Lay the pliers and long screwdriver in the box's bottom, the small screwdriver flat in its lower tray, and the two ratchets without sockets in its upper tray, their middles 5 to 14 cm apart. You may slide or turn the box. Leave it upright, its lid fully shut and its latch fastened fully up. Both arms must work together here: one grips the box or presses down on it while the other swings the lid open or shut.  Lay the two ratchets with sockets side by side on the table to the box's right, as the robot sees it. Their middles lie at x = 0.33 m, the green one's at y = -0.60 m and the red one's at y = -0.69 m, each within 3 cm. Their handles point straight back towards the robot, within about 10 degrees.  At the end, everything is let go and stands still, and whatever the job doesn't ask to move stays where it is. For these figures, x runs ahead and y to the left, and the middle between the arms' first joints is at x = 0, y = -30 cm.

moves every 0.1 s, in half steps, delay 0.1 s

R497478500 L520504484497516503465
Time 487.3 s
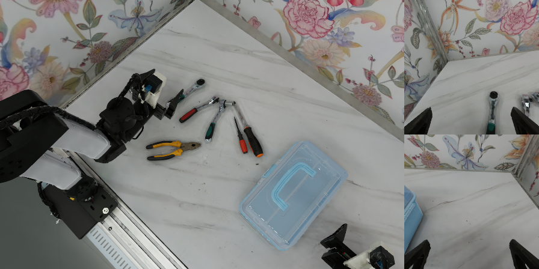C571 R602670242567534566571494430095 L482660349555513582579522443095

R496458501497498500500 L541508465494530505465
R481432506487488495500 L558508451493544507482
R471416513478478494500 L569504442494550508500
R456432517465470495468 L573502440494554508500
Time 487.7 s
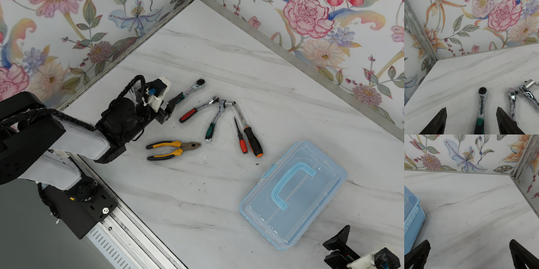C571 R601660242567533566572491432095 L487663343566519572569521431061

R441460516455466498468 L576500440494556508500
R436486513448464502483 L577494442494556505500
R433494510446464504500 L578492440496556504500
R433486508448462500500 L579492438496556504500
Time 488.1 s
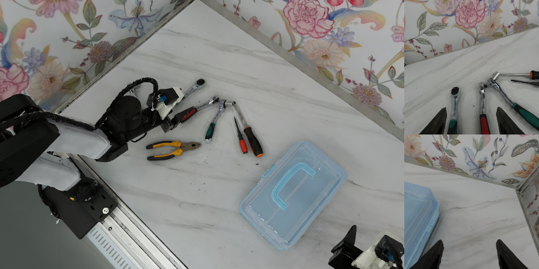C571 R594651246557544569582477447063 L497666334581527552548519414061

R430480507451462497500 L576494438497558506500
R429480506452462495500 L574500436496558507500
R430482505453462497500 L572506436493558510500
R432486503455464496500 L572506433493558510500
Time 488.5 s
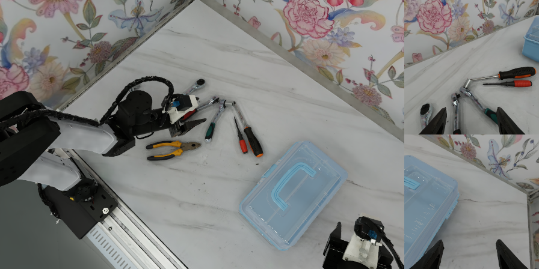C571 R584647249544558568589467470063 L508666326591531528523517404061

R433490502454466494500 L569506433491558508500
R431500502452466495500 L567508432491556508500
R432504500451466494500 L565508432491556508500
R434506499452468493500 L563508430491558508500
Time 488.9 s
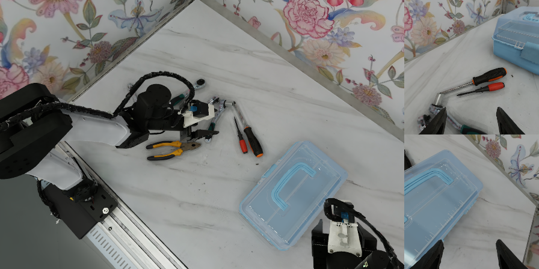C571 R573644253533570563592461495063 L518668317593535501497512401061

R434506499454468491500 L560506433491558508500
R434508496454468491500 L559508431491558508500
R436508496454468491500 L556508428491558508500
R438510495454470491500 L555510427490558510500
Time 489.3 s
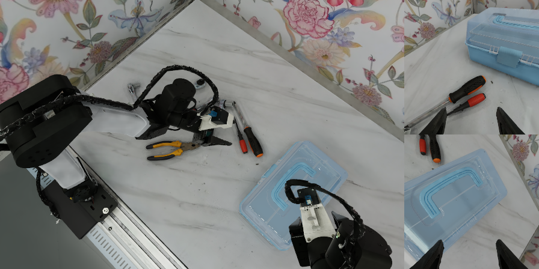C571 R562644256524581553589460521063 L529669309589538476471508405061

R439514494452468490500 L551510428488558511500
R442518491454468488500 L548510428488558511500
R449520490455470490500 L539510431487554509500
R465516483465478492500 L523510443488544508500
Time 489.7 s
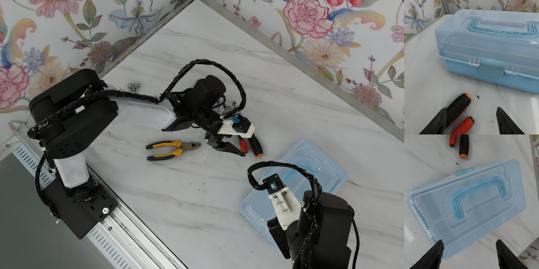C571 R551646259519590540582463543063 L539670300578541453447503415061

R472518485468480492500 L503506459490528507500
R475518482471482492500 L492500474491518505500
R473518489472482493500 L492496483493512501500
R478516488475484493500 L496492487494510500500
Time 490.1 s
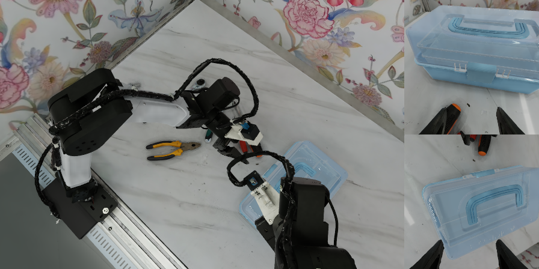C571 R547649259518594530577467555063 L540672296572542445440499420061

R485512487478486494500 L500490489496508498500
R488510487480488494500 L500490489496508498500
R489510485482488495500 L502490493496506498500
R488512487482488495500 L500496494
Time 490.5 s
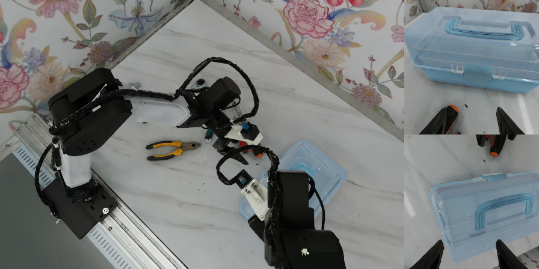C571 R544652259518595525573470562063 L540671296571541443438499422061

R488512487482488495500 L499500496
R491508487485490495500
R495504486487492495500
R499498484490496495500
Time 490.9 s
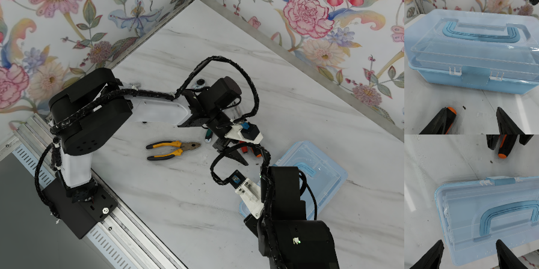C571 R543653259517596521570473566063 L540671295570540441437497422061

R500498486492496497500
R499498487492496497500
R499498487492496497500
R499498490492498497500
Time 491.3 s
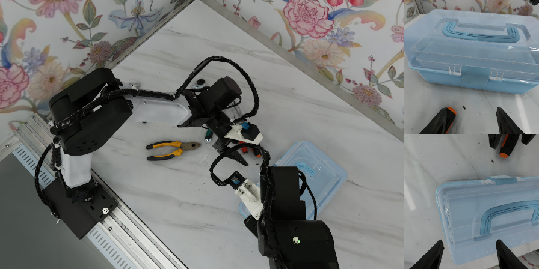C571 R543653259518596520570473567063 L540671295570540441437497422061

R500502492494498497500
R502502493
R500502494
hold
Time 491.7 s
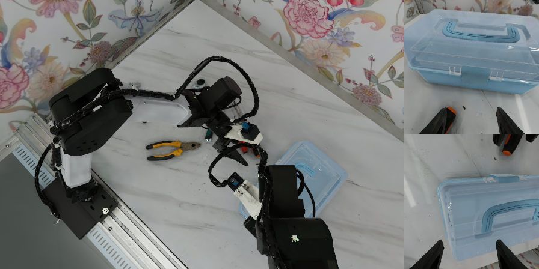C571 R543653258519597518569474568063 L540671295570540441437497422061

hold
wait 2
R497518494
R495532491
R495526494
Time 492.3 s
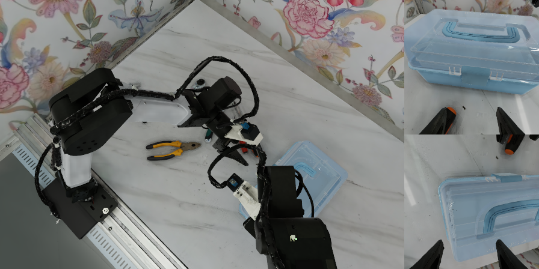C571 R542656256519597516568476569063 L540671295570540441437497422061

R497518503507500502500
R498510510510500502500
R498512507510500502500
R500508508508502503500
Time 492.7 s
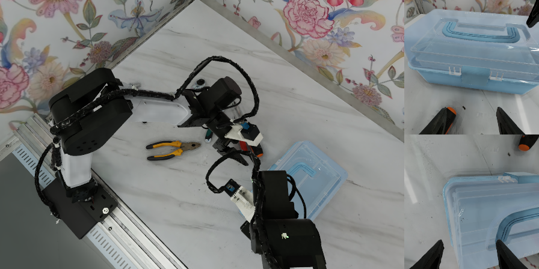C571 R542661255519597515568476570063 L540671295570540441437497422061

R498506510510502502500
R498502510508502503500
R500506508507502502500
R498506507507500502500
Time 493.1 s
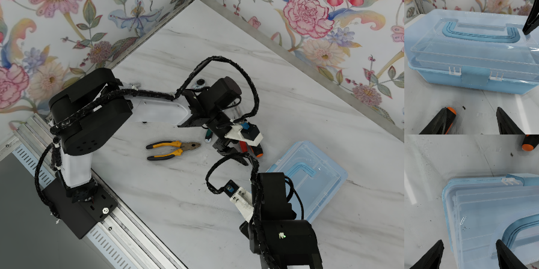C571 R542663256519597516568476569063 L540671295570540441437497422061

R500510506507500502500
R500504506506500503500
R498502504
R498502504503502503493
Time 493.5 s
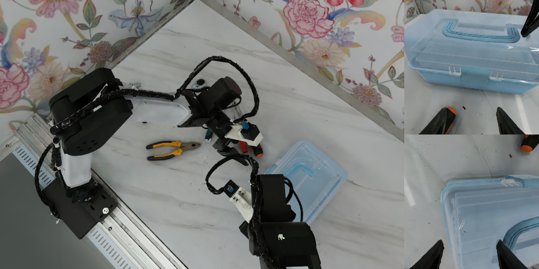C571 R542664256519597517568474569063 L540671295570540441437497422061

R500502503503502503493
R499502501503502503486
R497504500501500504486
R497504497500500503486
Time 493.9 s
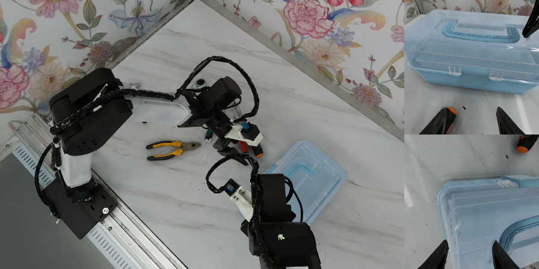C571 R542664257520596519567473569050 L540671295570540441437497422061

R497504497500502503486
R497504497500500503493
R497504497500502503493
R497504497500502503493
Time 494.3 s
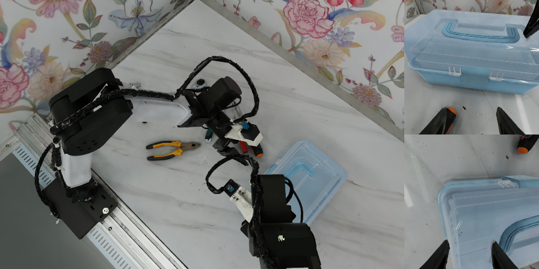C571 R542664257520596519567473569050 L540671295570540441437497422061

R496504498
R497504500
R497504500
R499504499
R497504500
R497504500
R496504498
R497504500
R497504500
R499504499
R497504500
R497504500
R503492500503500497490
R510480502509498492490
R518482499509494492490
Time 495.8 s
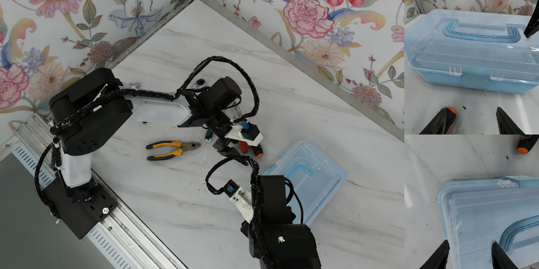C571 R542664256519596520567472569050 L540671295570540442437498422061

R527482500507492490490
R534482501506490492490
R541482506507490490490
R544482506507488490490
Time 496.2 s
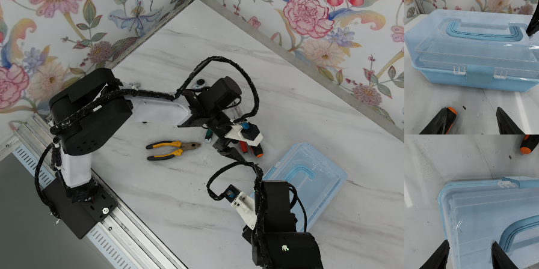C571 R544664255517596521565473571050 L540671295570540442437498422061

R544482506507488490490
R539482507506488489490
R535482508506488489490
R529488511502490490490 L510500490
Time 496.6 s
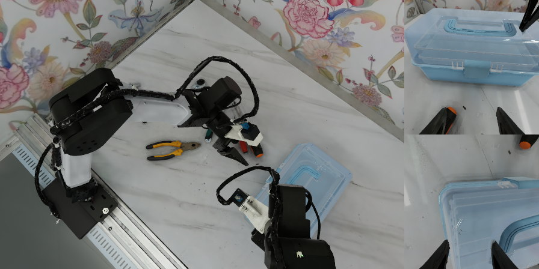C571 R547663253516596522563473573050 L540671295570540442437498422061

R524496511499492493490 L517500486500500497500
R521500511497494494490 L523502484
R519500512497494494490 L519502491
R518500511497496494490 L517502495
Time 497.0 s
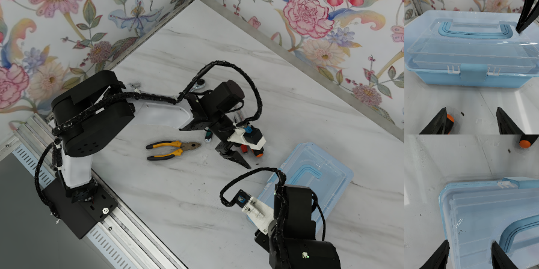C571 R548663253515596522562474574049 L542671292570540441436498423061

R517500512497496494490 L517498498
R515500510497496494490 L520498495
R515500510497496494490 L520500492
R515500510497496494490 L520502492500500497500
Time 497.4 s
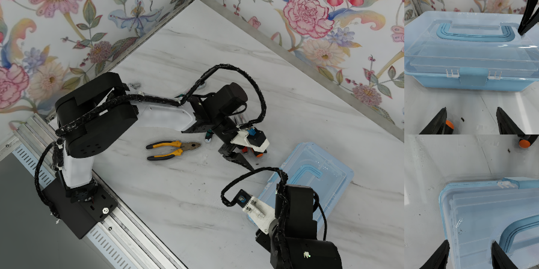C571 R549663254515596522562474574049 L544671291570540441436498423061

R514500509499496493490 L516500496
R511500506499496493490 L511500500
R510500505499496493490 L507498504
R507500504497496494490 L506498503
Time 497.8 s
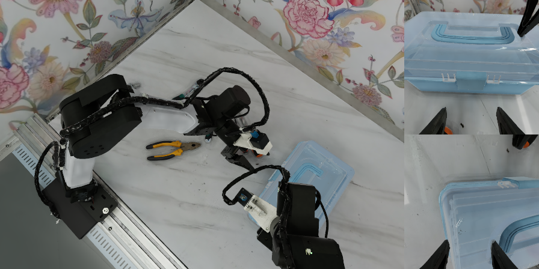C571 R549663254515597522562474574049 L545672290570539441436498423061

R507500504499496496490 L506498503
R507500502 L506498503
R506500500 L504500502
R506500500
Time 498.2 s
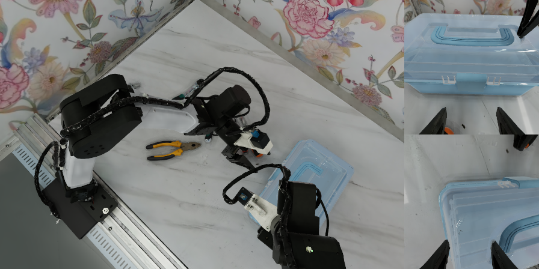C571 R549663255515597521561474575049 L546671290571539441436499423061

R504500499
R504500499
R504500499
R504500499
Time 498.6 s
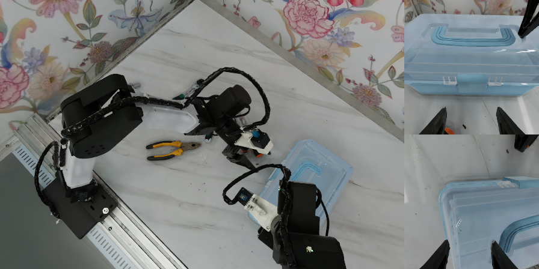C571 R549663255515597521560474575049 L546671291571539441437499423061

hold
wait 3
R503500500 L509518492
R500500500500500500490 L517532486
L516532485501498499500
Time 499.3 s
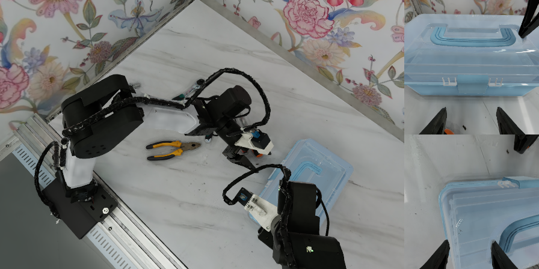C571 R549663255515597521560474576049 L547674289571539441436499423061

L520526487
L520512489
L520514489
L519516491
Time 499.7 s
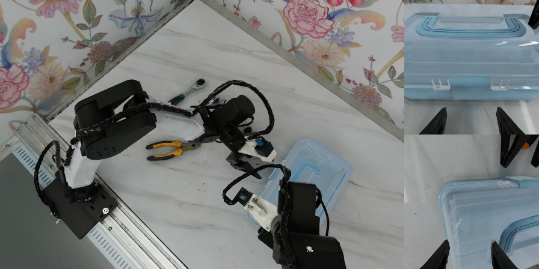C571 R549663255515597521560474576049 L550678286571539441436499423061

L514510495
L514500498
L517494498
L519492494
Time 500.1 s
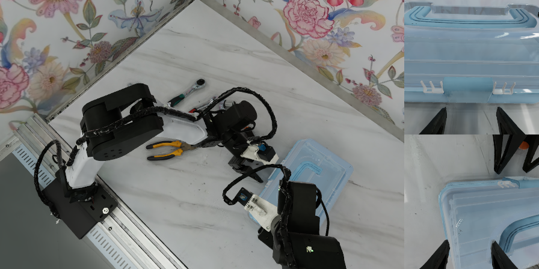C571 R549663255515597521560474576049 L551680285571540442437499423061

L519496491
L513498493
L510498499
L506498503
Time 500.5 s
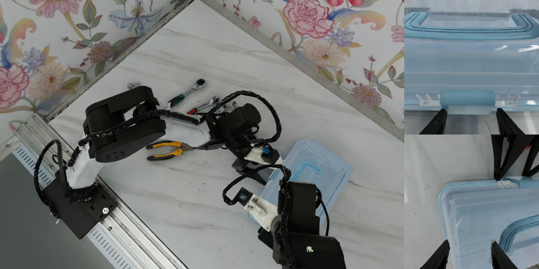C571 R549663255515597521560474576049 L553680283571539442437499423061

L504496504
L504496504
L504496504
L503496503
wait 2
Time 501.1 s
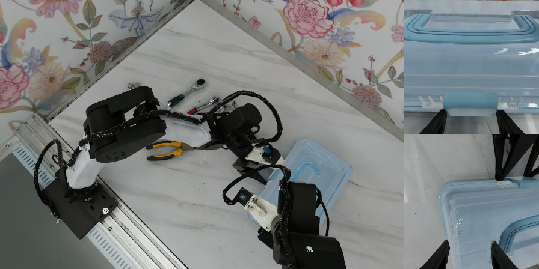C571 R549663255515597521560474576049 L554679283571539442437500422061

L500500503500500500493
L500500503500500500493
L500500500500500500486
L499502499500500500486
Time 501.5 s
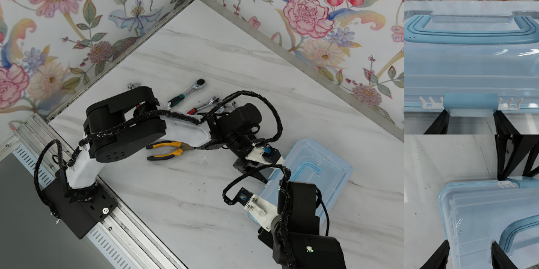C571 R549663255515597521560474576049 L554679284572539442437500422049

L500502500500500500486
L499502499499500501486
L499502499499502501493
L499502499499502501493
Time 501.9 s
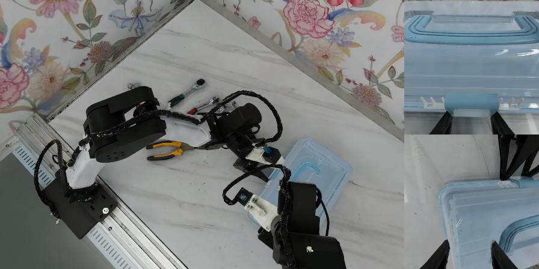C571 R549663255515597521560474576049 L554679284572539442437501422046

L494500503499500501493
L490500504
L484496507
L481492509
L480488511
L476484512
L476484512
L477484511
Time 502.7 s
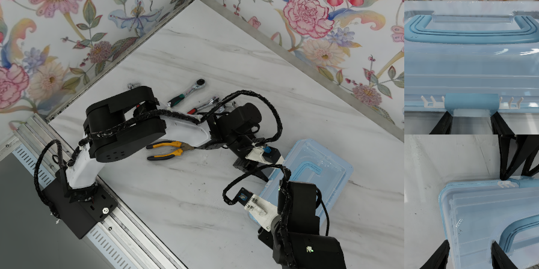C571 R549663255515597521560474576049 L554679284572539442437501422046

L478486509
L480486508
L480486508
L480486508
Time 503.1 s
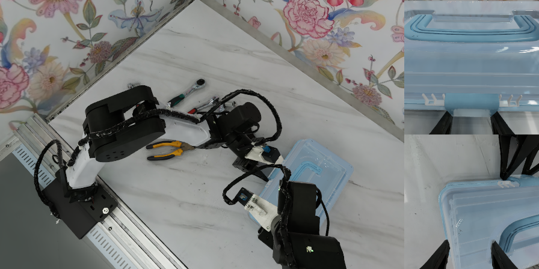C571 R550663255515597521560474576049 L553679284572539442437501422046

L483486505
L490488501
L494494497
L497498494
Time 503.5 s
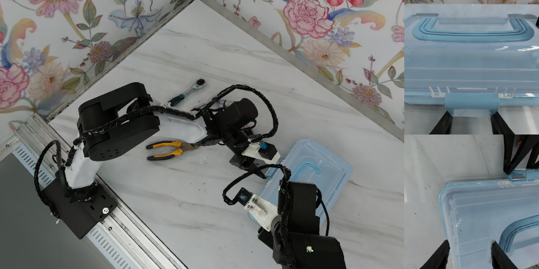C571 R549663255515597521560474576049 L551677286572539443437501422046

L499500496
L499500496
L499500496
L499500496
L499500496
L499500496
L499500496
L499500496
L499500496
R503492497505500506490 L499500496
R504486496509500513490 L499500496
R509476492516500520490 L499500496
R512466489523500528490 L499502496
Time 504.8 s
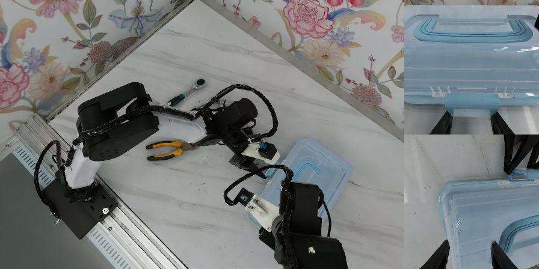C571 R550663255512597523560474576049 L551677286572539443438500422046

R512462486527500532490 L499504496
R512462486527502532490 L497506497
R512464486527502532490 L497504497
R513464485526502531490 L497504497
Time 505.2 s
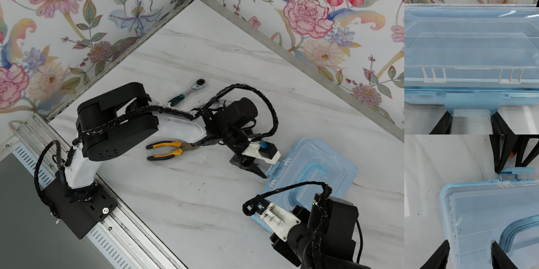C571 R553658253497594535564475573049 L551677286572539443438500422046

R512468486524502529490 L497504497
R512470486522502526490 L497504497
R506478492515502519490 L497504497501502501540
R502484496511502512490 L499504499500502500540
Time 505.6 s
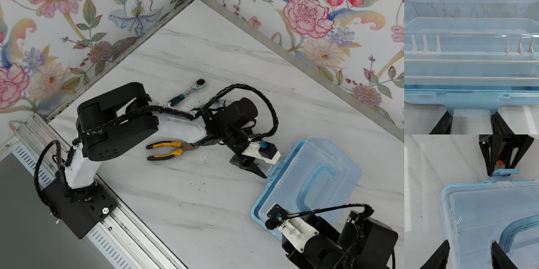C571 R555655251486589544567476570049 L551677285571539441437498422061

R496486498507502507490 L503502503503500497524
R490486501507500507490 L511496509506496495500
R490486501507500507490 L512496510507496493500
R490486501507500507490 L512496510507496493500
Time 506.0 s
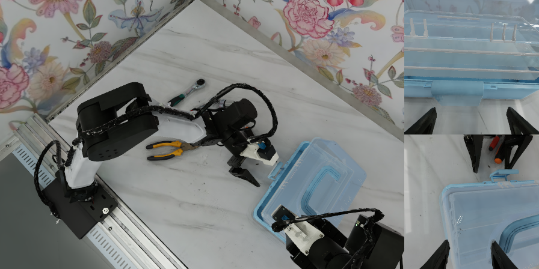C571 R556655251487589544568476570049 L550677284569539439436495424085

R490486501507500507490 L512484513506496492500
R490486501507500507490 L511476512503496492500
R489488502505500506490 L508470509502496493500
R490488504505498506490 L507472507502496493500
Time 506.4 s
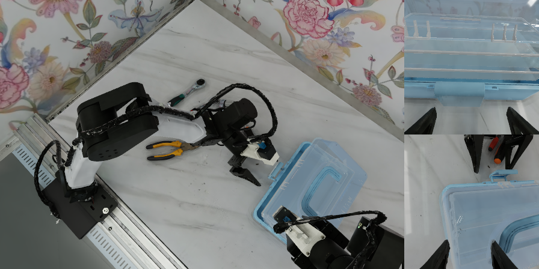C571 R557655250486588545568476569049 L550677285570538440436497424085

R488490505504498504490 L507466507502496493500
R490490507504498504490 L505464506502498493500
R491490505 L504464504499498493500
R493490504 L503464506497498494500
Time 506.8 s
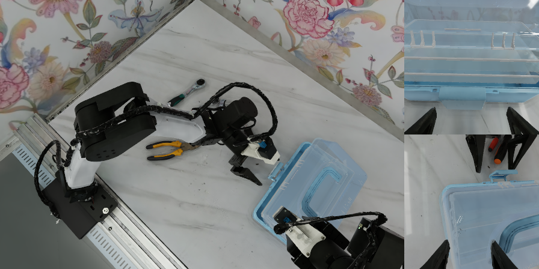C571 R556655250485588545569476569049 L551674285571537440436499423085

R493490504 L503462506497498494500
R496492504 L501466504497498494500
R500494503 L501470504
R501496501 L501476504
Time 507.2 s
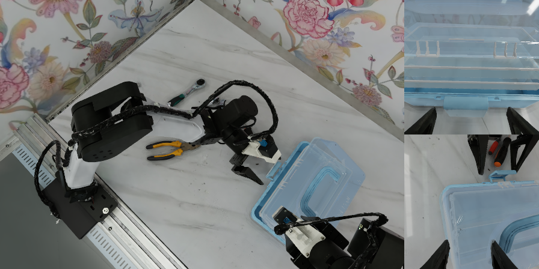C571 R556654250484587546569477569049 L551672285572536440436500423085

R500496503 L500480503
R500496503 L500482503
R503496503 L500484503
R503496503 L500488503
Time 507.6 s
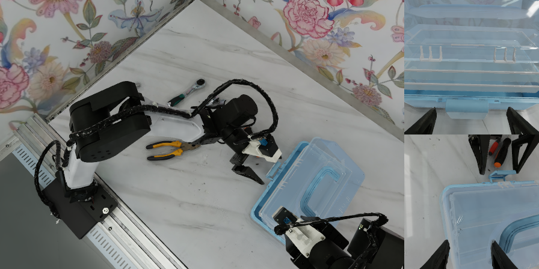C571 R555654250484587546569477569049 L551670285572535441437500423085

R503496503 L500494503
R503496503
R503498503
R503498503
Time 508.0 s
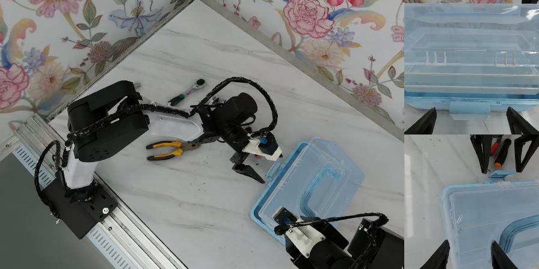C571 R555654250483587546569477569049 L551669285573534440437500423085

R504498502
R504498502
R504498502
R504498502 L516502491
R504498502 L529504481
R503498503 L529504484
R503498503 L539506483
R503498503 L542516486
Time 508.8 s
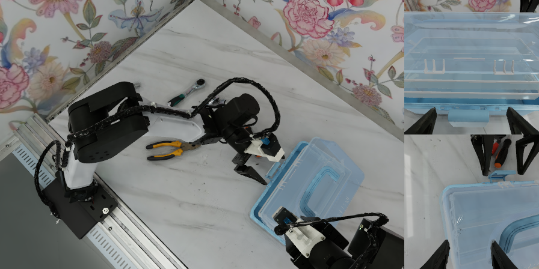C571 R555654250483587546569477569049 L553667283572533439436500423085

R503498503 L543522487
R504498502 L536528491501496504500
R503498503 L526534498497496508500
R503500503 L520538504494496511500
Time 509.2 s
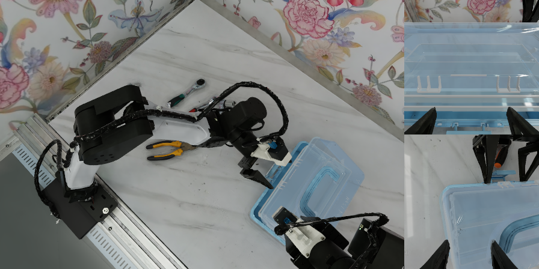C571 R555654250483587546569477569049 L556667281572532439435499424085

R503500503 L515538505494496511500
R503500503 L514540503491498514500
R503500503 L511540500488498514500
R503500503 L510540499488500514500
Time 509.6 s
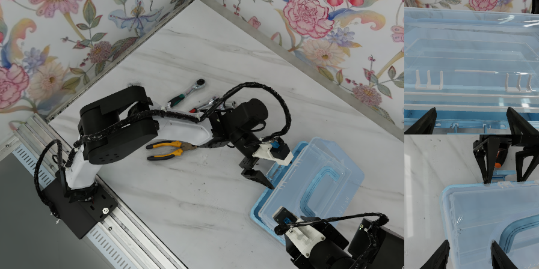C571 R555654250483587546569477569049 L557669281571533438436494423085

R503500503 L507536499490500512500
R503500503 L507532499494500508500
R503500503 L507532499495500510500
R503500503 L506532500497500508500
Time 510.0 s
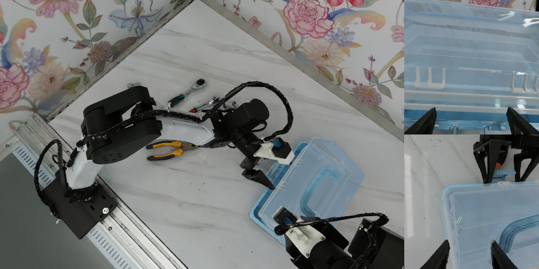C571 R555654250483587546569477569049 L557670281571532437436491424085

R503500503 L506532500497500508500
R503500503 L506532500497500508500
L503532500497500508500
L500530500498498510500
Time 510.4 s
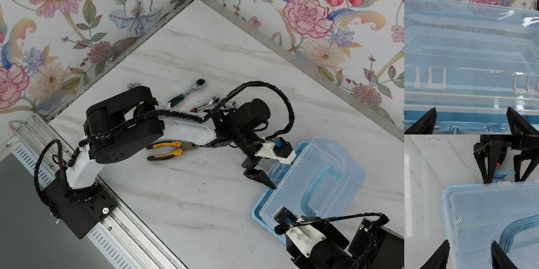C571 R556654250484587546569477568049 L559670281570531436435491424085

L496530498498498510500
L494530500500496511500
L494530500500496511500
L494528500500496511500
L494528503500496511500
L494528503498496510500
L493526501498496510500
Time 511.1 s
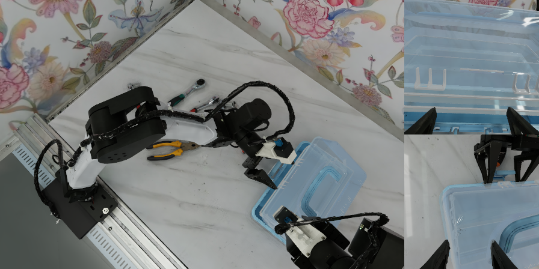C571 R556654250484587546569477568049 L559670281570531436435492425085

L494526500497498511500
L492526500497498511500
L493526501497496511500
L492526500497496511500
L492526500497496511500
L492526500497496511500
L492526500497496511500
R496506504496500496490 L492526500497496511500
R493512507492500488490 L492526500497496511500
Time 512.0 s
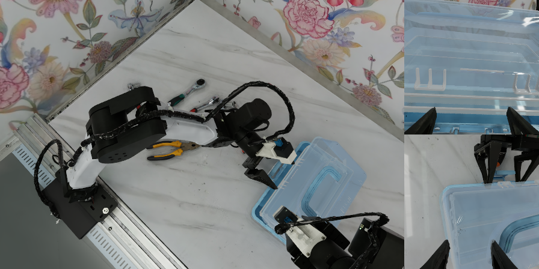C571 R556654250485588546569477568049 L559670281570530436435492425085

R488520511485500481490 L492526500497496511500
R487526512480498475490 L493526501498496513500
R487526512480498475490 L493526501498496513500
R488522511482498478490 L493526501498496513500
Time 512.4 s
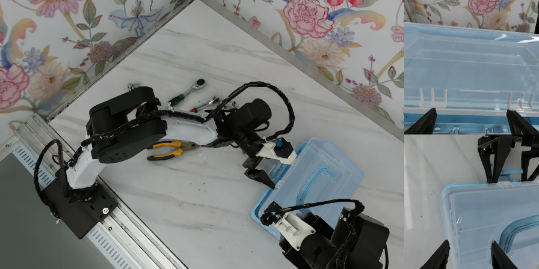C571 R554657252494592538567475570049 L559670281570530436435493425085

R493514507489498485514 L493522501498496510500
R496508504493498490509 L493522501497496511500
R500510500495500494505 L494522503497496511500
R509522481486506497500 L493522501497496511500
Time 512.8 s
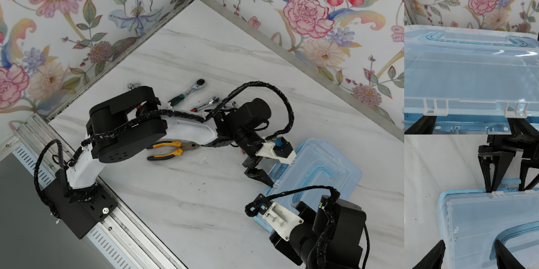C571 R551656255498592539562471573058 L559670282571530436434494425085

R511522479486508497500 L493522501495496513500
R511522479486508497500 L493522501495496513500
R511522479486508497500 L493522501495496513500
R508502473489508497500 L494522500495496513500
R504482466492508494500 L493522498495496513500
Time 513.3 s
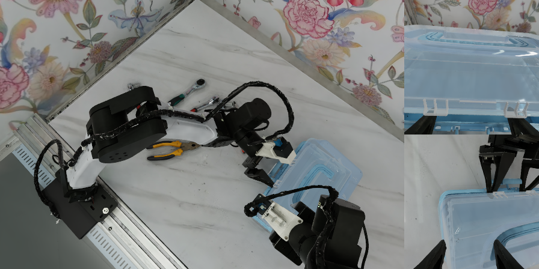C571 R552656255499593538563471572058 L559670282571530436434494425085

R487472463506512486500 L494522500495496513500
R469466461519516479500 L493522501497496511500
R455476457528520474500 L493522501497496511500
R460490463529524473500 L493522501495496513500
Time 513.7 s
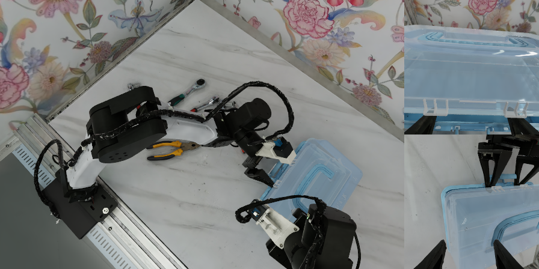C571 R547652251510589545561459568058 L559670282571530436434494425085

R474504475531530471500 L493522501495496513500
R484506482535532470500 L493522501495496513500
R490510490539534469493 L493522501495496513500
R496508493542534469493 L493522501495496513500
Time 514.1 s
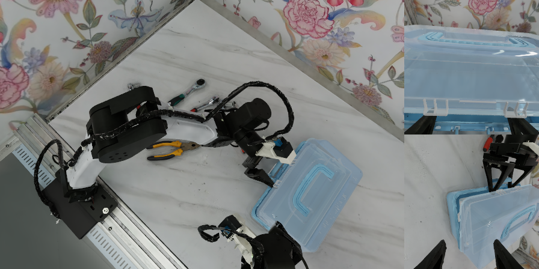C571 R539654247527579555557441557054 L559670282571530436434494425085

R503512500545536469486 L494522500495496513500
R507514502546536468486 L494522500495496513500
R510518505549536468486 L493522501497496511500
R510522507548534469490 L493522501497496511500
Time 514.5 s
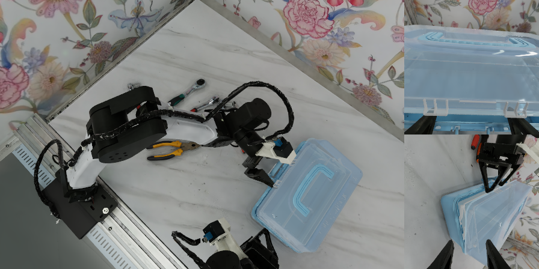C571 R536659246544562565550423540035 L559670282571530436434494425085

R514510506539528477494 L493522501495496513500
R514502506539526480500 L493522501495496513500
R511498506537524481500 L493522501497496511500
R508510500532520481500 L493522501497496511500
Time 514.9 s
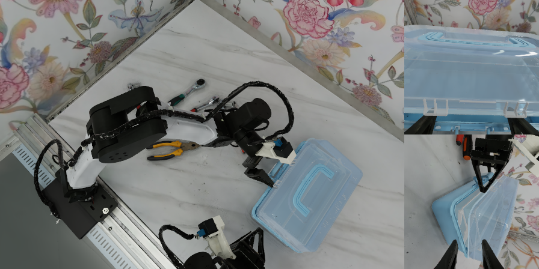C571 R536663248557546568543413523030 L559670282571530436434494425085

R510510496526518484500 L493522501495496513500
R512502495526516487500 L493522501495496513500
R509500495524514488500 L493522501497496511500
R509506492522514485500 L494522500497496511500
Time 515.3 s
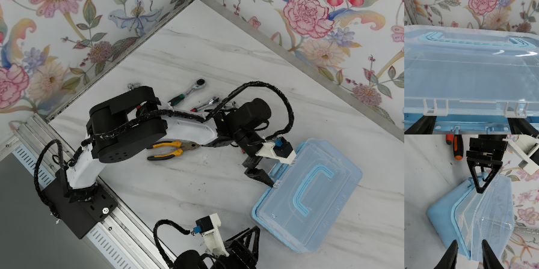C571 R535665249563535569537408512030 L559670282571530436434494425085

R507510490519514485500 L494522500495496513500
R509506489516512488500 L493522501497496511500
R512500486514510492500 L493522501497496511500
R515494486512508495500 L493522501495496513500
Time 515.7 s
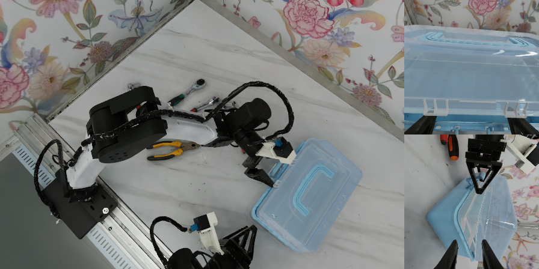C571 R534667250567528569533406505030 L559670282571530436434494425085

R515496486506506495500 L493522501495496513500
R513500485503506494500 L493522501497496511500
R513504485500506494500 L493522501495496513500
R512504486500504494500 L493522501495496513500
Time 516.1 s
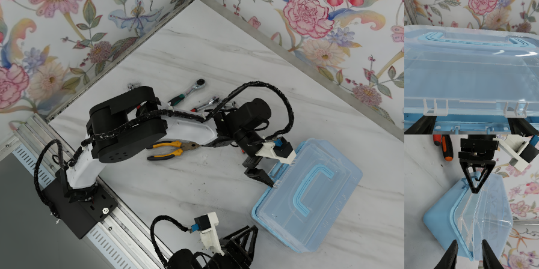C571 R535666249568525569533406501030 L559670282571530436434494425085

R507504490 L493522501497496511500
R504504493 L493522501497496511500
L493522501495496513500
L493522501495496513500
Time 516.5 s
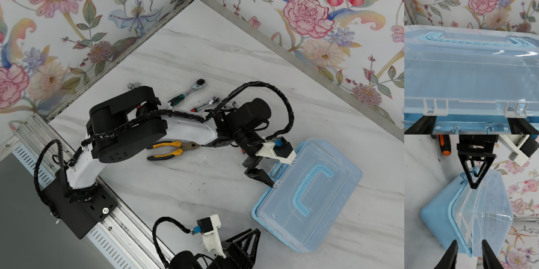C571 R536666248570524568531405501030 L559670282571530436434494425085

L493522498495496513500
L493522498495496513500
L493522501495496513500
R507500510 L493522501495496513500
R515500516 L493522501497496511500
R520500522501502501500 L493522501497496511500
R520500525 L493522501497496511500
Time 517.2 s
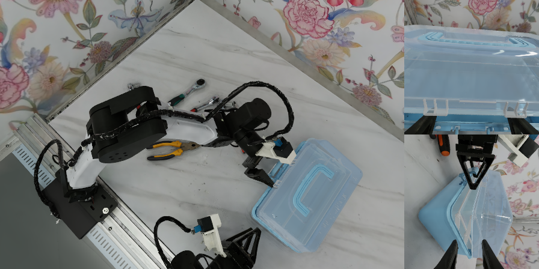C571 R538666249571522567530405500030 L559670282571530436434494425085

R512500527 L493522501495496513500
R503500521500494506500 L493522501495496513500
R503502521498494504500 L493522501497496511500
R505502520498494504500 L493522501497496511500
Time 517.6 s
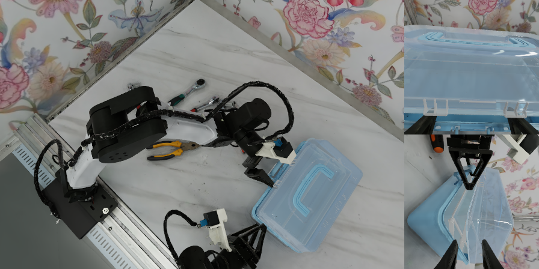C571 R540666251572522566530405499030 L559670282571530436434494425085

R509504522498496504500 L494522500497496511500
R508504520500496506500 L493522501495496513500
R504504519500494506500 L493522501495496513500
R500502514500494506500 L493522501495496513500
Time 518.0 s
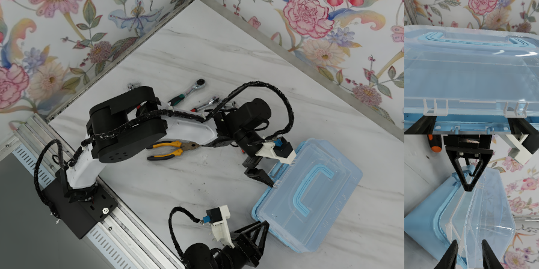C571 R542666253572522565529404499029 L559670282571530436435494425085

R498502513500494506500 L492522500495496513500
R498502513500494506500 L492522500495496513500
R498502513500494506500 L493522501495496513500
R498502513501494507500 L493522501495496513500
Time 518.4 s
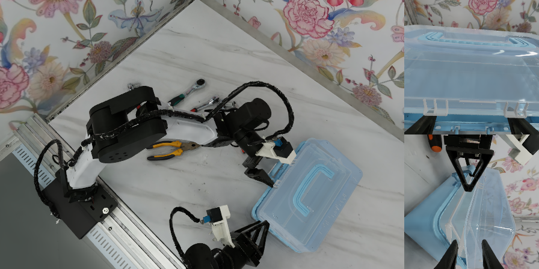C571 R542666253572522566529404500029 L559670282571530436435494424085

R497502511501496507500 L492522500495496513500
R495502510500496506500 L492520497495498513500
R496502507 L490520495495498513500
R496500507 L490520495495498513500
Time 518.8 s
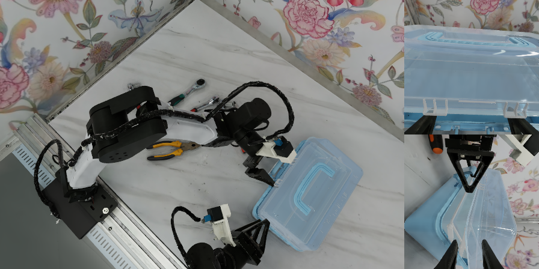C571 R542666254571523567531405500029 L560670282572531437436494424085

R497498506 L490520495495500513500
R497498503 L489520494494500511500
R497496503 L489520494494500511500
R497496503 L489520494494500511500
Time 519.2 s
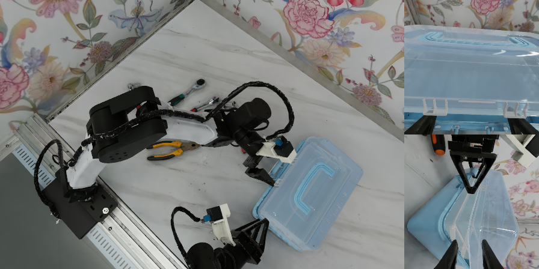C571 R542667254570524567531405501029 L560670282572531438436495424085

R497496503 L489520494494500511500
R499496501 L489520494494500511500
R499496501 L489520494494500511500
R499496501 L489520494494500511500
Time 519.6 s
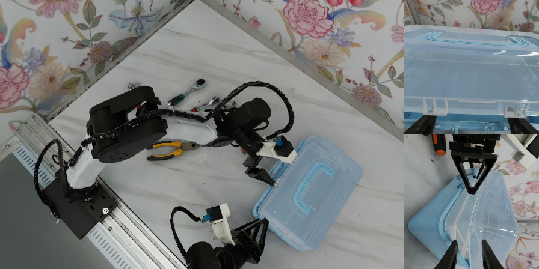C571 R542667254570524567531405502029 L560670283572531438436495423085

R499496501 L489520494494500511500
R499496501 L489520494494500511500
R500496500 L489520494494500511500
R500496500503500500495 L489520494494500511500
R500496500503500500495 L489520494494500511500
R500498500503500500493 L489520494494500511500
R501498499501502499493 L489520494494500511500
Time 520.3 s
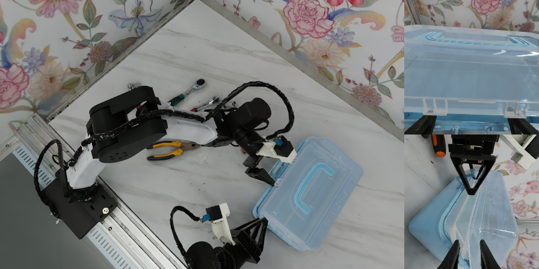C571 R541666254570524567533405501023 L560670283572531438436495423085

R503498497501502499493 L489520494494500511500
R503500497499502499493 L489520494494500511500
R503502494499502499493 L489520494494500511500
R503502494497502497494 L488520492494500511500
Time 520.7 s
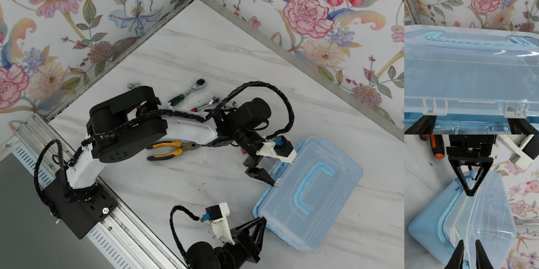C571 R541666255570524568533406500012 L560670283572531438436495423085

R503502494497502497495 L488520492494500511500
R504502496499502499495 L489520494494500511500
R504500496500502497495 L489520494494500511500
R504500496 L488520492495500513500
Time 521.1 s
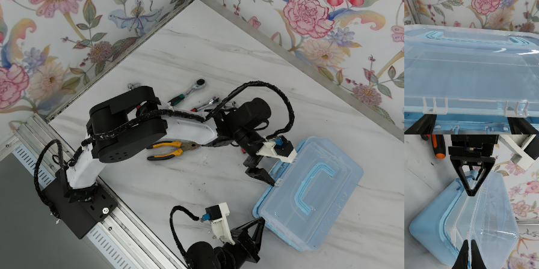C571 R541666255569524568533406500004 L560670283572531438436494423085

R504500496 L488520492495500513500
R504500496 L489520494495500513500
R507490493508504506506 L488520492495500513500
R512478492515504513500 L488520492495500513500
R516462488527508524500 L488520492495500513500
R520454484534508534500 L488522492495500513500
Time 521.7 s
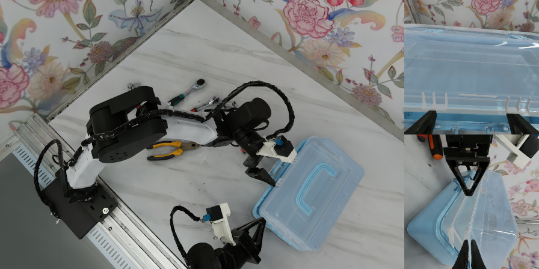C571 R542663254569523568537407494004 L560670283572531438436494423085

R525454482538508538500 L489524494501500507500
R526456481537508539500 L489526494506500503500
R529460478535508541500 L489528494511500498500
R531462477534510542500 L489530494516500493500
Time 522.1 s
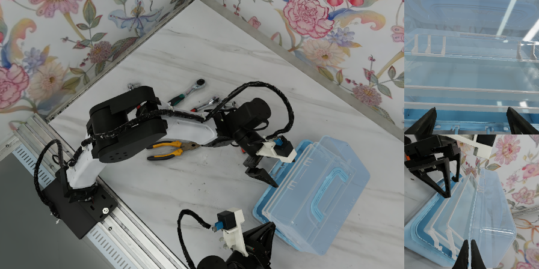C571 R545655251568522570553419474004 L560671283573530438436496423085

R533464474535510544500 L489528494511500498500
R535468473534508542500 L490526495507500502500
R536472472534508542500 L490524495505500506500
R536476472532506544500 L489524494504500507500
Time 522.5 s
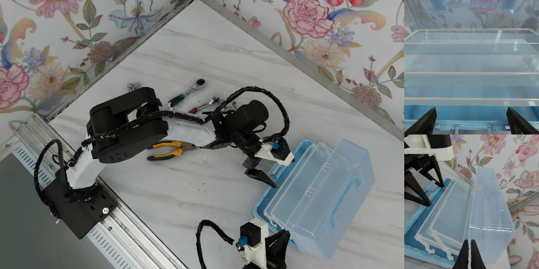C571 R551647246567523570566439456004 L560671283574530440436502423085

R536480472532506544500 L489524494501500507500
R536482472531506545500 L489522494501500507500
R535488470530504543500 L487522495500500508500
R535490470530502543500 L487522495500500508500
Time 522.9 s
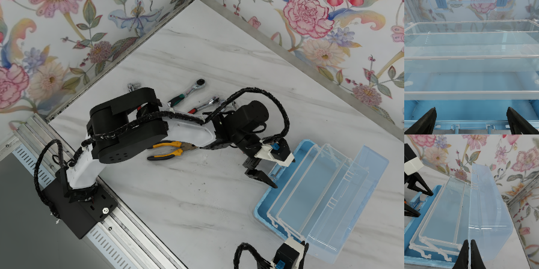C571 R559643241567524570574464443004 L560671282574530440436503423085

R535496470528502545500 L487522495500500508500
R535498470528502545500 L487522495500500508500
R534504471528502545500 L487522495500500508500
R535506470530500543500 L487522495500500508500
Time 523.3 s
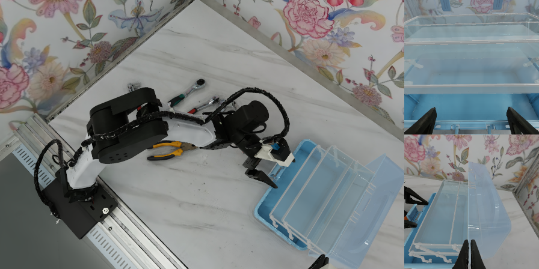C571 R566641235565527571575492435004 L560671282574530440436503423085

R532510470532500544500 L487522495500500508500
R531512471532500544500 L487522495500500508500
R529516476531500542500 L489522497500500508500
R528518477531498542500 L487522498500500508500
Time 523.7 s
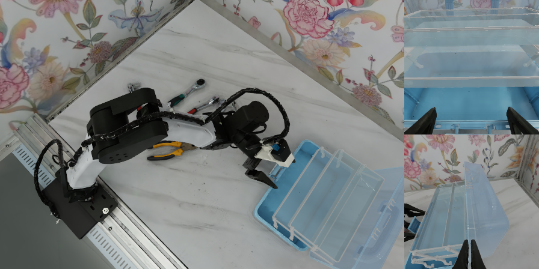C571 R574642228563529572570520431004 L560671282574530440436503423085

R526524478532498544500 L487522498500500508500
R525526480532498544500 L487522498500500508500
R522532482532496544500 L487522495500500508500
R522534485534494542500 L487522495500500508500
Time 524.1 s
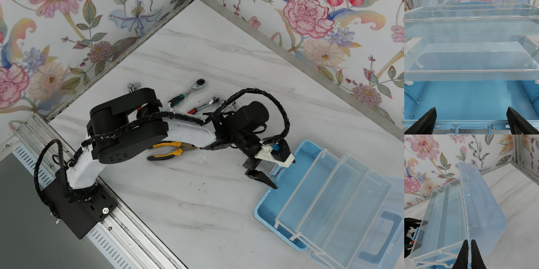C571 R581646221561531573557546433004 L560671282574530440436504423085

R520538489532494544500 L487522498500500508500
R519540491532494544500 L487522498500500508500
R514542495531492542500 L487522498500500508500
R513544496534492542500 L489522497500500508500
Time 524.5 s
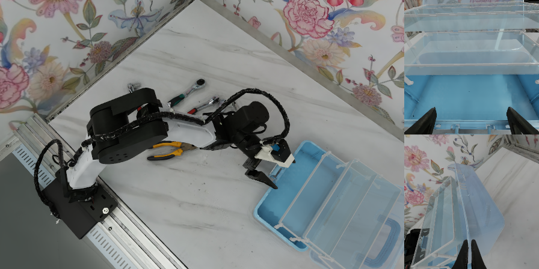C571 R587653217557533575540569439005 L560671282574530440436504423085

R508546500533490541500 L487522498500500508500
R506548500534490542500 L487522498500500508500
R501548504533488541500 L487522498500500508500
R497548506533488538506 L487522495500500508500
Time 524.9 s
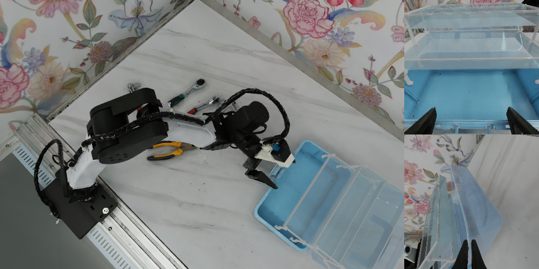C571 R592662213552536578517585450005 L560671282574530440436504423085

R491528511525488524500 L487522495500500508500
R490520512522488518500 L486522497500500508500
R485516514519486515500 L487522498500500508500
R485518514521486516500 L487522498500500508500
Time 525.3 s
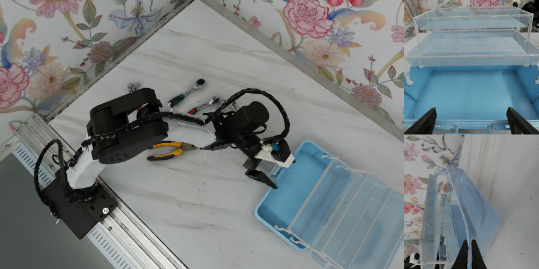C571 R593670212548537580501591458005 L560671282574530440436504423085

R487512515519486512500 L487522498500500508500
R482502516514484503500 L487522498500500508500
R482498516514484500500 L487522498500500508500
R482500516514484500500 L487522495500500508500
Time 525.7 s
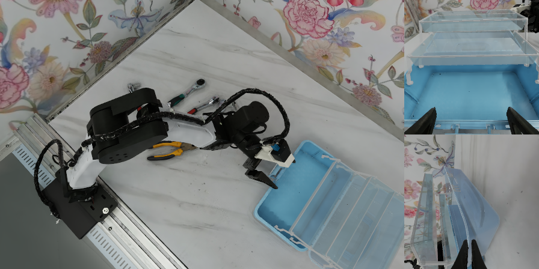C571 R594673212545537581491593463005 L560671282574530440436504423085

R482504516515484505500 L487522495500500508500
R482504516515484505500 L487522498500500508500
R482500516514484503500 L487522498500500508500
R482496516513484499518 L487522498500500508500
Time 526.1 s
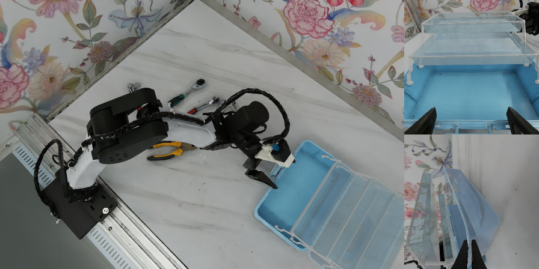C571 R594676212543536583485593467005 L560671282574530440436504423085

R481490515510484496518 L486522497500500508500
R481486515509484495511 L486522497500500508500
R480488513507486496500 L487522495500500508500
R480488513507486496500 L487522498500500508500
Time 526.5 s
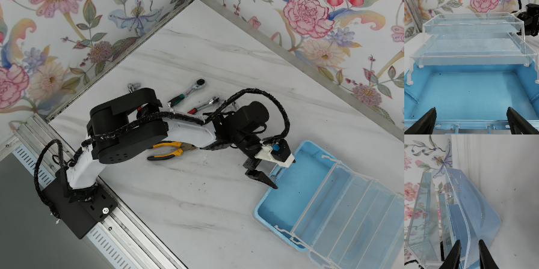C571 R594676212542535584486594468022 L560671282574530440436504423085

R481490512507488496500 L487522498500500508500
R485492511506490497500 L487522498500500508500
R490494507503492497500 L487522495500500508500
R496496504 L487522495500500508500
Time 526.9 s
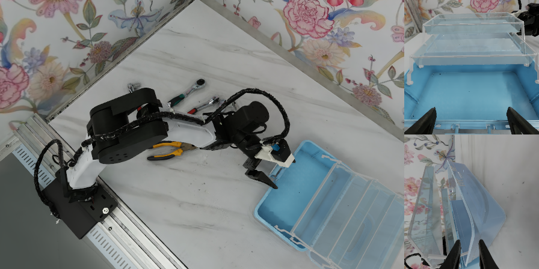C571 R592675213539532586488595470022 L560671282574530440436504423085

L487522498500500508500
L487522498500500508500
L487522498500500508500
L486522497500500508500
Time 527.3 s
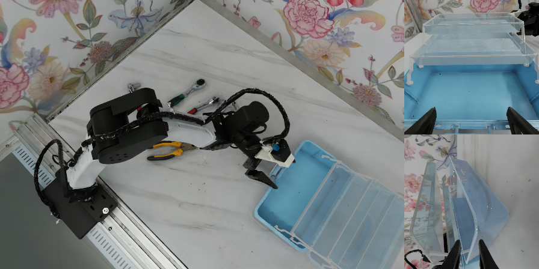C571 R591675214538531587490595470022 L560671282574530440436504423085

L487522498500500508500
L487522498500500508500
R504500499 L486522497500500508500
R506498500 L487522495500500508500
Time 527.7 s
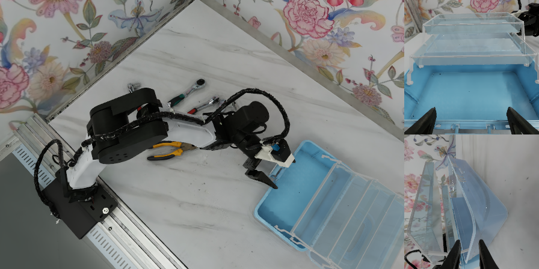C571 R591675214538532587489595470022 L560671282574530440436504423085

L486522497500500508500
L487522498500500508500
L487522498500500508500
L486522497500500508500
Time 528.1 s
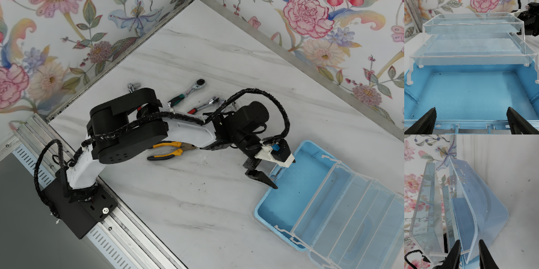C571 R592675214538531587489595470022 L560671282574530440436504423085

R486500483 L486500497500500508500
R473496468 L485478498500500508500
R450476470496490493500 L477444502501498510500
R424462483490478490500 L473410503501498510500
R415454511488466490519 L460410510504494513500
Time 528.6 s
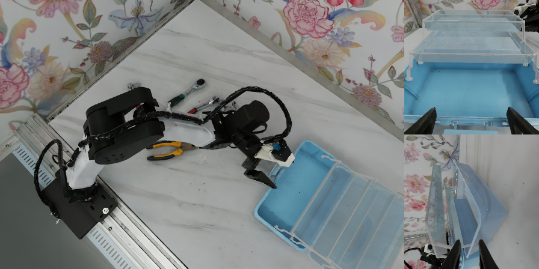C571 R589669209540531586499594467022 L557671282572537441438496421085

R413454527486464494519 L451410515510490510500
R421478527490470504510 L464400520514492495500
R424476530489470502500 L471392527520490487495
R430468530486470500500 L475394532523490484495
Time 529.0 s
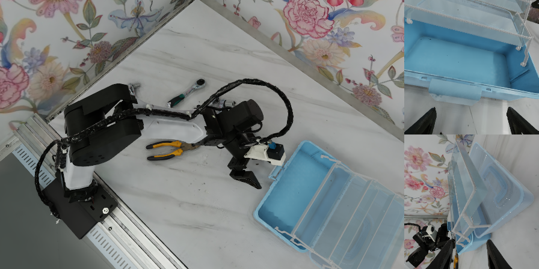C571 R580660213530534589515591461041 L546675283564555446449479417084

R444466525487476495500 L485398528523492478493
R449466528483476491500 L482402533525490480493
R449472534479474489500 L477406537527488483493
R462482527483480494500 L495402532525494477493
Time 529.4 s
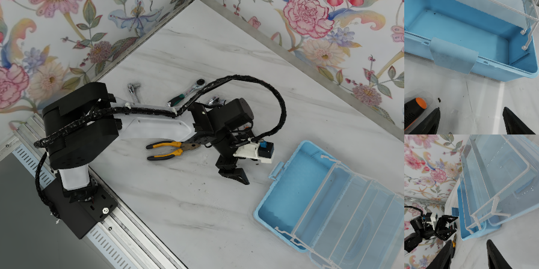C571 R571651219517537591532586459041 L536677286559567455460476412074

R469486531482482489500 L493402537526492478493
R472494540481482485500 L490410539525488482493
R467494561478474479500 L474416543526484490493
R479494569480476475500 L472418546527482491493
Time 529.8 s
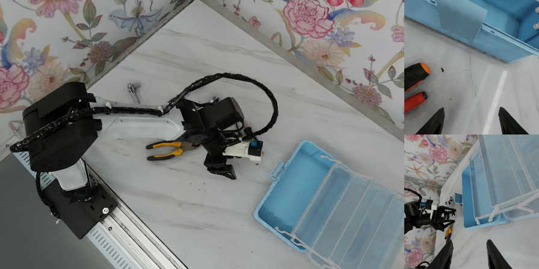C571 R563649227504544590547579459041 L526678290551578464471476407063

R497504573480482472500 L471424549527482494493
R509512577481486471500 L471430549527482497493
R511512580484488468500 L470436550526482498493
R514506583488486467500 L470440550527480500493
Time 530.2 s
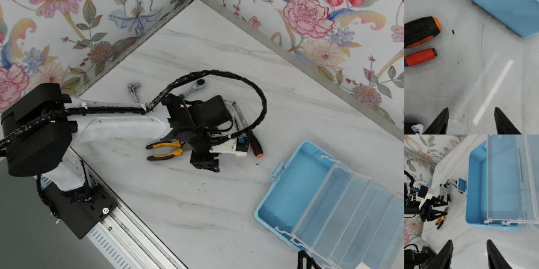C571 R557652239493555583562568460041 L514679294539589476486480403053

R513498587490484466500 L470442550527480500495
R511496588491482464500 L473444550527480500500
R507492589493480463500 L474448551525480501500
R504494589493478463500 L473454553525480501500
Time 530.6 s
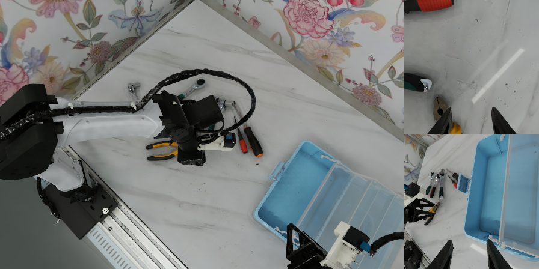C571 R555654253489563577575556465041 L501681299522597487502487401049

R503496588490476463500 L474456551525480501500
R501498586489476464500 L476458550525480501500
R498500583487476466500 L501452542522488488500
R494506579484476468500 L526448533518496478500
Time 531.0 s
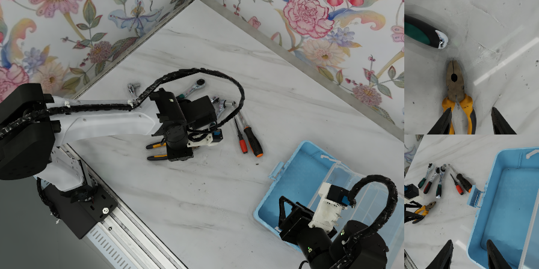C571 R553653268488569572588541476041 L489683303504600495515495401049

R493510575481474468500 L544446527515502469500
R492512573480474470500 L556446525513504464500
R490514572478474471500 L560444523511506462500
R491516569477472469500 L561444522513506461500
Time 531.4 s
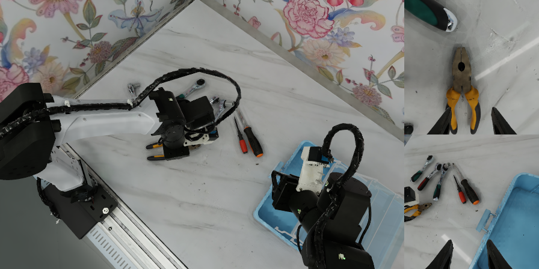C571 R550652283487575565596526488041 L487683304502600497517497401049

R489524565477472469500 L559448519511506465500
R489532562474470469500 L552460517510506469500
R490546556473470468500 L543474514506504478500
R491556555471468466500 L534484510503504486500
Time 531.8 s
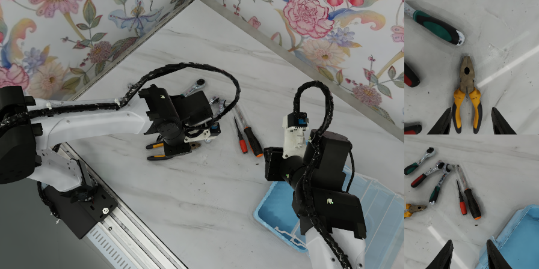C571 R547653297488581557599512504041 L492678306513599501515499401049

R491570544470468465500 L522490506502502490500
R495578535469468466500 L513494502
R501564513474478475500
R505562506477482478500
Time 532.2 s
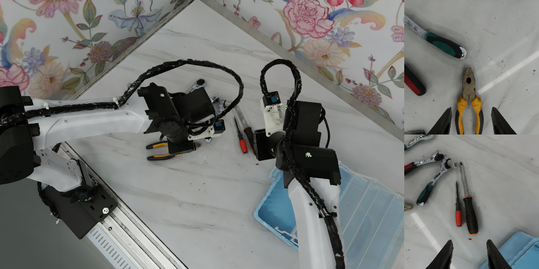C571 R544662307492588547598498521041 L495676307518598502514500401049

R507556502481484480500
R505552509484484480500
R501552504485486484500
R503548500485490487500
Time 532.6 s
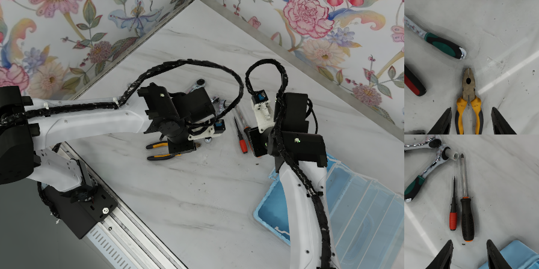C571 R544668310496591541595491530041 L495676307518598502514500401049

R506542500486492488500
R506536500488494490500
R506536497489496491500
R504538496488496492500
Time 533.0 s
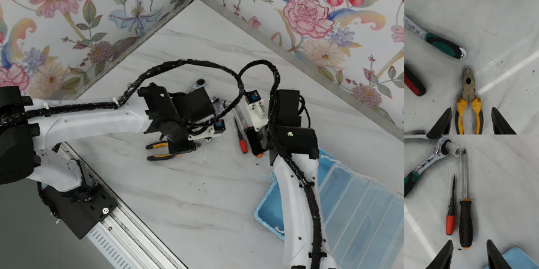C571 R544671311498592539593488535041 L495676307518598502514500401049

R504538496488496492500
R504538499488496492500
R504532493489498494500
R503526489490500495500
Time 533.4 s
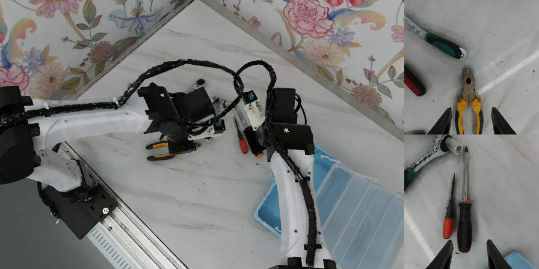C571 R543673313499593537592486538041 L495676307518598502514500401049

R505522487490502495500
R505522487492502497500
R505520487492502497500
R503520489492502497500
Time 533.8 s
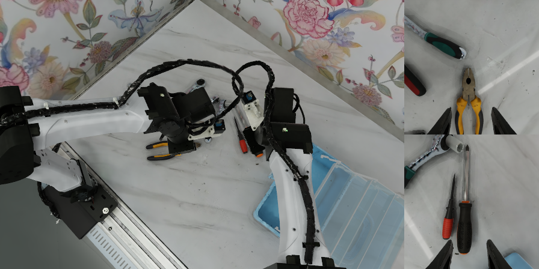C571 R544673312500593537591485538041 L495676307518598502514500401049

R503520489492502497500
R503518492493502498500
R502512496
hold
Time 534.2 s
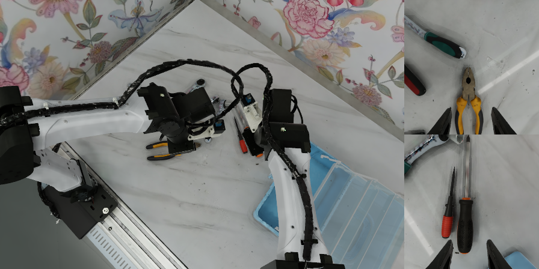C571 R544676311501594533591486539041 L495676307517598502514500401049

hold
R500496503
R500496503
R500496503
R500496503
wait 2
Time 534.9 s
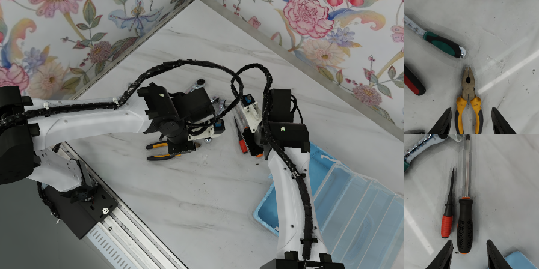C571 R544676311501594533591485538041 L494676307517598502514499401049

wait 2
R500518500499502501500 L498516504
R501534501499504501500 L498532507500498500500
R501548504 L500544508
R501558501 L505546512
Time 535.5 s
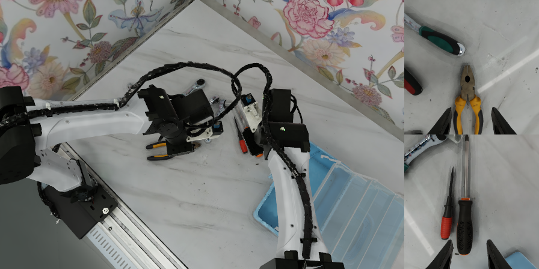C571 R544678312501594534592486537041 L493680306516599502515499401049

R501556501500504500500 L509544513
R503546503 L512542513501498499500
R503528506 L512530510
R503524509 L512526510
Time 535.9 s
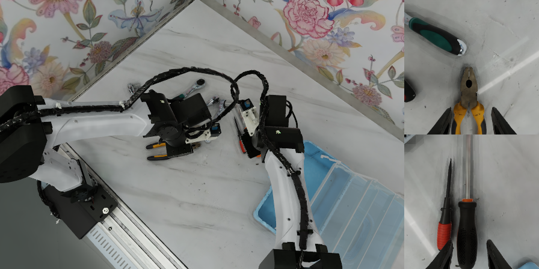C571 R544684311501594533592486536041 L493684307517599502515499401049

R501526504 L510526507
R501532501 L507530507
R501536499 L505534506
R501536499 L505532506
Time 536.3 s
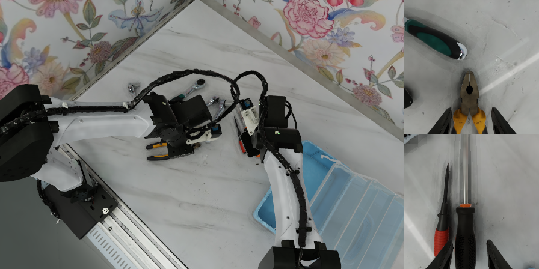C571 R544686313501594534592486536041 L493687307517598502515500401049

R501530499 L507528507
R500524497 L507520507
R500518497 L507516507
R502516496 L505514506
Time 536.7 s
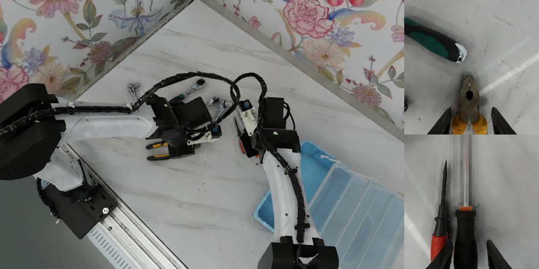C571 R544688313501594534592486536041 L494688307518598502515500401049

R500516494 L504514504
R500516494 L501514504
R502512496 L501512504
R500504500 L501506504
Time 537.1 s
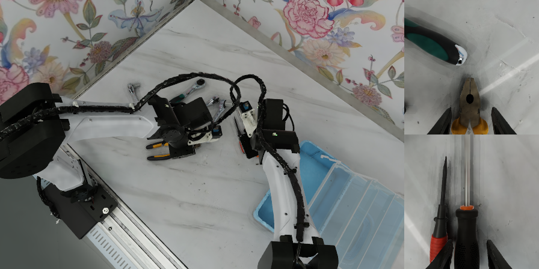C571 R544689312501594533592486536041 L494690308517599502516500401049

hold
hold
hold
hold
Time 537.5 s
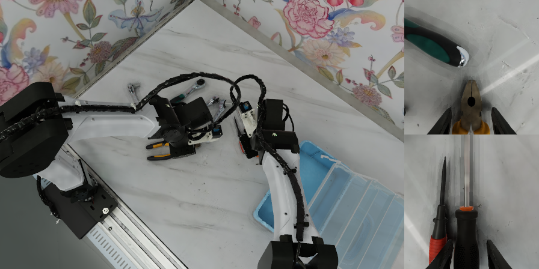C571 R544689313501594534592486536041 L494690308517598502516500401049

R499502499499500501460 L500500500500500500460
R500502500499500501460 L500500500500500500460
R500502500499500501473 L500500500500500500471
R501502499499500501473 L500500500500500500476
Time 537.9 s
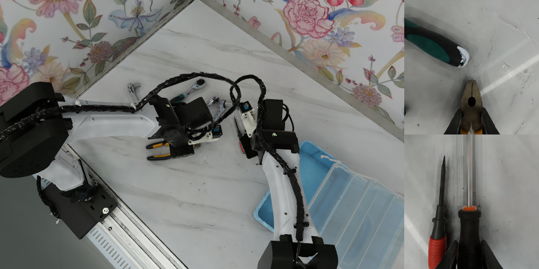C571 R544689313502594534592486535028 L494690308517599502516500401024

R500502500500500500473 L500500500500500500476
R500502500 L500500500500500500476
R499486499 L500484500
R499472499 L499470499
R497446497 L499446499
R497422500 L500420500
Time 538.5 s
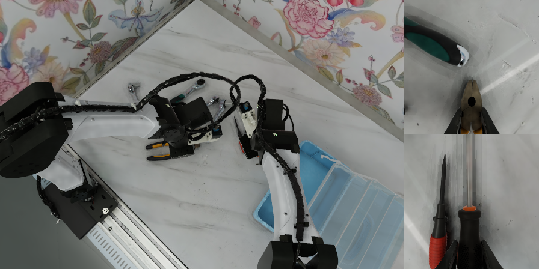C571 R544689312502595532592486536028 L493690307515599501516499401024

R496412504 L508408503
R494414503 L508408503503500492490
R496436498 L500436500
R494452497 L496460498
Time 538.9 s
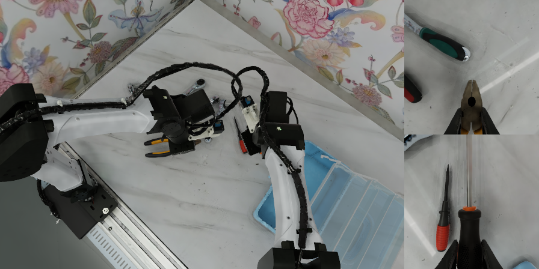C571 R544681312502595532593487536028 L494680308517599502516499401024

R496460498 L499470499
R496462504 L504472502
R496460507507498499490 L508470503
R497460508507498499490 L510470505503500494490
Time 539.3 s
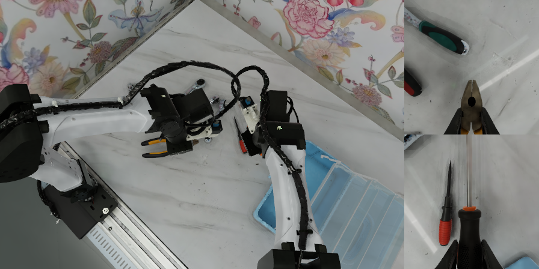C571 R544681311501595530593487536028 L493680307514599501516499401024

R498460510508500500490 L510472505503500494490
R500468508507500499490 L507480502
R500476503 L503490500
R500476503
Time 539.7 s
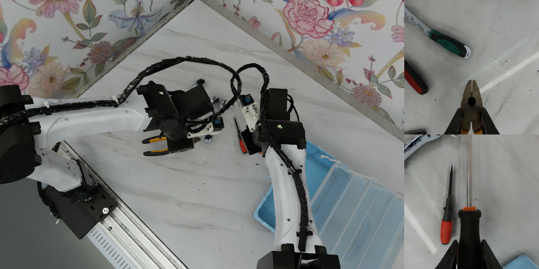C571 R544679312501595531592487536028 L494676308517598502516500401024

R501476504
R501478504
R501486504
R501496501
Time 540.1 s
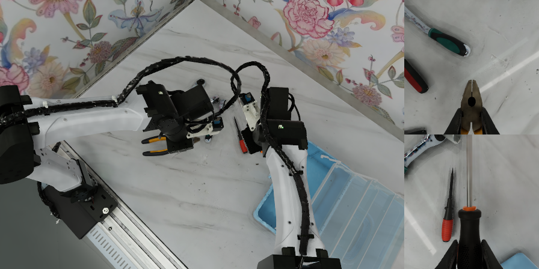C571 R543676312502594533592486536028 L494676308517599502516499401024

hold
R500504500
R500504500
R500504500
R500504500
R500504500
R500504500
R500504500
R500504500
R503486483499512499490
R507468466496524496490
R510446449493536493490
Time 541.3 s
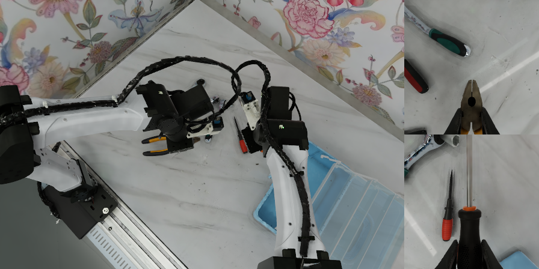C571 R544675311503595532594486532028 L494676308517599502516499401024

R512430437493542490490
R512446445493536493490
R516454435492540491490
R521462429488546490490
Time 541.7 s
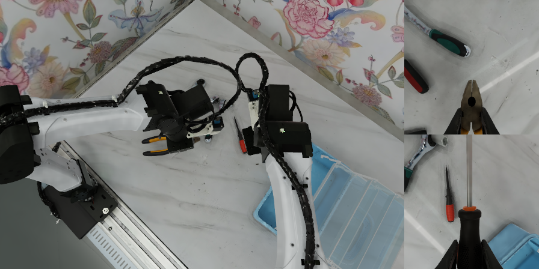C571 R544663305512594532597482515028 L494676308517598502516500401024

R519478436486538491490
R519476430488540490490
R521470423488544490490
R526476408488550487490
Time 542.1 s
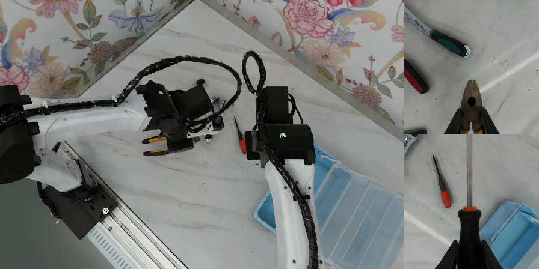C571 R546658297521595524598479497028 L494676308517598502516500401024

R526486396488552487490
R528508392486554485490
R528520395486554485490
R529530402488554484490 L512502489500488500490
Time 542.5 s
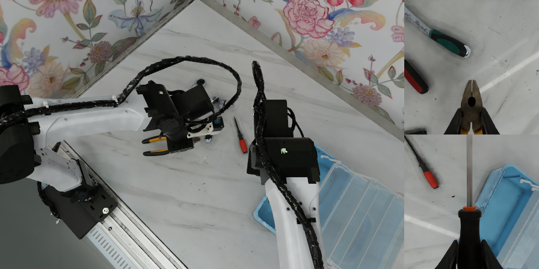C571 R548655282530594514593474474028 L494676308517599502516500401024

R529536402488552484490 L522504477499476499490
R532542408491550484490 L535506464499464499490
R533546412491548484490 L540508460499454499490
R539558431492538486490 L542508463499448499490
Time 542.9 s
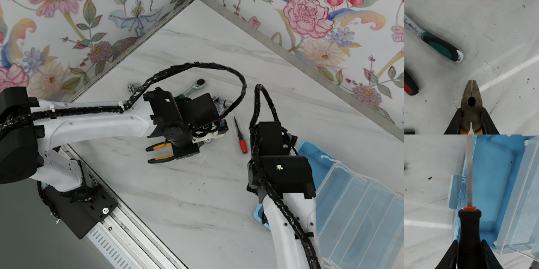C571 R550660268536593501583468455028 L499677303517599503527499404024

R546570449495530486490 L541508465500444500490
R551582466498520489490 L539506466500440500490
R557584479499512490490 L539506466500440500490
R557580488500506492490 L535512467500440500490
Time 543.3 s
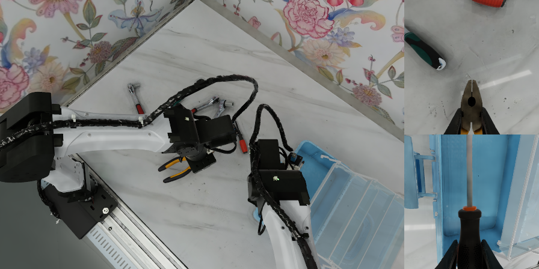C571 R554672262538592496577466446028 L507679296516599507550498413024

R551572493500502492490 L528516471500446503490
R541562494496500493490 L516518479500454503490
R533552491493498493490 L505524490501466504490
R529548487490498493490 L496528498503478503490
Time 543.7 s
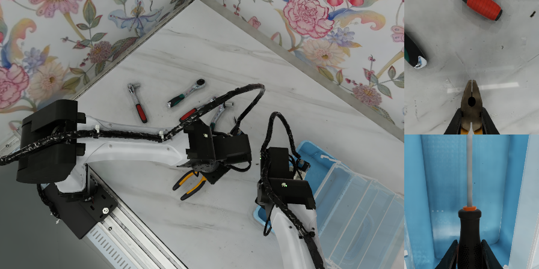C571 R559678264538592500575469442028 L512681291514599509567498426024

R526552478486498494490 L496532501503486503490
R525550474483498494490 L496532501503490503490
R524548473483498494490 L492532500503494503490
R521544472483498494490 L484534501503496506490
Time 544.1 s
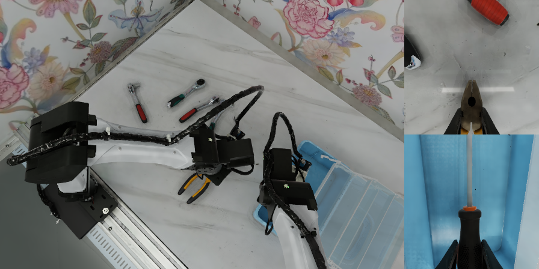C571 R560680265539592502576469442028 L514684291515598510572497430024

R519540471480498494490 L480534499503498506490
R517538471480500494490 L479534501503500509490
R518538470480500494490 L477534499503500509490
R518534472483500494514 L479528501503500509514
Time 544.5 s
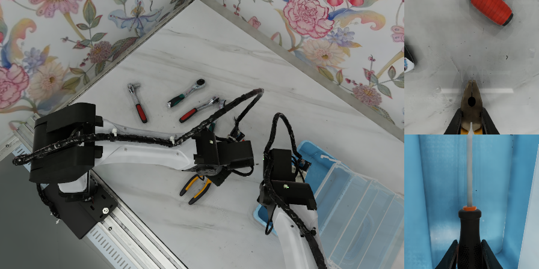C571 R561681265539592501576469443028 L514687291515598510572496431024

R518532472483500494506 L477522499503500506514
R514530474485500495505 L476518501503500506513
R508522479489500497500 L475518499503500509500
R502512487493498498500 L475516499503500509500
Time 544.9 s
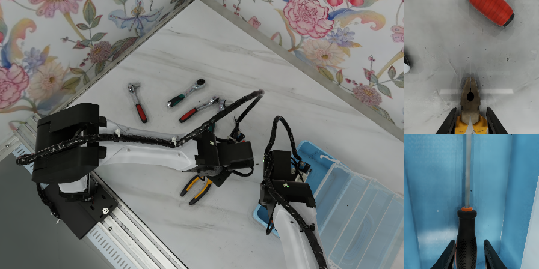C571 R563685262541591496575464444034 L514688291515598510572496431037

R500504494 L475516499503500509500
L476514501503500509500
L483508502503500506500
L491502503
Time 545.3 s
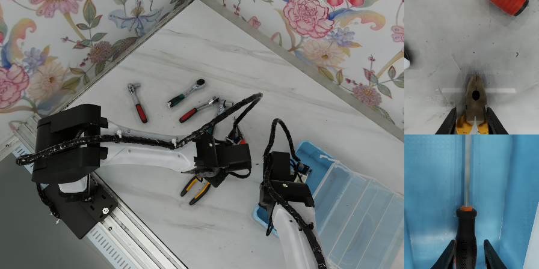C571 R563685261542591495575463445034 L512690291513599511572499431037

L493502501
L494502500
L494502500
L496500498
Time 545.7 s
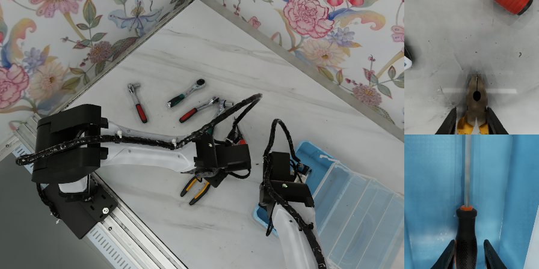C571 R563685261542591495575463445034 L512690291513598512572499431037

L496500498
L496500498
L496500498
L496500498
hold
L497478500
L497456503
R487474501 L489438524
R477450502 L491422544499502496500
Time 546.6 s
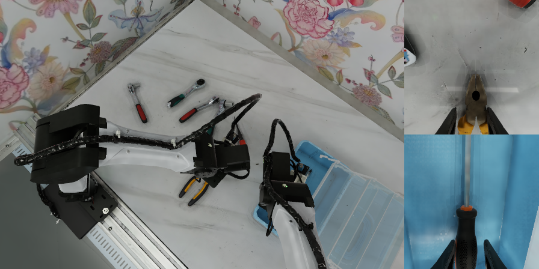C571 R563685261542591495575462446034 L509688291508599512572502431037

R469424505 L494432561500504492500
R459402511 L496450566500506492500
R459400508506502500500 L499468555499510493500
R452400507506504503500 L498476557499512493500
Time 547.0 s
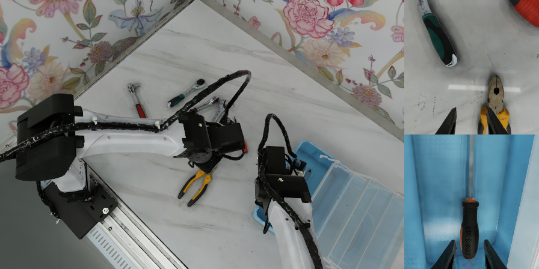C571 R558677263542591494576461448034 L505682301508599513573503432037

R446404507507506504500 L495476562497512491500
R453422505508506506500 L501476551498510489500
R442454514508508512515 L498478554499512490500
R434480520509510516515 L495480559499514490500
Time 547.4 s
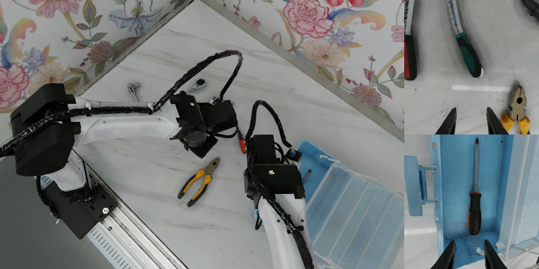C571 R552667265541591496576463446041 L501680310508599512572503430037

R421494538512512519508 L489482570499512490500
R412512546512510522500 L486480582499512490500
R411524548511512523500 L487478580500514489500
R413524548513512523500 L492476579500516489500
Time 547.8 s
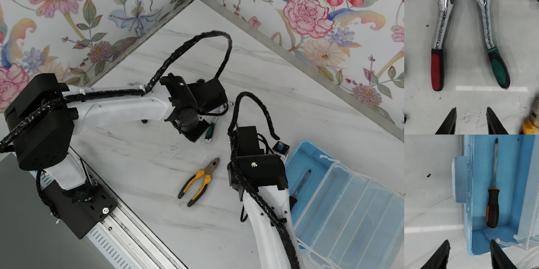C571 R541668272535594499577471443048 L495681322507599511571503429037

R413518554515512525500 L496474581502516487500
R412516555518512525500 L500472585502516487500
R410516559518512525500 L500474588502516487500
R412516558518512525500 L498482586502516490500
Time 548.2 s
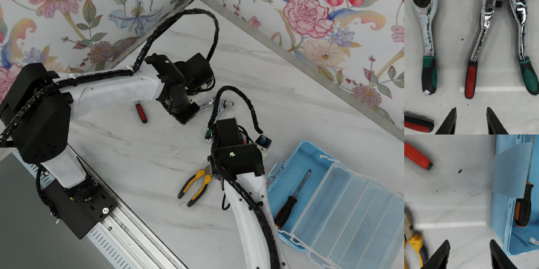C571 R530673279527596503576480438048 L491678334509599511569502427037

R432510544513510520500 L505490561500514492500
R439508540514508517500 L508490553500514492500
R444504536512508516500 L510488548500512492500
R442502540514508517500 L509486554502510490500
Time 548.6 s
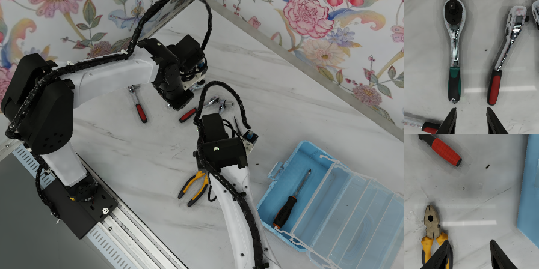C571 R522676284522597506575487435048 L487678341509599510566502424037

R446502536512506516500 L510488551502508490500
R452500531511506515500 L516490535502508490500
R459498527509504513500 L522490523502506490500
R461498526509504513500 L523490519502506490500
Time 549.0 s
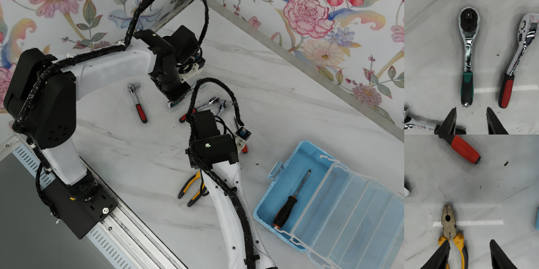C571 R517677288518598509574492433048 L486678345509599510564502423037

R462496524508502512500 L523490519502504490500
R462496524508502512500 L523490519503504489500
R462496524508502512500 L523490519503502489500
R464496520508502512500 L522492518502502490500
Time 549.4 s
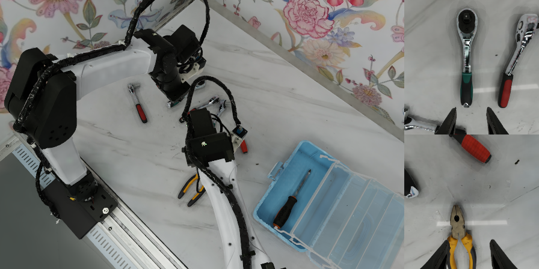C571 R515678289516598510574495433048 L487677346510599510563501423037

R470494517507502510500 L516494515503500492500
R474492516505502509500 L510496510
R475492515505502509500 L504498504
R478492512505502509500
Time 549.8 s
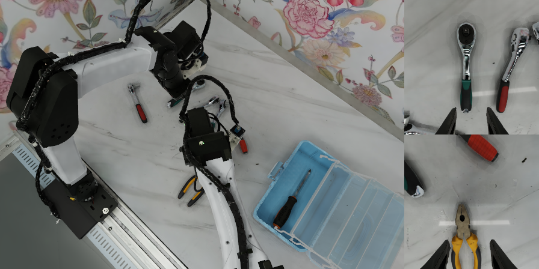C571 R513679291515598511573496432048 L489677348514599510563499423037

R480492508504500507500
R480492508504500507500
R481492509504500507500
R487494507
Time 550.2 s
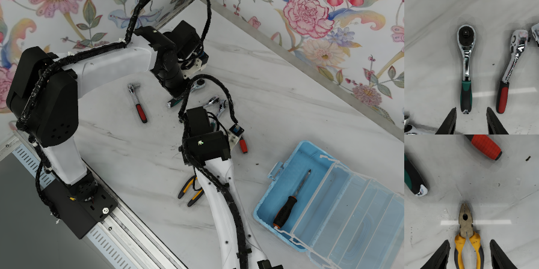C571 R512678291513598512573498432048 L489677348514598511563499423037

R493498504
hold
hold
hold
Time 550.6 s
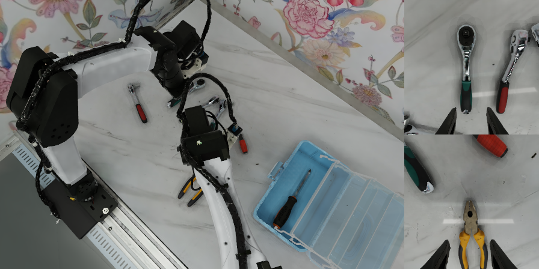C571 R511678291511599512573500432048 L489677348514598511563499423037

hold
R500516497501496499500 L496516504
R499532493500490497500 L493532510500502500500
R498546489499488499500 L493548510
R499540493501488499500 L491556505
R499528501504490499500 L496556501497504503500
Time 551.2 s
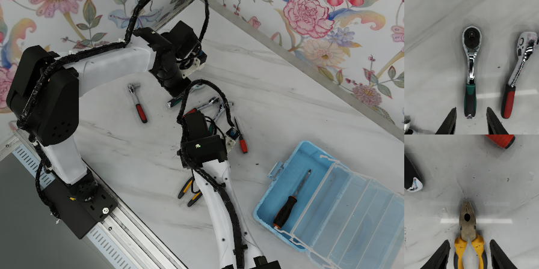C571 R510685289512599510575498434048 L488680350514598512564500423037

R498520504506490500500 L499546501
R498508504506492500500 L500532500
R499508501503494500500 L500528497
R499506501503494500500 L499528496
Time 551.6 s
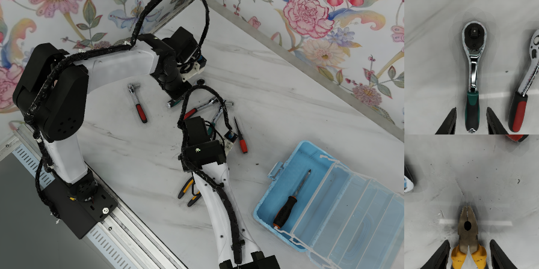C571 R510689290511599512576499435048 L488684351514598512563500422037

R500510500 L497534494
R500516497 L496536493
R500518497 L496536493
R500516497 L499530493
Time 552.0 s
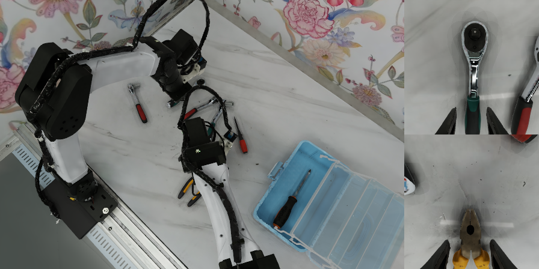C571 R510690291511598514576501435048 L488687351514598512563500422037

R500514494 L499524493
R503516492 L497520491
R502514490496496498500 L495518491
R502514490496496498500 L495518488
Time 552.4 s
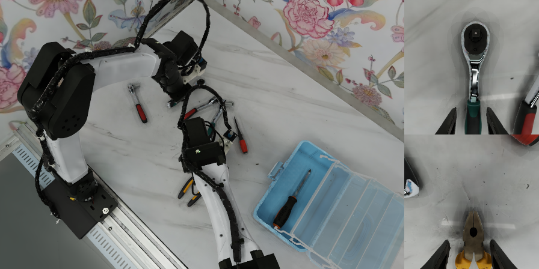C571 R510690291511598515576502436048 L488688351515598512563500422037

R502512490496496498500 L495516491
R503512489496496498500 L497510494
R502510490 L500504497
R500506494
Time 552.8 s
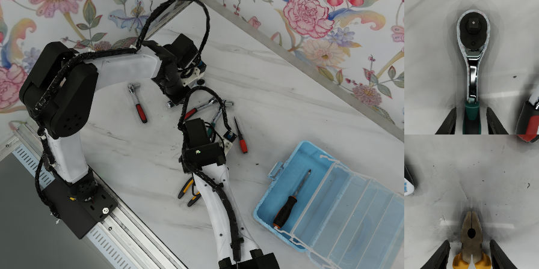C571 R510691290511598513577500436048 L488690350514598511562500422037

hold
hold
hold
hold
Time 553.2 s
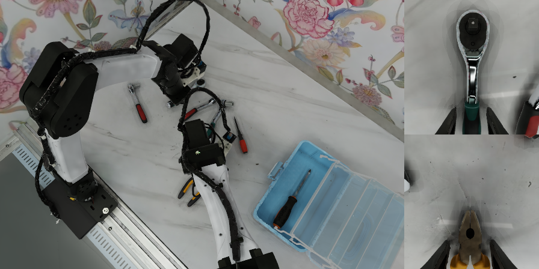C571 R510691290511598513578500437048 L488690350514598511562500422037

R501500499500500500460 L500498500500502500462
R501500499500500500460 L500500500500500500462
R501500499499500499473 L500498500500500500481
R501500499497500500478 L500498500500500500481
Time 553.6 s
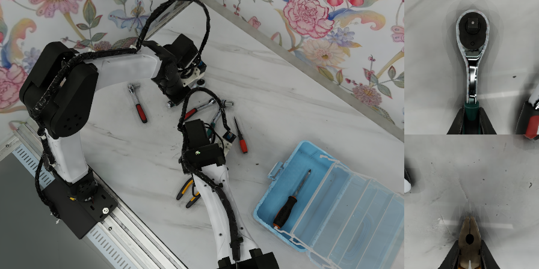C571 R510692290511598514578500437024 L488690350514598510562500422020

R501500499499500499478 L500498500500500500481
R501500501500500500478
R500484500 L500484500
R500470500 L500470500
R500444500 L500444500
R500422503 L500420500
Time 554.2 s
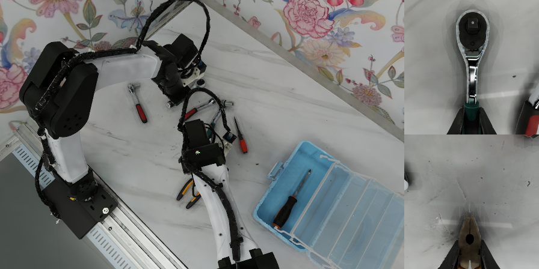C571 R510690289511599512578498437024 L487690349513599509562499422020

R498414507 L503410503
R500416503 L505404506506500495490
R500434500 L505422506506500495490
R501448499 L505442506506500495490
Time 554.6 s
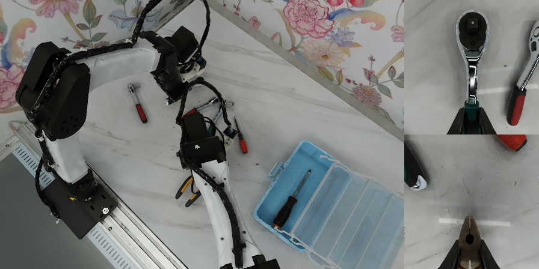C571 R510683290512599511578498437024 L487682349512599508562499422020

R501458501 L505458506506500495490
R498460504507500502490 L507462507506500495490
R498460507508500503490 L508460512507500493490
R498460510508500503490 L509460513509500492490
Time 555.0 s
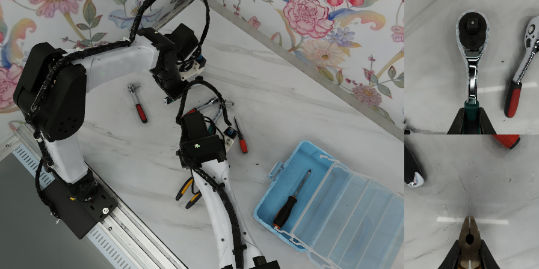C571 R510683289512599510578497437024 L486681348510599506562498422020

R498460510508500503490 L509464513509500492490
R498462510508502503490 L508472512507500493490
R500470506507502502490 L504486507
R500480503
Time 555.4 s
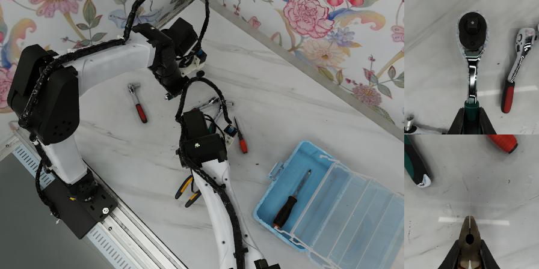C571 R510679290511599512578499437024 L488676350514598510562499421020

R500492503
hold
R501504501
R501504501
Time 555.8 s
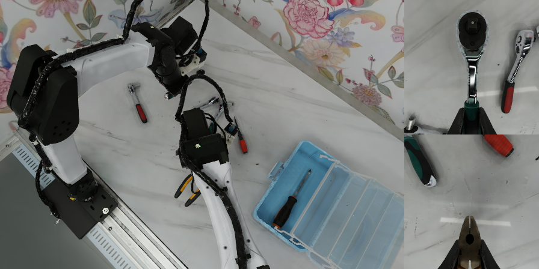C571 R510677290511599513578500437024 L488676350514598510562499422020

R501504501
R501504501
R501504501
R501504501
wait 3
R520484498500498497490 L506494480
R537466496 L510484461499498501490
R553444492502494496490 L512482445
R567424490503494494490 L511480435499494501490
R573410487503492494490 L508484435500492503490
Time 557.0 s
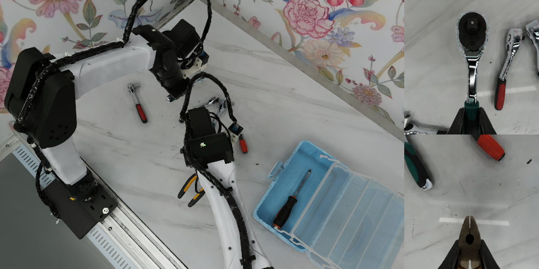C571 R515674290511599513578499437024 L490674344515598510561498421020

R553428489503492494490 L500492453500492503490
R554438485502490493490 L502498449498490504490
R560448479497488491490 L502502441500490506490
R554456482497490491490 L502502446501490504490
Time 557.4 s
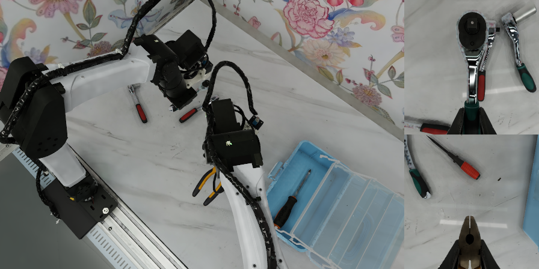C571 R523664289512598515579500438024 L492673336515598509563497422020

R564452484499490493490 L507502434501492504490
R576450484500490492490 L508504432503488503490
R587456482500490492490 L511508424503488503490
R593464479502488490490 L514510418504488502490
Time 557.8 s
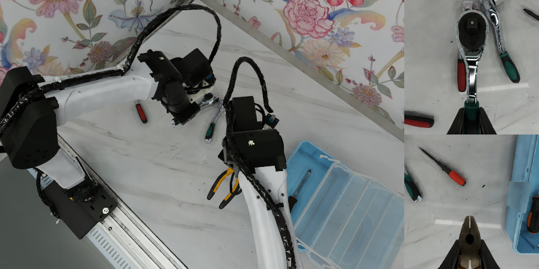C571 R534658288514598515580498440024 L494674324514599508563497422020

R594478478502488490490 L517508421503486500490
R594494478500486492490 L515508426504484502490
R591506483500486492490 L517510427504482502490
R590510488500486492490 L514512427506482500490
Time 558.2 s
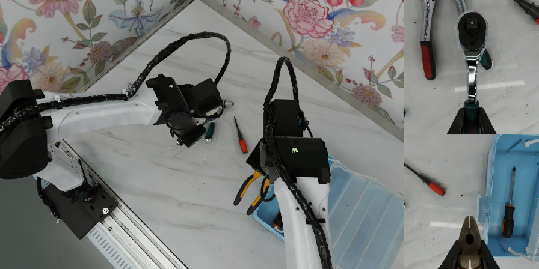C571 R549656284516598515581496441024 L498675310514599507564497423020

R588512489503486492490 L513512425504482502490
R587510490503486492490 L511510427506482500490
R581522496504488493490 L514508427506482500490
R575532501504490493490 L511512427506482503490
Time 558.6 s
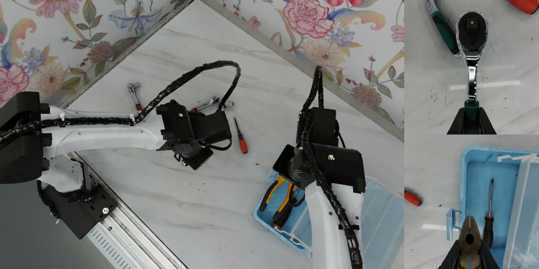C571 R564658282518597515582494443024 L501677295514599508566496425020

R555556509503496494490 L510514428506482503490
R538572517504500496490 L511518430506482503490
R525586524503504497490 L512524431507482504490
R520594525501506499490 L513528438507484504490
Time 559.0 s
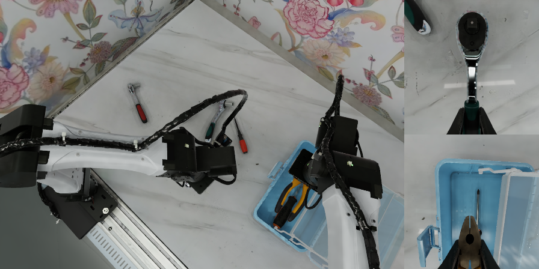C571 R571665282520597517581494441024 L503678281514599508569496427020

R516584520499506499490 L513522458507484504490
R515582516499508499490 L515524481507486502490
R514574512499508499490 L513530496508488500490
R514570509499508499490 L510536502508490500490
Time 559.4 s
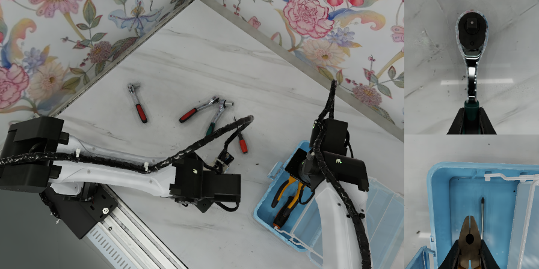C571 R572674285520596518579495439024 L505681274512599507571496430020

R514566506496508498490 L504538502510492502490
R514562503496508498490 L497538500510494505490
R513552499494506497490 L491534503508496506490
R513548496494506497490 L488532505508496506490
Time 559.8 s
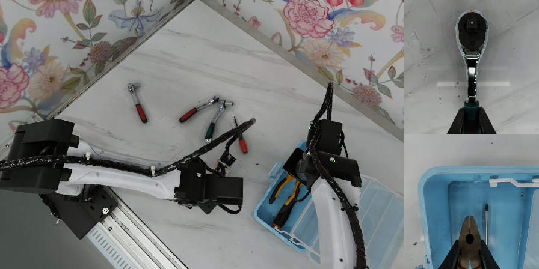C571 R573678287521596518578495437024 L507684273514599508573495431020

R513550493493504498490 L487534509510498507490
R513554493493504498490 L487536509510498507490
R512558492492504500490 L487538509510498507490
R512556492492504500490 L487536509508498509490
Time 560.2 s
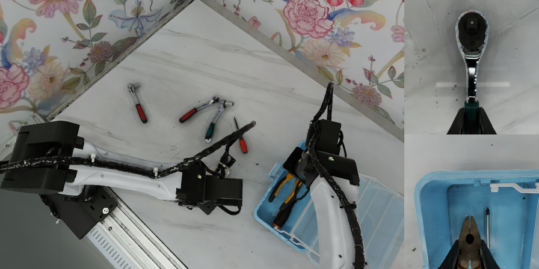C571 R573680288521596518577495436024 L507686273515599508573495432020

R509550492493504498514 L487530509510498507514
R509542492493504498507 L487524509510498507514
R507538490493504498505 L486522508510498507512
R506538489493502498500 L483522508508498509500
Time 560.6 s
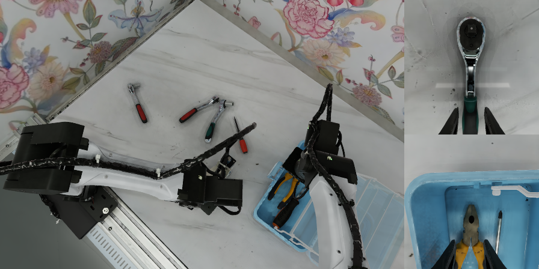C571 R574681288521596518576495435030 L508687273516598508573494432032

R506538489493502498500 L480522508508498509500
R506538489493502498500 L481520506507498510500
R505536487492502500500 L486514505504498507500
R503530489493500501500 L491508503
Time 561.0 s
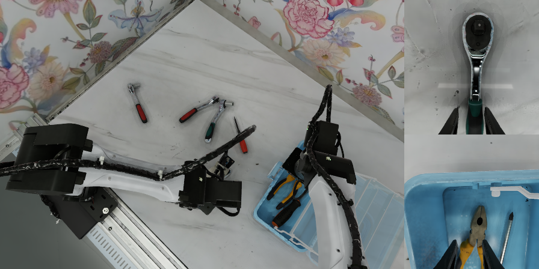C571 R574684287522596517576494435030 L506690274513599511573498432032

R503518492 L493502501
R500506497 L494500500
L494500500
L496500501
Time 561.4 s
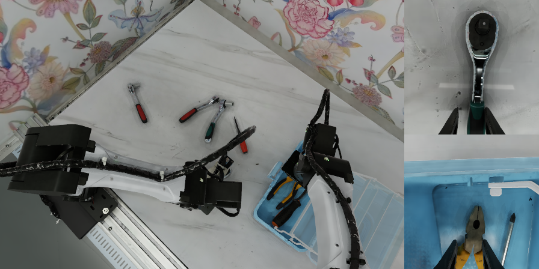C571 R575686286522596515575493435030 L506690274512599512574499432032

hold
hold
hold
hold
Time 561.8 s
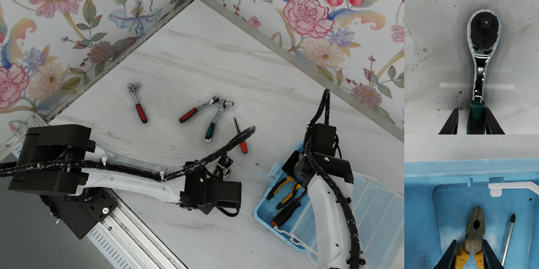C571 R575686286522596515575493435030 L505690275512599512574499432032

R493474496500496500500 L500478500
R489450491500492500500 L499456501
R485420484500488500500 L501440518501502499500
R485392484503486500500 L509426536500504494500
R483378491508486500500 L514428542500506492500
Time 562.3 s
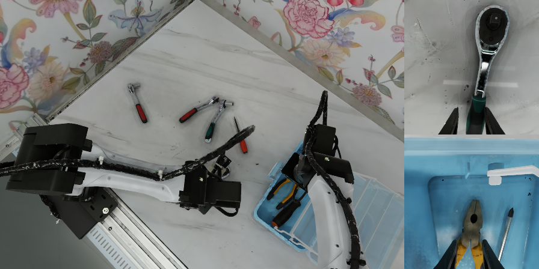C571 R574684283521597511578490438030 L503686276508599512573503432032

R480366494510484499500 L511446553500508492505
R474372486508482500500 L508462555499510493505
R471388483504484502500 L508472553499510493500
R450398481503486503512 L508474561499512493500
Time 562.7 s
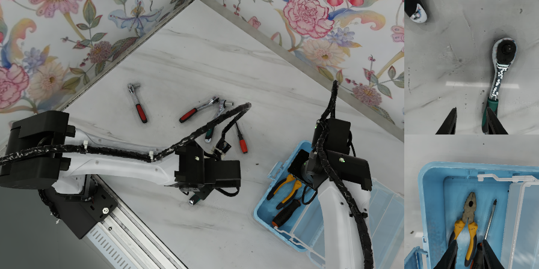C571 R573669283521597515581491442030 L502682286508599513573503432037

R431402482504490504512 L508474564497516491500
R438422484504492504506 L511474547497514491500
R430442483505500506500 L510474551496514490500
R426462485505506506500 L512474557498516489500
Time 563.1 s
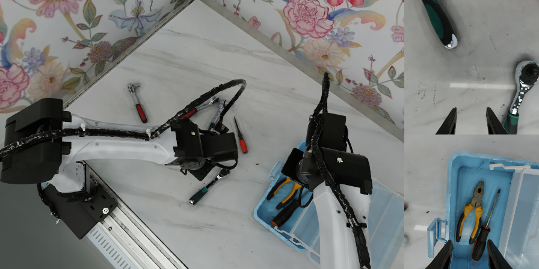C571 R565661281519597515584491447041 L501682296507599513571504430037

R413480486505510506500 L512472571498518489500
R406490484504510507500 L514470583499516487500
R410498483505512506500 L518468581499518487500
R417498487508514506500 L524468582500520486500
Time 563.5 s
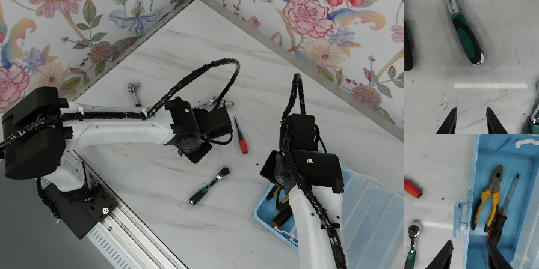C571 R551664280517598512584492446041 L498681308507599511569503428037

R420496490510514505500 L523472583499520487500
R418494494510514505500 L517480583499520490500
R419496496510514505500 L515484584499520493500
R420498493510516505500 L515484584499520493500
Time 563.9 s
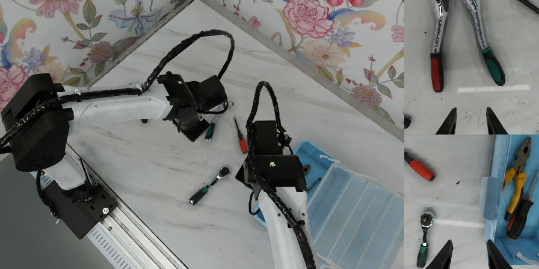C571 R537668278515598511582494443041 L498679322509599511565502424037

R421504492510516505500 L517482583500520492500
R421506492508516506500 L514482583500520492500
R421508492507514504500 L515484554500518492500
R421510494507514504500 L520484530499514490500
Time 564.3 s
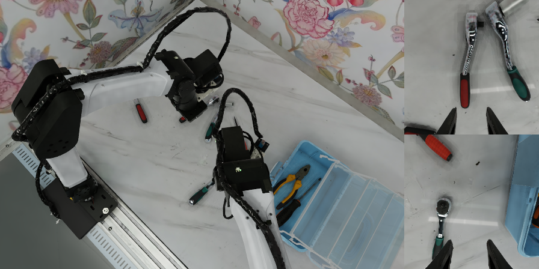C571 R524672277514598512580496440041 L496678335510599511562502421037

R445508494504512504500 L522486509499512490500
R452514493501512504500 L524486505499508490500
R458518490500512503500 L527484505500506489500
R455522490497510503500 L527484508502504490500
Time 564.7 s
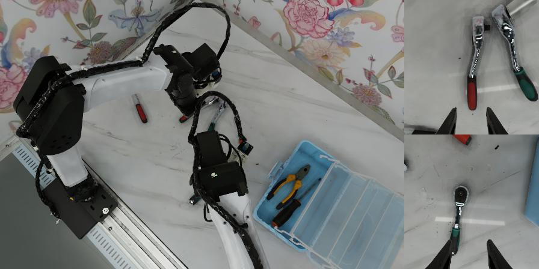C571 R516673277513598514577499437041 L496678335510599509559501419037

R459518489499508501500 L524488508500504492500
R466514490499508501500 L515492505500502494500
R475510493500508503500 L507498502
R475510493499506501500
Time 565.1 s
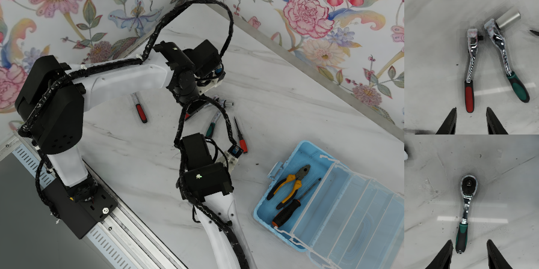C571 R511675276512598514576499435041 L499676336514599509558499418037

R476510492
R475510491
R475506493500504503500
R476504495
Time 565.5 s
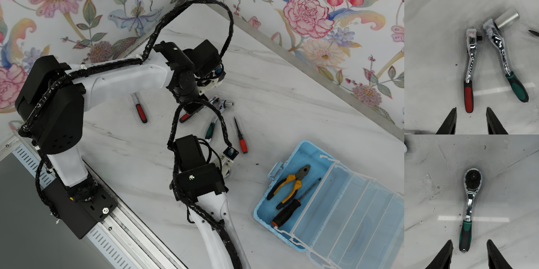C571 R508677276512598513576499435041 L499676336514599509558499418037

R480504494
R486504494
R489502494
R492502494
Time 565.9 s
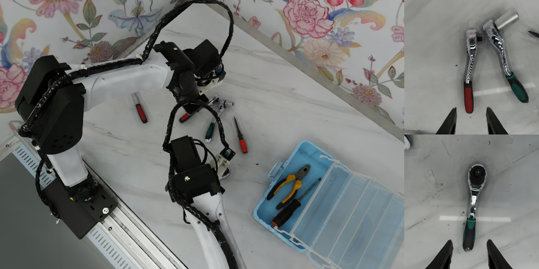C571 R506677276512598514575500434041 L499676336514599509558499418037

R492502494
R492502494
R495502494
R496500496
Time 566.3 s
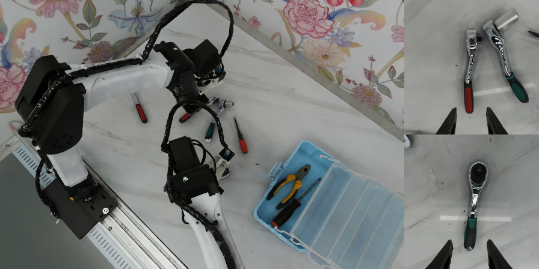C571 R505677275512598513575500433041 L499676336514599509558499418037

hold
hold
hold
R500516494500508500500 L497516503500496500500
R500532492500514500500 L496532507500494500500
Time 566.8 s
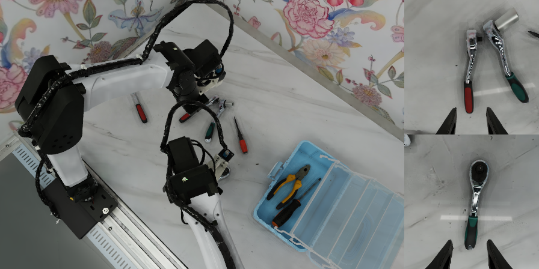C571 R505678275511598513574500433041 L499676336514599509558499418037

R500546489499516499500 L494548505500492500500
R500546494500514500500 L487558501499492501500
R500540500503512500500 L486556500497492503500
R500532503503510500500 L489544502499494501500
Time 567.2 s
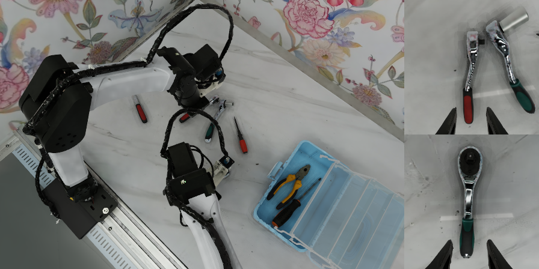C571 R505685273512599510569499428041 L500683336515598509559499419037

R500518506504506499500 L490530504
R500516506 L489528502
R501516504 L489528500
R503520503 L486532497
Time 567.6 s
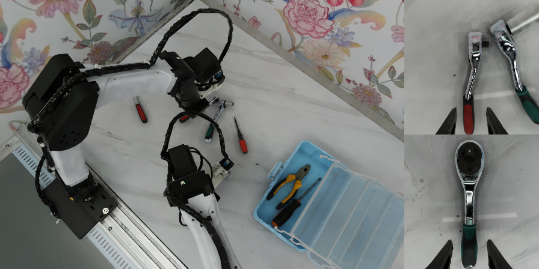C571 R504687273512599511567500426041 L500685337516598511560499420037

R503522503 L485536495497496503500
R504524502 L485534495497496503500
R504518502 L486530497
R506510503 L486522497
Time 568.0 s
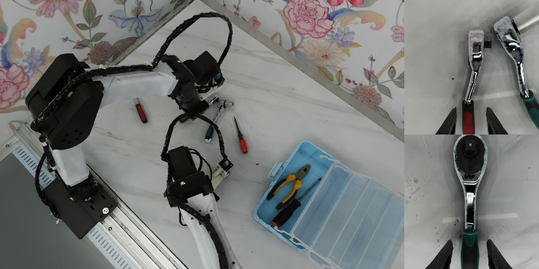C571 R504691273512599511567500426041 L500688337516598511560499420037

R506504503 L486518497
R506502503 L485516495496496504500
R506502500 L483516494497496506500
R506502500 L483516494497496506500
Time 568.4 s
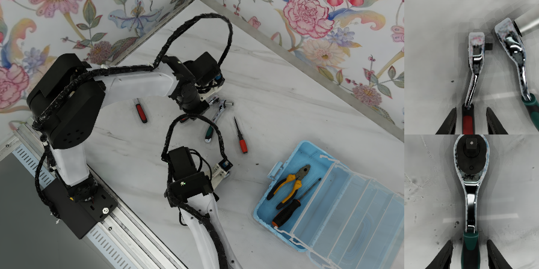C571 R504691273512599512567501426041 L500689338516598511560499420037

R506502500 L485512495
R506502500 L489508497
R506502500 L494504500
R504502502 L496502498
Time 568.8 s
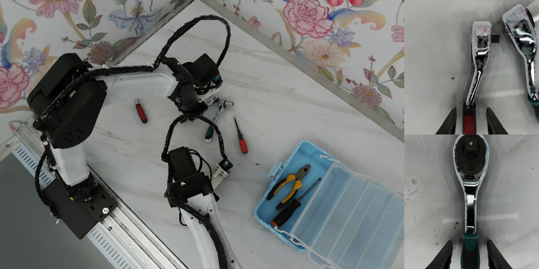C571 R504691273513599512567500426041 L499690337514598510561499421037

R501500501
hold
hold
hold
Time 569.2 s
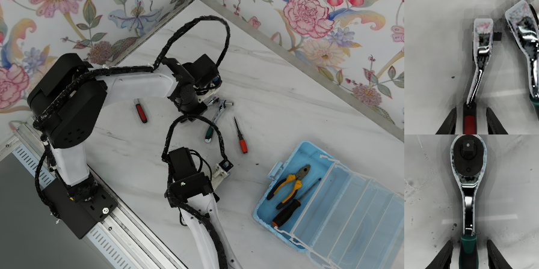C571 R505691273513598512567500426041 L499690337514599510562499421037

hold
R500498500500500500460 L500500500500502500463
R500498500500500500460 L500500500500502500463
R500498500499500501480 L500500500500502500485
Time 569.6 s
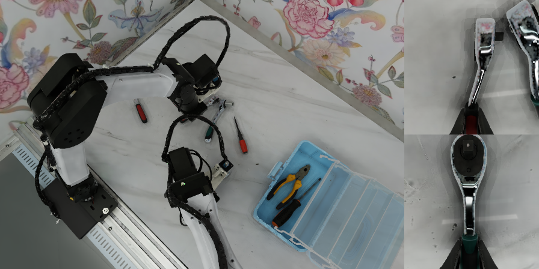C571 R505691273513598512567500426021 L498690337514599510562500421015

R500498500499500501481 L500500500499500499485
R499498501500500500481 L501500499499500499485
R500484500 L501484499
R500468500 L500470500
R499444501 L500446500
R498422504 L500420497
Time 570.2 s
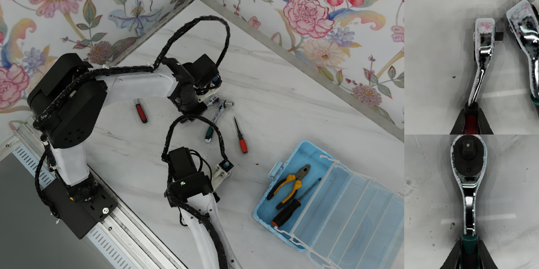C571 R505690273514599510567498426021 L498690336512599509562500421015

R498416504 L504410502
R500418500 L511402506504500493490
R500432497 L511420506506500492490
R500444500507500504490 L508442506504500493490
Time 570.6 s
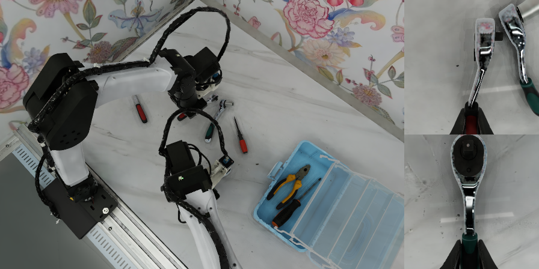C571 R505684273515599508567496426021 L498682336511599508562499421015

R499452501507500504490 L507458504504500493490
R498456504510500505490 L510460507506500492490
R497456508510500505490 L514460509507500490490
R497456508511500506490 L515460510507500490490
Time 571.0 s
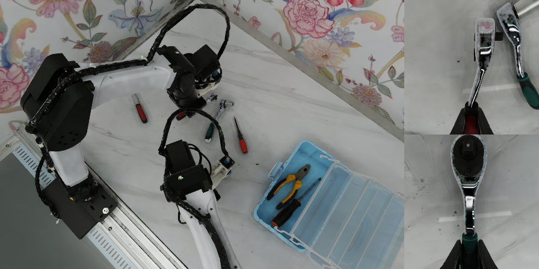C571 R505683272515599507567495426021 L497681335510599507562499421015

R497460508510500505490 L515462510507500490490
R497474506507500504490 L512472508506500492490
R498492504 L506486503
R500504500
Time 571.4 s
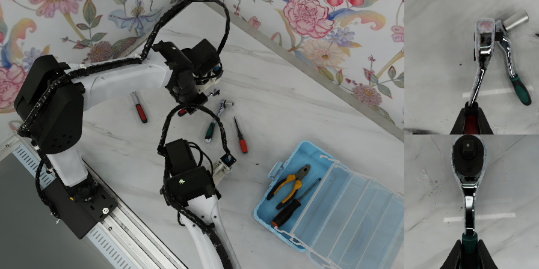C571 R505677274513598512567500426021 L498676337514598510562499421015

R500506500 L503504500
R500506500 L500504500
R500506500 L500504500
R500506500 L500504500
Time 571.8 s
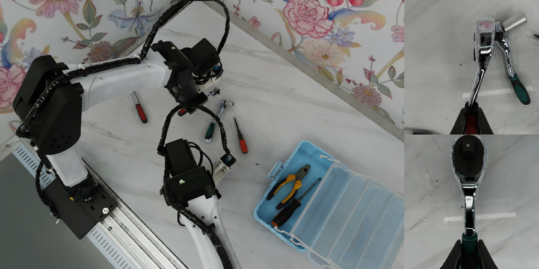C571 R504677273512598512567501426021 L498676337514598510562499421015

R500506500 L501504499
R500506500 L500504500
R500506500 L500504500
R500506500 L500504500
R500506500 L501504499
R521488494 L504506475499498501490
R543470487499498499490 L507506449499494501490
R562452481 L507508434499492501490
R574434474499496499490 L502506429499492501490
R573424470501492499490 L499500441500488500490
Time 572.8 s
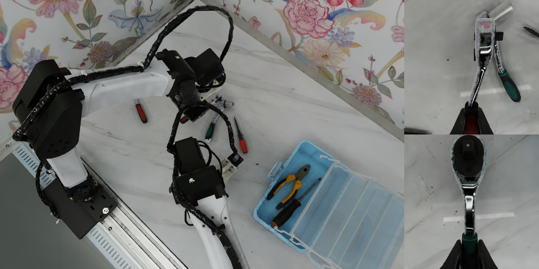C571 R512673273513598512567500425021 L500678328513599508562498421015

R548446472499492499490 L497498467503488500490
R546454468496490498490 L496500466503488500490
R552456468496490498490 L494504462503488500490
R562444467496490498490 L495504450503488503490
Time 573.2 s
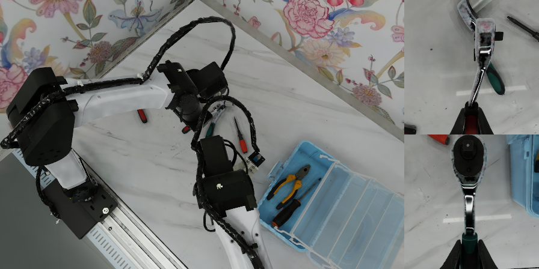C571 R520665271512598512568501427021 L501678322514599509565498424015

R551450472499494499490 L496502460503492503490
R551448472499492499490 L497502456503490503490
R550446475500492500490 L495504447503488503490
R542450480500492500490 L490504454503488503490
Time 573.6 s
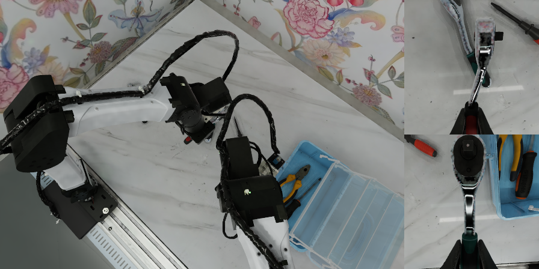C571 R529659267513599511569499428021 L502678314514599509567498426015

R550442481503492500490 L493504443501488501490
R556442478503492500490 L495506439503484503490
R566444474503490500490 L495506428503482503490
R575446471503490500490 L497508421503482503490
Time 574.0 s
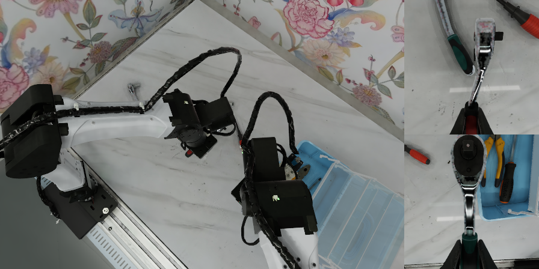C571 R539653264513599511570499428021 L504678303514599509569497428015

R575454471503490500490 L493508422503480503490
R573460473503488500490 L493508428503478503490
R572470474503486500490 L491506429504478504490
R573476476504486499490 L491508429504478504490
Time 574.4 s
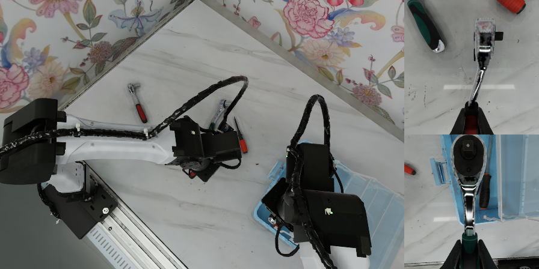C571 R552649260512599510570498429021 L506679289514599509573496432015

R573480476504486499490 L490514430503478506490
R573484476504486499490 L490520430504478507490
R573488476503486500490 L489542453505482509490
R572490477503486500490 L490566474507484510490
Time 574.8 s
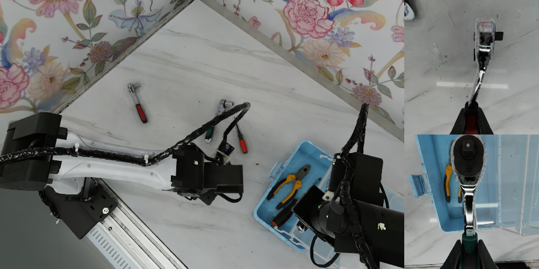C571 R566647255512599510572498431021 L506680275514599509577495436015

R573490478506486500490 L490570498507488507490
R573490481506486500490 L485566511507490507490
R574490486506486500490 L485546511507494507490
R575490490507486499490 L488530511508496506490
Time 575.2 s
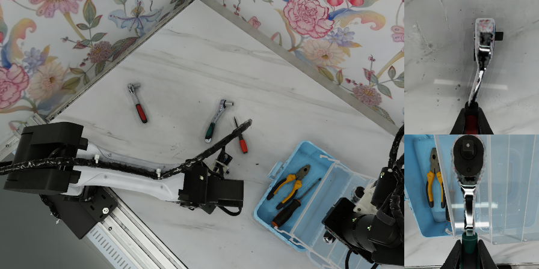C571 R579647250511599510573499432021 L507687274513599510579496439015

R577496491504486499490 L487522509508498506490
R578506490503486500490 L483520511508498509490
R580512491501486501490 L478522512507498510490
R578514490503486500490 L478522512507498510490
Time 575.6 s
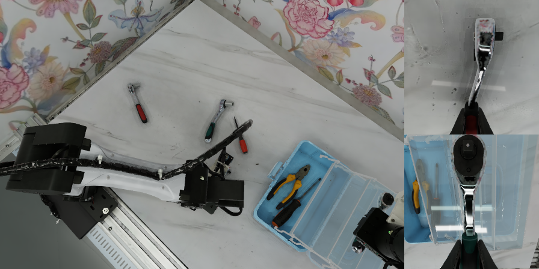C571 R592646246512599511575498433021 L508687274514598510579495440015

R575520493503486500490 L478520509507498510490
R574526494503486500490 L484512507504500507490
R569538498506488500490 L491504505
R562544502506488500490 L494502503
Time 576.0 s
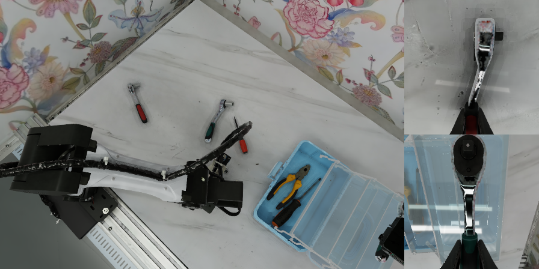C571 R604650242511599510576498435021 L506690275511599513580499440015

R544538506506490500490 L494500500
R525544509506490500490 L496500498
R511548512504492502490
R505548512504494502490
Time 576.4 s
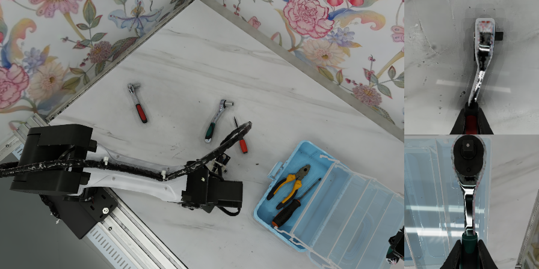C571 R609656241511599511578498438021 L505690275510599513580500440015

R507540513504496502490
R509534513506496500490
R508526512
R505528509
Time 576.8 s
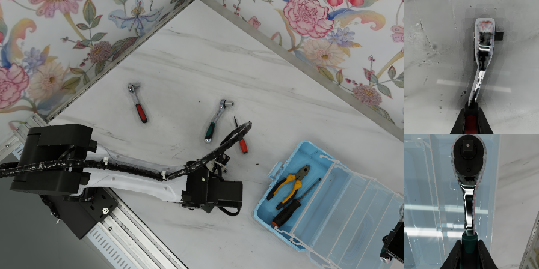C571 R610659241512599512579498439021 L505690275510599513580500440015

R503528509
R501532507
R501532507
R503526509
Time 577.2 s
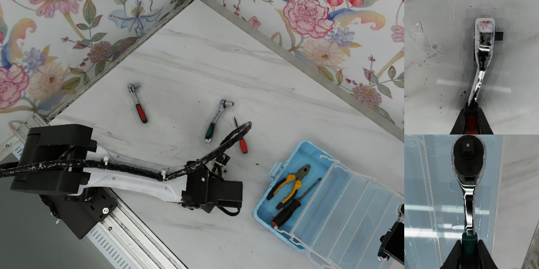C571 R610662241512599512579498439021 L505690275510599513580500440015

R503520509503498503514 L500500500500500500514
R503516509503498503514 L500500500500500500514
R501516507503498503512 L500500500500500500512
R500516506
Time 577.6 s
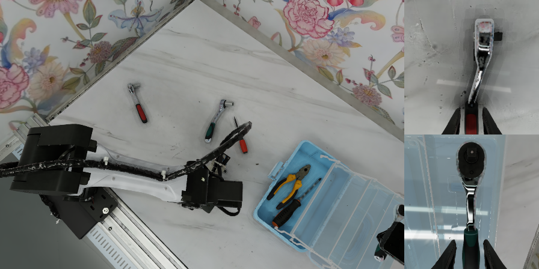C571 R611662242513598513579498439033 L505690275510599513580500440028

R498518504
R496518501
R494516500
R496510498
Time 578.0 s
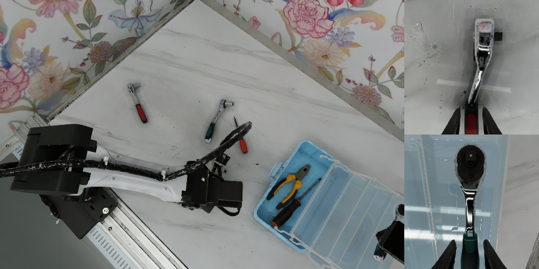C571 R610664242511598513579499439033 L505690275510599513580500440028

hold
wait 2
R499478499 L499476501
R499456499 L497454503
R499426499 L490442515500492497500
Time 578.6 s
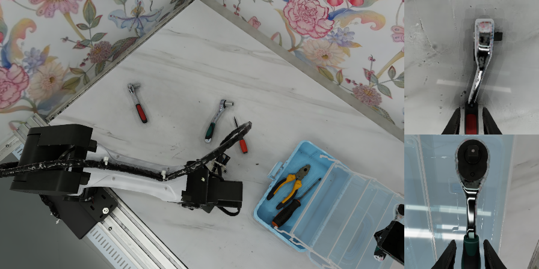C571 R610663242510599513580500439033 L504690275508599513580501440028

R500404500 L488432528500486494500
R496404496 L483434538500482494500
R478412494500500500505 L474452551500474494510
R462418492501500499505 L465468560500470497510
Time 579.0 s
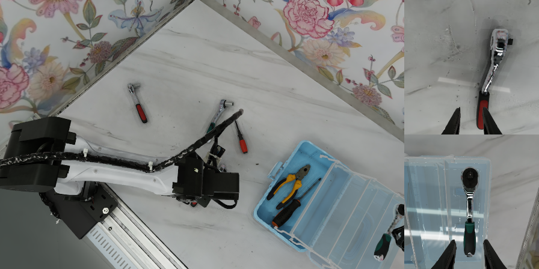C571 R612648244514598517580499439036 L501682280508599513584500446032

R461438493 L469478548500476497506
R443448504 L459488552501474499500
R424456516506500495500 L453490555501472499500
R410472521501502499500 L447488569500466497500
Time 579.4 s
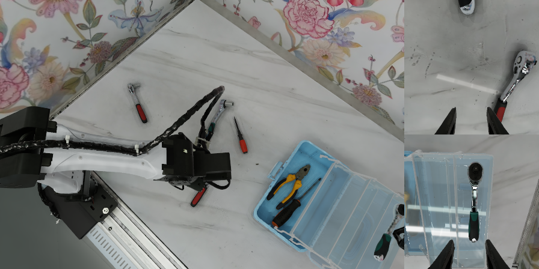C571 R606645245511598515580500441038 L495681289506599514591501457038

R409484519497504503500 L446486575502464496500
R420496520497506500500 L448486573502464496500
R419506516497508500500 L447488569501464499500
R420504514499508496500 L447490569501466499500
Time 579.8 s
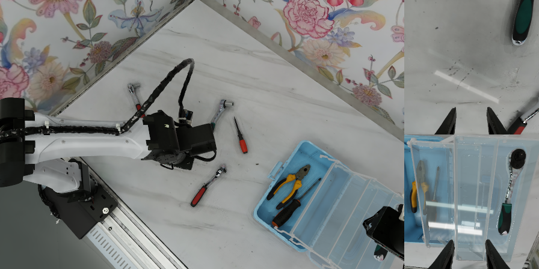C571 R591649249506599512582502442038 L486679301504599516597500476038

R426496520506508492500 L445490570501466499500
R428494523507508490500 L445490570501466499500
R430498524507508490500 L445490570501468499500
R433498527509510489500 L445490567501470499500
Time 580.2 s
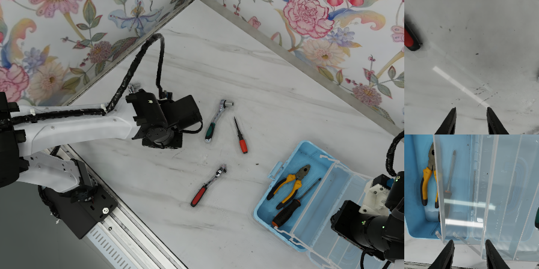C571 R577653252506599510582501443038 L478678313501599516600499497038

R431502526507510490500 L444490566501470499500
R431500526509510492500 L445490567501470499500
R433500527510510490500 L445490567501472499500
R434500526510510490500 L448488568501472499500
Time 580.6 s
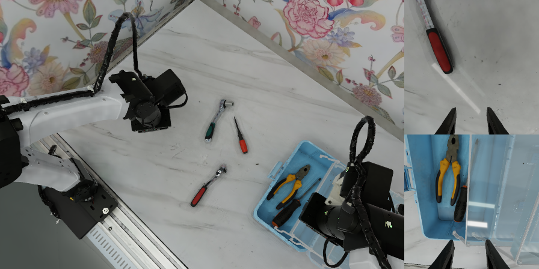C571 R564658256506599510582501443038 L468678325497599517599500517038

R433500527509510492500 L452488569501472499500
R433500527509510492500 L456486573501472499500
R433502527509510492500 L458486578501472499500
R433510525507508493500 L474488554500482497500
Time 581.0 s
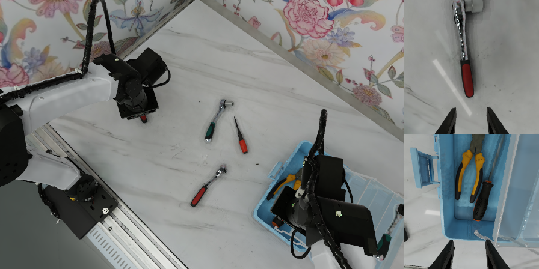C571 R551661260507599512583501444038 L458678335493599515594501535038

R434514526506508495500 L492490529502492496500
R433520527504510493500 L505490512
R431524529503510494500 L510490507
R430526527502510493500 L510490507
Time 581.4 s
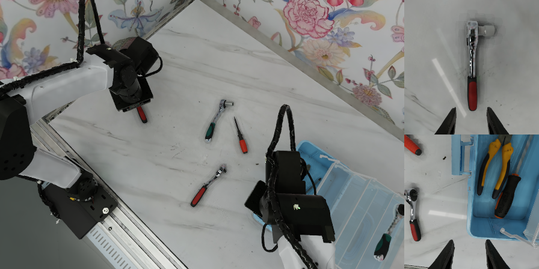C571 R539664264507599513583501444038 L456678338493599515592501539038

R433524527503510494500 L510490507
R432522530504510493500 L510492507
R434516534507508493500 L510494505
R429512539509508495500 L506498500
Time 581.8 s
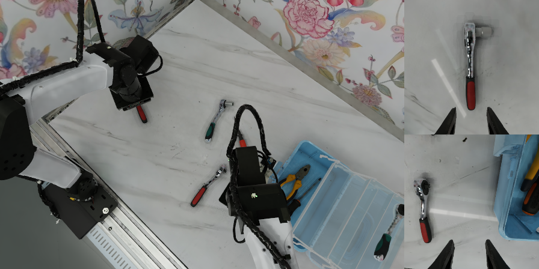C571 R526671267507599510583499444038 L456677339494599516592500538038

R429508541509508495500
R454500532509508495500
R461500528509508495500
R465498524507508493500
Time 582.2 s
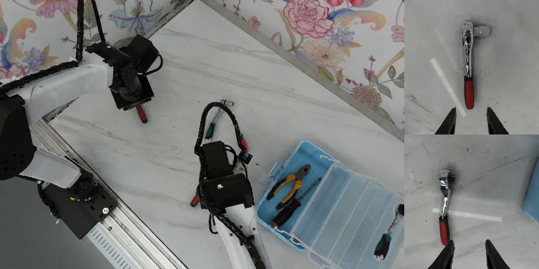C571 R516675270507599511582500443038 L457677339494599515592499538038

R459500527507506493500
R468498522507506493500
R475496518506506495500
R484492518506506495500
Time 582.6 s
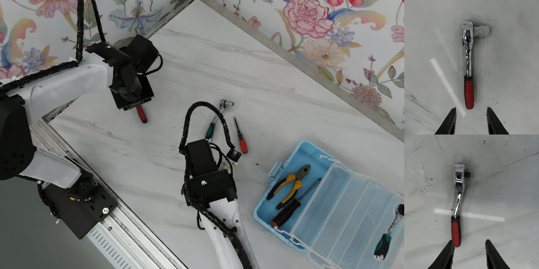C571 R510677272507599511582500443038 L457677339495599515593499538038

R481492521507504493500
R481494515504504493500
R481494512504504493500
R484492515506504495500
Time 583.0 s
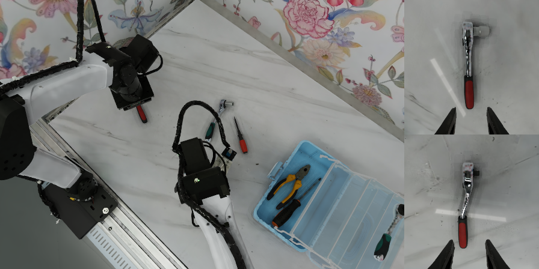C571 R507678274507599511582501442038 L457677339495599515593499538038

R485492514506504495500
R485490514507504493500
R490490512504502493500
R493488510504502493500
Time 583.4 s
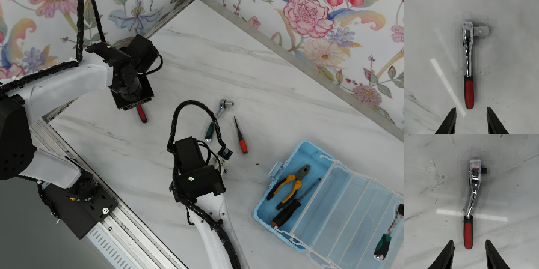C571 R505679275507599511582501442038 L457677339495599515593499538038

R498486510504502493500
R500486508504504493500
R500486508507502493500
R501486507504502493500
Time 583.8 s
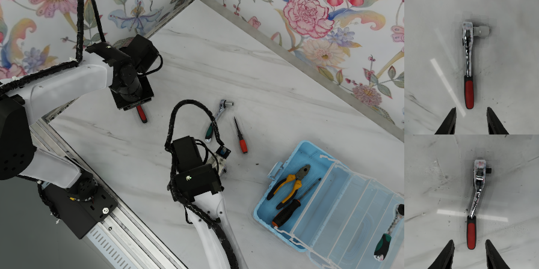C571 R505679276508599512581501442038 L457677339495599515593499538038

R501488504504502493500
R501490504
R503496500
hold
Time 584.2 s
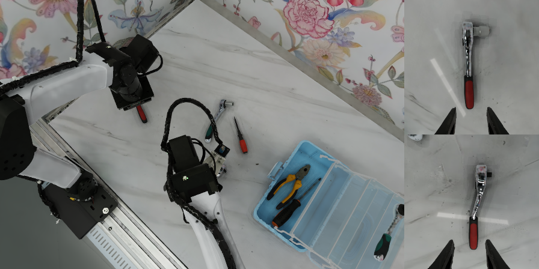C571 R504678276510598514581500441038 L457677339495599515593499538038

hold
hold
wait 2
R500514494 L496516504
R500530489 L491532508500496500500
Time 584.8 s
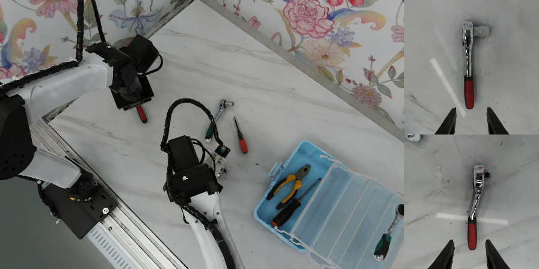C571 R505678276511598514581499441038 L457676339495599516593499538038

R500546486 L491546508
R498548489 L487556504497496503500
R496538498 L489554502
R494532503506500503500 L490544504
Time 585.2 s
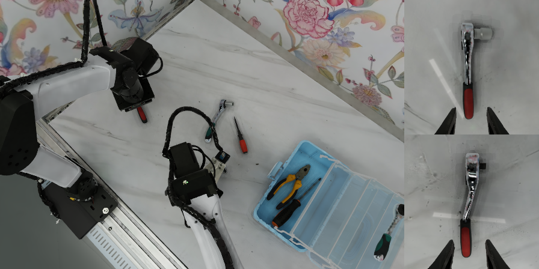C571 R505684273512599512581498441038 L456682340494599515592499539038

R497522503 L491530503
R497522503 L493526501
R497522503 L493528498
R499528501 L492532497
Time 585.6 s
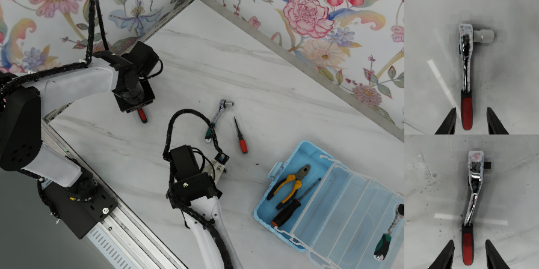C571 R505686274511598514581500441038 L456685341495598517592498540038

R499532499 L490534495
R500536497 L490532495
R500532494 L492528494
R500524494 L490522493
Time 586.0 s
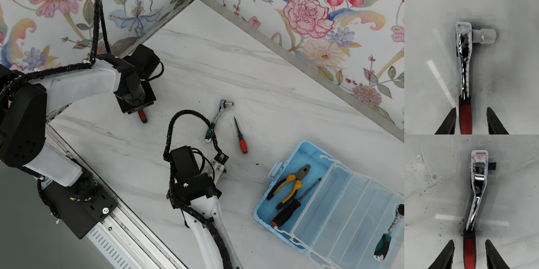C571 R505689274511598514581500441038 L456688341495598517592498540038

R499518496 L492518494
R499516496 L490516493
R500516494 L489516491
R500516494 L489516491496498504500
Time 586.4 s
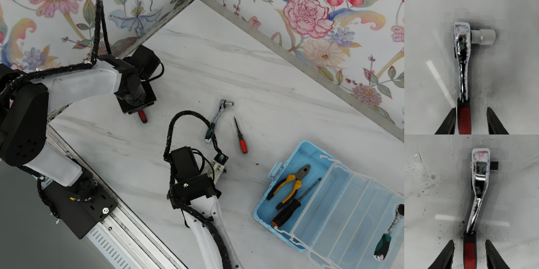C571 R505690274511598515581500441038 L457688342495598517592497540038

R502510496 L488516490496498504500
R499504499 L489514491
L493506496
hold
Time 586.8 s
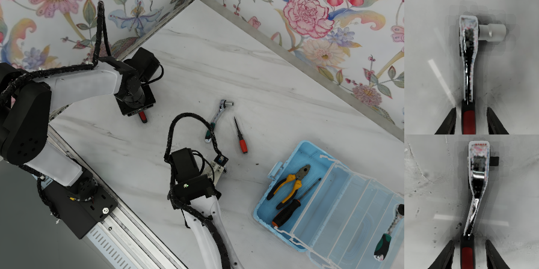C571 R505691274511598514581499441038 L455690340494599515592500540038

hold
hold
R500500500499500501463 L499500501500498500462
R500500500499500501463 L499500501500498500462
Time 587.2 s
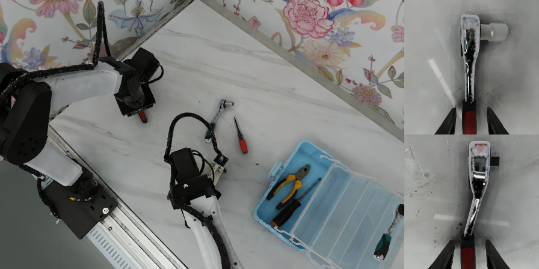C571 R505691274511598514581500441016 L455690340494599515592500540016

R500500500499500501485 L499500501500500500484
R500500500499498501486 L500500500500500500484
R500500500499498501486 L500500500500500500484
R500500500500500500486
R499484501 L500484500
R499470501 L500470500
R499444501 L500444500
R498422504 L503420503
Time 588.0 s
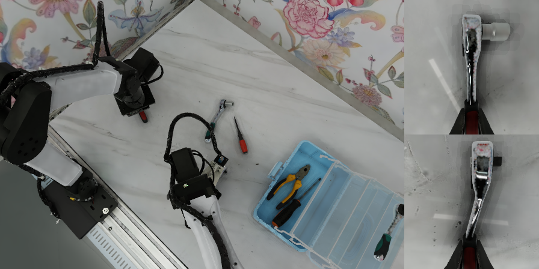C571 R505690273511599512581498441015 L454689339492599513592502540016

R500414506 L505412509506500497490
R500414503 L504414507507500496490
R501428501506500503490 L501442501
R501438501507500502490 L499462499
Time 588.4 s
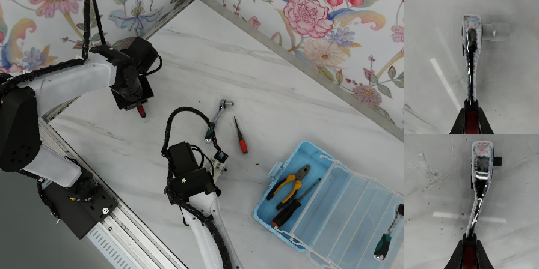C571 R504684274511599510581497441015 L455680341494599515592500540016

R501448504508500503490 L500472500
R501452507510500502490 L503474506
R501452510511500503490 L505474509507500496490
R500452511513500502490 L507474510507500496490
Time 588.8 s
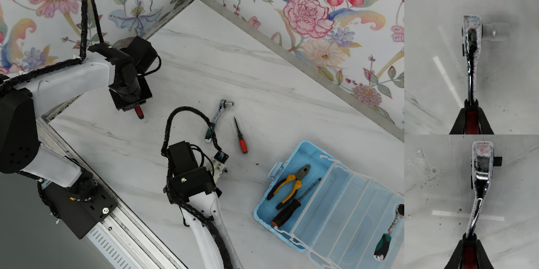C571 R505683273511599509581496441015 L454680339492599512592503540016

R500458511511500503490 L507476510507500496490
R501472510508500500490 L505482509506500497490
R501492504 L501492504
R503504500
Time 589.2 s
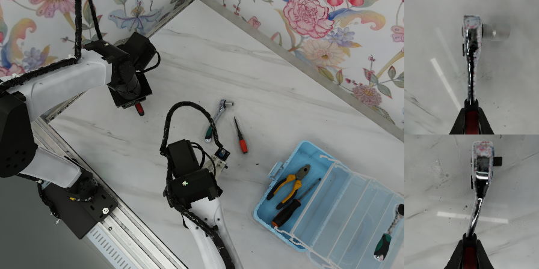C571 R504677274509598514581501441015 L455677340494599515592499540016

R503508500
R503506500
R503506500
R503506500
R503506500
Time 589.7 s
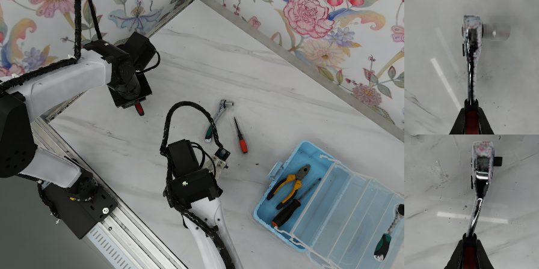C571 R504677274510598514581500441015 L455677340494599515592500540016

R500506500
R500506500
R500506500
R499506499
R517486492 L519502477500510500490
R537468484 L537504455500522500490
R556446478499498501490 L544504442500526500490
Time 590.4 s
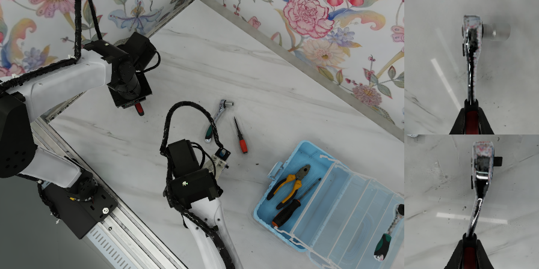C571 R505677274511598514581499442015 L457676339494598516593499537016

R567426473 L539510436497526500490
R569416468501496501490 L530514442496522501490
R543438470500494503490 L516514458496514501490
R541448467497492503490 L516514458496512501490
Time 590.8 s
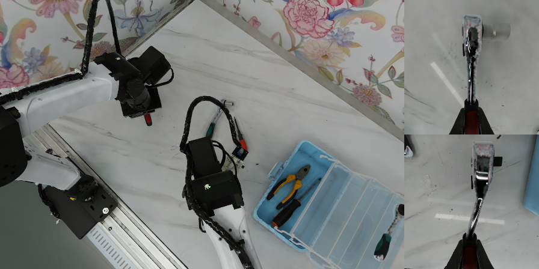C571 R516666272511598515580500440015 L464676331497598517597499523016

R546448468496492501490 L520514454496516501490
R555436465497494503490 L526514446497520503490
R543440473501496504490 L519514455497514503490
R542434475503494506490 L520514451497516503490
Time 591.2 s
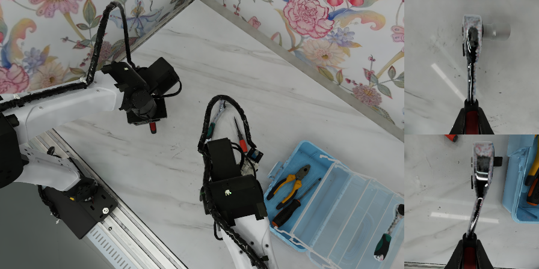C571 R524660268513598513581497441015 L469676325499598517599499513016

R543434473503492506490 L526514443497520503490
R535444479503494506490 L522514447497518503490
R545446475503494506490 L528514439497522503490
R552448471503494506490 L531516436497524503490
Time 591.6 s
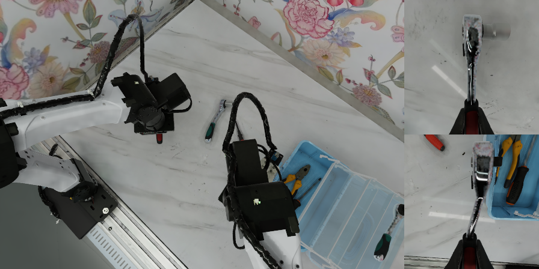C571 R531653265513598513582497443015 L475676318501598518600499503016

R562452467503492506490 L538516426497528503490
R569454466503492506490 L542518422497532503490
R569464466504492507490 L542518425497530503490
R568476464503490506490 L544520427497530503490
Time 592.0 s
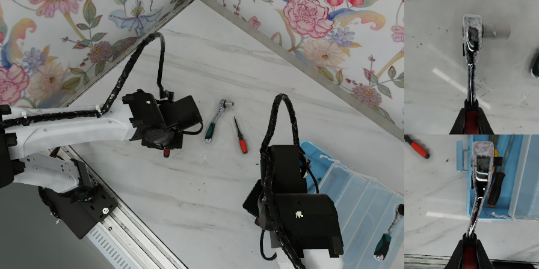C571 R544648260513598512582497442015 L482676306505598517599498484016

R566486463503490506490 L548520428497530506490
R565496461503488506490 L553516428497530503490
R565502464503488506490 L558510430499530501490
R566502468505488506490 L555510430499530501490
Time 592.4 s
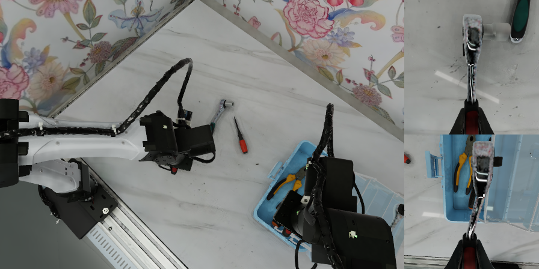C571 R557647254513599511582496443015 L490678295506599516594499467016

R566504474507488504490 L555512430499530501490
R566504477507488504490 L555514430500532503490
R564506478508488506490 L553516428500532503490
R566510480510486505490 L553518428500534503490
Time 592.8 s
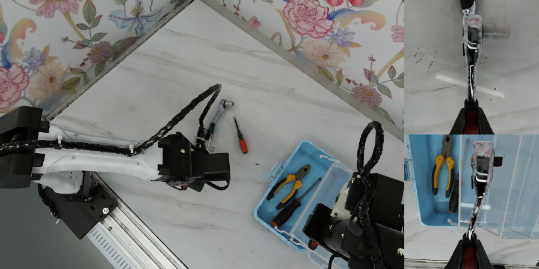C571 R570649248512599510582496443015 L499678283509599515588499452016

R566514480510486505490 L540542446500528503490
R564514481508486503490 L528562463500520503490
R563518485508488503490 L515568481500512503490
R556526489508488503490 L505564490500508503490
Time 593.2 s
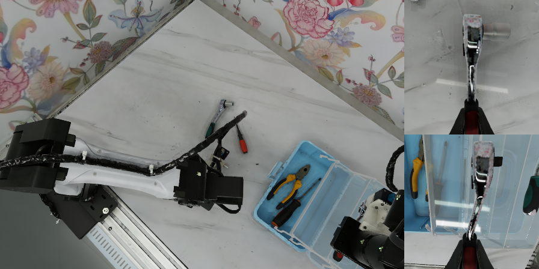C571 R583650243513599511583496445015 L506683276511598514582499442016

R538530497507488504490 L495552494498506504490
R520542504505490506490 L493538496498504504490
R505546512507490507490 L492528494498504504490
R501548513507492507490 L489526494500504506490
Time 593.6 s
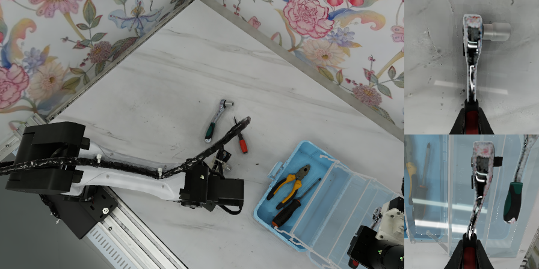C571 R589655240513599511585495447015 L507686276513598514581497442016

R500542514508494506490 L485526495498504507490
R502534514508496506490 L483528497500504508490
R502524514508498506490 L482528495500504508490
R501522513508498506490 L485522495500504508490
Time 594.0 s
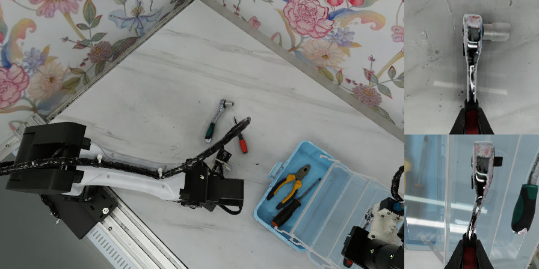C571 R589659240512599511586496448015 L506688276512598514581498442016

R498526513508498506490 L490514495498504504490
R495530510505498506490 L499504496
R495530510505498506490 L499502496
R497524511505498506490 L499500496
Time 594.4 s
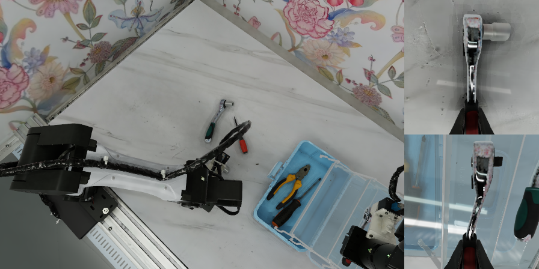C571 R589662240512599512586496449015 L505690276510599514580500440016

R497520511505498506514 L499500496499500501514
R495514510505498506514 L499498496499500501514
R494514508505498506512 L499498499499500501512
R494514505504498507500
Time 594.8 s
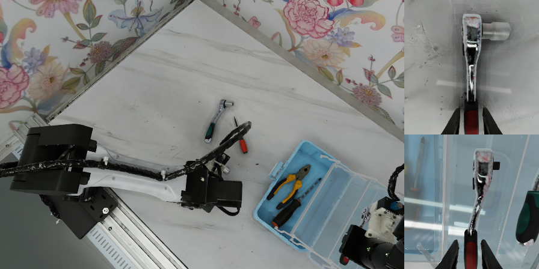C571 R590662241513598513586496448028 L505690276510599514580500440029

R493514504504498507500
R491512503504500507500
R494510503503500506500
R497506503
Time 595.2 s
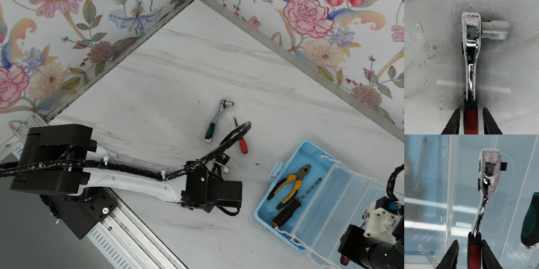C571 R589664241510598514586498449028 L505690275510599513580500440029

hold
hold
L504498499
L504498499
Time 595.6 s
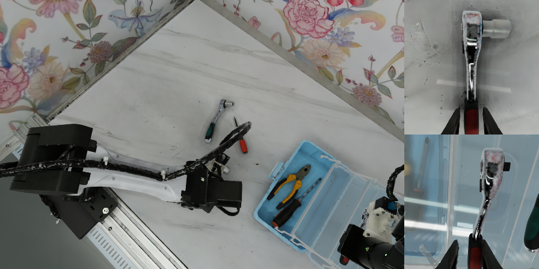C571 R589664242510598515586499449028 L505690275510599513580500440029

L506498500
hold
hold
hold
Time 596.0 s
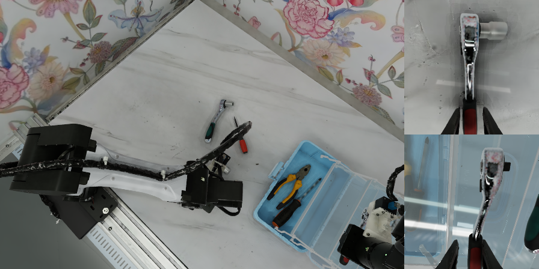C571 R589664242510598515586499449028 L506689275510599513580499440029

hold
R499476499 L499480501
R499454499 L497456503
R493432507500498500500 L487422521501504499500
R487420518501496499500 L472396540503508494500
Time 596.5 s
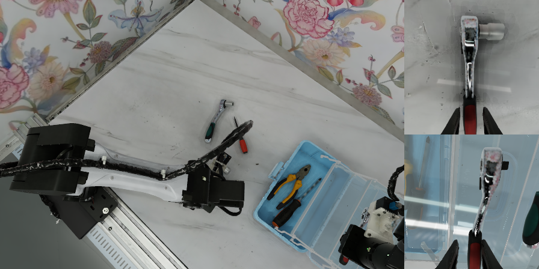C571 R589660242510598515586499449028 L506686275510599513580500439029

R472444526500492500514 L461392558504510493513
R459474533497490503514 L458406566506512495513
R453494535496488504507 L455428564507516499507
R467496526497494503500 L466456546504514502500
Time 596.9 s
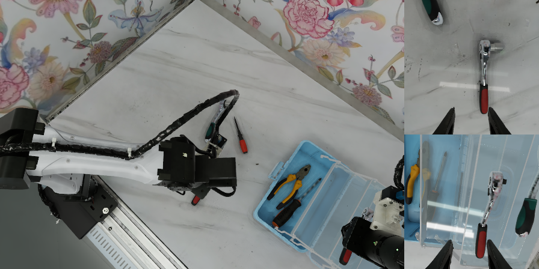C571 R585654247509598516589500454041 L501671285514598514578498437041

R468490536503494500500 L467454544506516500500
R463484545504492499500 L469446548506516497500
R466486548506492497500 L473446544504514496500
R460488557506490497500 L473444550504514493500
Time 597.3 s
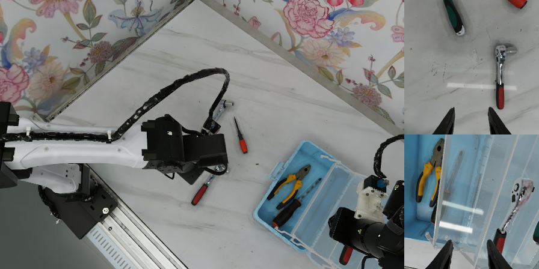C571 R579655253507598516592500460041 L496665293513598515574500433041

R457488562506490497500 L468448554504516493500
R451486573509486497500 L461454564504518493500
R446486577509486497500 L461456569506520492500
R448486576509486497500 L461466569506522492500
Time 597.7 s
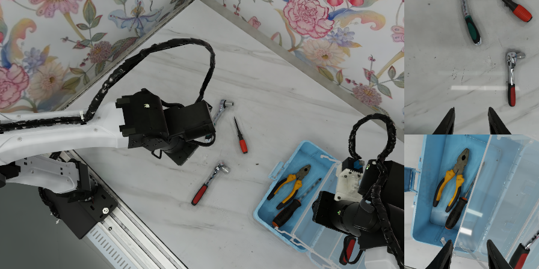C571 R571655262505598518595501469041 L490659303516597515571499430041

R448486579509486497500 L462478568507524493500
R446486577509486497500 L462492568507524493500
R445486576509486497500 L462502568507524493500
R445486573507486499500 L464510569507524493500
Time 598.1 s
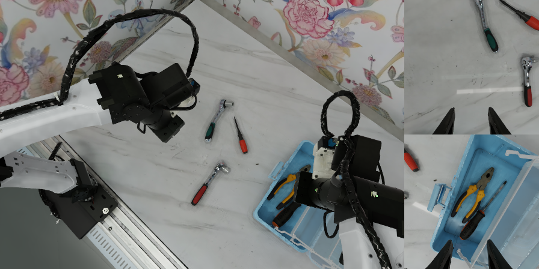C571 R563656274504598521598501478041 L483656315519597516567499425041

R445486573507486499500 L468512571509524492500
R445488570507486499500 L474510568510524490500
R442490567504486499500 L477510563510524490500
R441490566504486499500 L491506541507520490500
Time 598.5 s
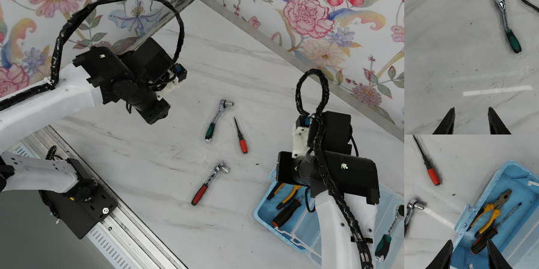C571 R554656286502597524599501488041 L476658327521596516562500421041

R440490567504484499500 L503504521506516492500
R440492562504484499500 L511504506504512493500
R440494562504482499500 L510506502503508494500
R441506557510480499500 L508506503503504494500
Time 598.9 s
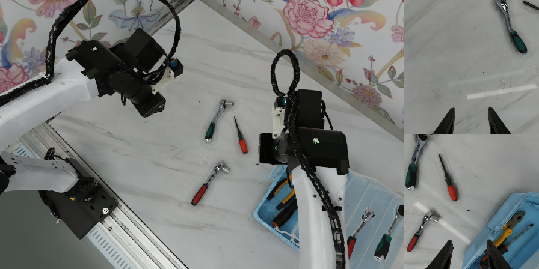C571 R545656298500596527600501497041 L475658329524596516557500418041

R443516556514478498500 L508506503
R453536546509476497500 L506504503
R460550548503474497500 L506500503
R475544537499480499500 L503498503
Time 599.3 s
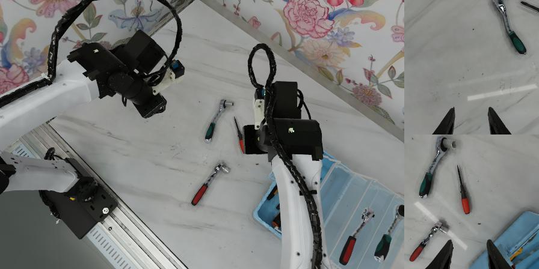C571 R538663304497596528600500508041 L476659329525595517556500417041

R482538528503482500500
R487524515507484499500
R488520514510484499500
R490508515513488499500 L497498500
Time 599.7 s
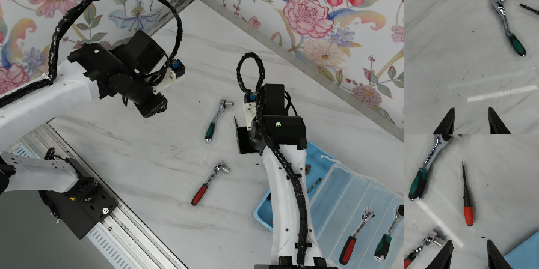C571 R537675305495597523599501515041 L477659329526595517556500417041

R489490521516490499500 L497496500
R491480522518490499500
R492476521516492499500
R492474515516492499500
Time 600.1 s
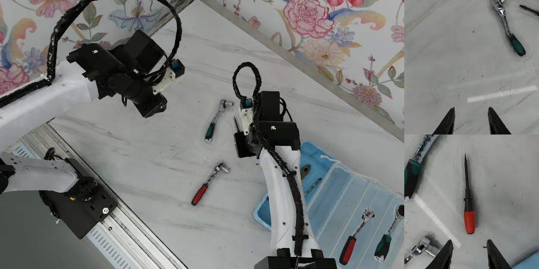C571 R537680306494597523598501519041 L476659329526595518556500417041

R494470517516494499500
R494474514514494500500
R495468515514494500500
R495460515516496499500
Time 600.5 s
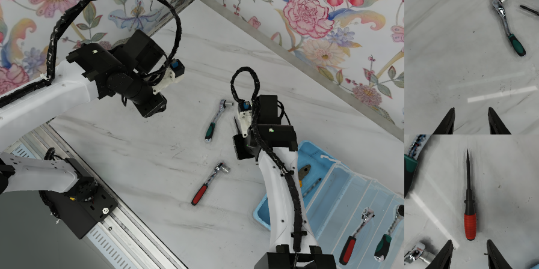C571 R536683306494597524598501521041 L476659330526595518556500417041

R497458514513496499500
R495454513513498499500
R497450514513498499500
R497450514513498499500
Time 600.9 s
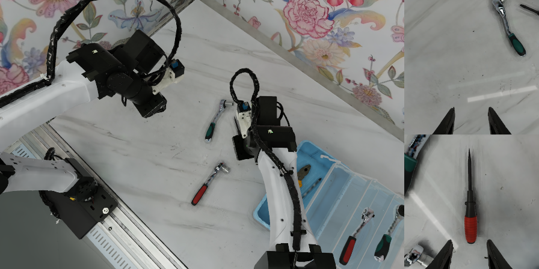C571 R536684306494597524597501522041 L476659329526595517556500417041

R497450514513498499500
R497452514513498499500
R497460511511500500500
R497476508508500500500
R497494506
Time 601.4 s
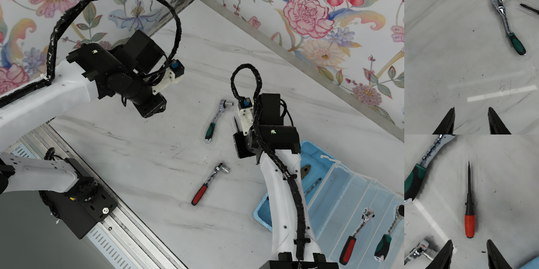C571 R536677308494595530597499523041 L476659329526595517556500417041

R496508501
R497512497
R497512497
R497512497
R499512496
R499512496
R499512496
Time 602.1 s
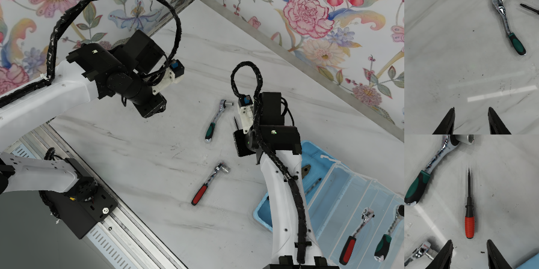C571 R536677308494595531597499523041 L476659329526595517556500417041

R500510497
R500508497
R499506499
R499506499
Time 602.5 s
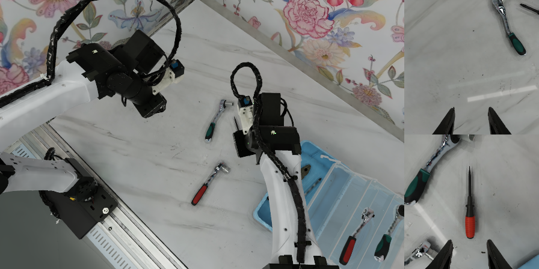C571 R536677308493595531597499523041 L476659329526595517556500417041

hold
R500504500
R501520499
R502536496
R502550496
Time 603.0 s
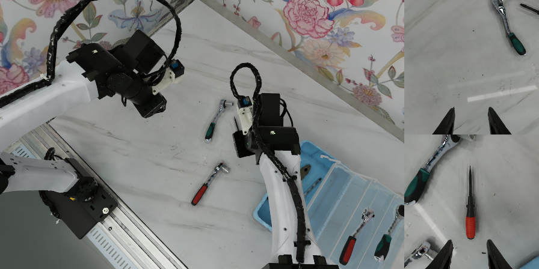C571 R536679307493595530597499523041 L476659329526595517556500417041

R501548499
R503536509
R502530511
R501520510
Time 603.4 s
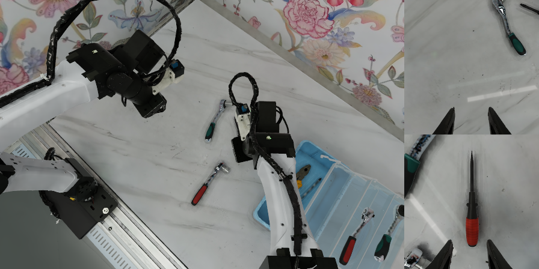C571 R536685307493595530597500523041 L476659329526595517556500417041

R501524507
R501528504
R501534501
R501538501
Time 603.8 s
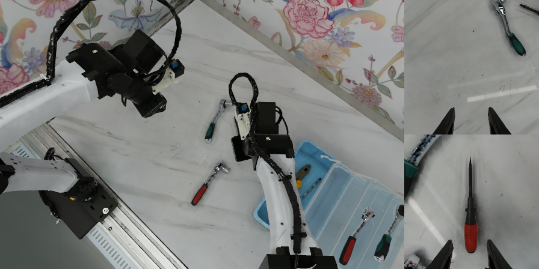C571 R536686308493595532597499523041 L476659329526595517556500417041

R503538500
R503534500
R501526499
R501520499
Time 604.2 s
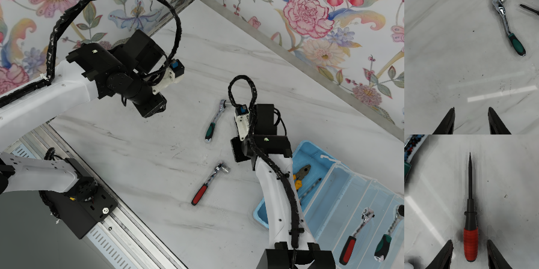C571 R536689308493595531597499523041 L476659329526595517556500417041

R501518499
R501518499
R502518496
R502516496
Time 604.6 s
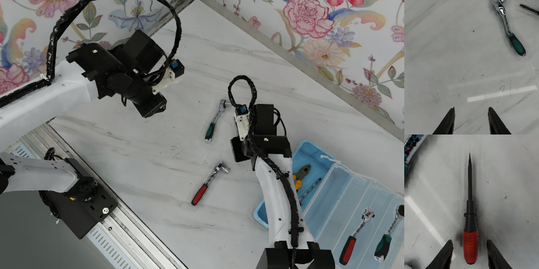C571 R536690308493595531597499523041 L476659329526595517556500417041

R501510499
R503504500
hold
hold
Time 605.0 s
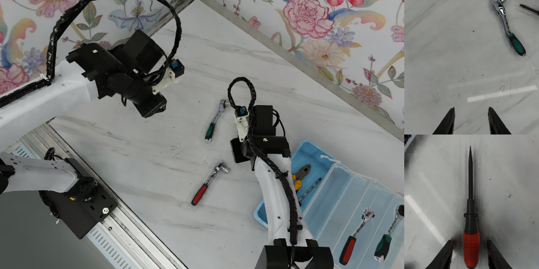C571 R536691308493595530597499523041 L476659329526595517556500417041

R501502501499500499460
R501500501499500499460
R503502500499500499483
R504502499499500499485
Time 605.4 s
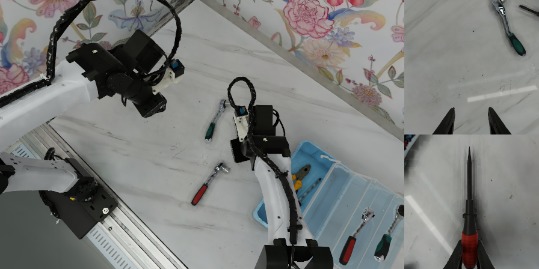C571 R535691308493595530597500523017 L476659329526595517556500417041

R504500499499500499485
R504500499499500499485
R504486499
R504470499
R503446497
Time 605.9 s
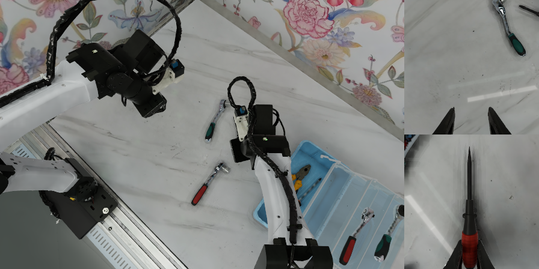C571 R536691308493595529597500523017 L476659329526595517556500417041

R501424499
R501416501
R501418499
R500438494
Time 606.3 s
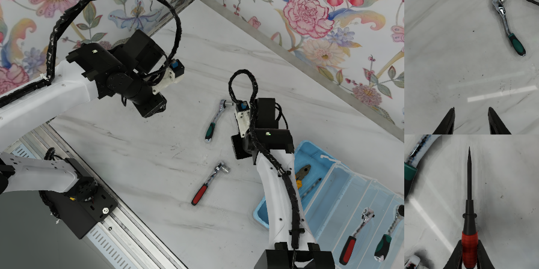C571 R536683309493595529597500523017 L476659329526595517556500417041

R500454492
R502464493
R501462499
R501462501506500500490
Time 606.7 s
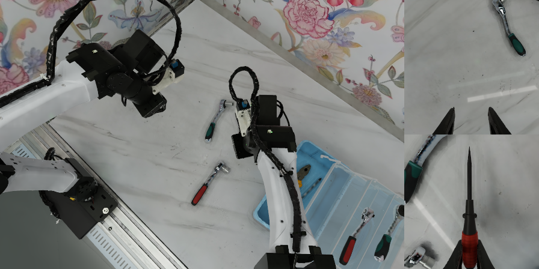C571 R536683307493596527597500523017 L476659329526595517556500417041

R501460504508500500490
R500460506508500500490
R500462506508500500490
R500466506508500500490
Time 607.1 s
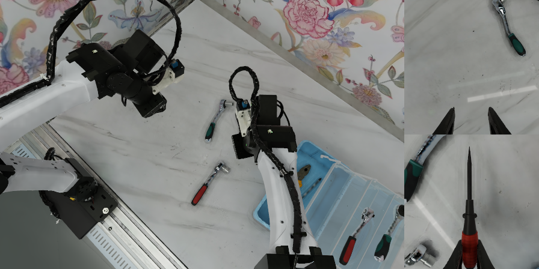C571 R536681307493596527597500523017 L476659329526595517556500417041

R501476504
R500490503
hold
R500510500
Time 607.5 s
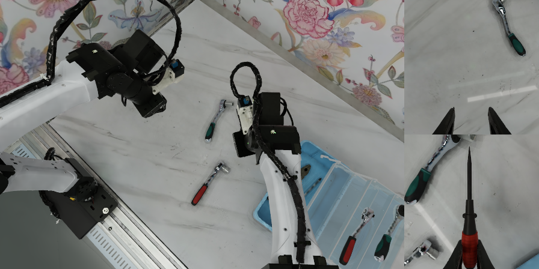C571 R536677308493595530597499523017 L476659329526595517556500417041

R500510500
R500510500
R497508500
R499510499
R499510499
R500510497
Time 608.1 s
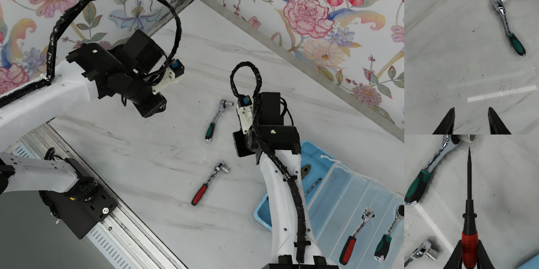C571 R536677308493595531597499523017 L476659329526595517556500417041

R499508499
R499508499
R499506499
R500506497
R510488485497508500490
R522472471497516500490
R539438450500530500490
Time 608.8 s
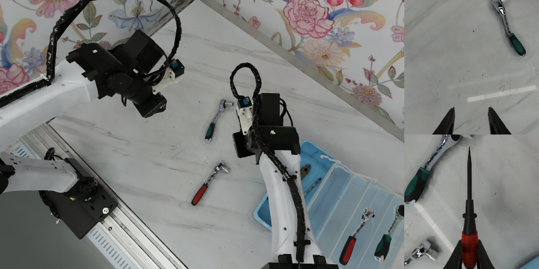C571 R536679306493596529598500522017 L476659329526595517556500417041

R556400434503542500490
R566380433506548497490
R566384436506548497490
R558416433503544497490
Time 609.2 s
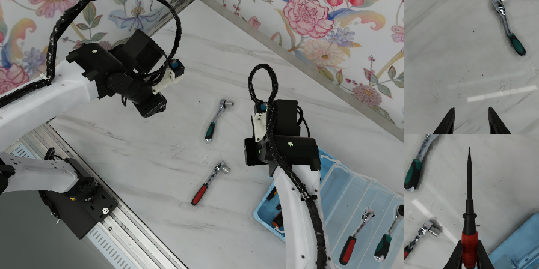C571 R544664298498595532600501503017 L476659329526595517556500417041

R552446427496540498490
R554464425493540498490
R558466427496540498490
R559474426497538497490
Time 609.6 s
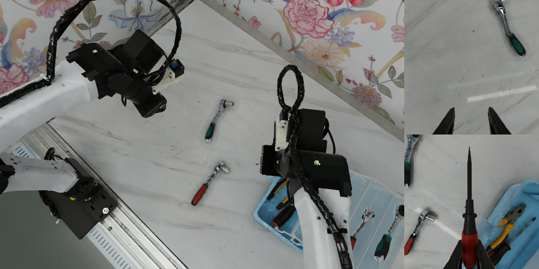C571 R551658288503595530599501484017 L476659329526595517556500417041

R561478424500538497490
R561484427502536496490
R560488433503536494490
R563492439506536495490
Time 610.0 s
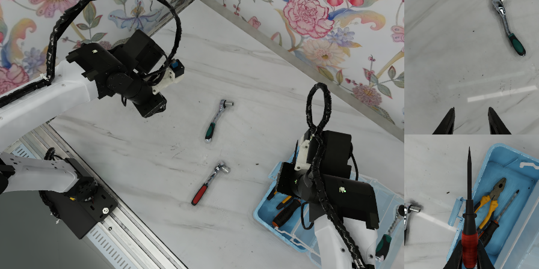C571 R560658275508596526594501467017 L476659329526595517556500417041

R563494441506536495490
R563498441506534495490
R563498441504534493490
R559506445504532493490
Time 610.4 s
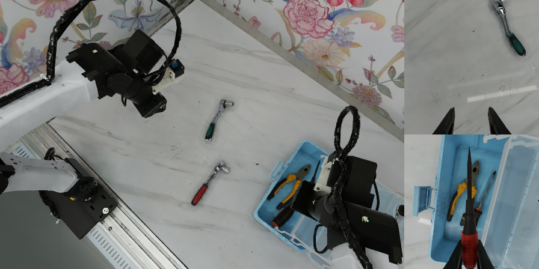C571 R568660264512596525587501451017 L476659329526595517556500417041

R553512451504530493490
R541510467504522493490
R529514484504516493490
R520516498506510492490
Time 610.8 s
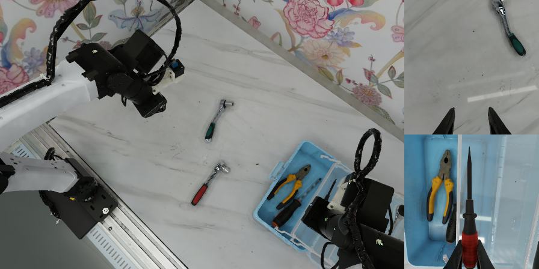C571 R574663257515596523581501442017 L476659329526595517556500417041

R516520499504506493490
R516516499504506493490
R517508503504506493490
R517502503504506493490
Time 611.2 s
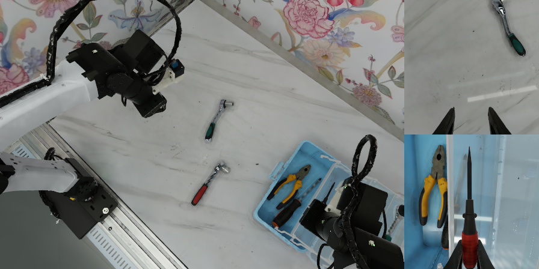C571 R574668256516596523581501441017 L476659329526595517556500417041

R514502503504506493490
R513506499503504494490
R511510498500504494490
R513510499500504494490
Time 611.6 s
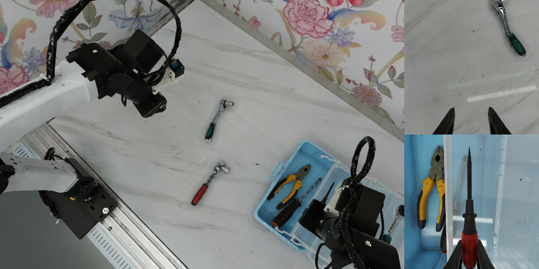C571 R574670256516596524580501441017 L476659329526595517556500417041

R513506502500504494490
R511504500500504494514
R511502500500504494514
R511504498499504496512
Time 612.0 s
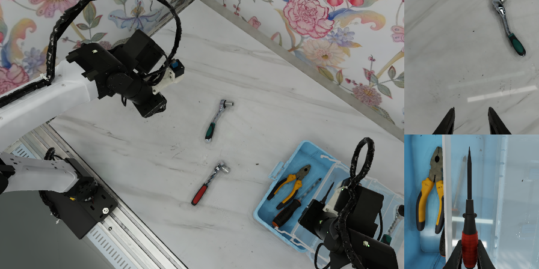C571 R575670257517595525580502441029 L476659329526595517556500417041

R510502496499504496500
R510502496
R509502495
R507502496
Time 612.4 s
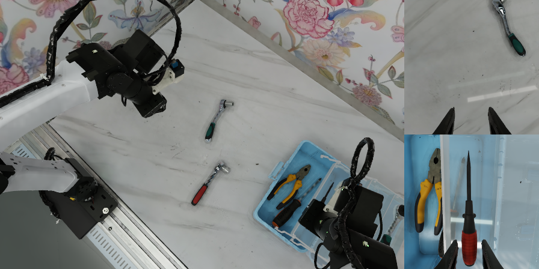C571 R576671257518595525580501440029 L476659329526595517556500417041

R503502497
hold
hold
hold
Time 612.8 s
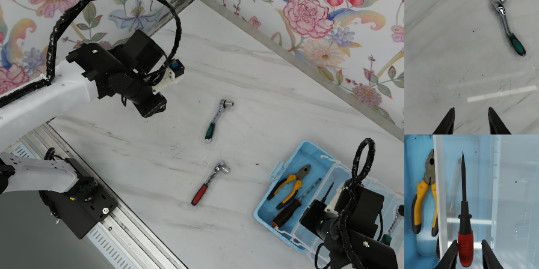C571 R576671256519595524579500439029 L476659329526595517556500417041

hold
R499478501 L525504485499512493540
R499454501 L551506472499524484540
R499424499506504503500 L569508463499532479525
R500402500514508506500 L575512455498536474505
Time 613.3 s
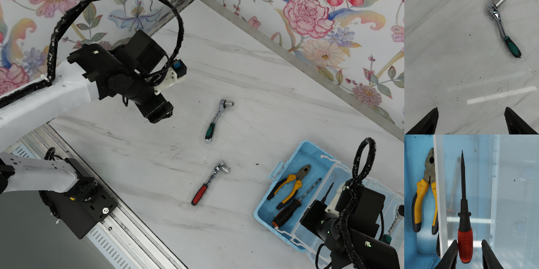C571 R576668257519595524579500439029 L481658328532593516551498414083

R497410494512508508500 L559516461497530479500
R494428473522514515500 L562516461498532477500
R489448453529520519500 L569514457498536474500
R490464430536524524500 L581516449498542472500
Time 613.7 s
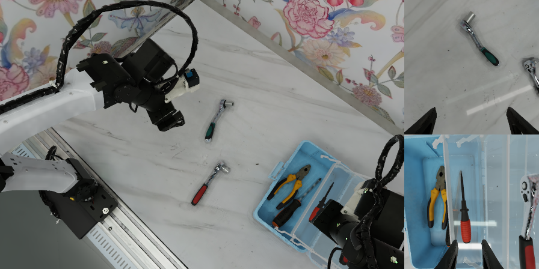C571 R578657253518593531573508433029 L490659323544589511537493408085

R490470430542526524500 L585516448497544470500
R491472440546524526500 L588518448497544470500
R492474447547522524500 L588520448497544470500
R493474449550520524500 L587518446498544469500
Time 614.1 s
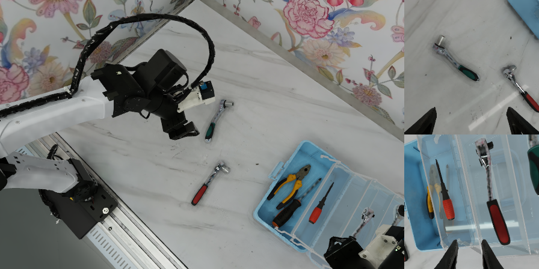C571 R579655237515589543558528423029 L502660316556583500518488402085

R492474447552520523500 L587516446498544469500
R492474450552518523500 L588514445497544467500
R490474452552516520500 L588512445498546466500
R492482459552514520500 L587512444498546466500
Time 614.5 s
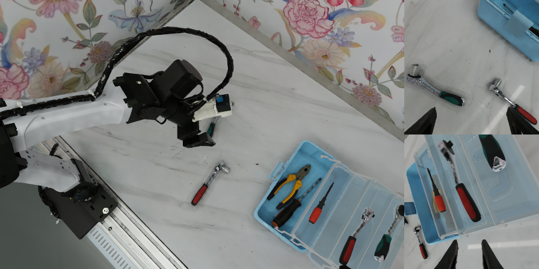C571 R580654224517580558538549422029 L515662309566574488497486401085

R493488463552512520500 L586508442500546465500
R495498472552510517500 L586504442500546465500
R498502477552510515500 L588498442500548462500
R501510483553510513500 L591490445500548459500
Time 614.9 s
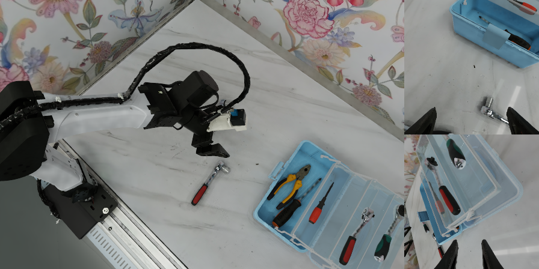C571 R582658214519569570516568429029 L526666302570566473476486404085

R508514488553510510500 L594484445501548458500
R514524495554510508500 L590482444501548458500
R518530499552510506500 L586484442500546459500
R515510508542504499500 L561484454500536467500
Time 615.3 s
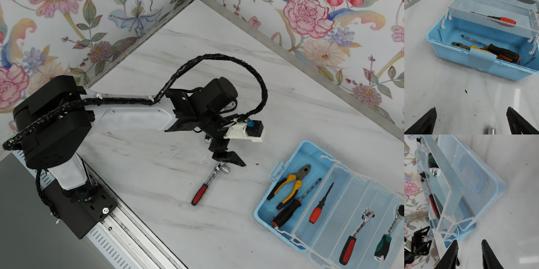C571 R583667208523556580497582443029 L539667296573555459456491410085

R521502508540506496500 L551486458500534470500
R524496508537506493500 L545486461500532473500
R523508504535508500500 L548490461500530473500
R518502505531506498500 L537496460499528479500
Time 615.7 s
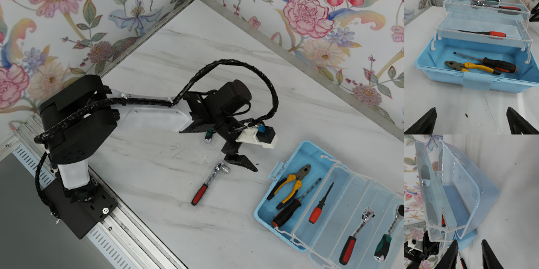C571 R585673207528546584489589455029 L547666292573547450446496416085

R518494505528502495500 L520498468499520484500
R515488505524502494500 L511494476499516487500
R513490505521500494500 L505494482499512490500
R508490506521500494500 L505496482497510491500
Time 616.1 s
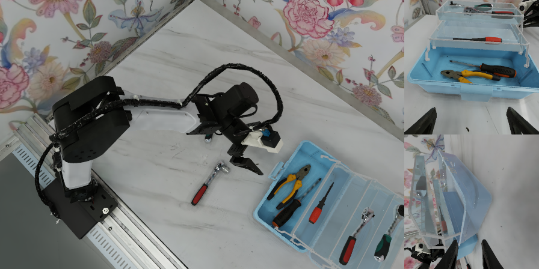C571 R587676207532540586485592462029 L549666291572544447442498419085

R508492506520498495500 L503498483499510493500
R505494506520498498500 L503498483499510493500
R505490506519498496500 L503500486499508496500
R503486506516496493500 L503502489497506497500
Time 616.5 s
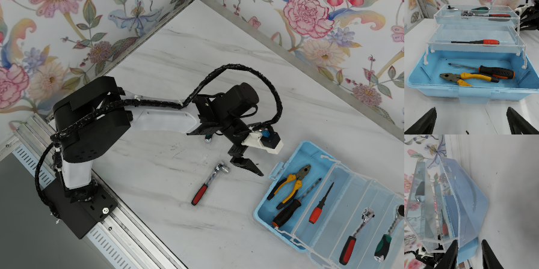C571 R589678206534537587482593468029 L549666289572542445439499421085

R501482507513496493500 L502500496
R500480508512494492500
R495482510512494495500
R493484510510492496500
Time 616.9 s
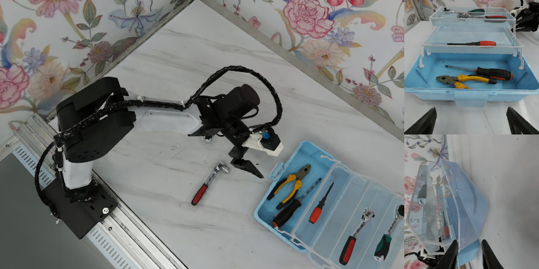C571 R589678206536535587483594469029 L550666288571541443438499422085

R493484510510492496500
R494486508509492497500
R497490506506494497500
R498494504
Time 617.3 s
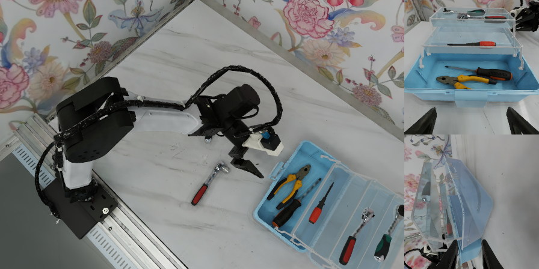C571 R588677207533531589484595472029 L550665288571541443438499422085

R501496501
hold
hold
hold
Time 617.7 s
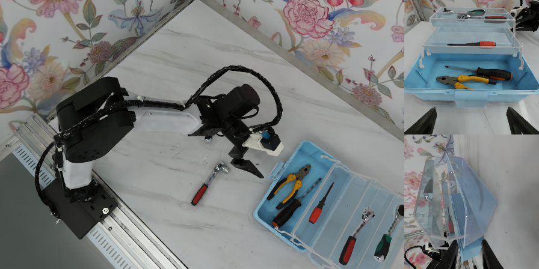C571 R589676207533530589486595473029 L550665288571541443438499422085

hold
hold
hold
R505502506 L513502491499500499500
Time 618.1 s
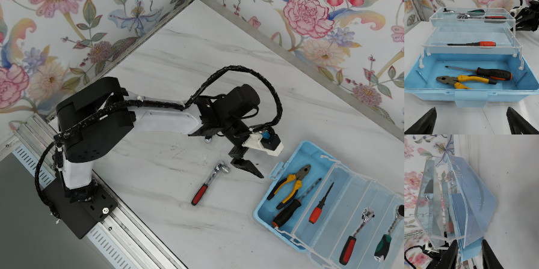C571 R589676207533530589486595473029 L550665288571541443438499422085

R511500512499502499500 L525504482497500497500
R515500516 L539506474495500494500
R516502518496504496500 L548508469493498493500
R516506515496506498500 L548506472495498491500
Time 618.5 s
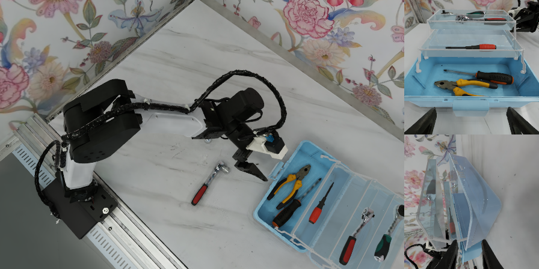C571 R590675210532529590488596473029 L554667284571538441436499423085

R517506512496506498500 L547500478495496491500
R518506511496508498500 L536506491499494493500
R518506511494508500500 L523514501500492494500
R517506509496508501500 L512524508500492497500
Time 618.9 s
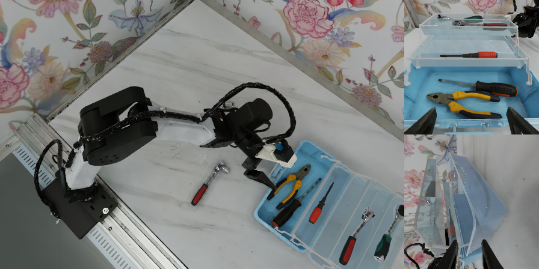C571 R592675212531529590488596473029 L559668281572535439436499424085

R515506508497508500500 L507526510501494499500
R515506505497508500500 L503530509
R513504502496506498500 L501524507
R511502503496506498500 L498524504
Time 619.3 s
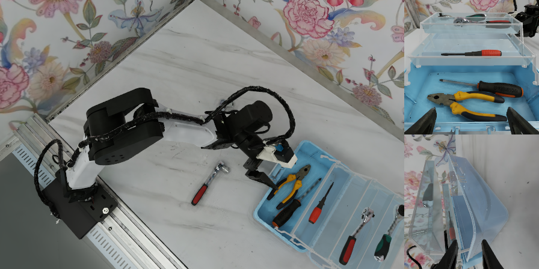C571 R593676214532530590487595473029 L560671281572534440436500423085

R511502503496506498500 L498526504
R514500506497506497500 L497530506
R515502505497506497500 L496532504500494503500
R514502500497506497500 L493532504500494506500
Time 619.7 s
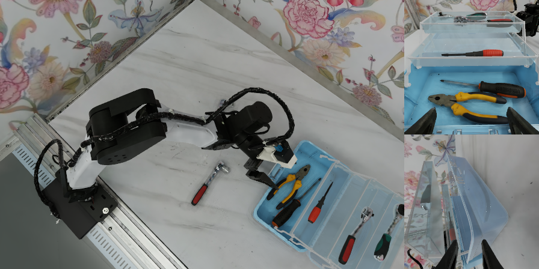C571 R593676215531530590487595473029 L561671281573532440436502423085

R513500499497508497500 L491532503498494507500
R514498498496506496500 L490532504498494507500
R511498498496506496500 L490530504500494508500
R510500499497506497500 L489530502498496510500
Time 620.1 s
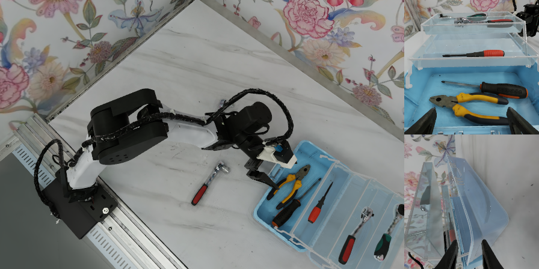C571 R593676215532530590487595473029 L561671281573532440436503423085

R509498497497506497500 L490530501498496510500
R507498499 L490530501498496510500
R504498499 L490530501498496510500
L491530503498496510500
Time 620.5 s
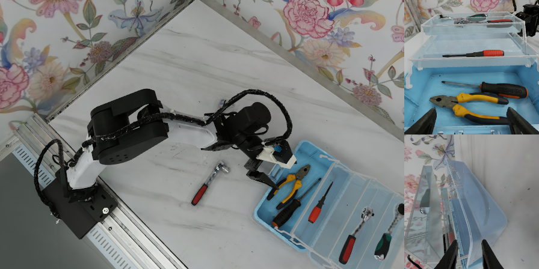C571 R594676215534531589486595472029 L561671281574531440436504423085

L491530503498496513500
L491528503500496511500
L492528500500498511500
L492526500500498511500
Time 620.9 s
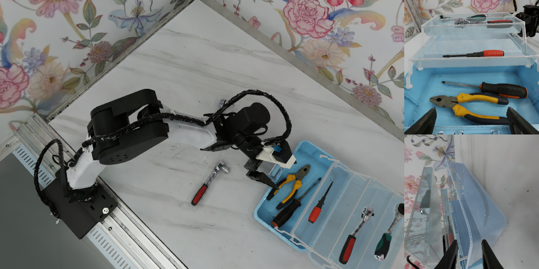C571 R595676214535531588487595472029 L561671281574531440437504423085

L492526500498498510500
L490526501498498510500
L492526500498498510500
L492526500498498510500
L492526500500498511500
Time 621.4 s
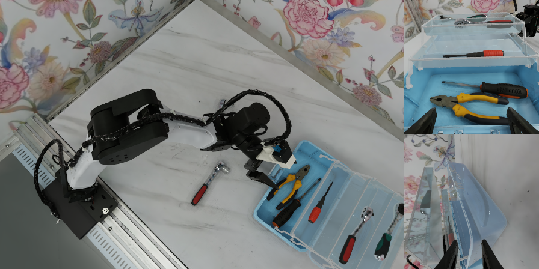C571 R595676214535531588487595472029 L561671281574531440437504423085

L492526500500498511500
L492526500498498510500
L493524501498498510500
L493524501498498510500
L492524500498498510500
R499500501500498500495 L492524500498498510500
R499500501500498500495 L492524500498498510500
R499500501500498500493 L492526500498498510500
R499498501501498499493 L492526500498498510500
R499496501501498499493 L492526500500498511500
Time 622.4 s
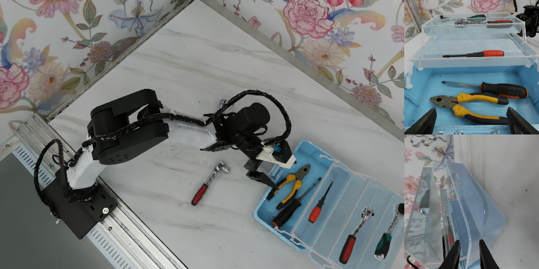C571 R595677214535532588486595471020 L561671282574530441437504423085

R500496500500498497493 L492526500500498511500
R501496501500498497493 L492526500500498511500
R501496501500498497494 L492524500498498510500
R501496501501498499495 L492524500498498510500
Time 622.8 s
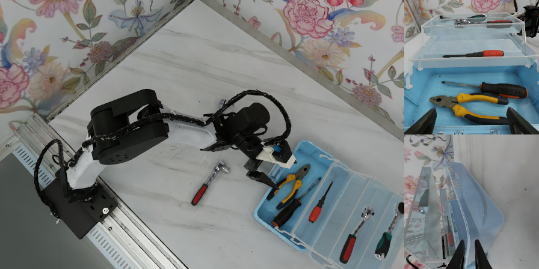C571 R594677214534532588486595471010 L561671282575530441437504423085

R501494501501498499495 L492524500498498510500
R503496500501500499495 L492524500498500510500
R503496500501500499495 L492524500498500510500
R503496500 L492524500498500510500
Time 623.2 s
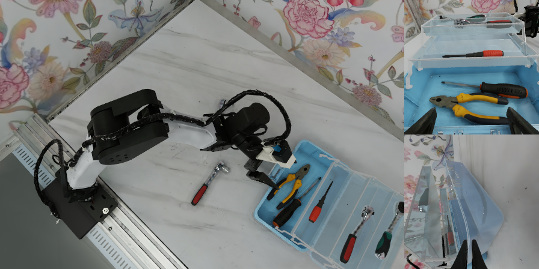C571 R594677214534532588485595471006 L561671282575530441437504422085

R503496500 L492524497498500510500
R503482500495498486506 L492524497498500510500
R501468501491498476500 L492524497498500510500
R500450503483498461500 L493524498498500510500
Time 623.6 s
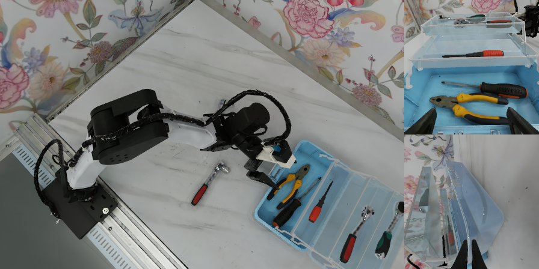C571 R594675214535531588489595471006 L561671282575530441437504422085

R497444506478498455500 L493524498498500510500
R490450507473500454500 L493524498498500510500
R487456507473502459500 L493522498498500510500
R486460508473502462500 L492522497498500510500
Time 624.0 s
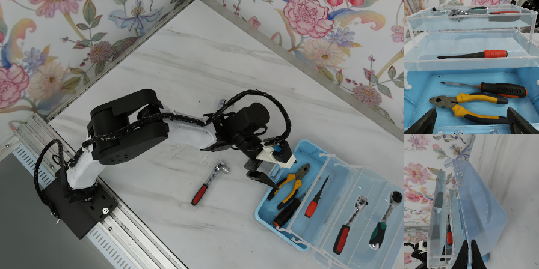C571 R593663216542529586518590460005 L561671282575530441437504422085

R484462509473504465500 L492524497498500510500
R483466511473504465500 L493524498498500510500
R481466512473504465500 L492524500498500510500
R478468515471502466500 L492524500498500510500
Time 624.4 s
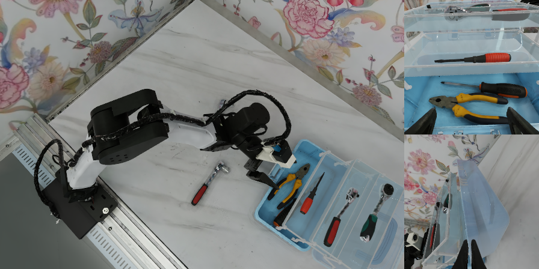C571 R589655219547528584542576451005 L561671282575530441437504422085

R477468516471502466500 L492524497498500510500
R475470518470502465500 L492524497498500510500
R475472520470504465500 L492522497498500510500
R474474522472504464500 L493524498498500510500
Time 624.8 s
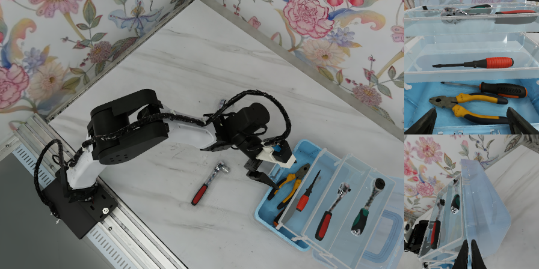C571 R583648223550528582561556443005 L561671282575530441437504422085

R474472522472504464500 L493524498498500510500
R474474522472504464500 L493524498498500510500
R472476523473504462500 L493522498498500510500
R472478523473504462500 L493522498498500510500
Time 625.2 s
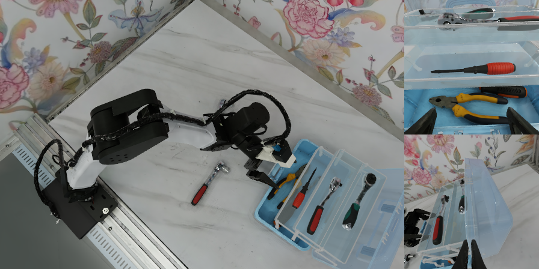C571 R576644229553529580574531440005 L561671282575530441437504422085

R471480524474504461500 L493524498498500510500
R471484524474504461500 L493524498498500510500
R472486526474506461500 L493522498498500510500
R474490527476506460500 L493524498498498510500
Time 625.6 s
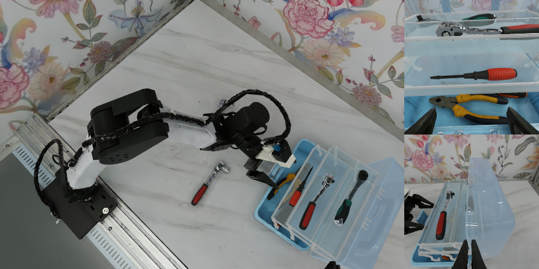C571 R568643234554529579582503442005 L561671282575530441437504422085

R474490527477508458500 L493524498498498510500
R475494529479508457500 L492522500498498510500
R475496529480508458500 L492524500498498510500
R478498529482506457500 L492522500498498510500
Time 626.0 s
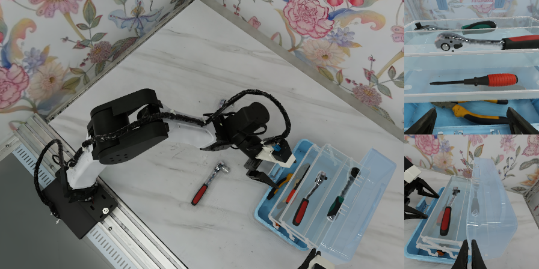C571 R560645240557530577582473449005 L561671282575530441437504422085

R478500529483506458500 L492524500498498510500
R478504529483506458500 L493524498498498510500
R478506529484506460500 L493524498498500510500
R479508528487506460500 L493524498498500510500
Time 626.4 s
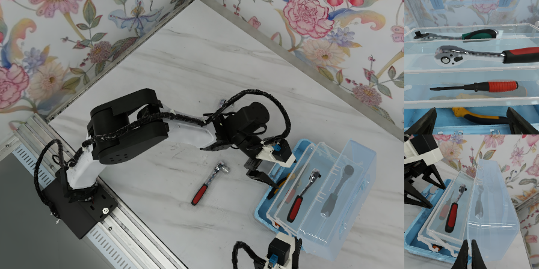C571 R553649245559530575575446462005 L561671282575530441437504422085

R479510528487504460500 L493524498498500510500
R481514526486504461500 L492508497498500510500
R481518523484504463500 L492492494498500510500
R482522519484502463500 L476488503500502511500
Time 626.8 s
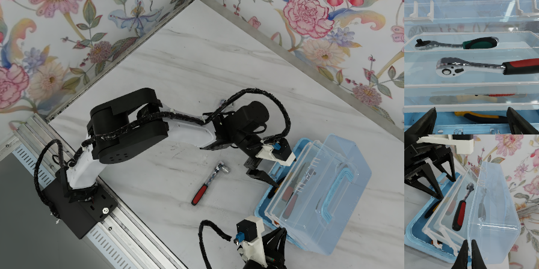C571 R548656250563529573561424477005 L561671283575531442438504421085

R484524521484502463500 L463482513500502511500
R487524518486502467500 L447484525501502510500
R488524517487502468500 L435484533501502510500
R493518510490504474500 L436482537500502508500
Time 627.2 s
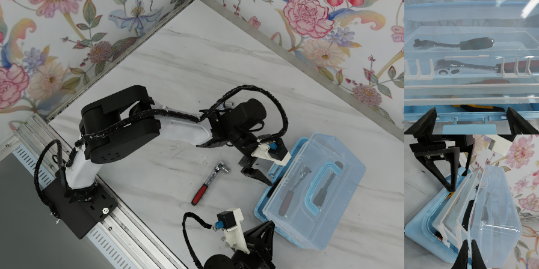C571 R544663253564528572545411494005 L554674286573539443439499421085

R496514507492504477500 L449466536
R498512504495506480500 L488422522508508479500
R498514504494506481500 L515394510511510465500
R500516503492506480500 L528386504511512459500
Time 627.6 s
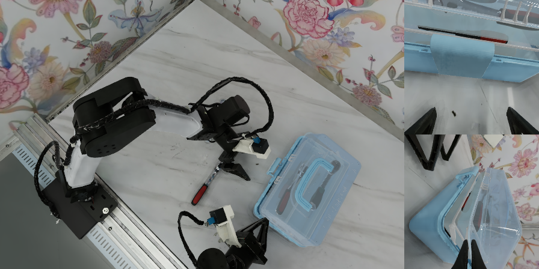C571 R543668255565527571534406504005 L543684290566549444443485420085

R500516503492506480500 L532388503510510458500
R501516501492506480500 L534390504509510459500
R501518501492506480500 L534390504509510459500
R503508500498508489514 L534396504509510459500
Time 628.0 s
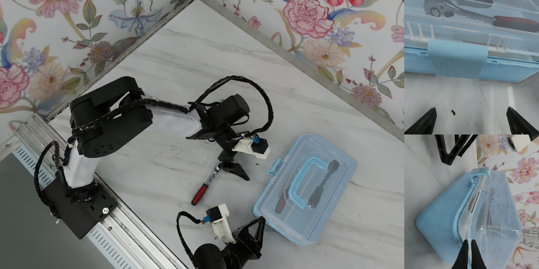C571 R542672255567526570524404514005 L543681290567548443441488420085

R506500497502508493510 L531414504507508466500
R507494493506510497505 L525440507507504475500
R512502486503510494500 L517468506503502486500
R513500485503512494500 L507490504502500493500
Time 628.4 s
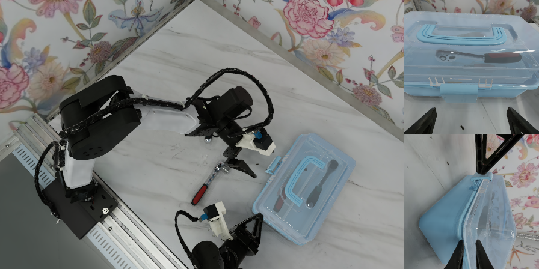C571 R541672257566526571523404514015 L547670290571540442437498422085

R515500484503512494500 L504498504
R515500484503512494500 L503502503
R509500475502512496500 L501506501
R503500468502512496500 L500506500
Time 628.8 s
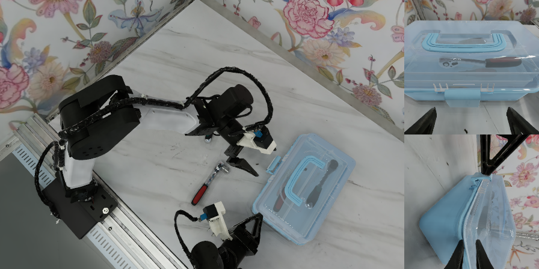C571 R541672257566525571523404512015 L547669290572538442437500422085

R498500463499510496500 L499506501
R498498463497508494500 L499506501
R503498465497508494500 L499506501
R508500471497508494500 L500506500
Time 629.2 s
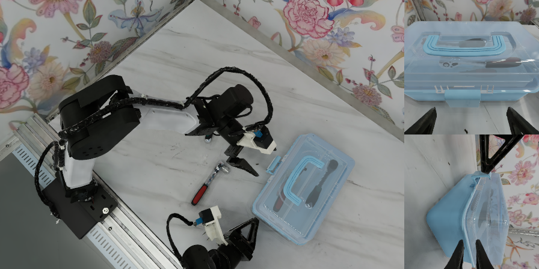C571 R537672254567524571524403511015 L547669290572538442437500422085

R509500472495508494500 L499506501
R508498471495508494500 L500506500
R505496470495506494500 L500506500
R504494472497506494500 L499506501
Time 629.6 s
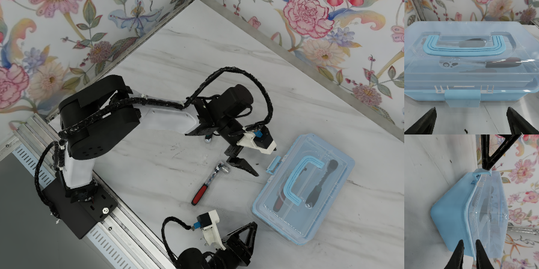C571 R536672251567525570524404511015 L547669290572538442437500422085

R508494476496508493500 L500506500
R511494482496508493500 L500506500
R513494485496508493500 L499506501
R515494486496506493500 L500506500
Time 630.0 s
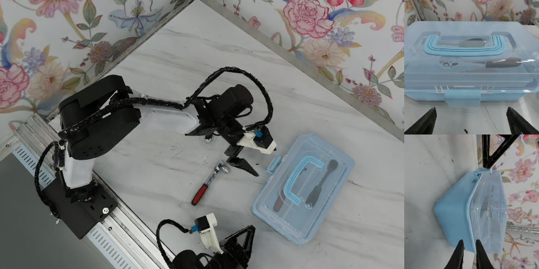C571 R535672250567525569524404511015 L547669290572538442437500422085

R513494488497506494500 L499506501
R512492489499504493500 L500506500
R510494490497504494500 L500506500
R507496493497502494500 L499504499
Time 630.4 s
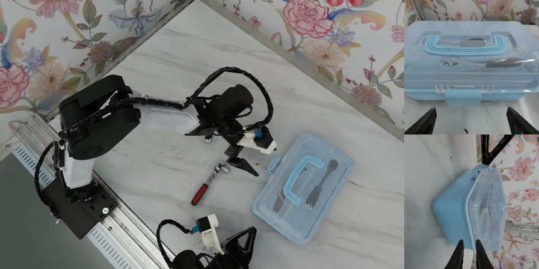C571 R536671249569524568523403511015 L547669290572539442437500422085

R506500495 L499504499
R503500497 L499504499
L499504499
L499504499
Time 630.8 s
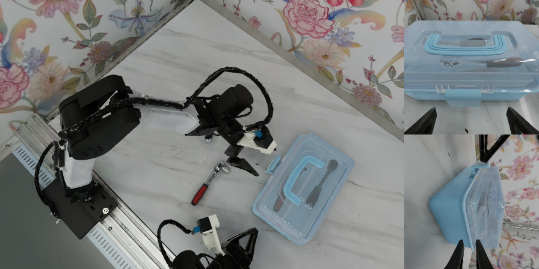C571 R537671248570523568522403511015 L548669290572539443438500422085

L499504499
L499504499
L499504499
hold
R501482499500500503500 L497506514500500500495
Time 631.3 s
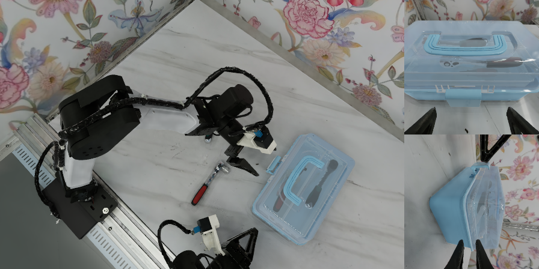C571 R537671248570523568521403512015 L548669290572539443438500422085

R500458497 L496508531500498500495
R514438506499506517500 L495506530499498501493
R526430516498510527500 L496500520500500500493
R526450516495508527500 L501490504502504496493
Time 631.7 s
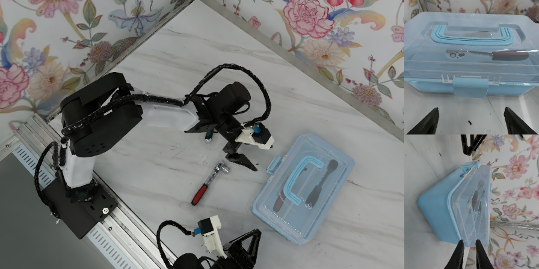C571 R539661249570525567527404507015 L546672294573540444440498420076

R533468515488506534500 L506486497502506496493
R536480518484504539500 L506486497502504493493
R541472530487506550500 L507486499500504494493
R541466535492508556500 L503490497500504494493
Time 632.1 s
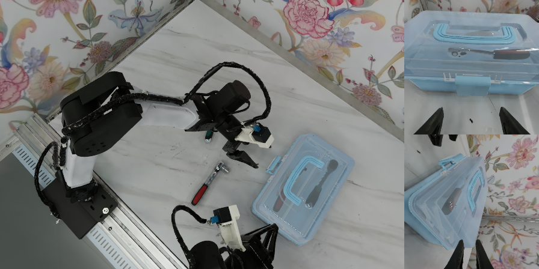C571 R547652252571537560542409506015 L546672294573541444440498420066

R537476537491506558500 L503490497500504494493
R536486535491504558500 L503492497500504497493
R536500535491504561500 L501494499500502497493
R535510541492502562500 L501496499501502499493
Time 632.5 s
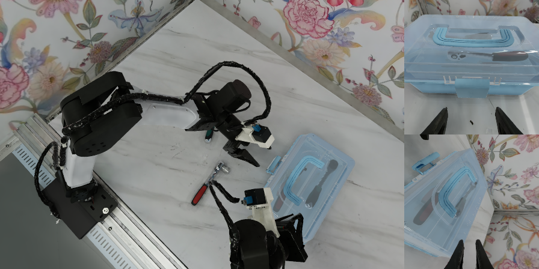C571 R558645256565554553563422501015 L547670294573539443438500421056

R537526545492502562500 L499502499499500501493
R537532548495502562500 L499504499499500501493
R534538551498502562500 L499504499499500501493
R527536549501502559500 L499504499499500501493
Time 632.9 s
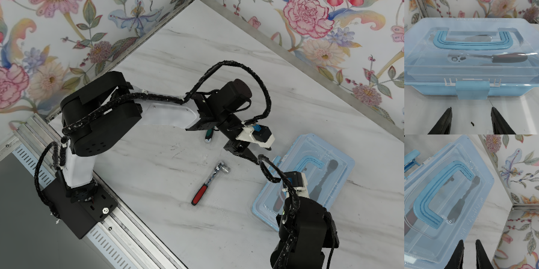C571 R569648261554571546580440498015 L547670294572539443438500422045

R511528544504500548500 L497504500499500501493
R499530537506498538500 L497502500499500501493
R490532531506496530500 L499502501499498501493
R491532528506496524500 L499502501500498503493
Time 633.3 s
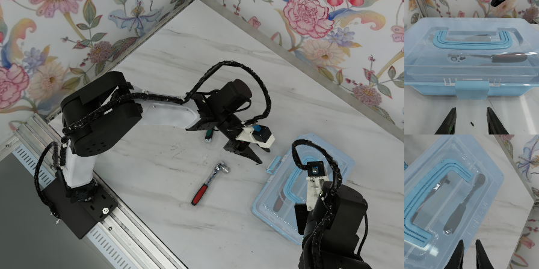C571 R573653264542580543589455497015 L547670294572539443438500422035

R495528527506498519500 L499502501501498501493
R498524527508500517500 L499502501501500501493
R496524525508498514500 L499502501500500500493
R494526522507498513500 L500502500500498500493
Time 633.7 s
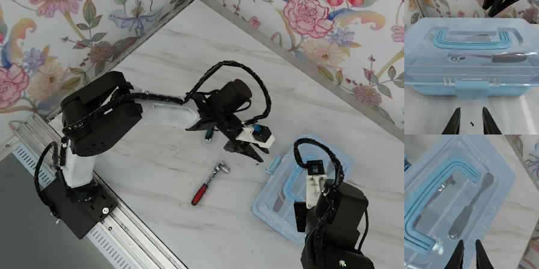C571 R574656265539581543591458496015 L547670294572539443438500422025

R492526521507498510500 L500502500500498500493
R492528518507498510500 L499502501500500500493
R492524518507498510500 L500502500500500500493
R492518518507498510500 L500502500500500500493
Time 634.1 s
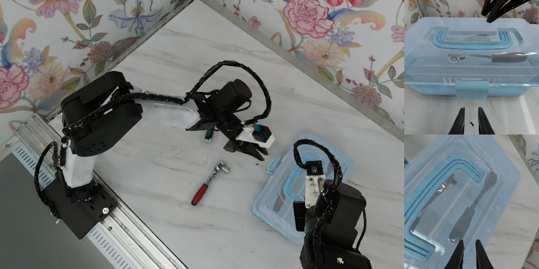C571 R574658266539581544591459496015 L547670294572539443438500422015

R491518517504498510500 L500502500500500500494
R491518514502498511500 L499502501500500500495
R491518514502498511500 L500502500500500500495
R491518514502498511500 L500502500500500500495
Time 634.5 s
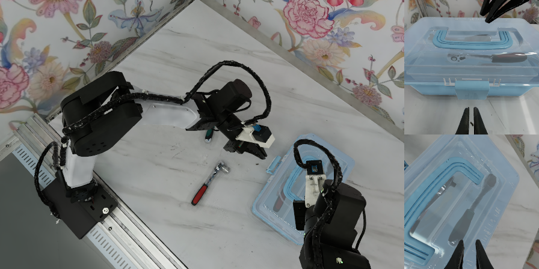C571 R574658266539581545591459496015 L547670294572539443438500422003

R493518510501498510500
R491516505500498508500
R492516500496498507500
R492516497494498505500
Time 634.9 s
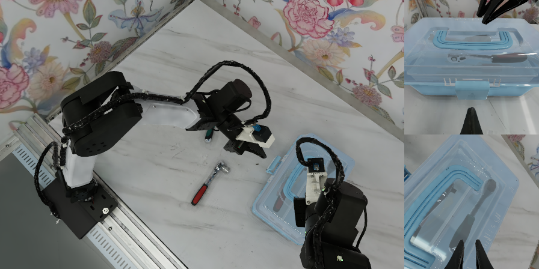C571 R574658268537580548592461494015 L547670294572539443438500422000

R493516496494498505500
R493516493493498504500
R493516490494498503500
R493516490494498503500
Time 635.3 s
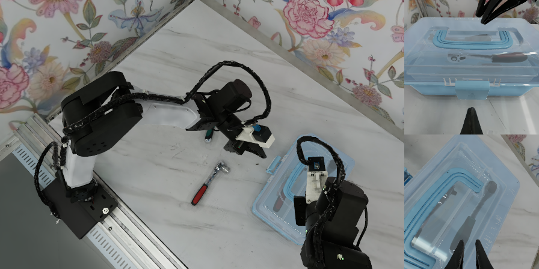C571 R574658269536580548592462494015 L547670294572539443438500422000

R493516490494500503500
R493516490494500503500
R493516490494498503500 L509502492
R493516490494498503500 L520502484
R493516490494498503500 L531504477
R493516490494498503500 L538500473
R493516490494498503500 L540496479
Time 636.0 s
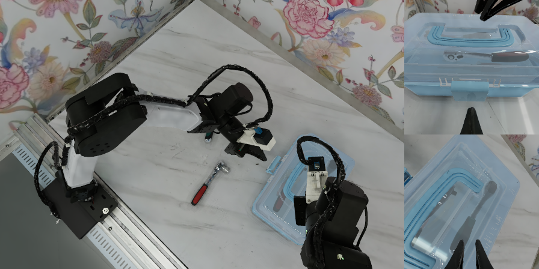C571 R574658269536580548592462494015 L548673291571539441437497422000

R493516490494498503500 L541494489504496496500
R493516490494498503500 L535496500506494495500
R493516490493498501500 L531502501506496495500
R493516490493498501500 L525498501506496495500
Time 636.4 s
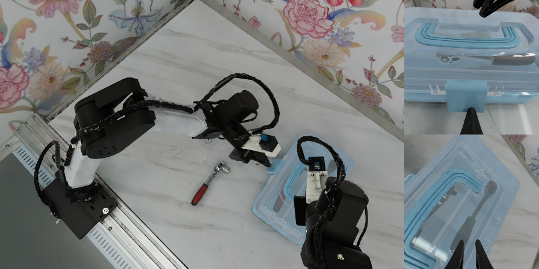C571 R574658269536580548592462494015 L551675289571540442438496422000

R493516490493498501500 L527498500506498495500
R496514490493500501500 L526496498506498495500
R496514490493500501500 L526496498506498495500
R496516490493500501500 L527498497504498493500
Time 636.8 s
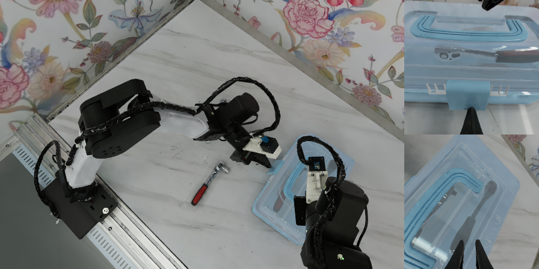C571 R574658269536580548592462494015 L552678289571540442438496422000

R498514489493500501500 L527498497504498493500
R498516489493500501500 L526494495504498493500
R498514489493500501500 L523486498504498493500
R496516490493500501500 L521480499504498493500
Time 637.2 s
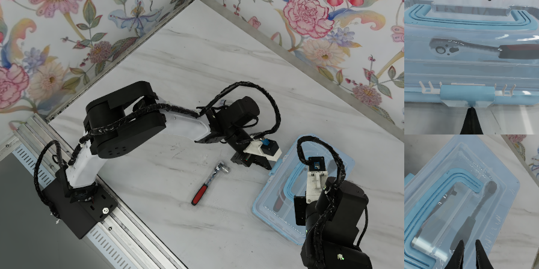C571 R574658269536580548592462494015 L553680288571540442438496421000

R496514490493500501500 L521480499506498492500
R496514490493500501500 L521480499506498492500
R498516489493500501500 L520480501506500492500
R498514489493500501500 L518480502504500493500
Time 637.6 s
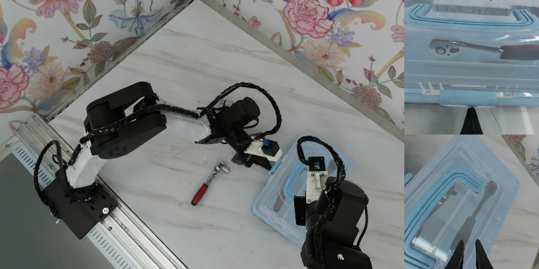C571 R574658269536580548592462494015 L553680288571540443439497421000

R498516489493500501500 L515480502504500493500
R496516490493500501500 L513482502503500494500
R495514488493500501500 L510484499
R495514488493500501500 L506488497
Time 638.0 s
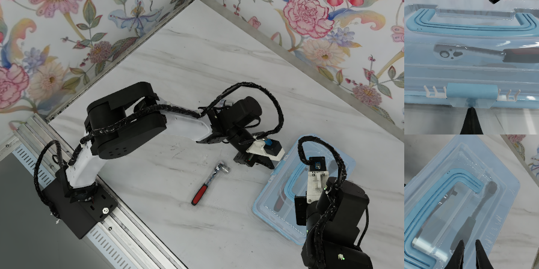C571 R574658269537580548592462493015 L555679289572540444439498420000

R495516488493498501500 L504490496
R495514488493498501500 L502492496
R495514488493498501500 L502492496
R495514488493498501500 L502492496
R495514488493498501500 L502492496
R495514488493498501500 L502492496
R495514488494498503500 L503492497
R495514488493498501500 L503492497
R495514488493498501500 L503492497
R493516490493498501500 L502494496
R493516490491498503500 L499496496
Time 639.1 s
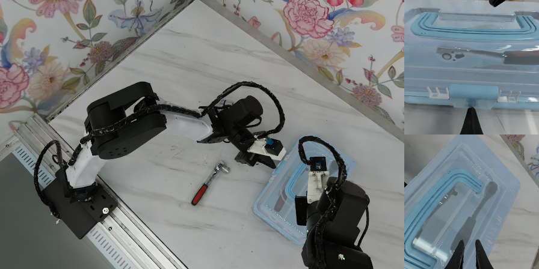C571 R574658269537580548592462493015 L555679289573540444439499420000

R493514490494498503500 L500496497
R493516490493498501500 L499496496
R493514490493498501500 L500496497
R493514490494498503500 L500496497
R493514490494498503500 L500496497
R493514490493498501500 L500496497
R493514490491498503500 L500496497
R493514490494498503500 L500496497
R492492488494498503500 L483494511
R492472488493498504500 L467492523
R471452492493502507500 L442488538500496503500
R452434495494508508500 L419490554500488511500
R435436506498514507525 L400504563498474524540
R429438517505520506525 L391522571496464537540
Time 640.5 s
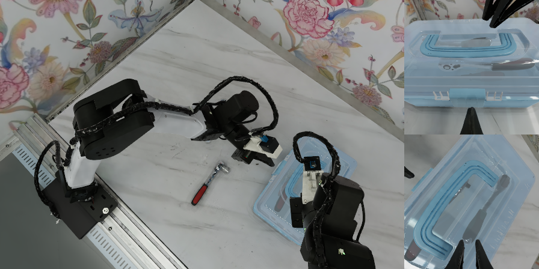C571 R566657267529587539595469497026 L550669291575536445439505421016

R433448519508526503513 L387538567493456548525
R437454518508530503500 L387544567494450555500
R440452521511532503500 L386550568492446559500
R440450526514534503500 L382554569491442561500
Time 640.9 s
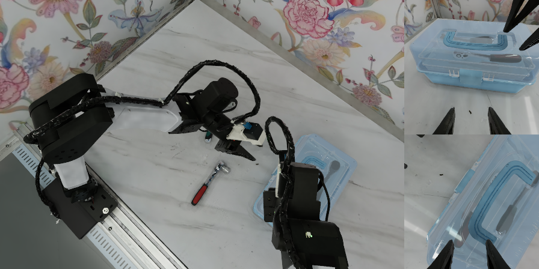C571 R551658268526591531597476492039 L539663297579543457452501412041

R440452526514534503500 L376560569488442563500
R437454526514532503500 L372566568488440566500
R437452526514532503500 L369566565488440566500
R435452527515532505500 L365568560488440566500
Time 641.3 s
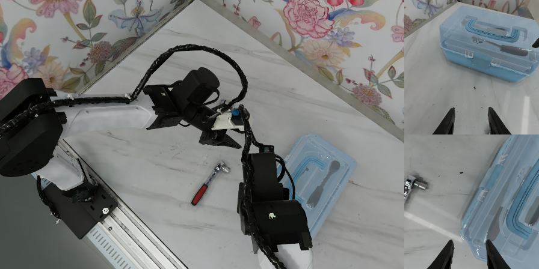C571 R537659269523594524596481481039 L528659305580555474472495404041

R435454530515532505500 L361568559488442566500
R462452524517524501500 L384576545485454558500
R461454526517524501500 L382576544485454558500
R452460525515524505500 L375572545485452560500
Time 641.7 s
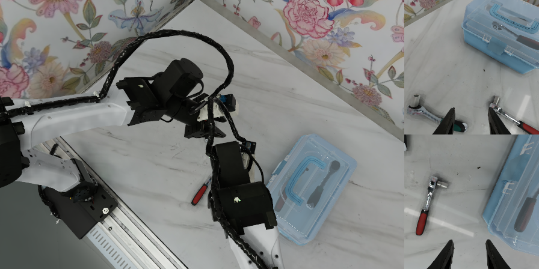C571 R527660270522596519594484471039 L518658311575565488491491401041

R435468533515526508500 L364560550488446560500
R428484531514526509500 L359546555489442559500
R431496529512528513500 L359538555489442559500
R441508528514530515500 L359536555489442559500
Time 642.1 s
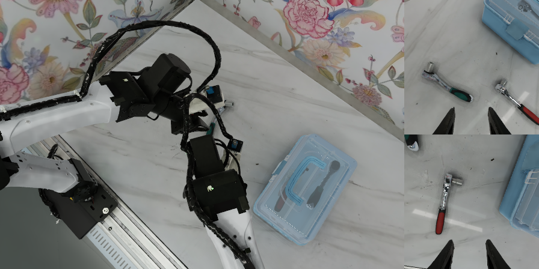C571 R516664272520597514591487461039 L505657317565576501513490401041

R448512529514528515500 L360538549488444560500
R466496531518522511500 L380544533488456552500
R472496534519518509500 L384544526488458549500
R476496536521514508500 L387542523487462548500
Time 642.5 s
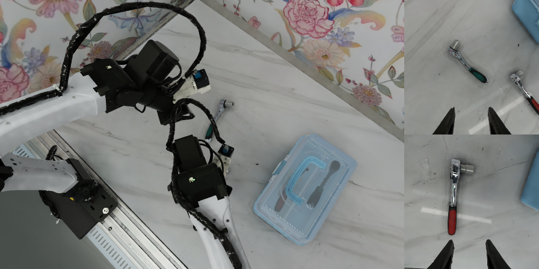C571 R510671272515598509586491450039 L496656323553584511532492405041

R478502535518512508500 L390536526488462546500
R479504530517510506500 L399532523490466542500
R482498530518508505500 L405536515490470539500
R485490531518506505500 L408540510489472538500
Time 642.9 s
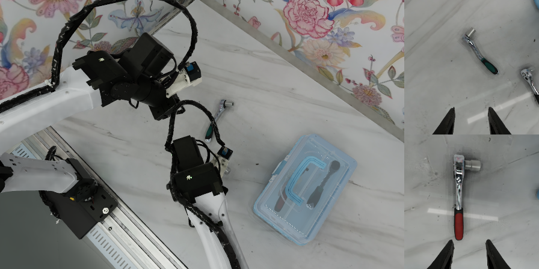C571 R507677272512599507583494445039 L489655327545588516542495409041

R485486533518504502500 L415536508489474535500
R488486534518504502500 L418534508490474534500
R489486532518504502500 L420532509489476532500
R488484531518504502500 L420532509489476532500
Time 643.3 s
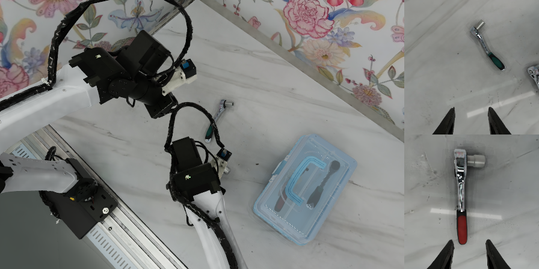C571 R506680272511599507582495442039 L486655328540590518547496412041

R489482532517502501500 L422532507489478532500
R490478531517502501500 L428534505490480531500
R493474531518500499500 L432538500489482529500
R495468530518500499500 L434538499489484527500
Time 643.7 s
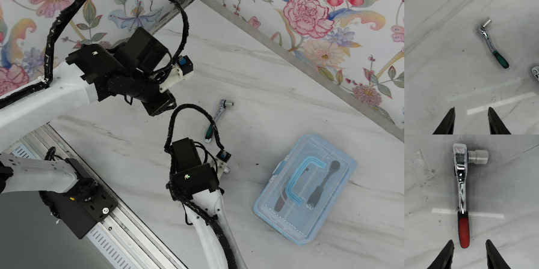C571 R505682272510599506580496441039 L484654329538591519550497414041

R495466530518498499500 L436538499489484527500
R496466528517498498500 L436538499489486527500
R496466528517498498500 L438538498489486527500
R498468527517498498500 L445536494489488524500
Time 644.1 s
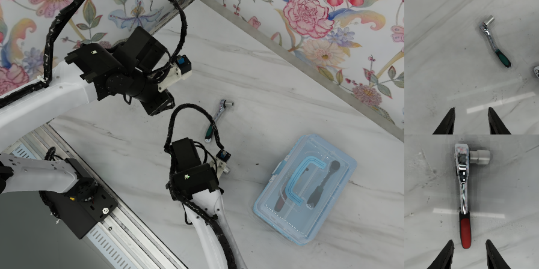C571 R505682273509599507580497441039 L481655331535592520553498415041

R499468525517498498500 L459532489489492521500
R502468523514500498500 L471528486490496515500
R502470517510500499500 L481524488491498511500
R500474511508500500500 L489518491494500505500
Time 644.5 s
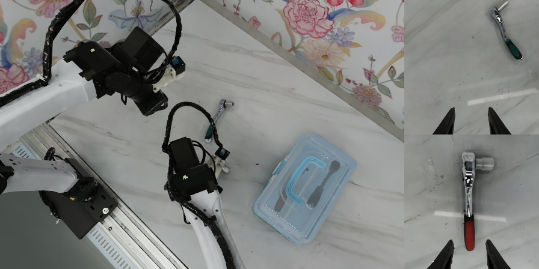C571 R505680276510599512581499441039 L477657330527595518556500417041

R501486501 L497510494
R502498496
R502506493 L504500502
R503510492 L504498502
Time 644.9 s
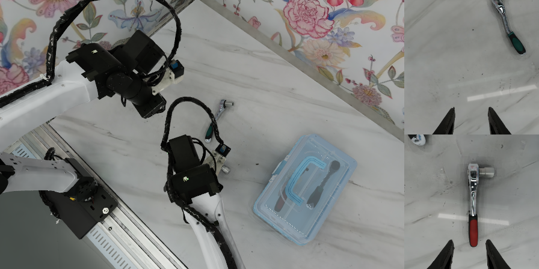C571 R505676277510598516581501441039 L476659329526595517556499417041

R502510493 L504498502
R502510493 L504498502
R502510493 L503498503
R500510494 L503498503
R500506497
R500504500
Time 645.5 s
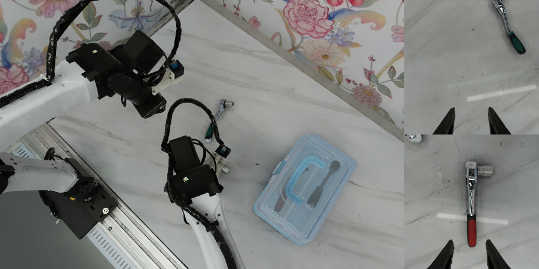C571 R505677276510598515581500441039 L476659329525595517556499417041

hold
R500520497500496500500
R499536493500492500500
R500548492500490500500
R496540501501490501500
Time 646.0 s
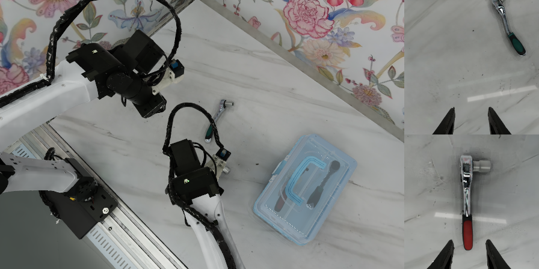C571 R506682273511599512581497442039 L476659329526595517556500417041

R493532510506492503500
R491528511506492503500
R493524507503494503500
R493520507
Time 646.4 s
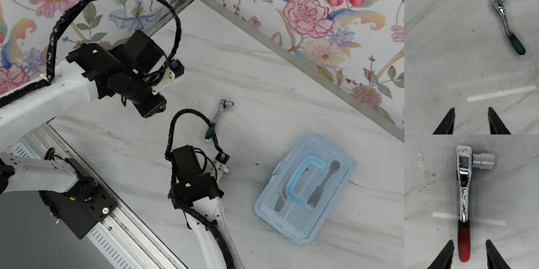C571 R506686273511598513583499444039 L476659329526595517556500417041

R493520510
R494526505
R494532503
R496536501
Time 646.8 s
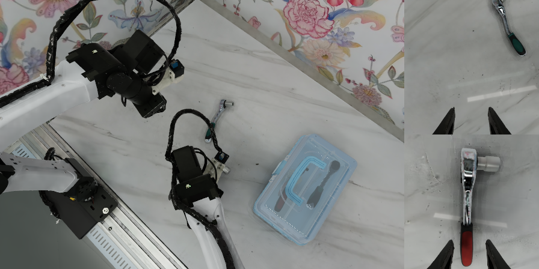C571 R505687274510598516583500444039 L476659329526595517556500417041

R496534501
R496528501
R496522501
R496520498
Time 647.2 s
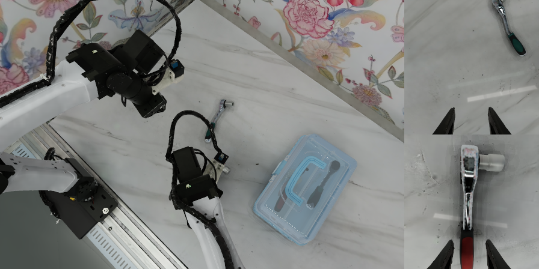C571 R505689275510598516583501444039 L476659329526595517556500417041

R496520498
R497516497
R497510497
hold
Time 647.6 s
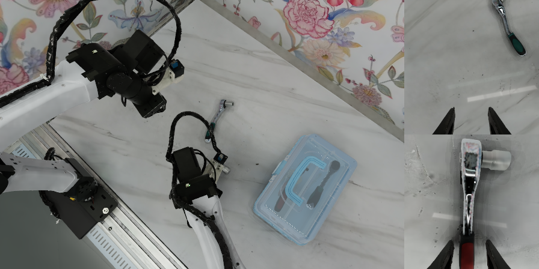C571 R505691274510598514584500445039 L476659329526595517556500417041

hold
hold
hold
R500500500500500500462
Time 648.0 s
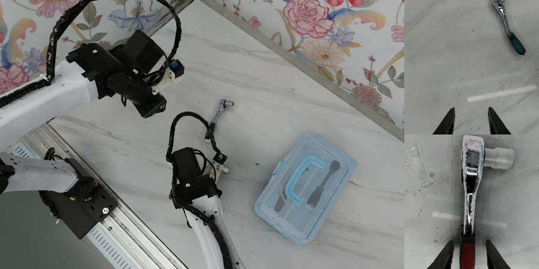C571 R505691274509599514584500446039 L476659329526595517556500417041

R500500500500500500462
R500500500499500499484
R500500500499500499486
R500500500500500500486
R500498500500500500486
R500484500
R500470500
R500444503
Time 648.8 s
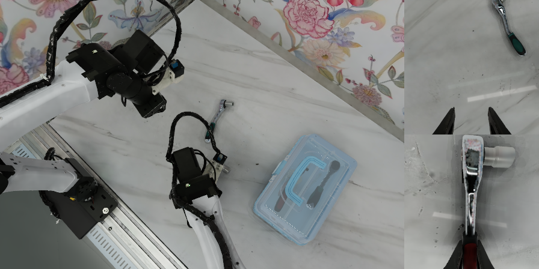C571 R505691274509599514584499446016 L476659329526595517556500417041

R498420504
R497412508
R498412507507500502490
R500426503507500502490
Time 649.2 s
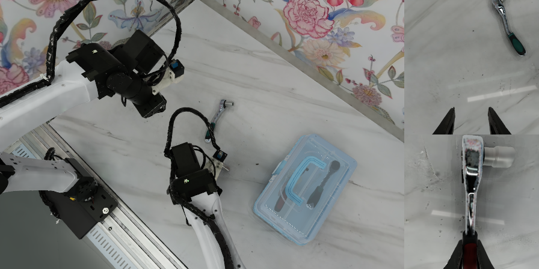C571 R505685274510599511584497446016 L476659329526595517556500417041

R500438503508500500490
R498446507510500502490
R498450510511500503490
R497450514513500502490
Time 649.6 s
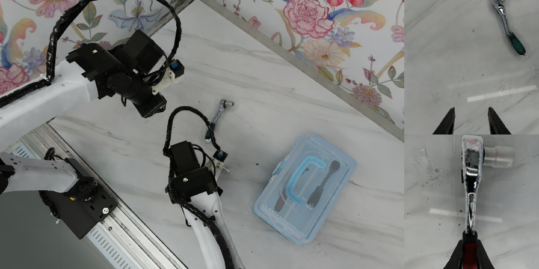C571 R505684273511599509584496446016 L476659329526595517556500417041

R498450515514500503490
R498456515513500502490
R500470511510500502490
R500490506
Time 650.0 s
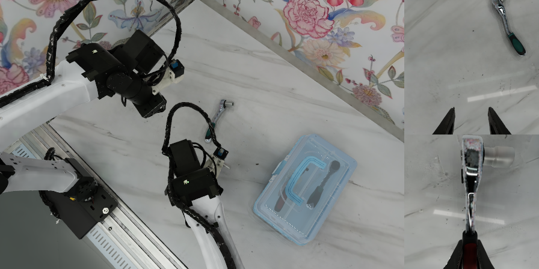C571 R504677275509599515584501446016 L476659329526595517556500417041

R503504500
R503508500
R504508499
R504508499
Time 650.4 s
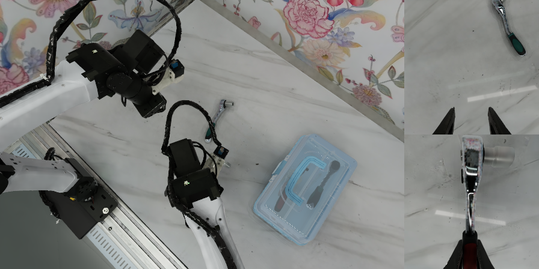C571 R505677275509598515584500446016 L476659329526595517556500417041

R504508499
R501508499
R501506499
R501508499
R501506499
R501506499
R501506499
R500504500
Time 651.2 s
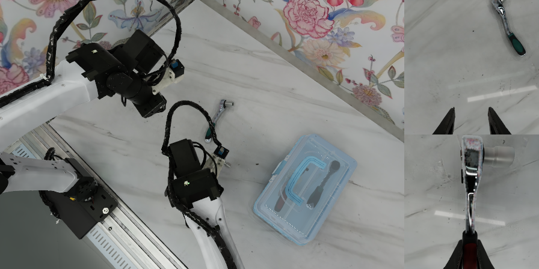C571 R505677275510598515584500446016 L476659329526595517556500417041

R500504500
R500504500
R509480495
R519454488497502500490
R533412477
R543370473501504501490
R558342468506506503490
R566338460506506503490
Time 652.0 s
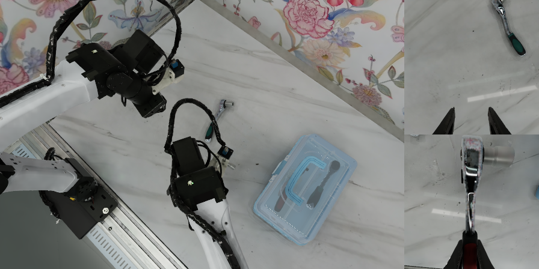C571 R509665272510598514584499445016 L476659329526595517556500417041

R571374447
R571410442497504500490
R573444437494502500490
R573460437
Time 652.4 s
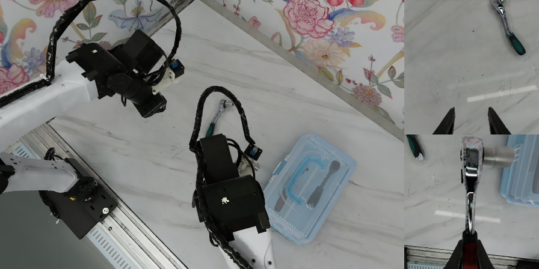C571 R521649266511598515582500442016 L476659329526595517556500417041

R576476438
R574480439499500501490
R571484444
R570486449501500504490
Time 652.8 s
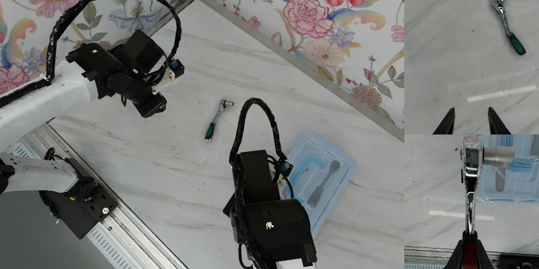C571 R534648257513598512580497441016 L476659329526595517556500417041

R568486453503498506490
R565488456505498506490
R564488457505496506490
R564488457505496506490
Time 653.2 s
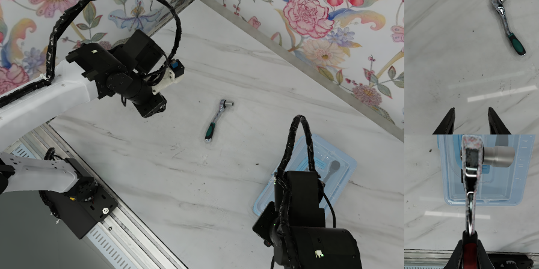C571 R547647248513599511579496439016 L476659329526595517556500417041

R564490460507496504490
R562494458507496504490
R561500460507494504490
R562504461507494504490
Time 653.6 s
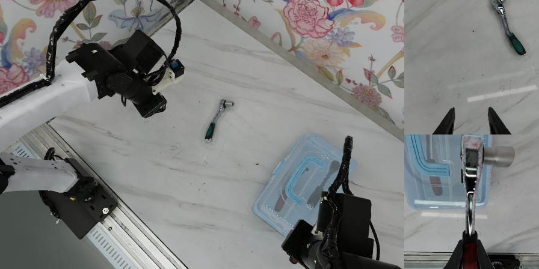C571 R560648240513599510578496437016 L476659329526595517556500417041

R561514465507494504490
R558522468507494504490
R556530472510494505490
R555534476511494503490
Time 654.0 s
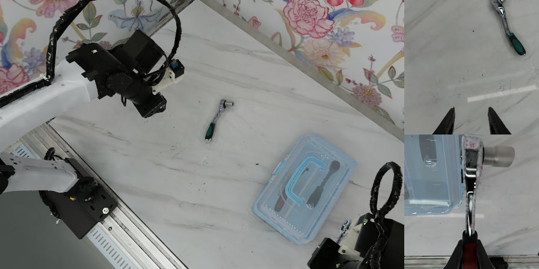C571 R571653232512599508577495436016 L476659329526595517556500417041

R553538481513494502490
R553540483513494502490
R554542485514494500490
R556542486513494499490
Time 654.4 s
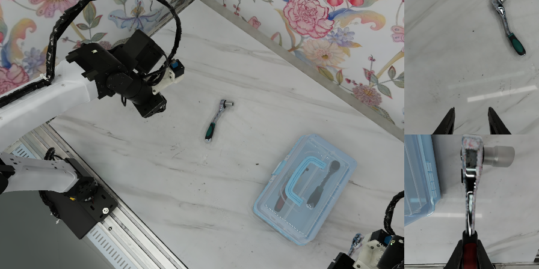C571 R580661225512599507576496435016 L476659329526595517556500417041

R557546488513494499490
R558550489511494500490
R560554488511496500490
R560556488510496502490
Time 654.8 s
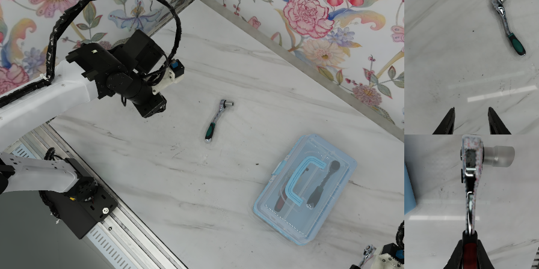C571 R589669219512599508575496434016 L476659329526595517556500417041

R557558491511494500490
R551556496511494500490
R537542501511494500490
R524538511511496500490
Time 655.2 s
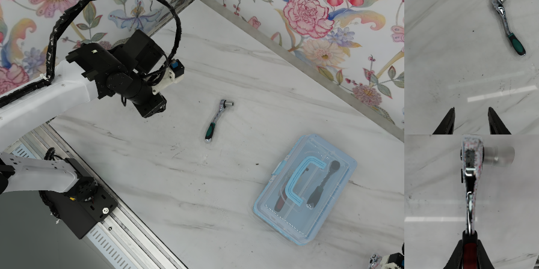C571 R597679214512599507575496434016 L476659329526595517556500417041

R515536516513496499490
R507538516513498502490
R505534514511498503490
R508526514511500503490
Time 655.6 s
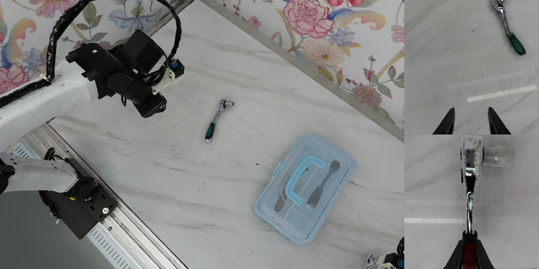C571 R598684214513599508576496435016 L476659329526595517556500417041

R508516514510500502490
R504516513511500503490
R501518513510500505490
R500522511510500505490
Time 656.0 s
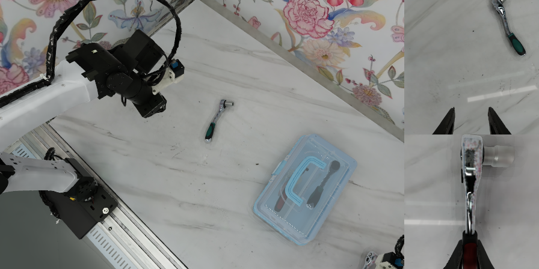C571 R599687214514599509576495436016 L476659329526595517556500417041

R497522511508500506490
R497518511510500505490
R500512511510500505514
R500508511508500503514
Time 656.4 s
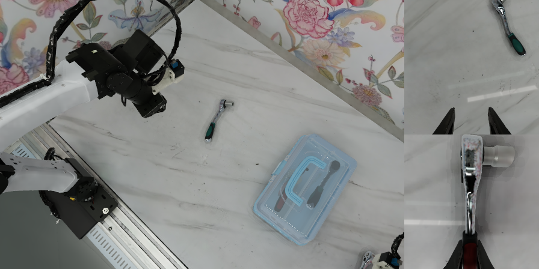C571 R599689214514599509576496436017 L476659329526595517556500417041

R500506511510500505512
R495506510508500506500
R493508507507500507500
R490508507505500509500
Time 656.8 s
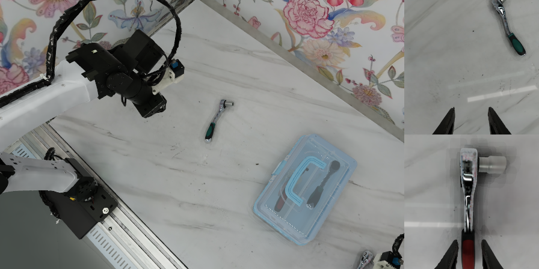C571 R600689215515598511577496436029 L476659329526595517556500417041

R491508505504500507500
R493506504503502506500
R496502501
hold
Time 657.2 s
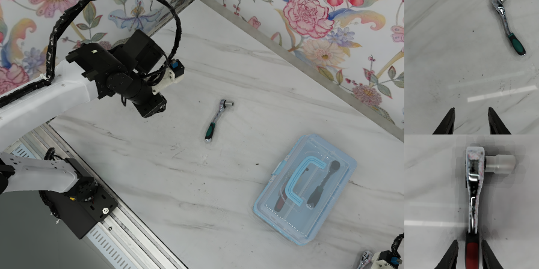C571 R599690216512598513577499436029 L476659329526595517556500417041

hold
hold
hold
R499476499
R499452499
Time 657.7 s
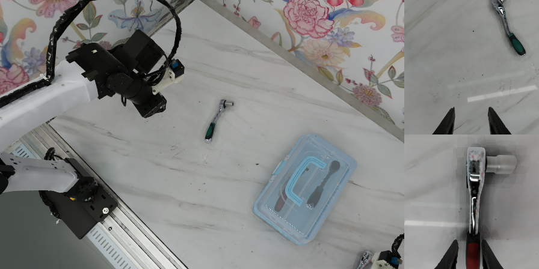C571 R598690215511599513576500436029 L476659329526595517556500417041

R494408508501498499500
R492370521506496495500
R478348535509494492512
R459348544510492493512
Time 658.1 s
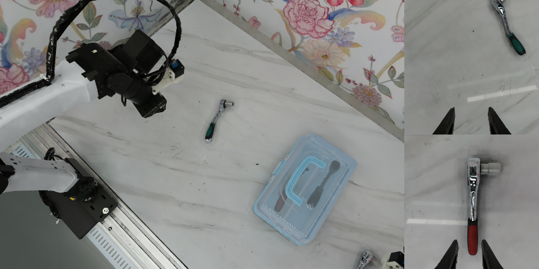C571 R599675218513598515577499436034 L476659329526595517556500417041

R440360550509490497506
R433366551507492499500
R433388551506494500500
R433410551507494499500
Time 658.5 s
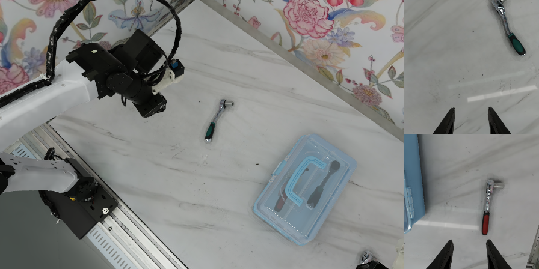C571 R592655228515597521581500441040 L476659329526595517556500417041

R435438550506496497500
R437452553506498497500
R443460562507500493500
R448466565510502490500
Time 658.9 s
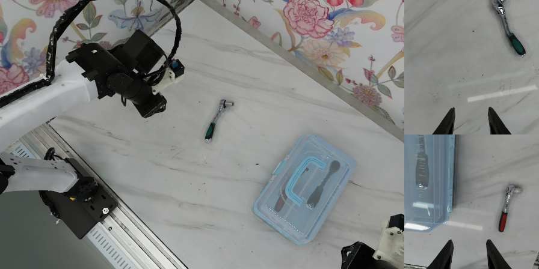C571 R580649238511597523584503446040 L476659329526595517556500417041

R451476568510502490500
R455480572510502490500
R462480579512502489500
R463480584513502488500
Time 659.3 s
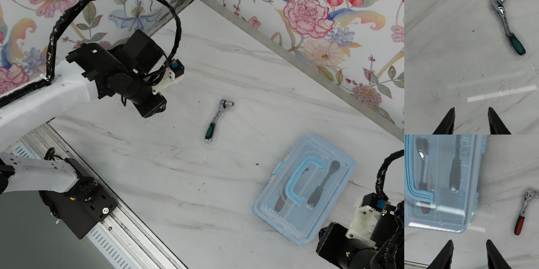C571 R570648248511596525586503449040 L476659329526595517556500417041

R462480585513502488500
R459478585515502486500
R460476586516502488500
R459476585516502488500
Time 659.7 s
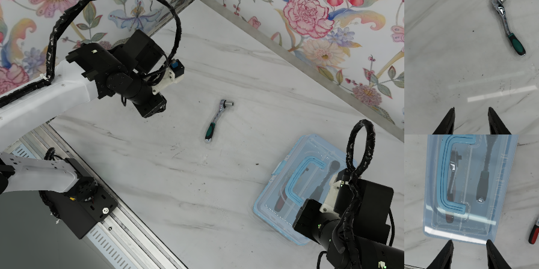C571 R560649259512595527587503451040 L476659329526595517556500417041

R460476586516502488500
R459478588516502488500
R457478586517500489500
R457480586517500489500
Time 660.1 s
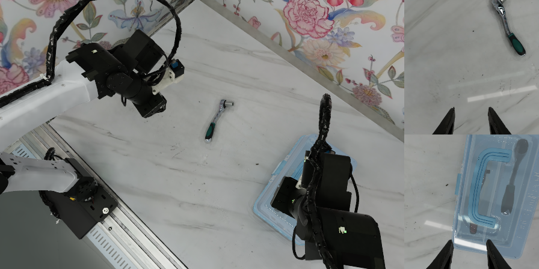C571 R552649270513594530588502453040 L476659329526595517556500417041

R455484586517500489500
R454488589517500489500
R455494586517500489500
R456500585517500489500
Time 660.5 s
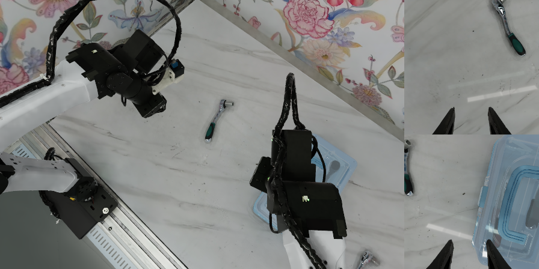C571 R543651282514593533590502456040 L476659329526595517556500417041

R457506583519500488500
R456508585520498489500
R456514585520498489500
R457514586522498491500
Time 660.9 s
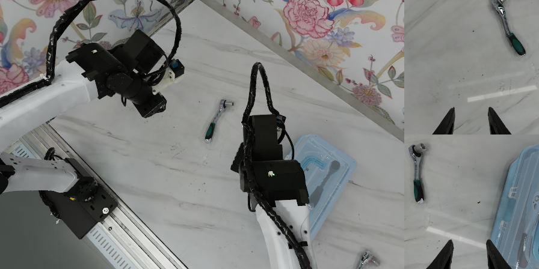C571 R535657291515592535591501459040 L476659329526595517556500417041

R457516586522498491500
R457516586522498491500
R455516586522498491500
R455516586522498491500
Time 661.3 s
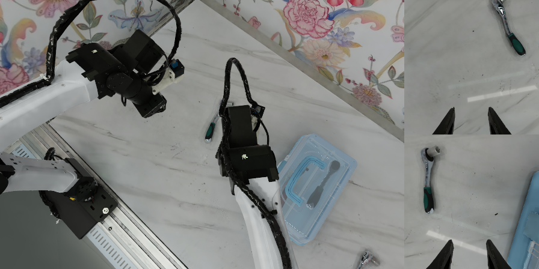C571 R528665301516591538592500461040 L476659329526595517556500417041

R453516585522498491500
R455516583522498491500
R469502564520500492500
R471498560520500492500
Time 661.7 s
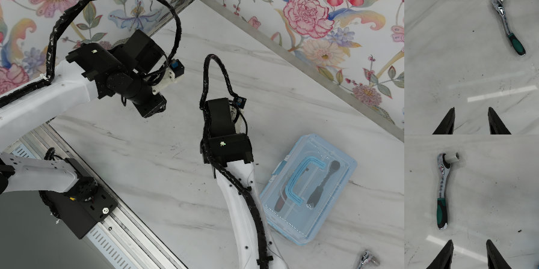C571 R521673310516590541593500464040 L476659329526595517556500417041

R474494557520500492500
R472492561520500492500
R477492549517500495500
R479492542516500493500
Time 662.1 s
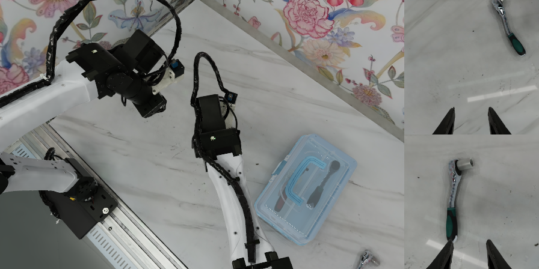C571 R517677315516588544594500465040 L476659329526595517556500417041

R482488539516500493500
R482484542516500493500
R482486539516500493500
R483486535514500495500
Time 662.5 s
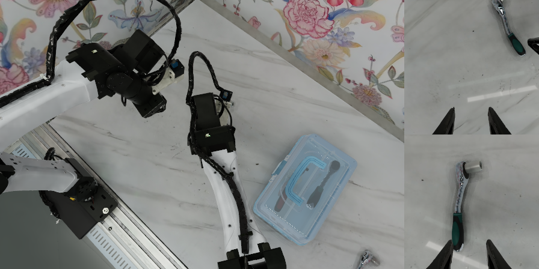C571 R515679318517588545594500466040 L476659329526595517556500417041

R485486531513500493500
R485484533514500495500
R485484531514502495500
R488482525513502493500
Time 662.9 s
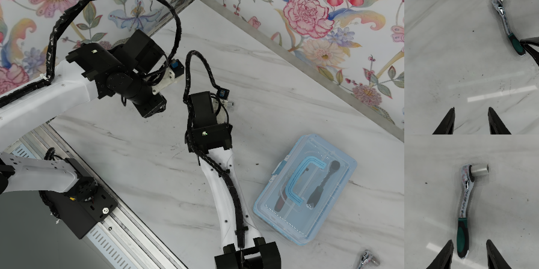C571 R514680320516587546594500466040 L476659329526595517556500417041

R491480522513502493500
R492476521512502495500
R494476520512502495500
R494476520512502495500
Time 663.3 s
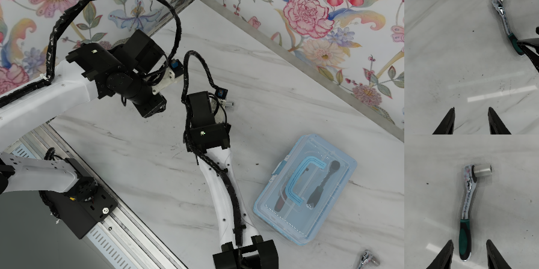C571 R513680321517587547594500466040 L476659329526595517556500417041

R495480515512502495500
R495482515510502496500
R495486513509500497500
R498488510
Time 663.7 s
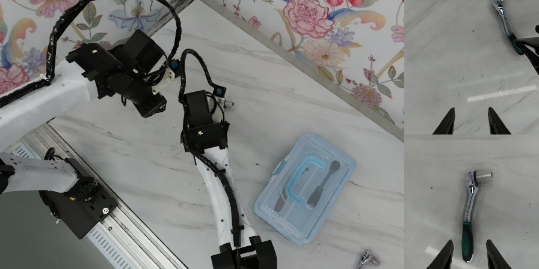C571 R513679322519585549594499466040 L476659329526595517556500417041

R501492507
R501494504
R501496501
hold
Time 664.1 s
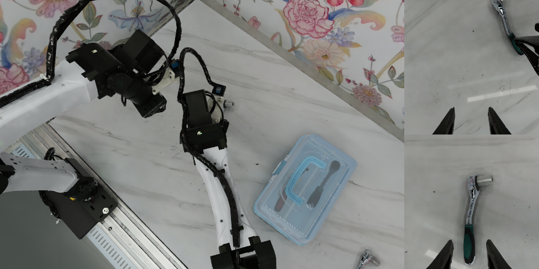C571 R513678323519584551594499466040 L476659329526595517556500417041

hold
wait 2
R499514496
R499530493
R497546491497498500500
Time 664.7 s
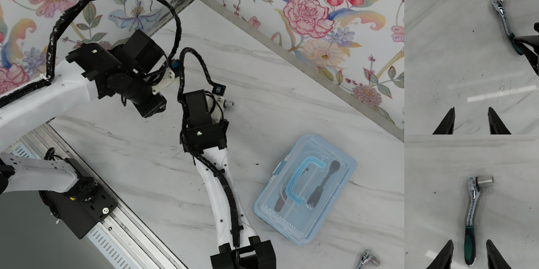C571 R513680323519584551594499466040 L476659329526595517556500417041

R496542496
R494528503
R493528504504496502500
R494528500
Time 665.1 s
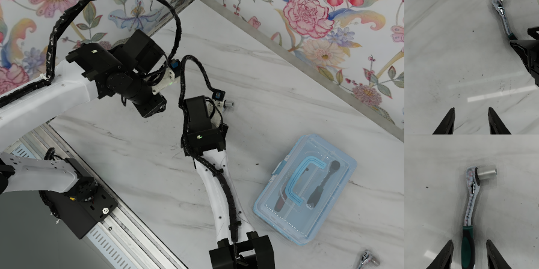C571 R513685323519584551594499466040 L476659329526595517556500417041

R494524500
R494518503
R494524503
R494532497
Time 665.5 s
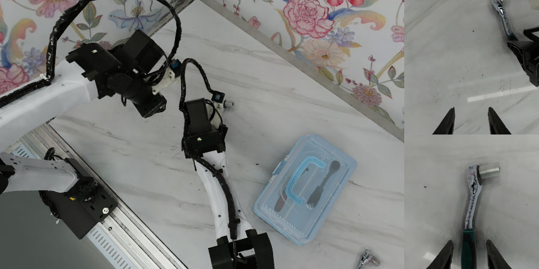C571 R513687323519583552594500466040 L476659329526595517556500417041

R494536497
R495538494494498500500
R496536493493498498500
R496532493493498498500
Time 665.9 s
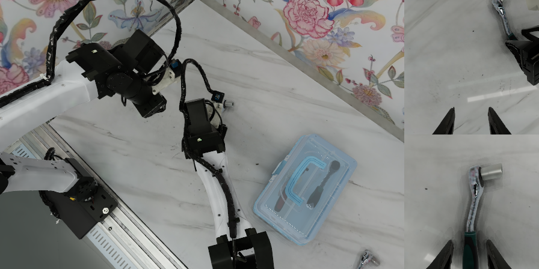C571 R512688324519583553594501466040 L476659329526595517556500417041

R496528493494498500500
R496524493494498500500
R496522493494498500500
R496522493
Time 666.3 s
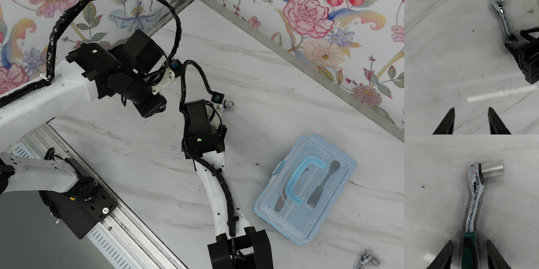C571 R512689324519583552594500466040 L476659329526595517556500417041

R496516496
R496508496
R496502496
R497502497
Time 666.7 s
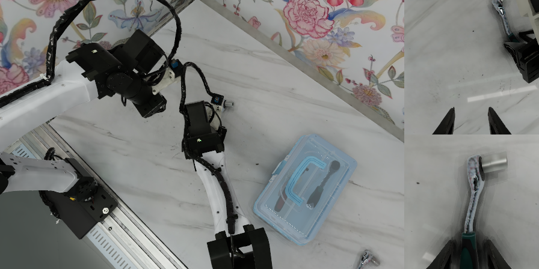C571 R512691323519584551594499467040 L476659329526595517556500417041

R497502497
R497502497
R497502497
R497502497
R497502497
R497502497
R497502497
R497502497
R497502497499498501461
R499502499500498500461
R503502497499500499484
R507502499499502499484
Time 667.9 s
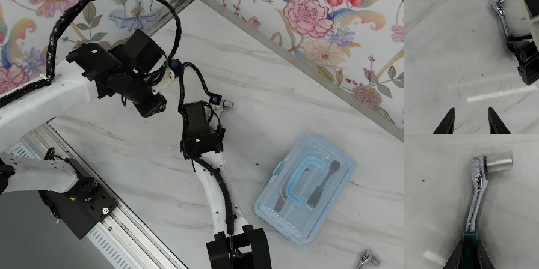C571 R511691323517584551595500468017 L476659329526595517556500417041

R507502499499502499484
R507488499
R507472499
R507448499
R507426502
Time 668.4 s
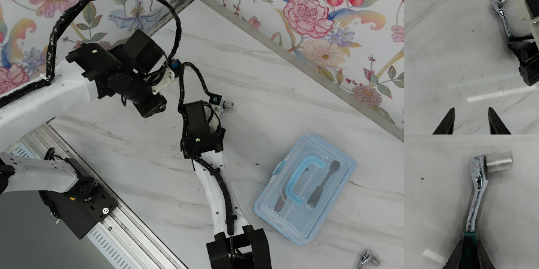C571 R511690322518586549595498468017 L476659329526595517556500417041

R505414509506502500490
R505404517511502500490
R503416521515504502490
R503432521515504502490
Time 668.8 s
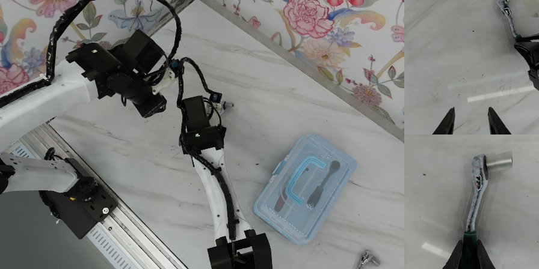C571 R511685320518588545595497469017 L476659329526595517556500417041

R505442520517504501490
R503438524518504502490
R503438527520504501490
R502438528520504501490
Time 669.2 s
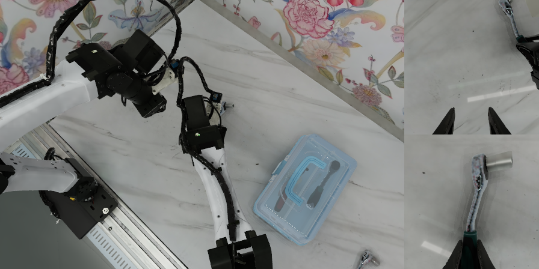C571 R512685319518588544595496469017 L476659329526595517556500417041

R502438528520504501490
R503442527518504502490
R503450521517502501490
R505460514511502500490
R505474509508502500490
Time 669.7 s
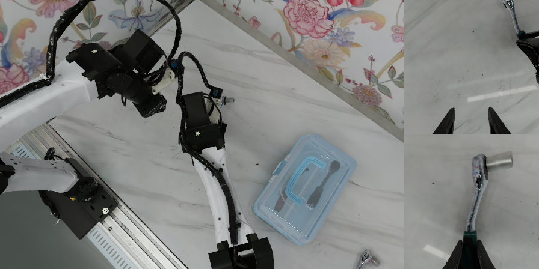C571 R511679323517585550595499468017 L476659329526595517556500417041

R506494503
R504508499
R503514497
R502514496
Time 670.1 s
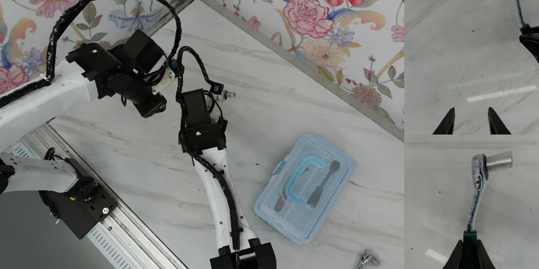C571 R511676323518584552595500468017 L476659329526595517556500417041

R502514496
R500514494
R499514496
R499512496
R500510497
R500508497
R508484488
R513458479497504500490
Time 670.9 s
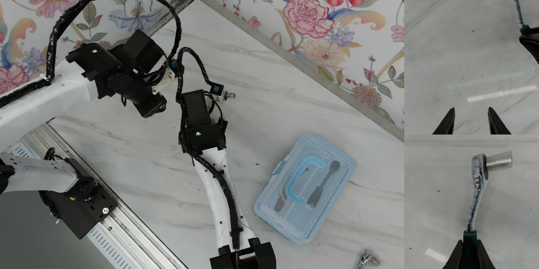C571 R511677323518584551595499468017 L476659329526595517556500417041

R524414464
R533366456501506501490
R544342445504508502490
R552342435504510502490
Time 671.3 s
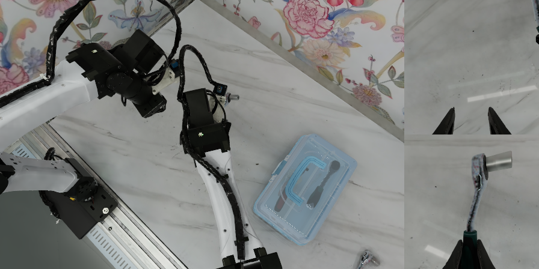C571 R515665318519585550594499466017 L476659329526595517556500417041

R555380430501510499490
R554422423496508498490
R555466418492506497490
R555486418490506498490
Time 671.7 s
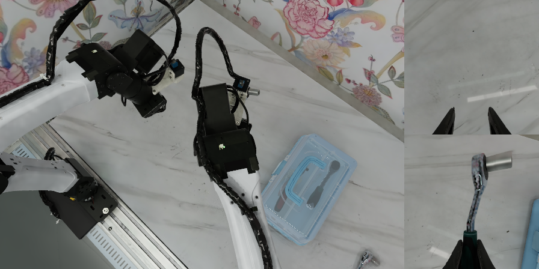C571 R523648308521583551592501461017 L476659329526595517556500417041

R556492423494504500490
R553486431500504500490
R550480437
R547480442507500502490
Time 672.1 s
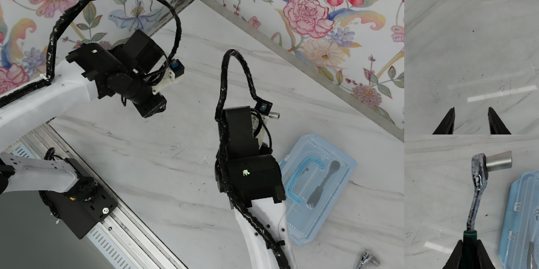C571 R533648293525585546590497456017 L476659329526595517556500417041

R546484444507498502490
R544488442506498503490
R544492442
R543492443504496502490
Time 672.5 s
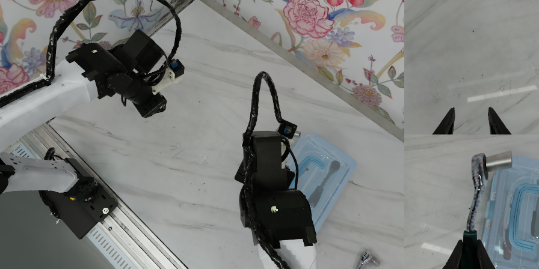C571 R543647282526585546588498453017 L476659329526595517556500417041

R543494443504496502490
R542494442504496502490
R542494442503496503490
R542496442
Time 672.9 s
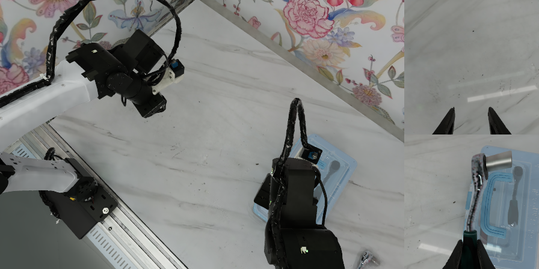C571 R552646270528584546587498450017 L476659329526595517556500417041

R542498442501496501490
R540500441
R540502441500494503490
R542500442500494503490
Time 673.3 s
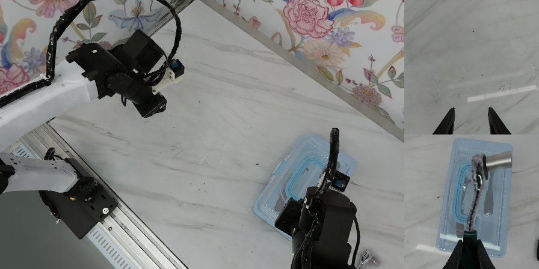C571 R561645258530584546585499447017 L476659329526595517556500417041

R540504441500494503490
R537506440499492501490
R536516442497490503490
R535524443498490504490
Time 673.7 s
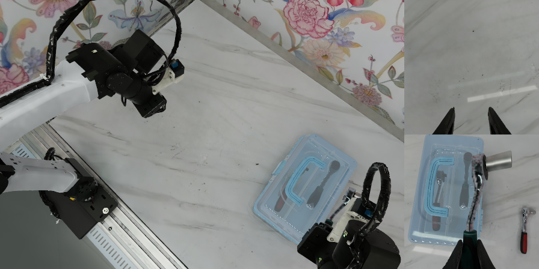C571 R571645247532583545583498444017 L476659329526595517556500417041

R532542449498490504490
R528552454500490503490
R524560470503490503490
R522562482504490502490
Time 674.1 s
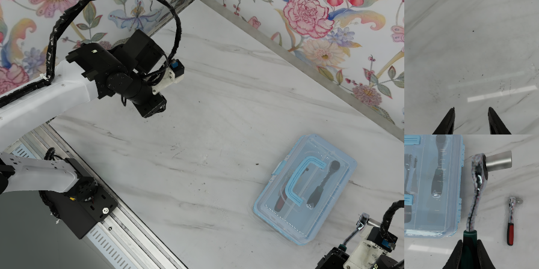C571 R577653235533585541581498441017 L476659329526595517556500417041

R520566492507490502490
R519568496508490500490
R520570498510490499490
R520568501510490499490
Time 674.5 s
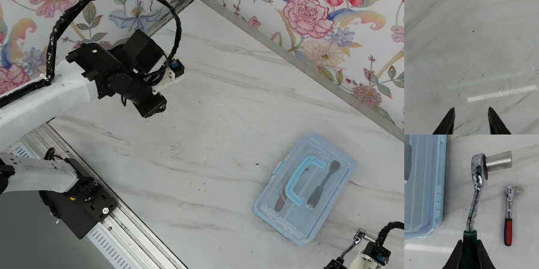C571 R581667228532586539580498440017 L476659329526595517556500417041

R520566506511492498490
R518564513511492498490
R512550519510490499490
R505542526508490500490
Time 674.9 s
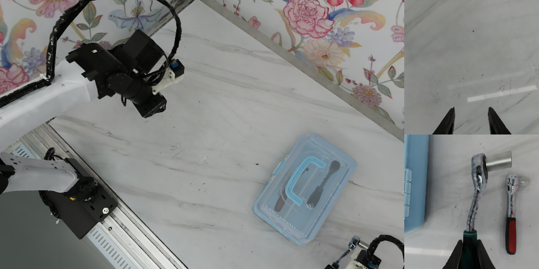C571 R583678225533586539579497439017 L476659329526595517556500417041

R499534531510490499490
R495536530508490500490
R491536525506492503490
R491528525506492503490
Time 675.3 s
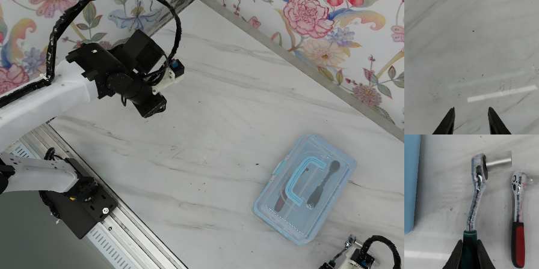C571 R584684226534585541579497439017 L476659329526595517556500417041

R492518524506492503490
R492518521506494503490
R491520519504494504490
R487526518503494506490
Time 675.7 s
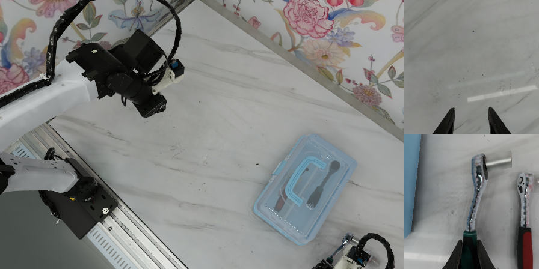C571 R584685228535584542580497440017 L476659329526595517556500417041

R485528516503494506490
R487526515503494506490
R490520515504494504514
R491512514503496503514
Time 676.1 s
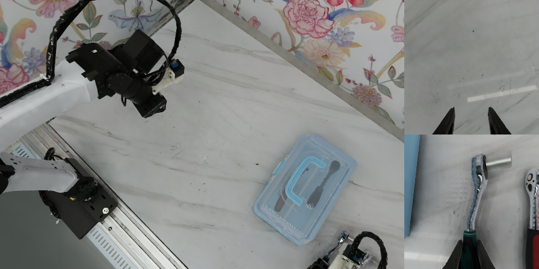C571 R583688228534584543580498440018 L476659329526595517556500417041

R491510514503496503512
R486516508498496507500
R483518502497496508500
R483518499497496508500
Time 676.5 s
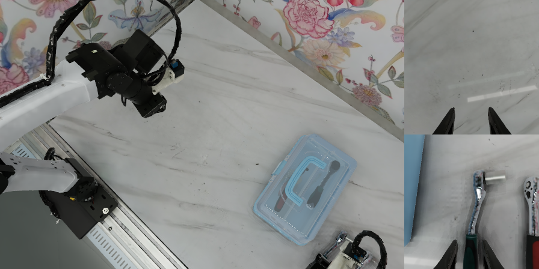C571 R584687230535582544580497441030 L476659329526595517556500417041

R486514500498496507500
R489510500498496507500
R492508500500498506500
R494504500
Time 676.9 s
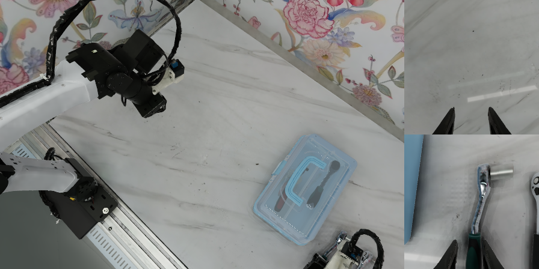C571 R582689230533583544581499441030 L476659329526595517556500417041

R496502498
R496502498
R496502498
hold
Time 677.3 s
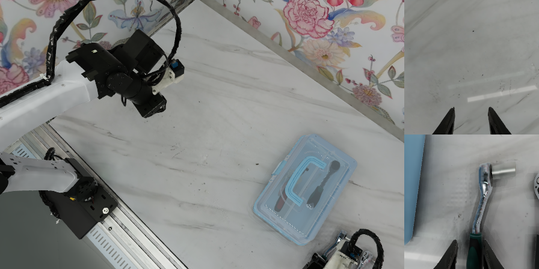C571 R582689230532583545581500442030 L476659329526595517556500417041

hold
hold
hold
hold
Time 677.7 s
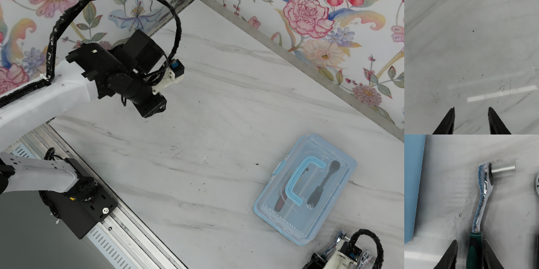C571 R582689230532584545581500442030 L476659329526595517556500417041

hold
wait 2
R506476495
R512454489
R522414477496502501500
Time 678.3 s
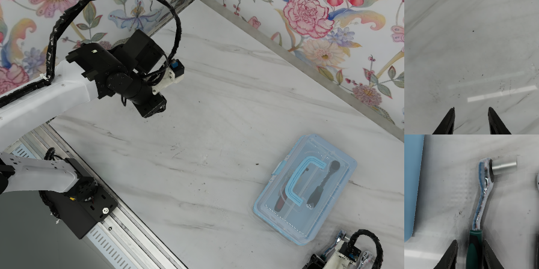C571 R581688228531585543581500442030 L476659329526595517556500417041

R534382469494506503500
R529370449484510509531
R514382427474514519531
R497414423469512526516
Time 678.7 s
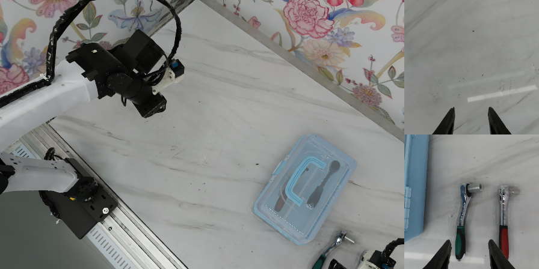C571 R589667225535585540576499436060 L476659329526595517556500417041

R487440427471512527500
R479476446477506522500
R481498463482502516500
R488506476487498509500
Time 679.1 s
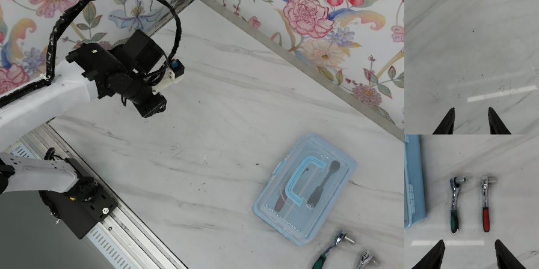C571 R588659218527591530573501432061 L476659329526595517556500417041

R498500486491498503500
R506494492
R509490495
R510490496
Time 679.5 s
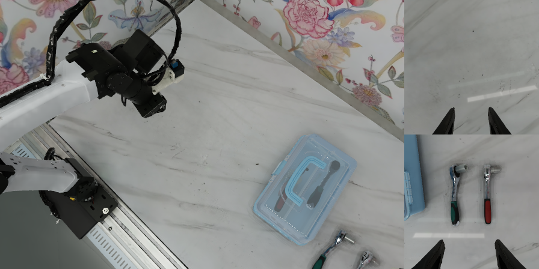C571 R586660216525593528573501432061 L476659329526595517556500417041

R509492497
R504498499
hold
hold
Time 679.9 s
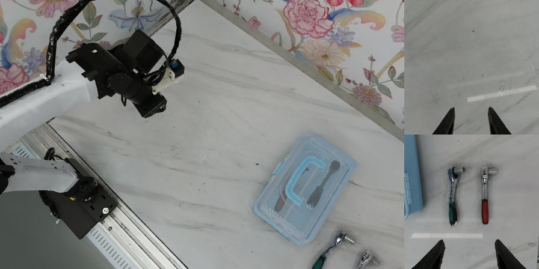C571 R587659216526593527574500432061 L476659329526595517556500417041

hold
hold
hold
hold
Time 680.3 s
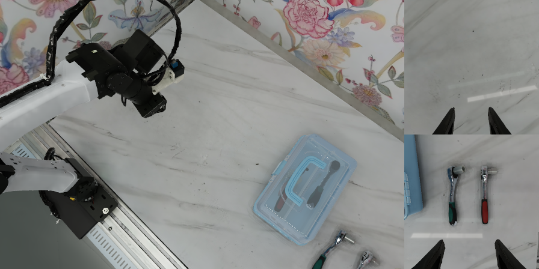C571 R587659216526593527574499432061 L476659329526595517556500417041

hold
hold
hold
hold
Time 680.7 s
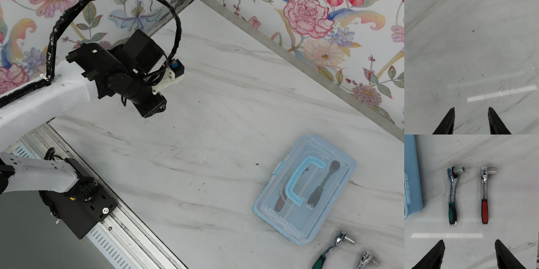C571 R587659216526593527574499432061 L476659329526595517556500417041

hold
hold
hold
hold
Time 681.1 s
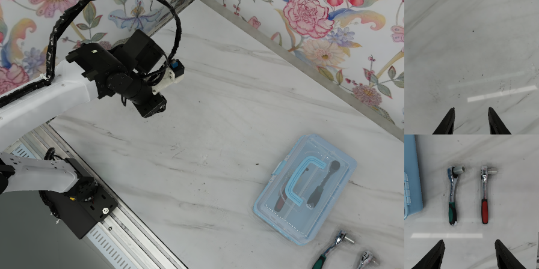C571 R587659216526593527574499432061 L476659329526595517556500417041

done
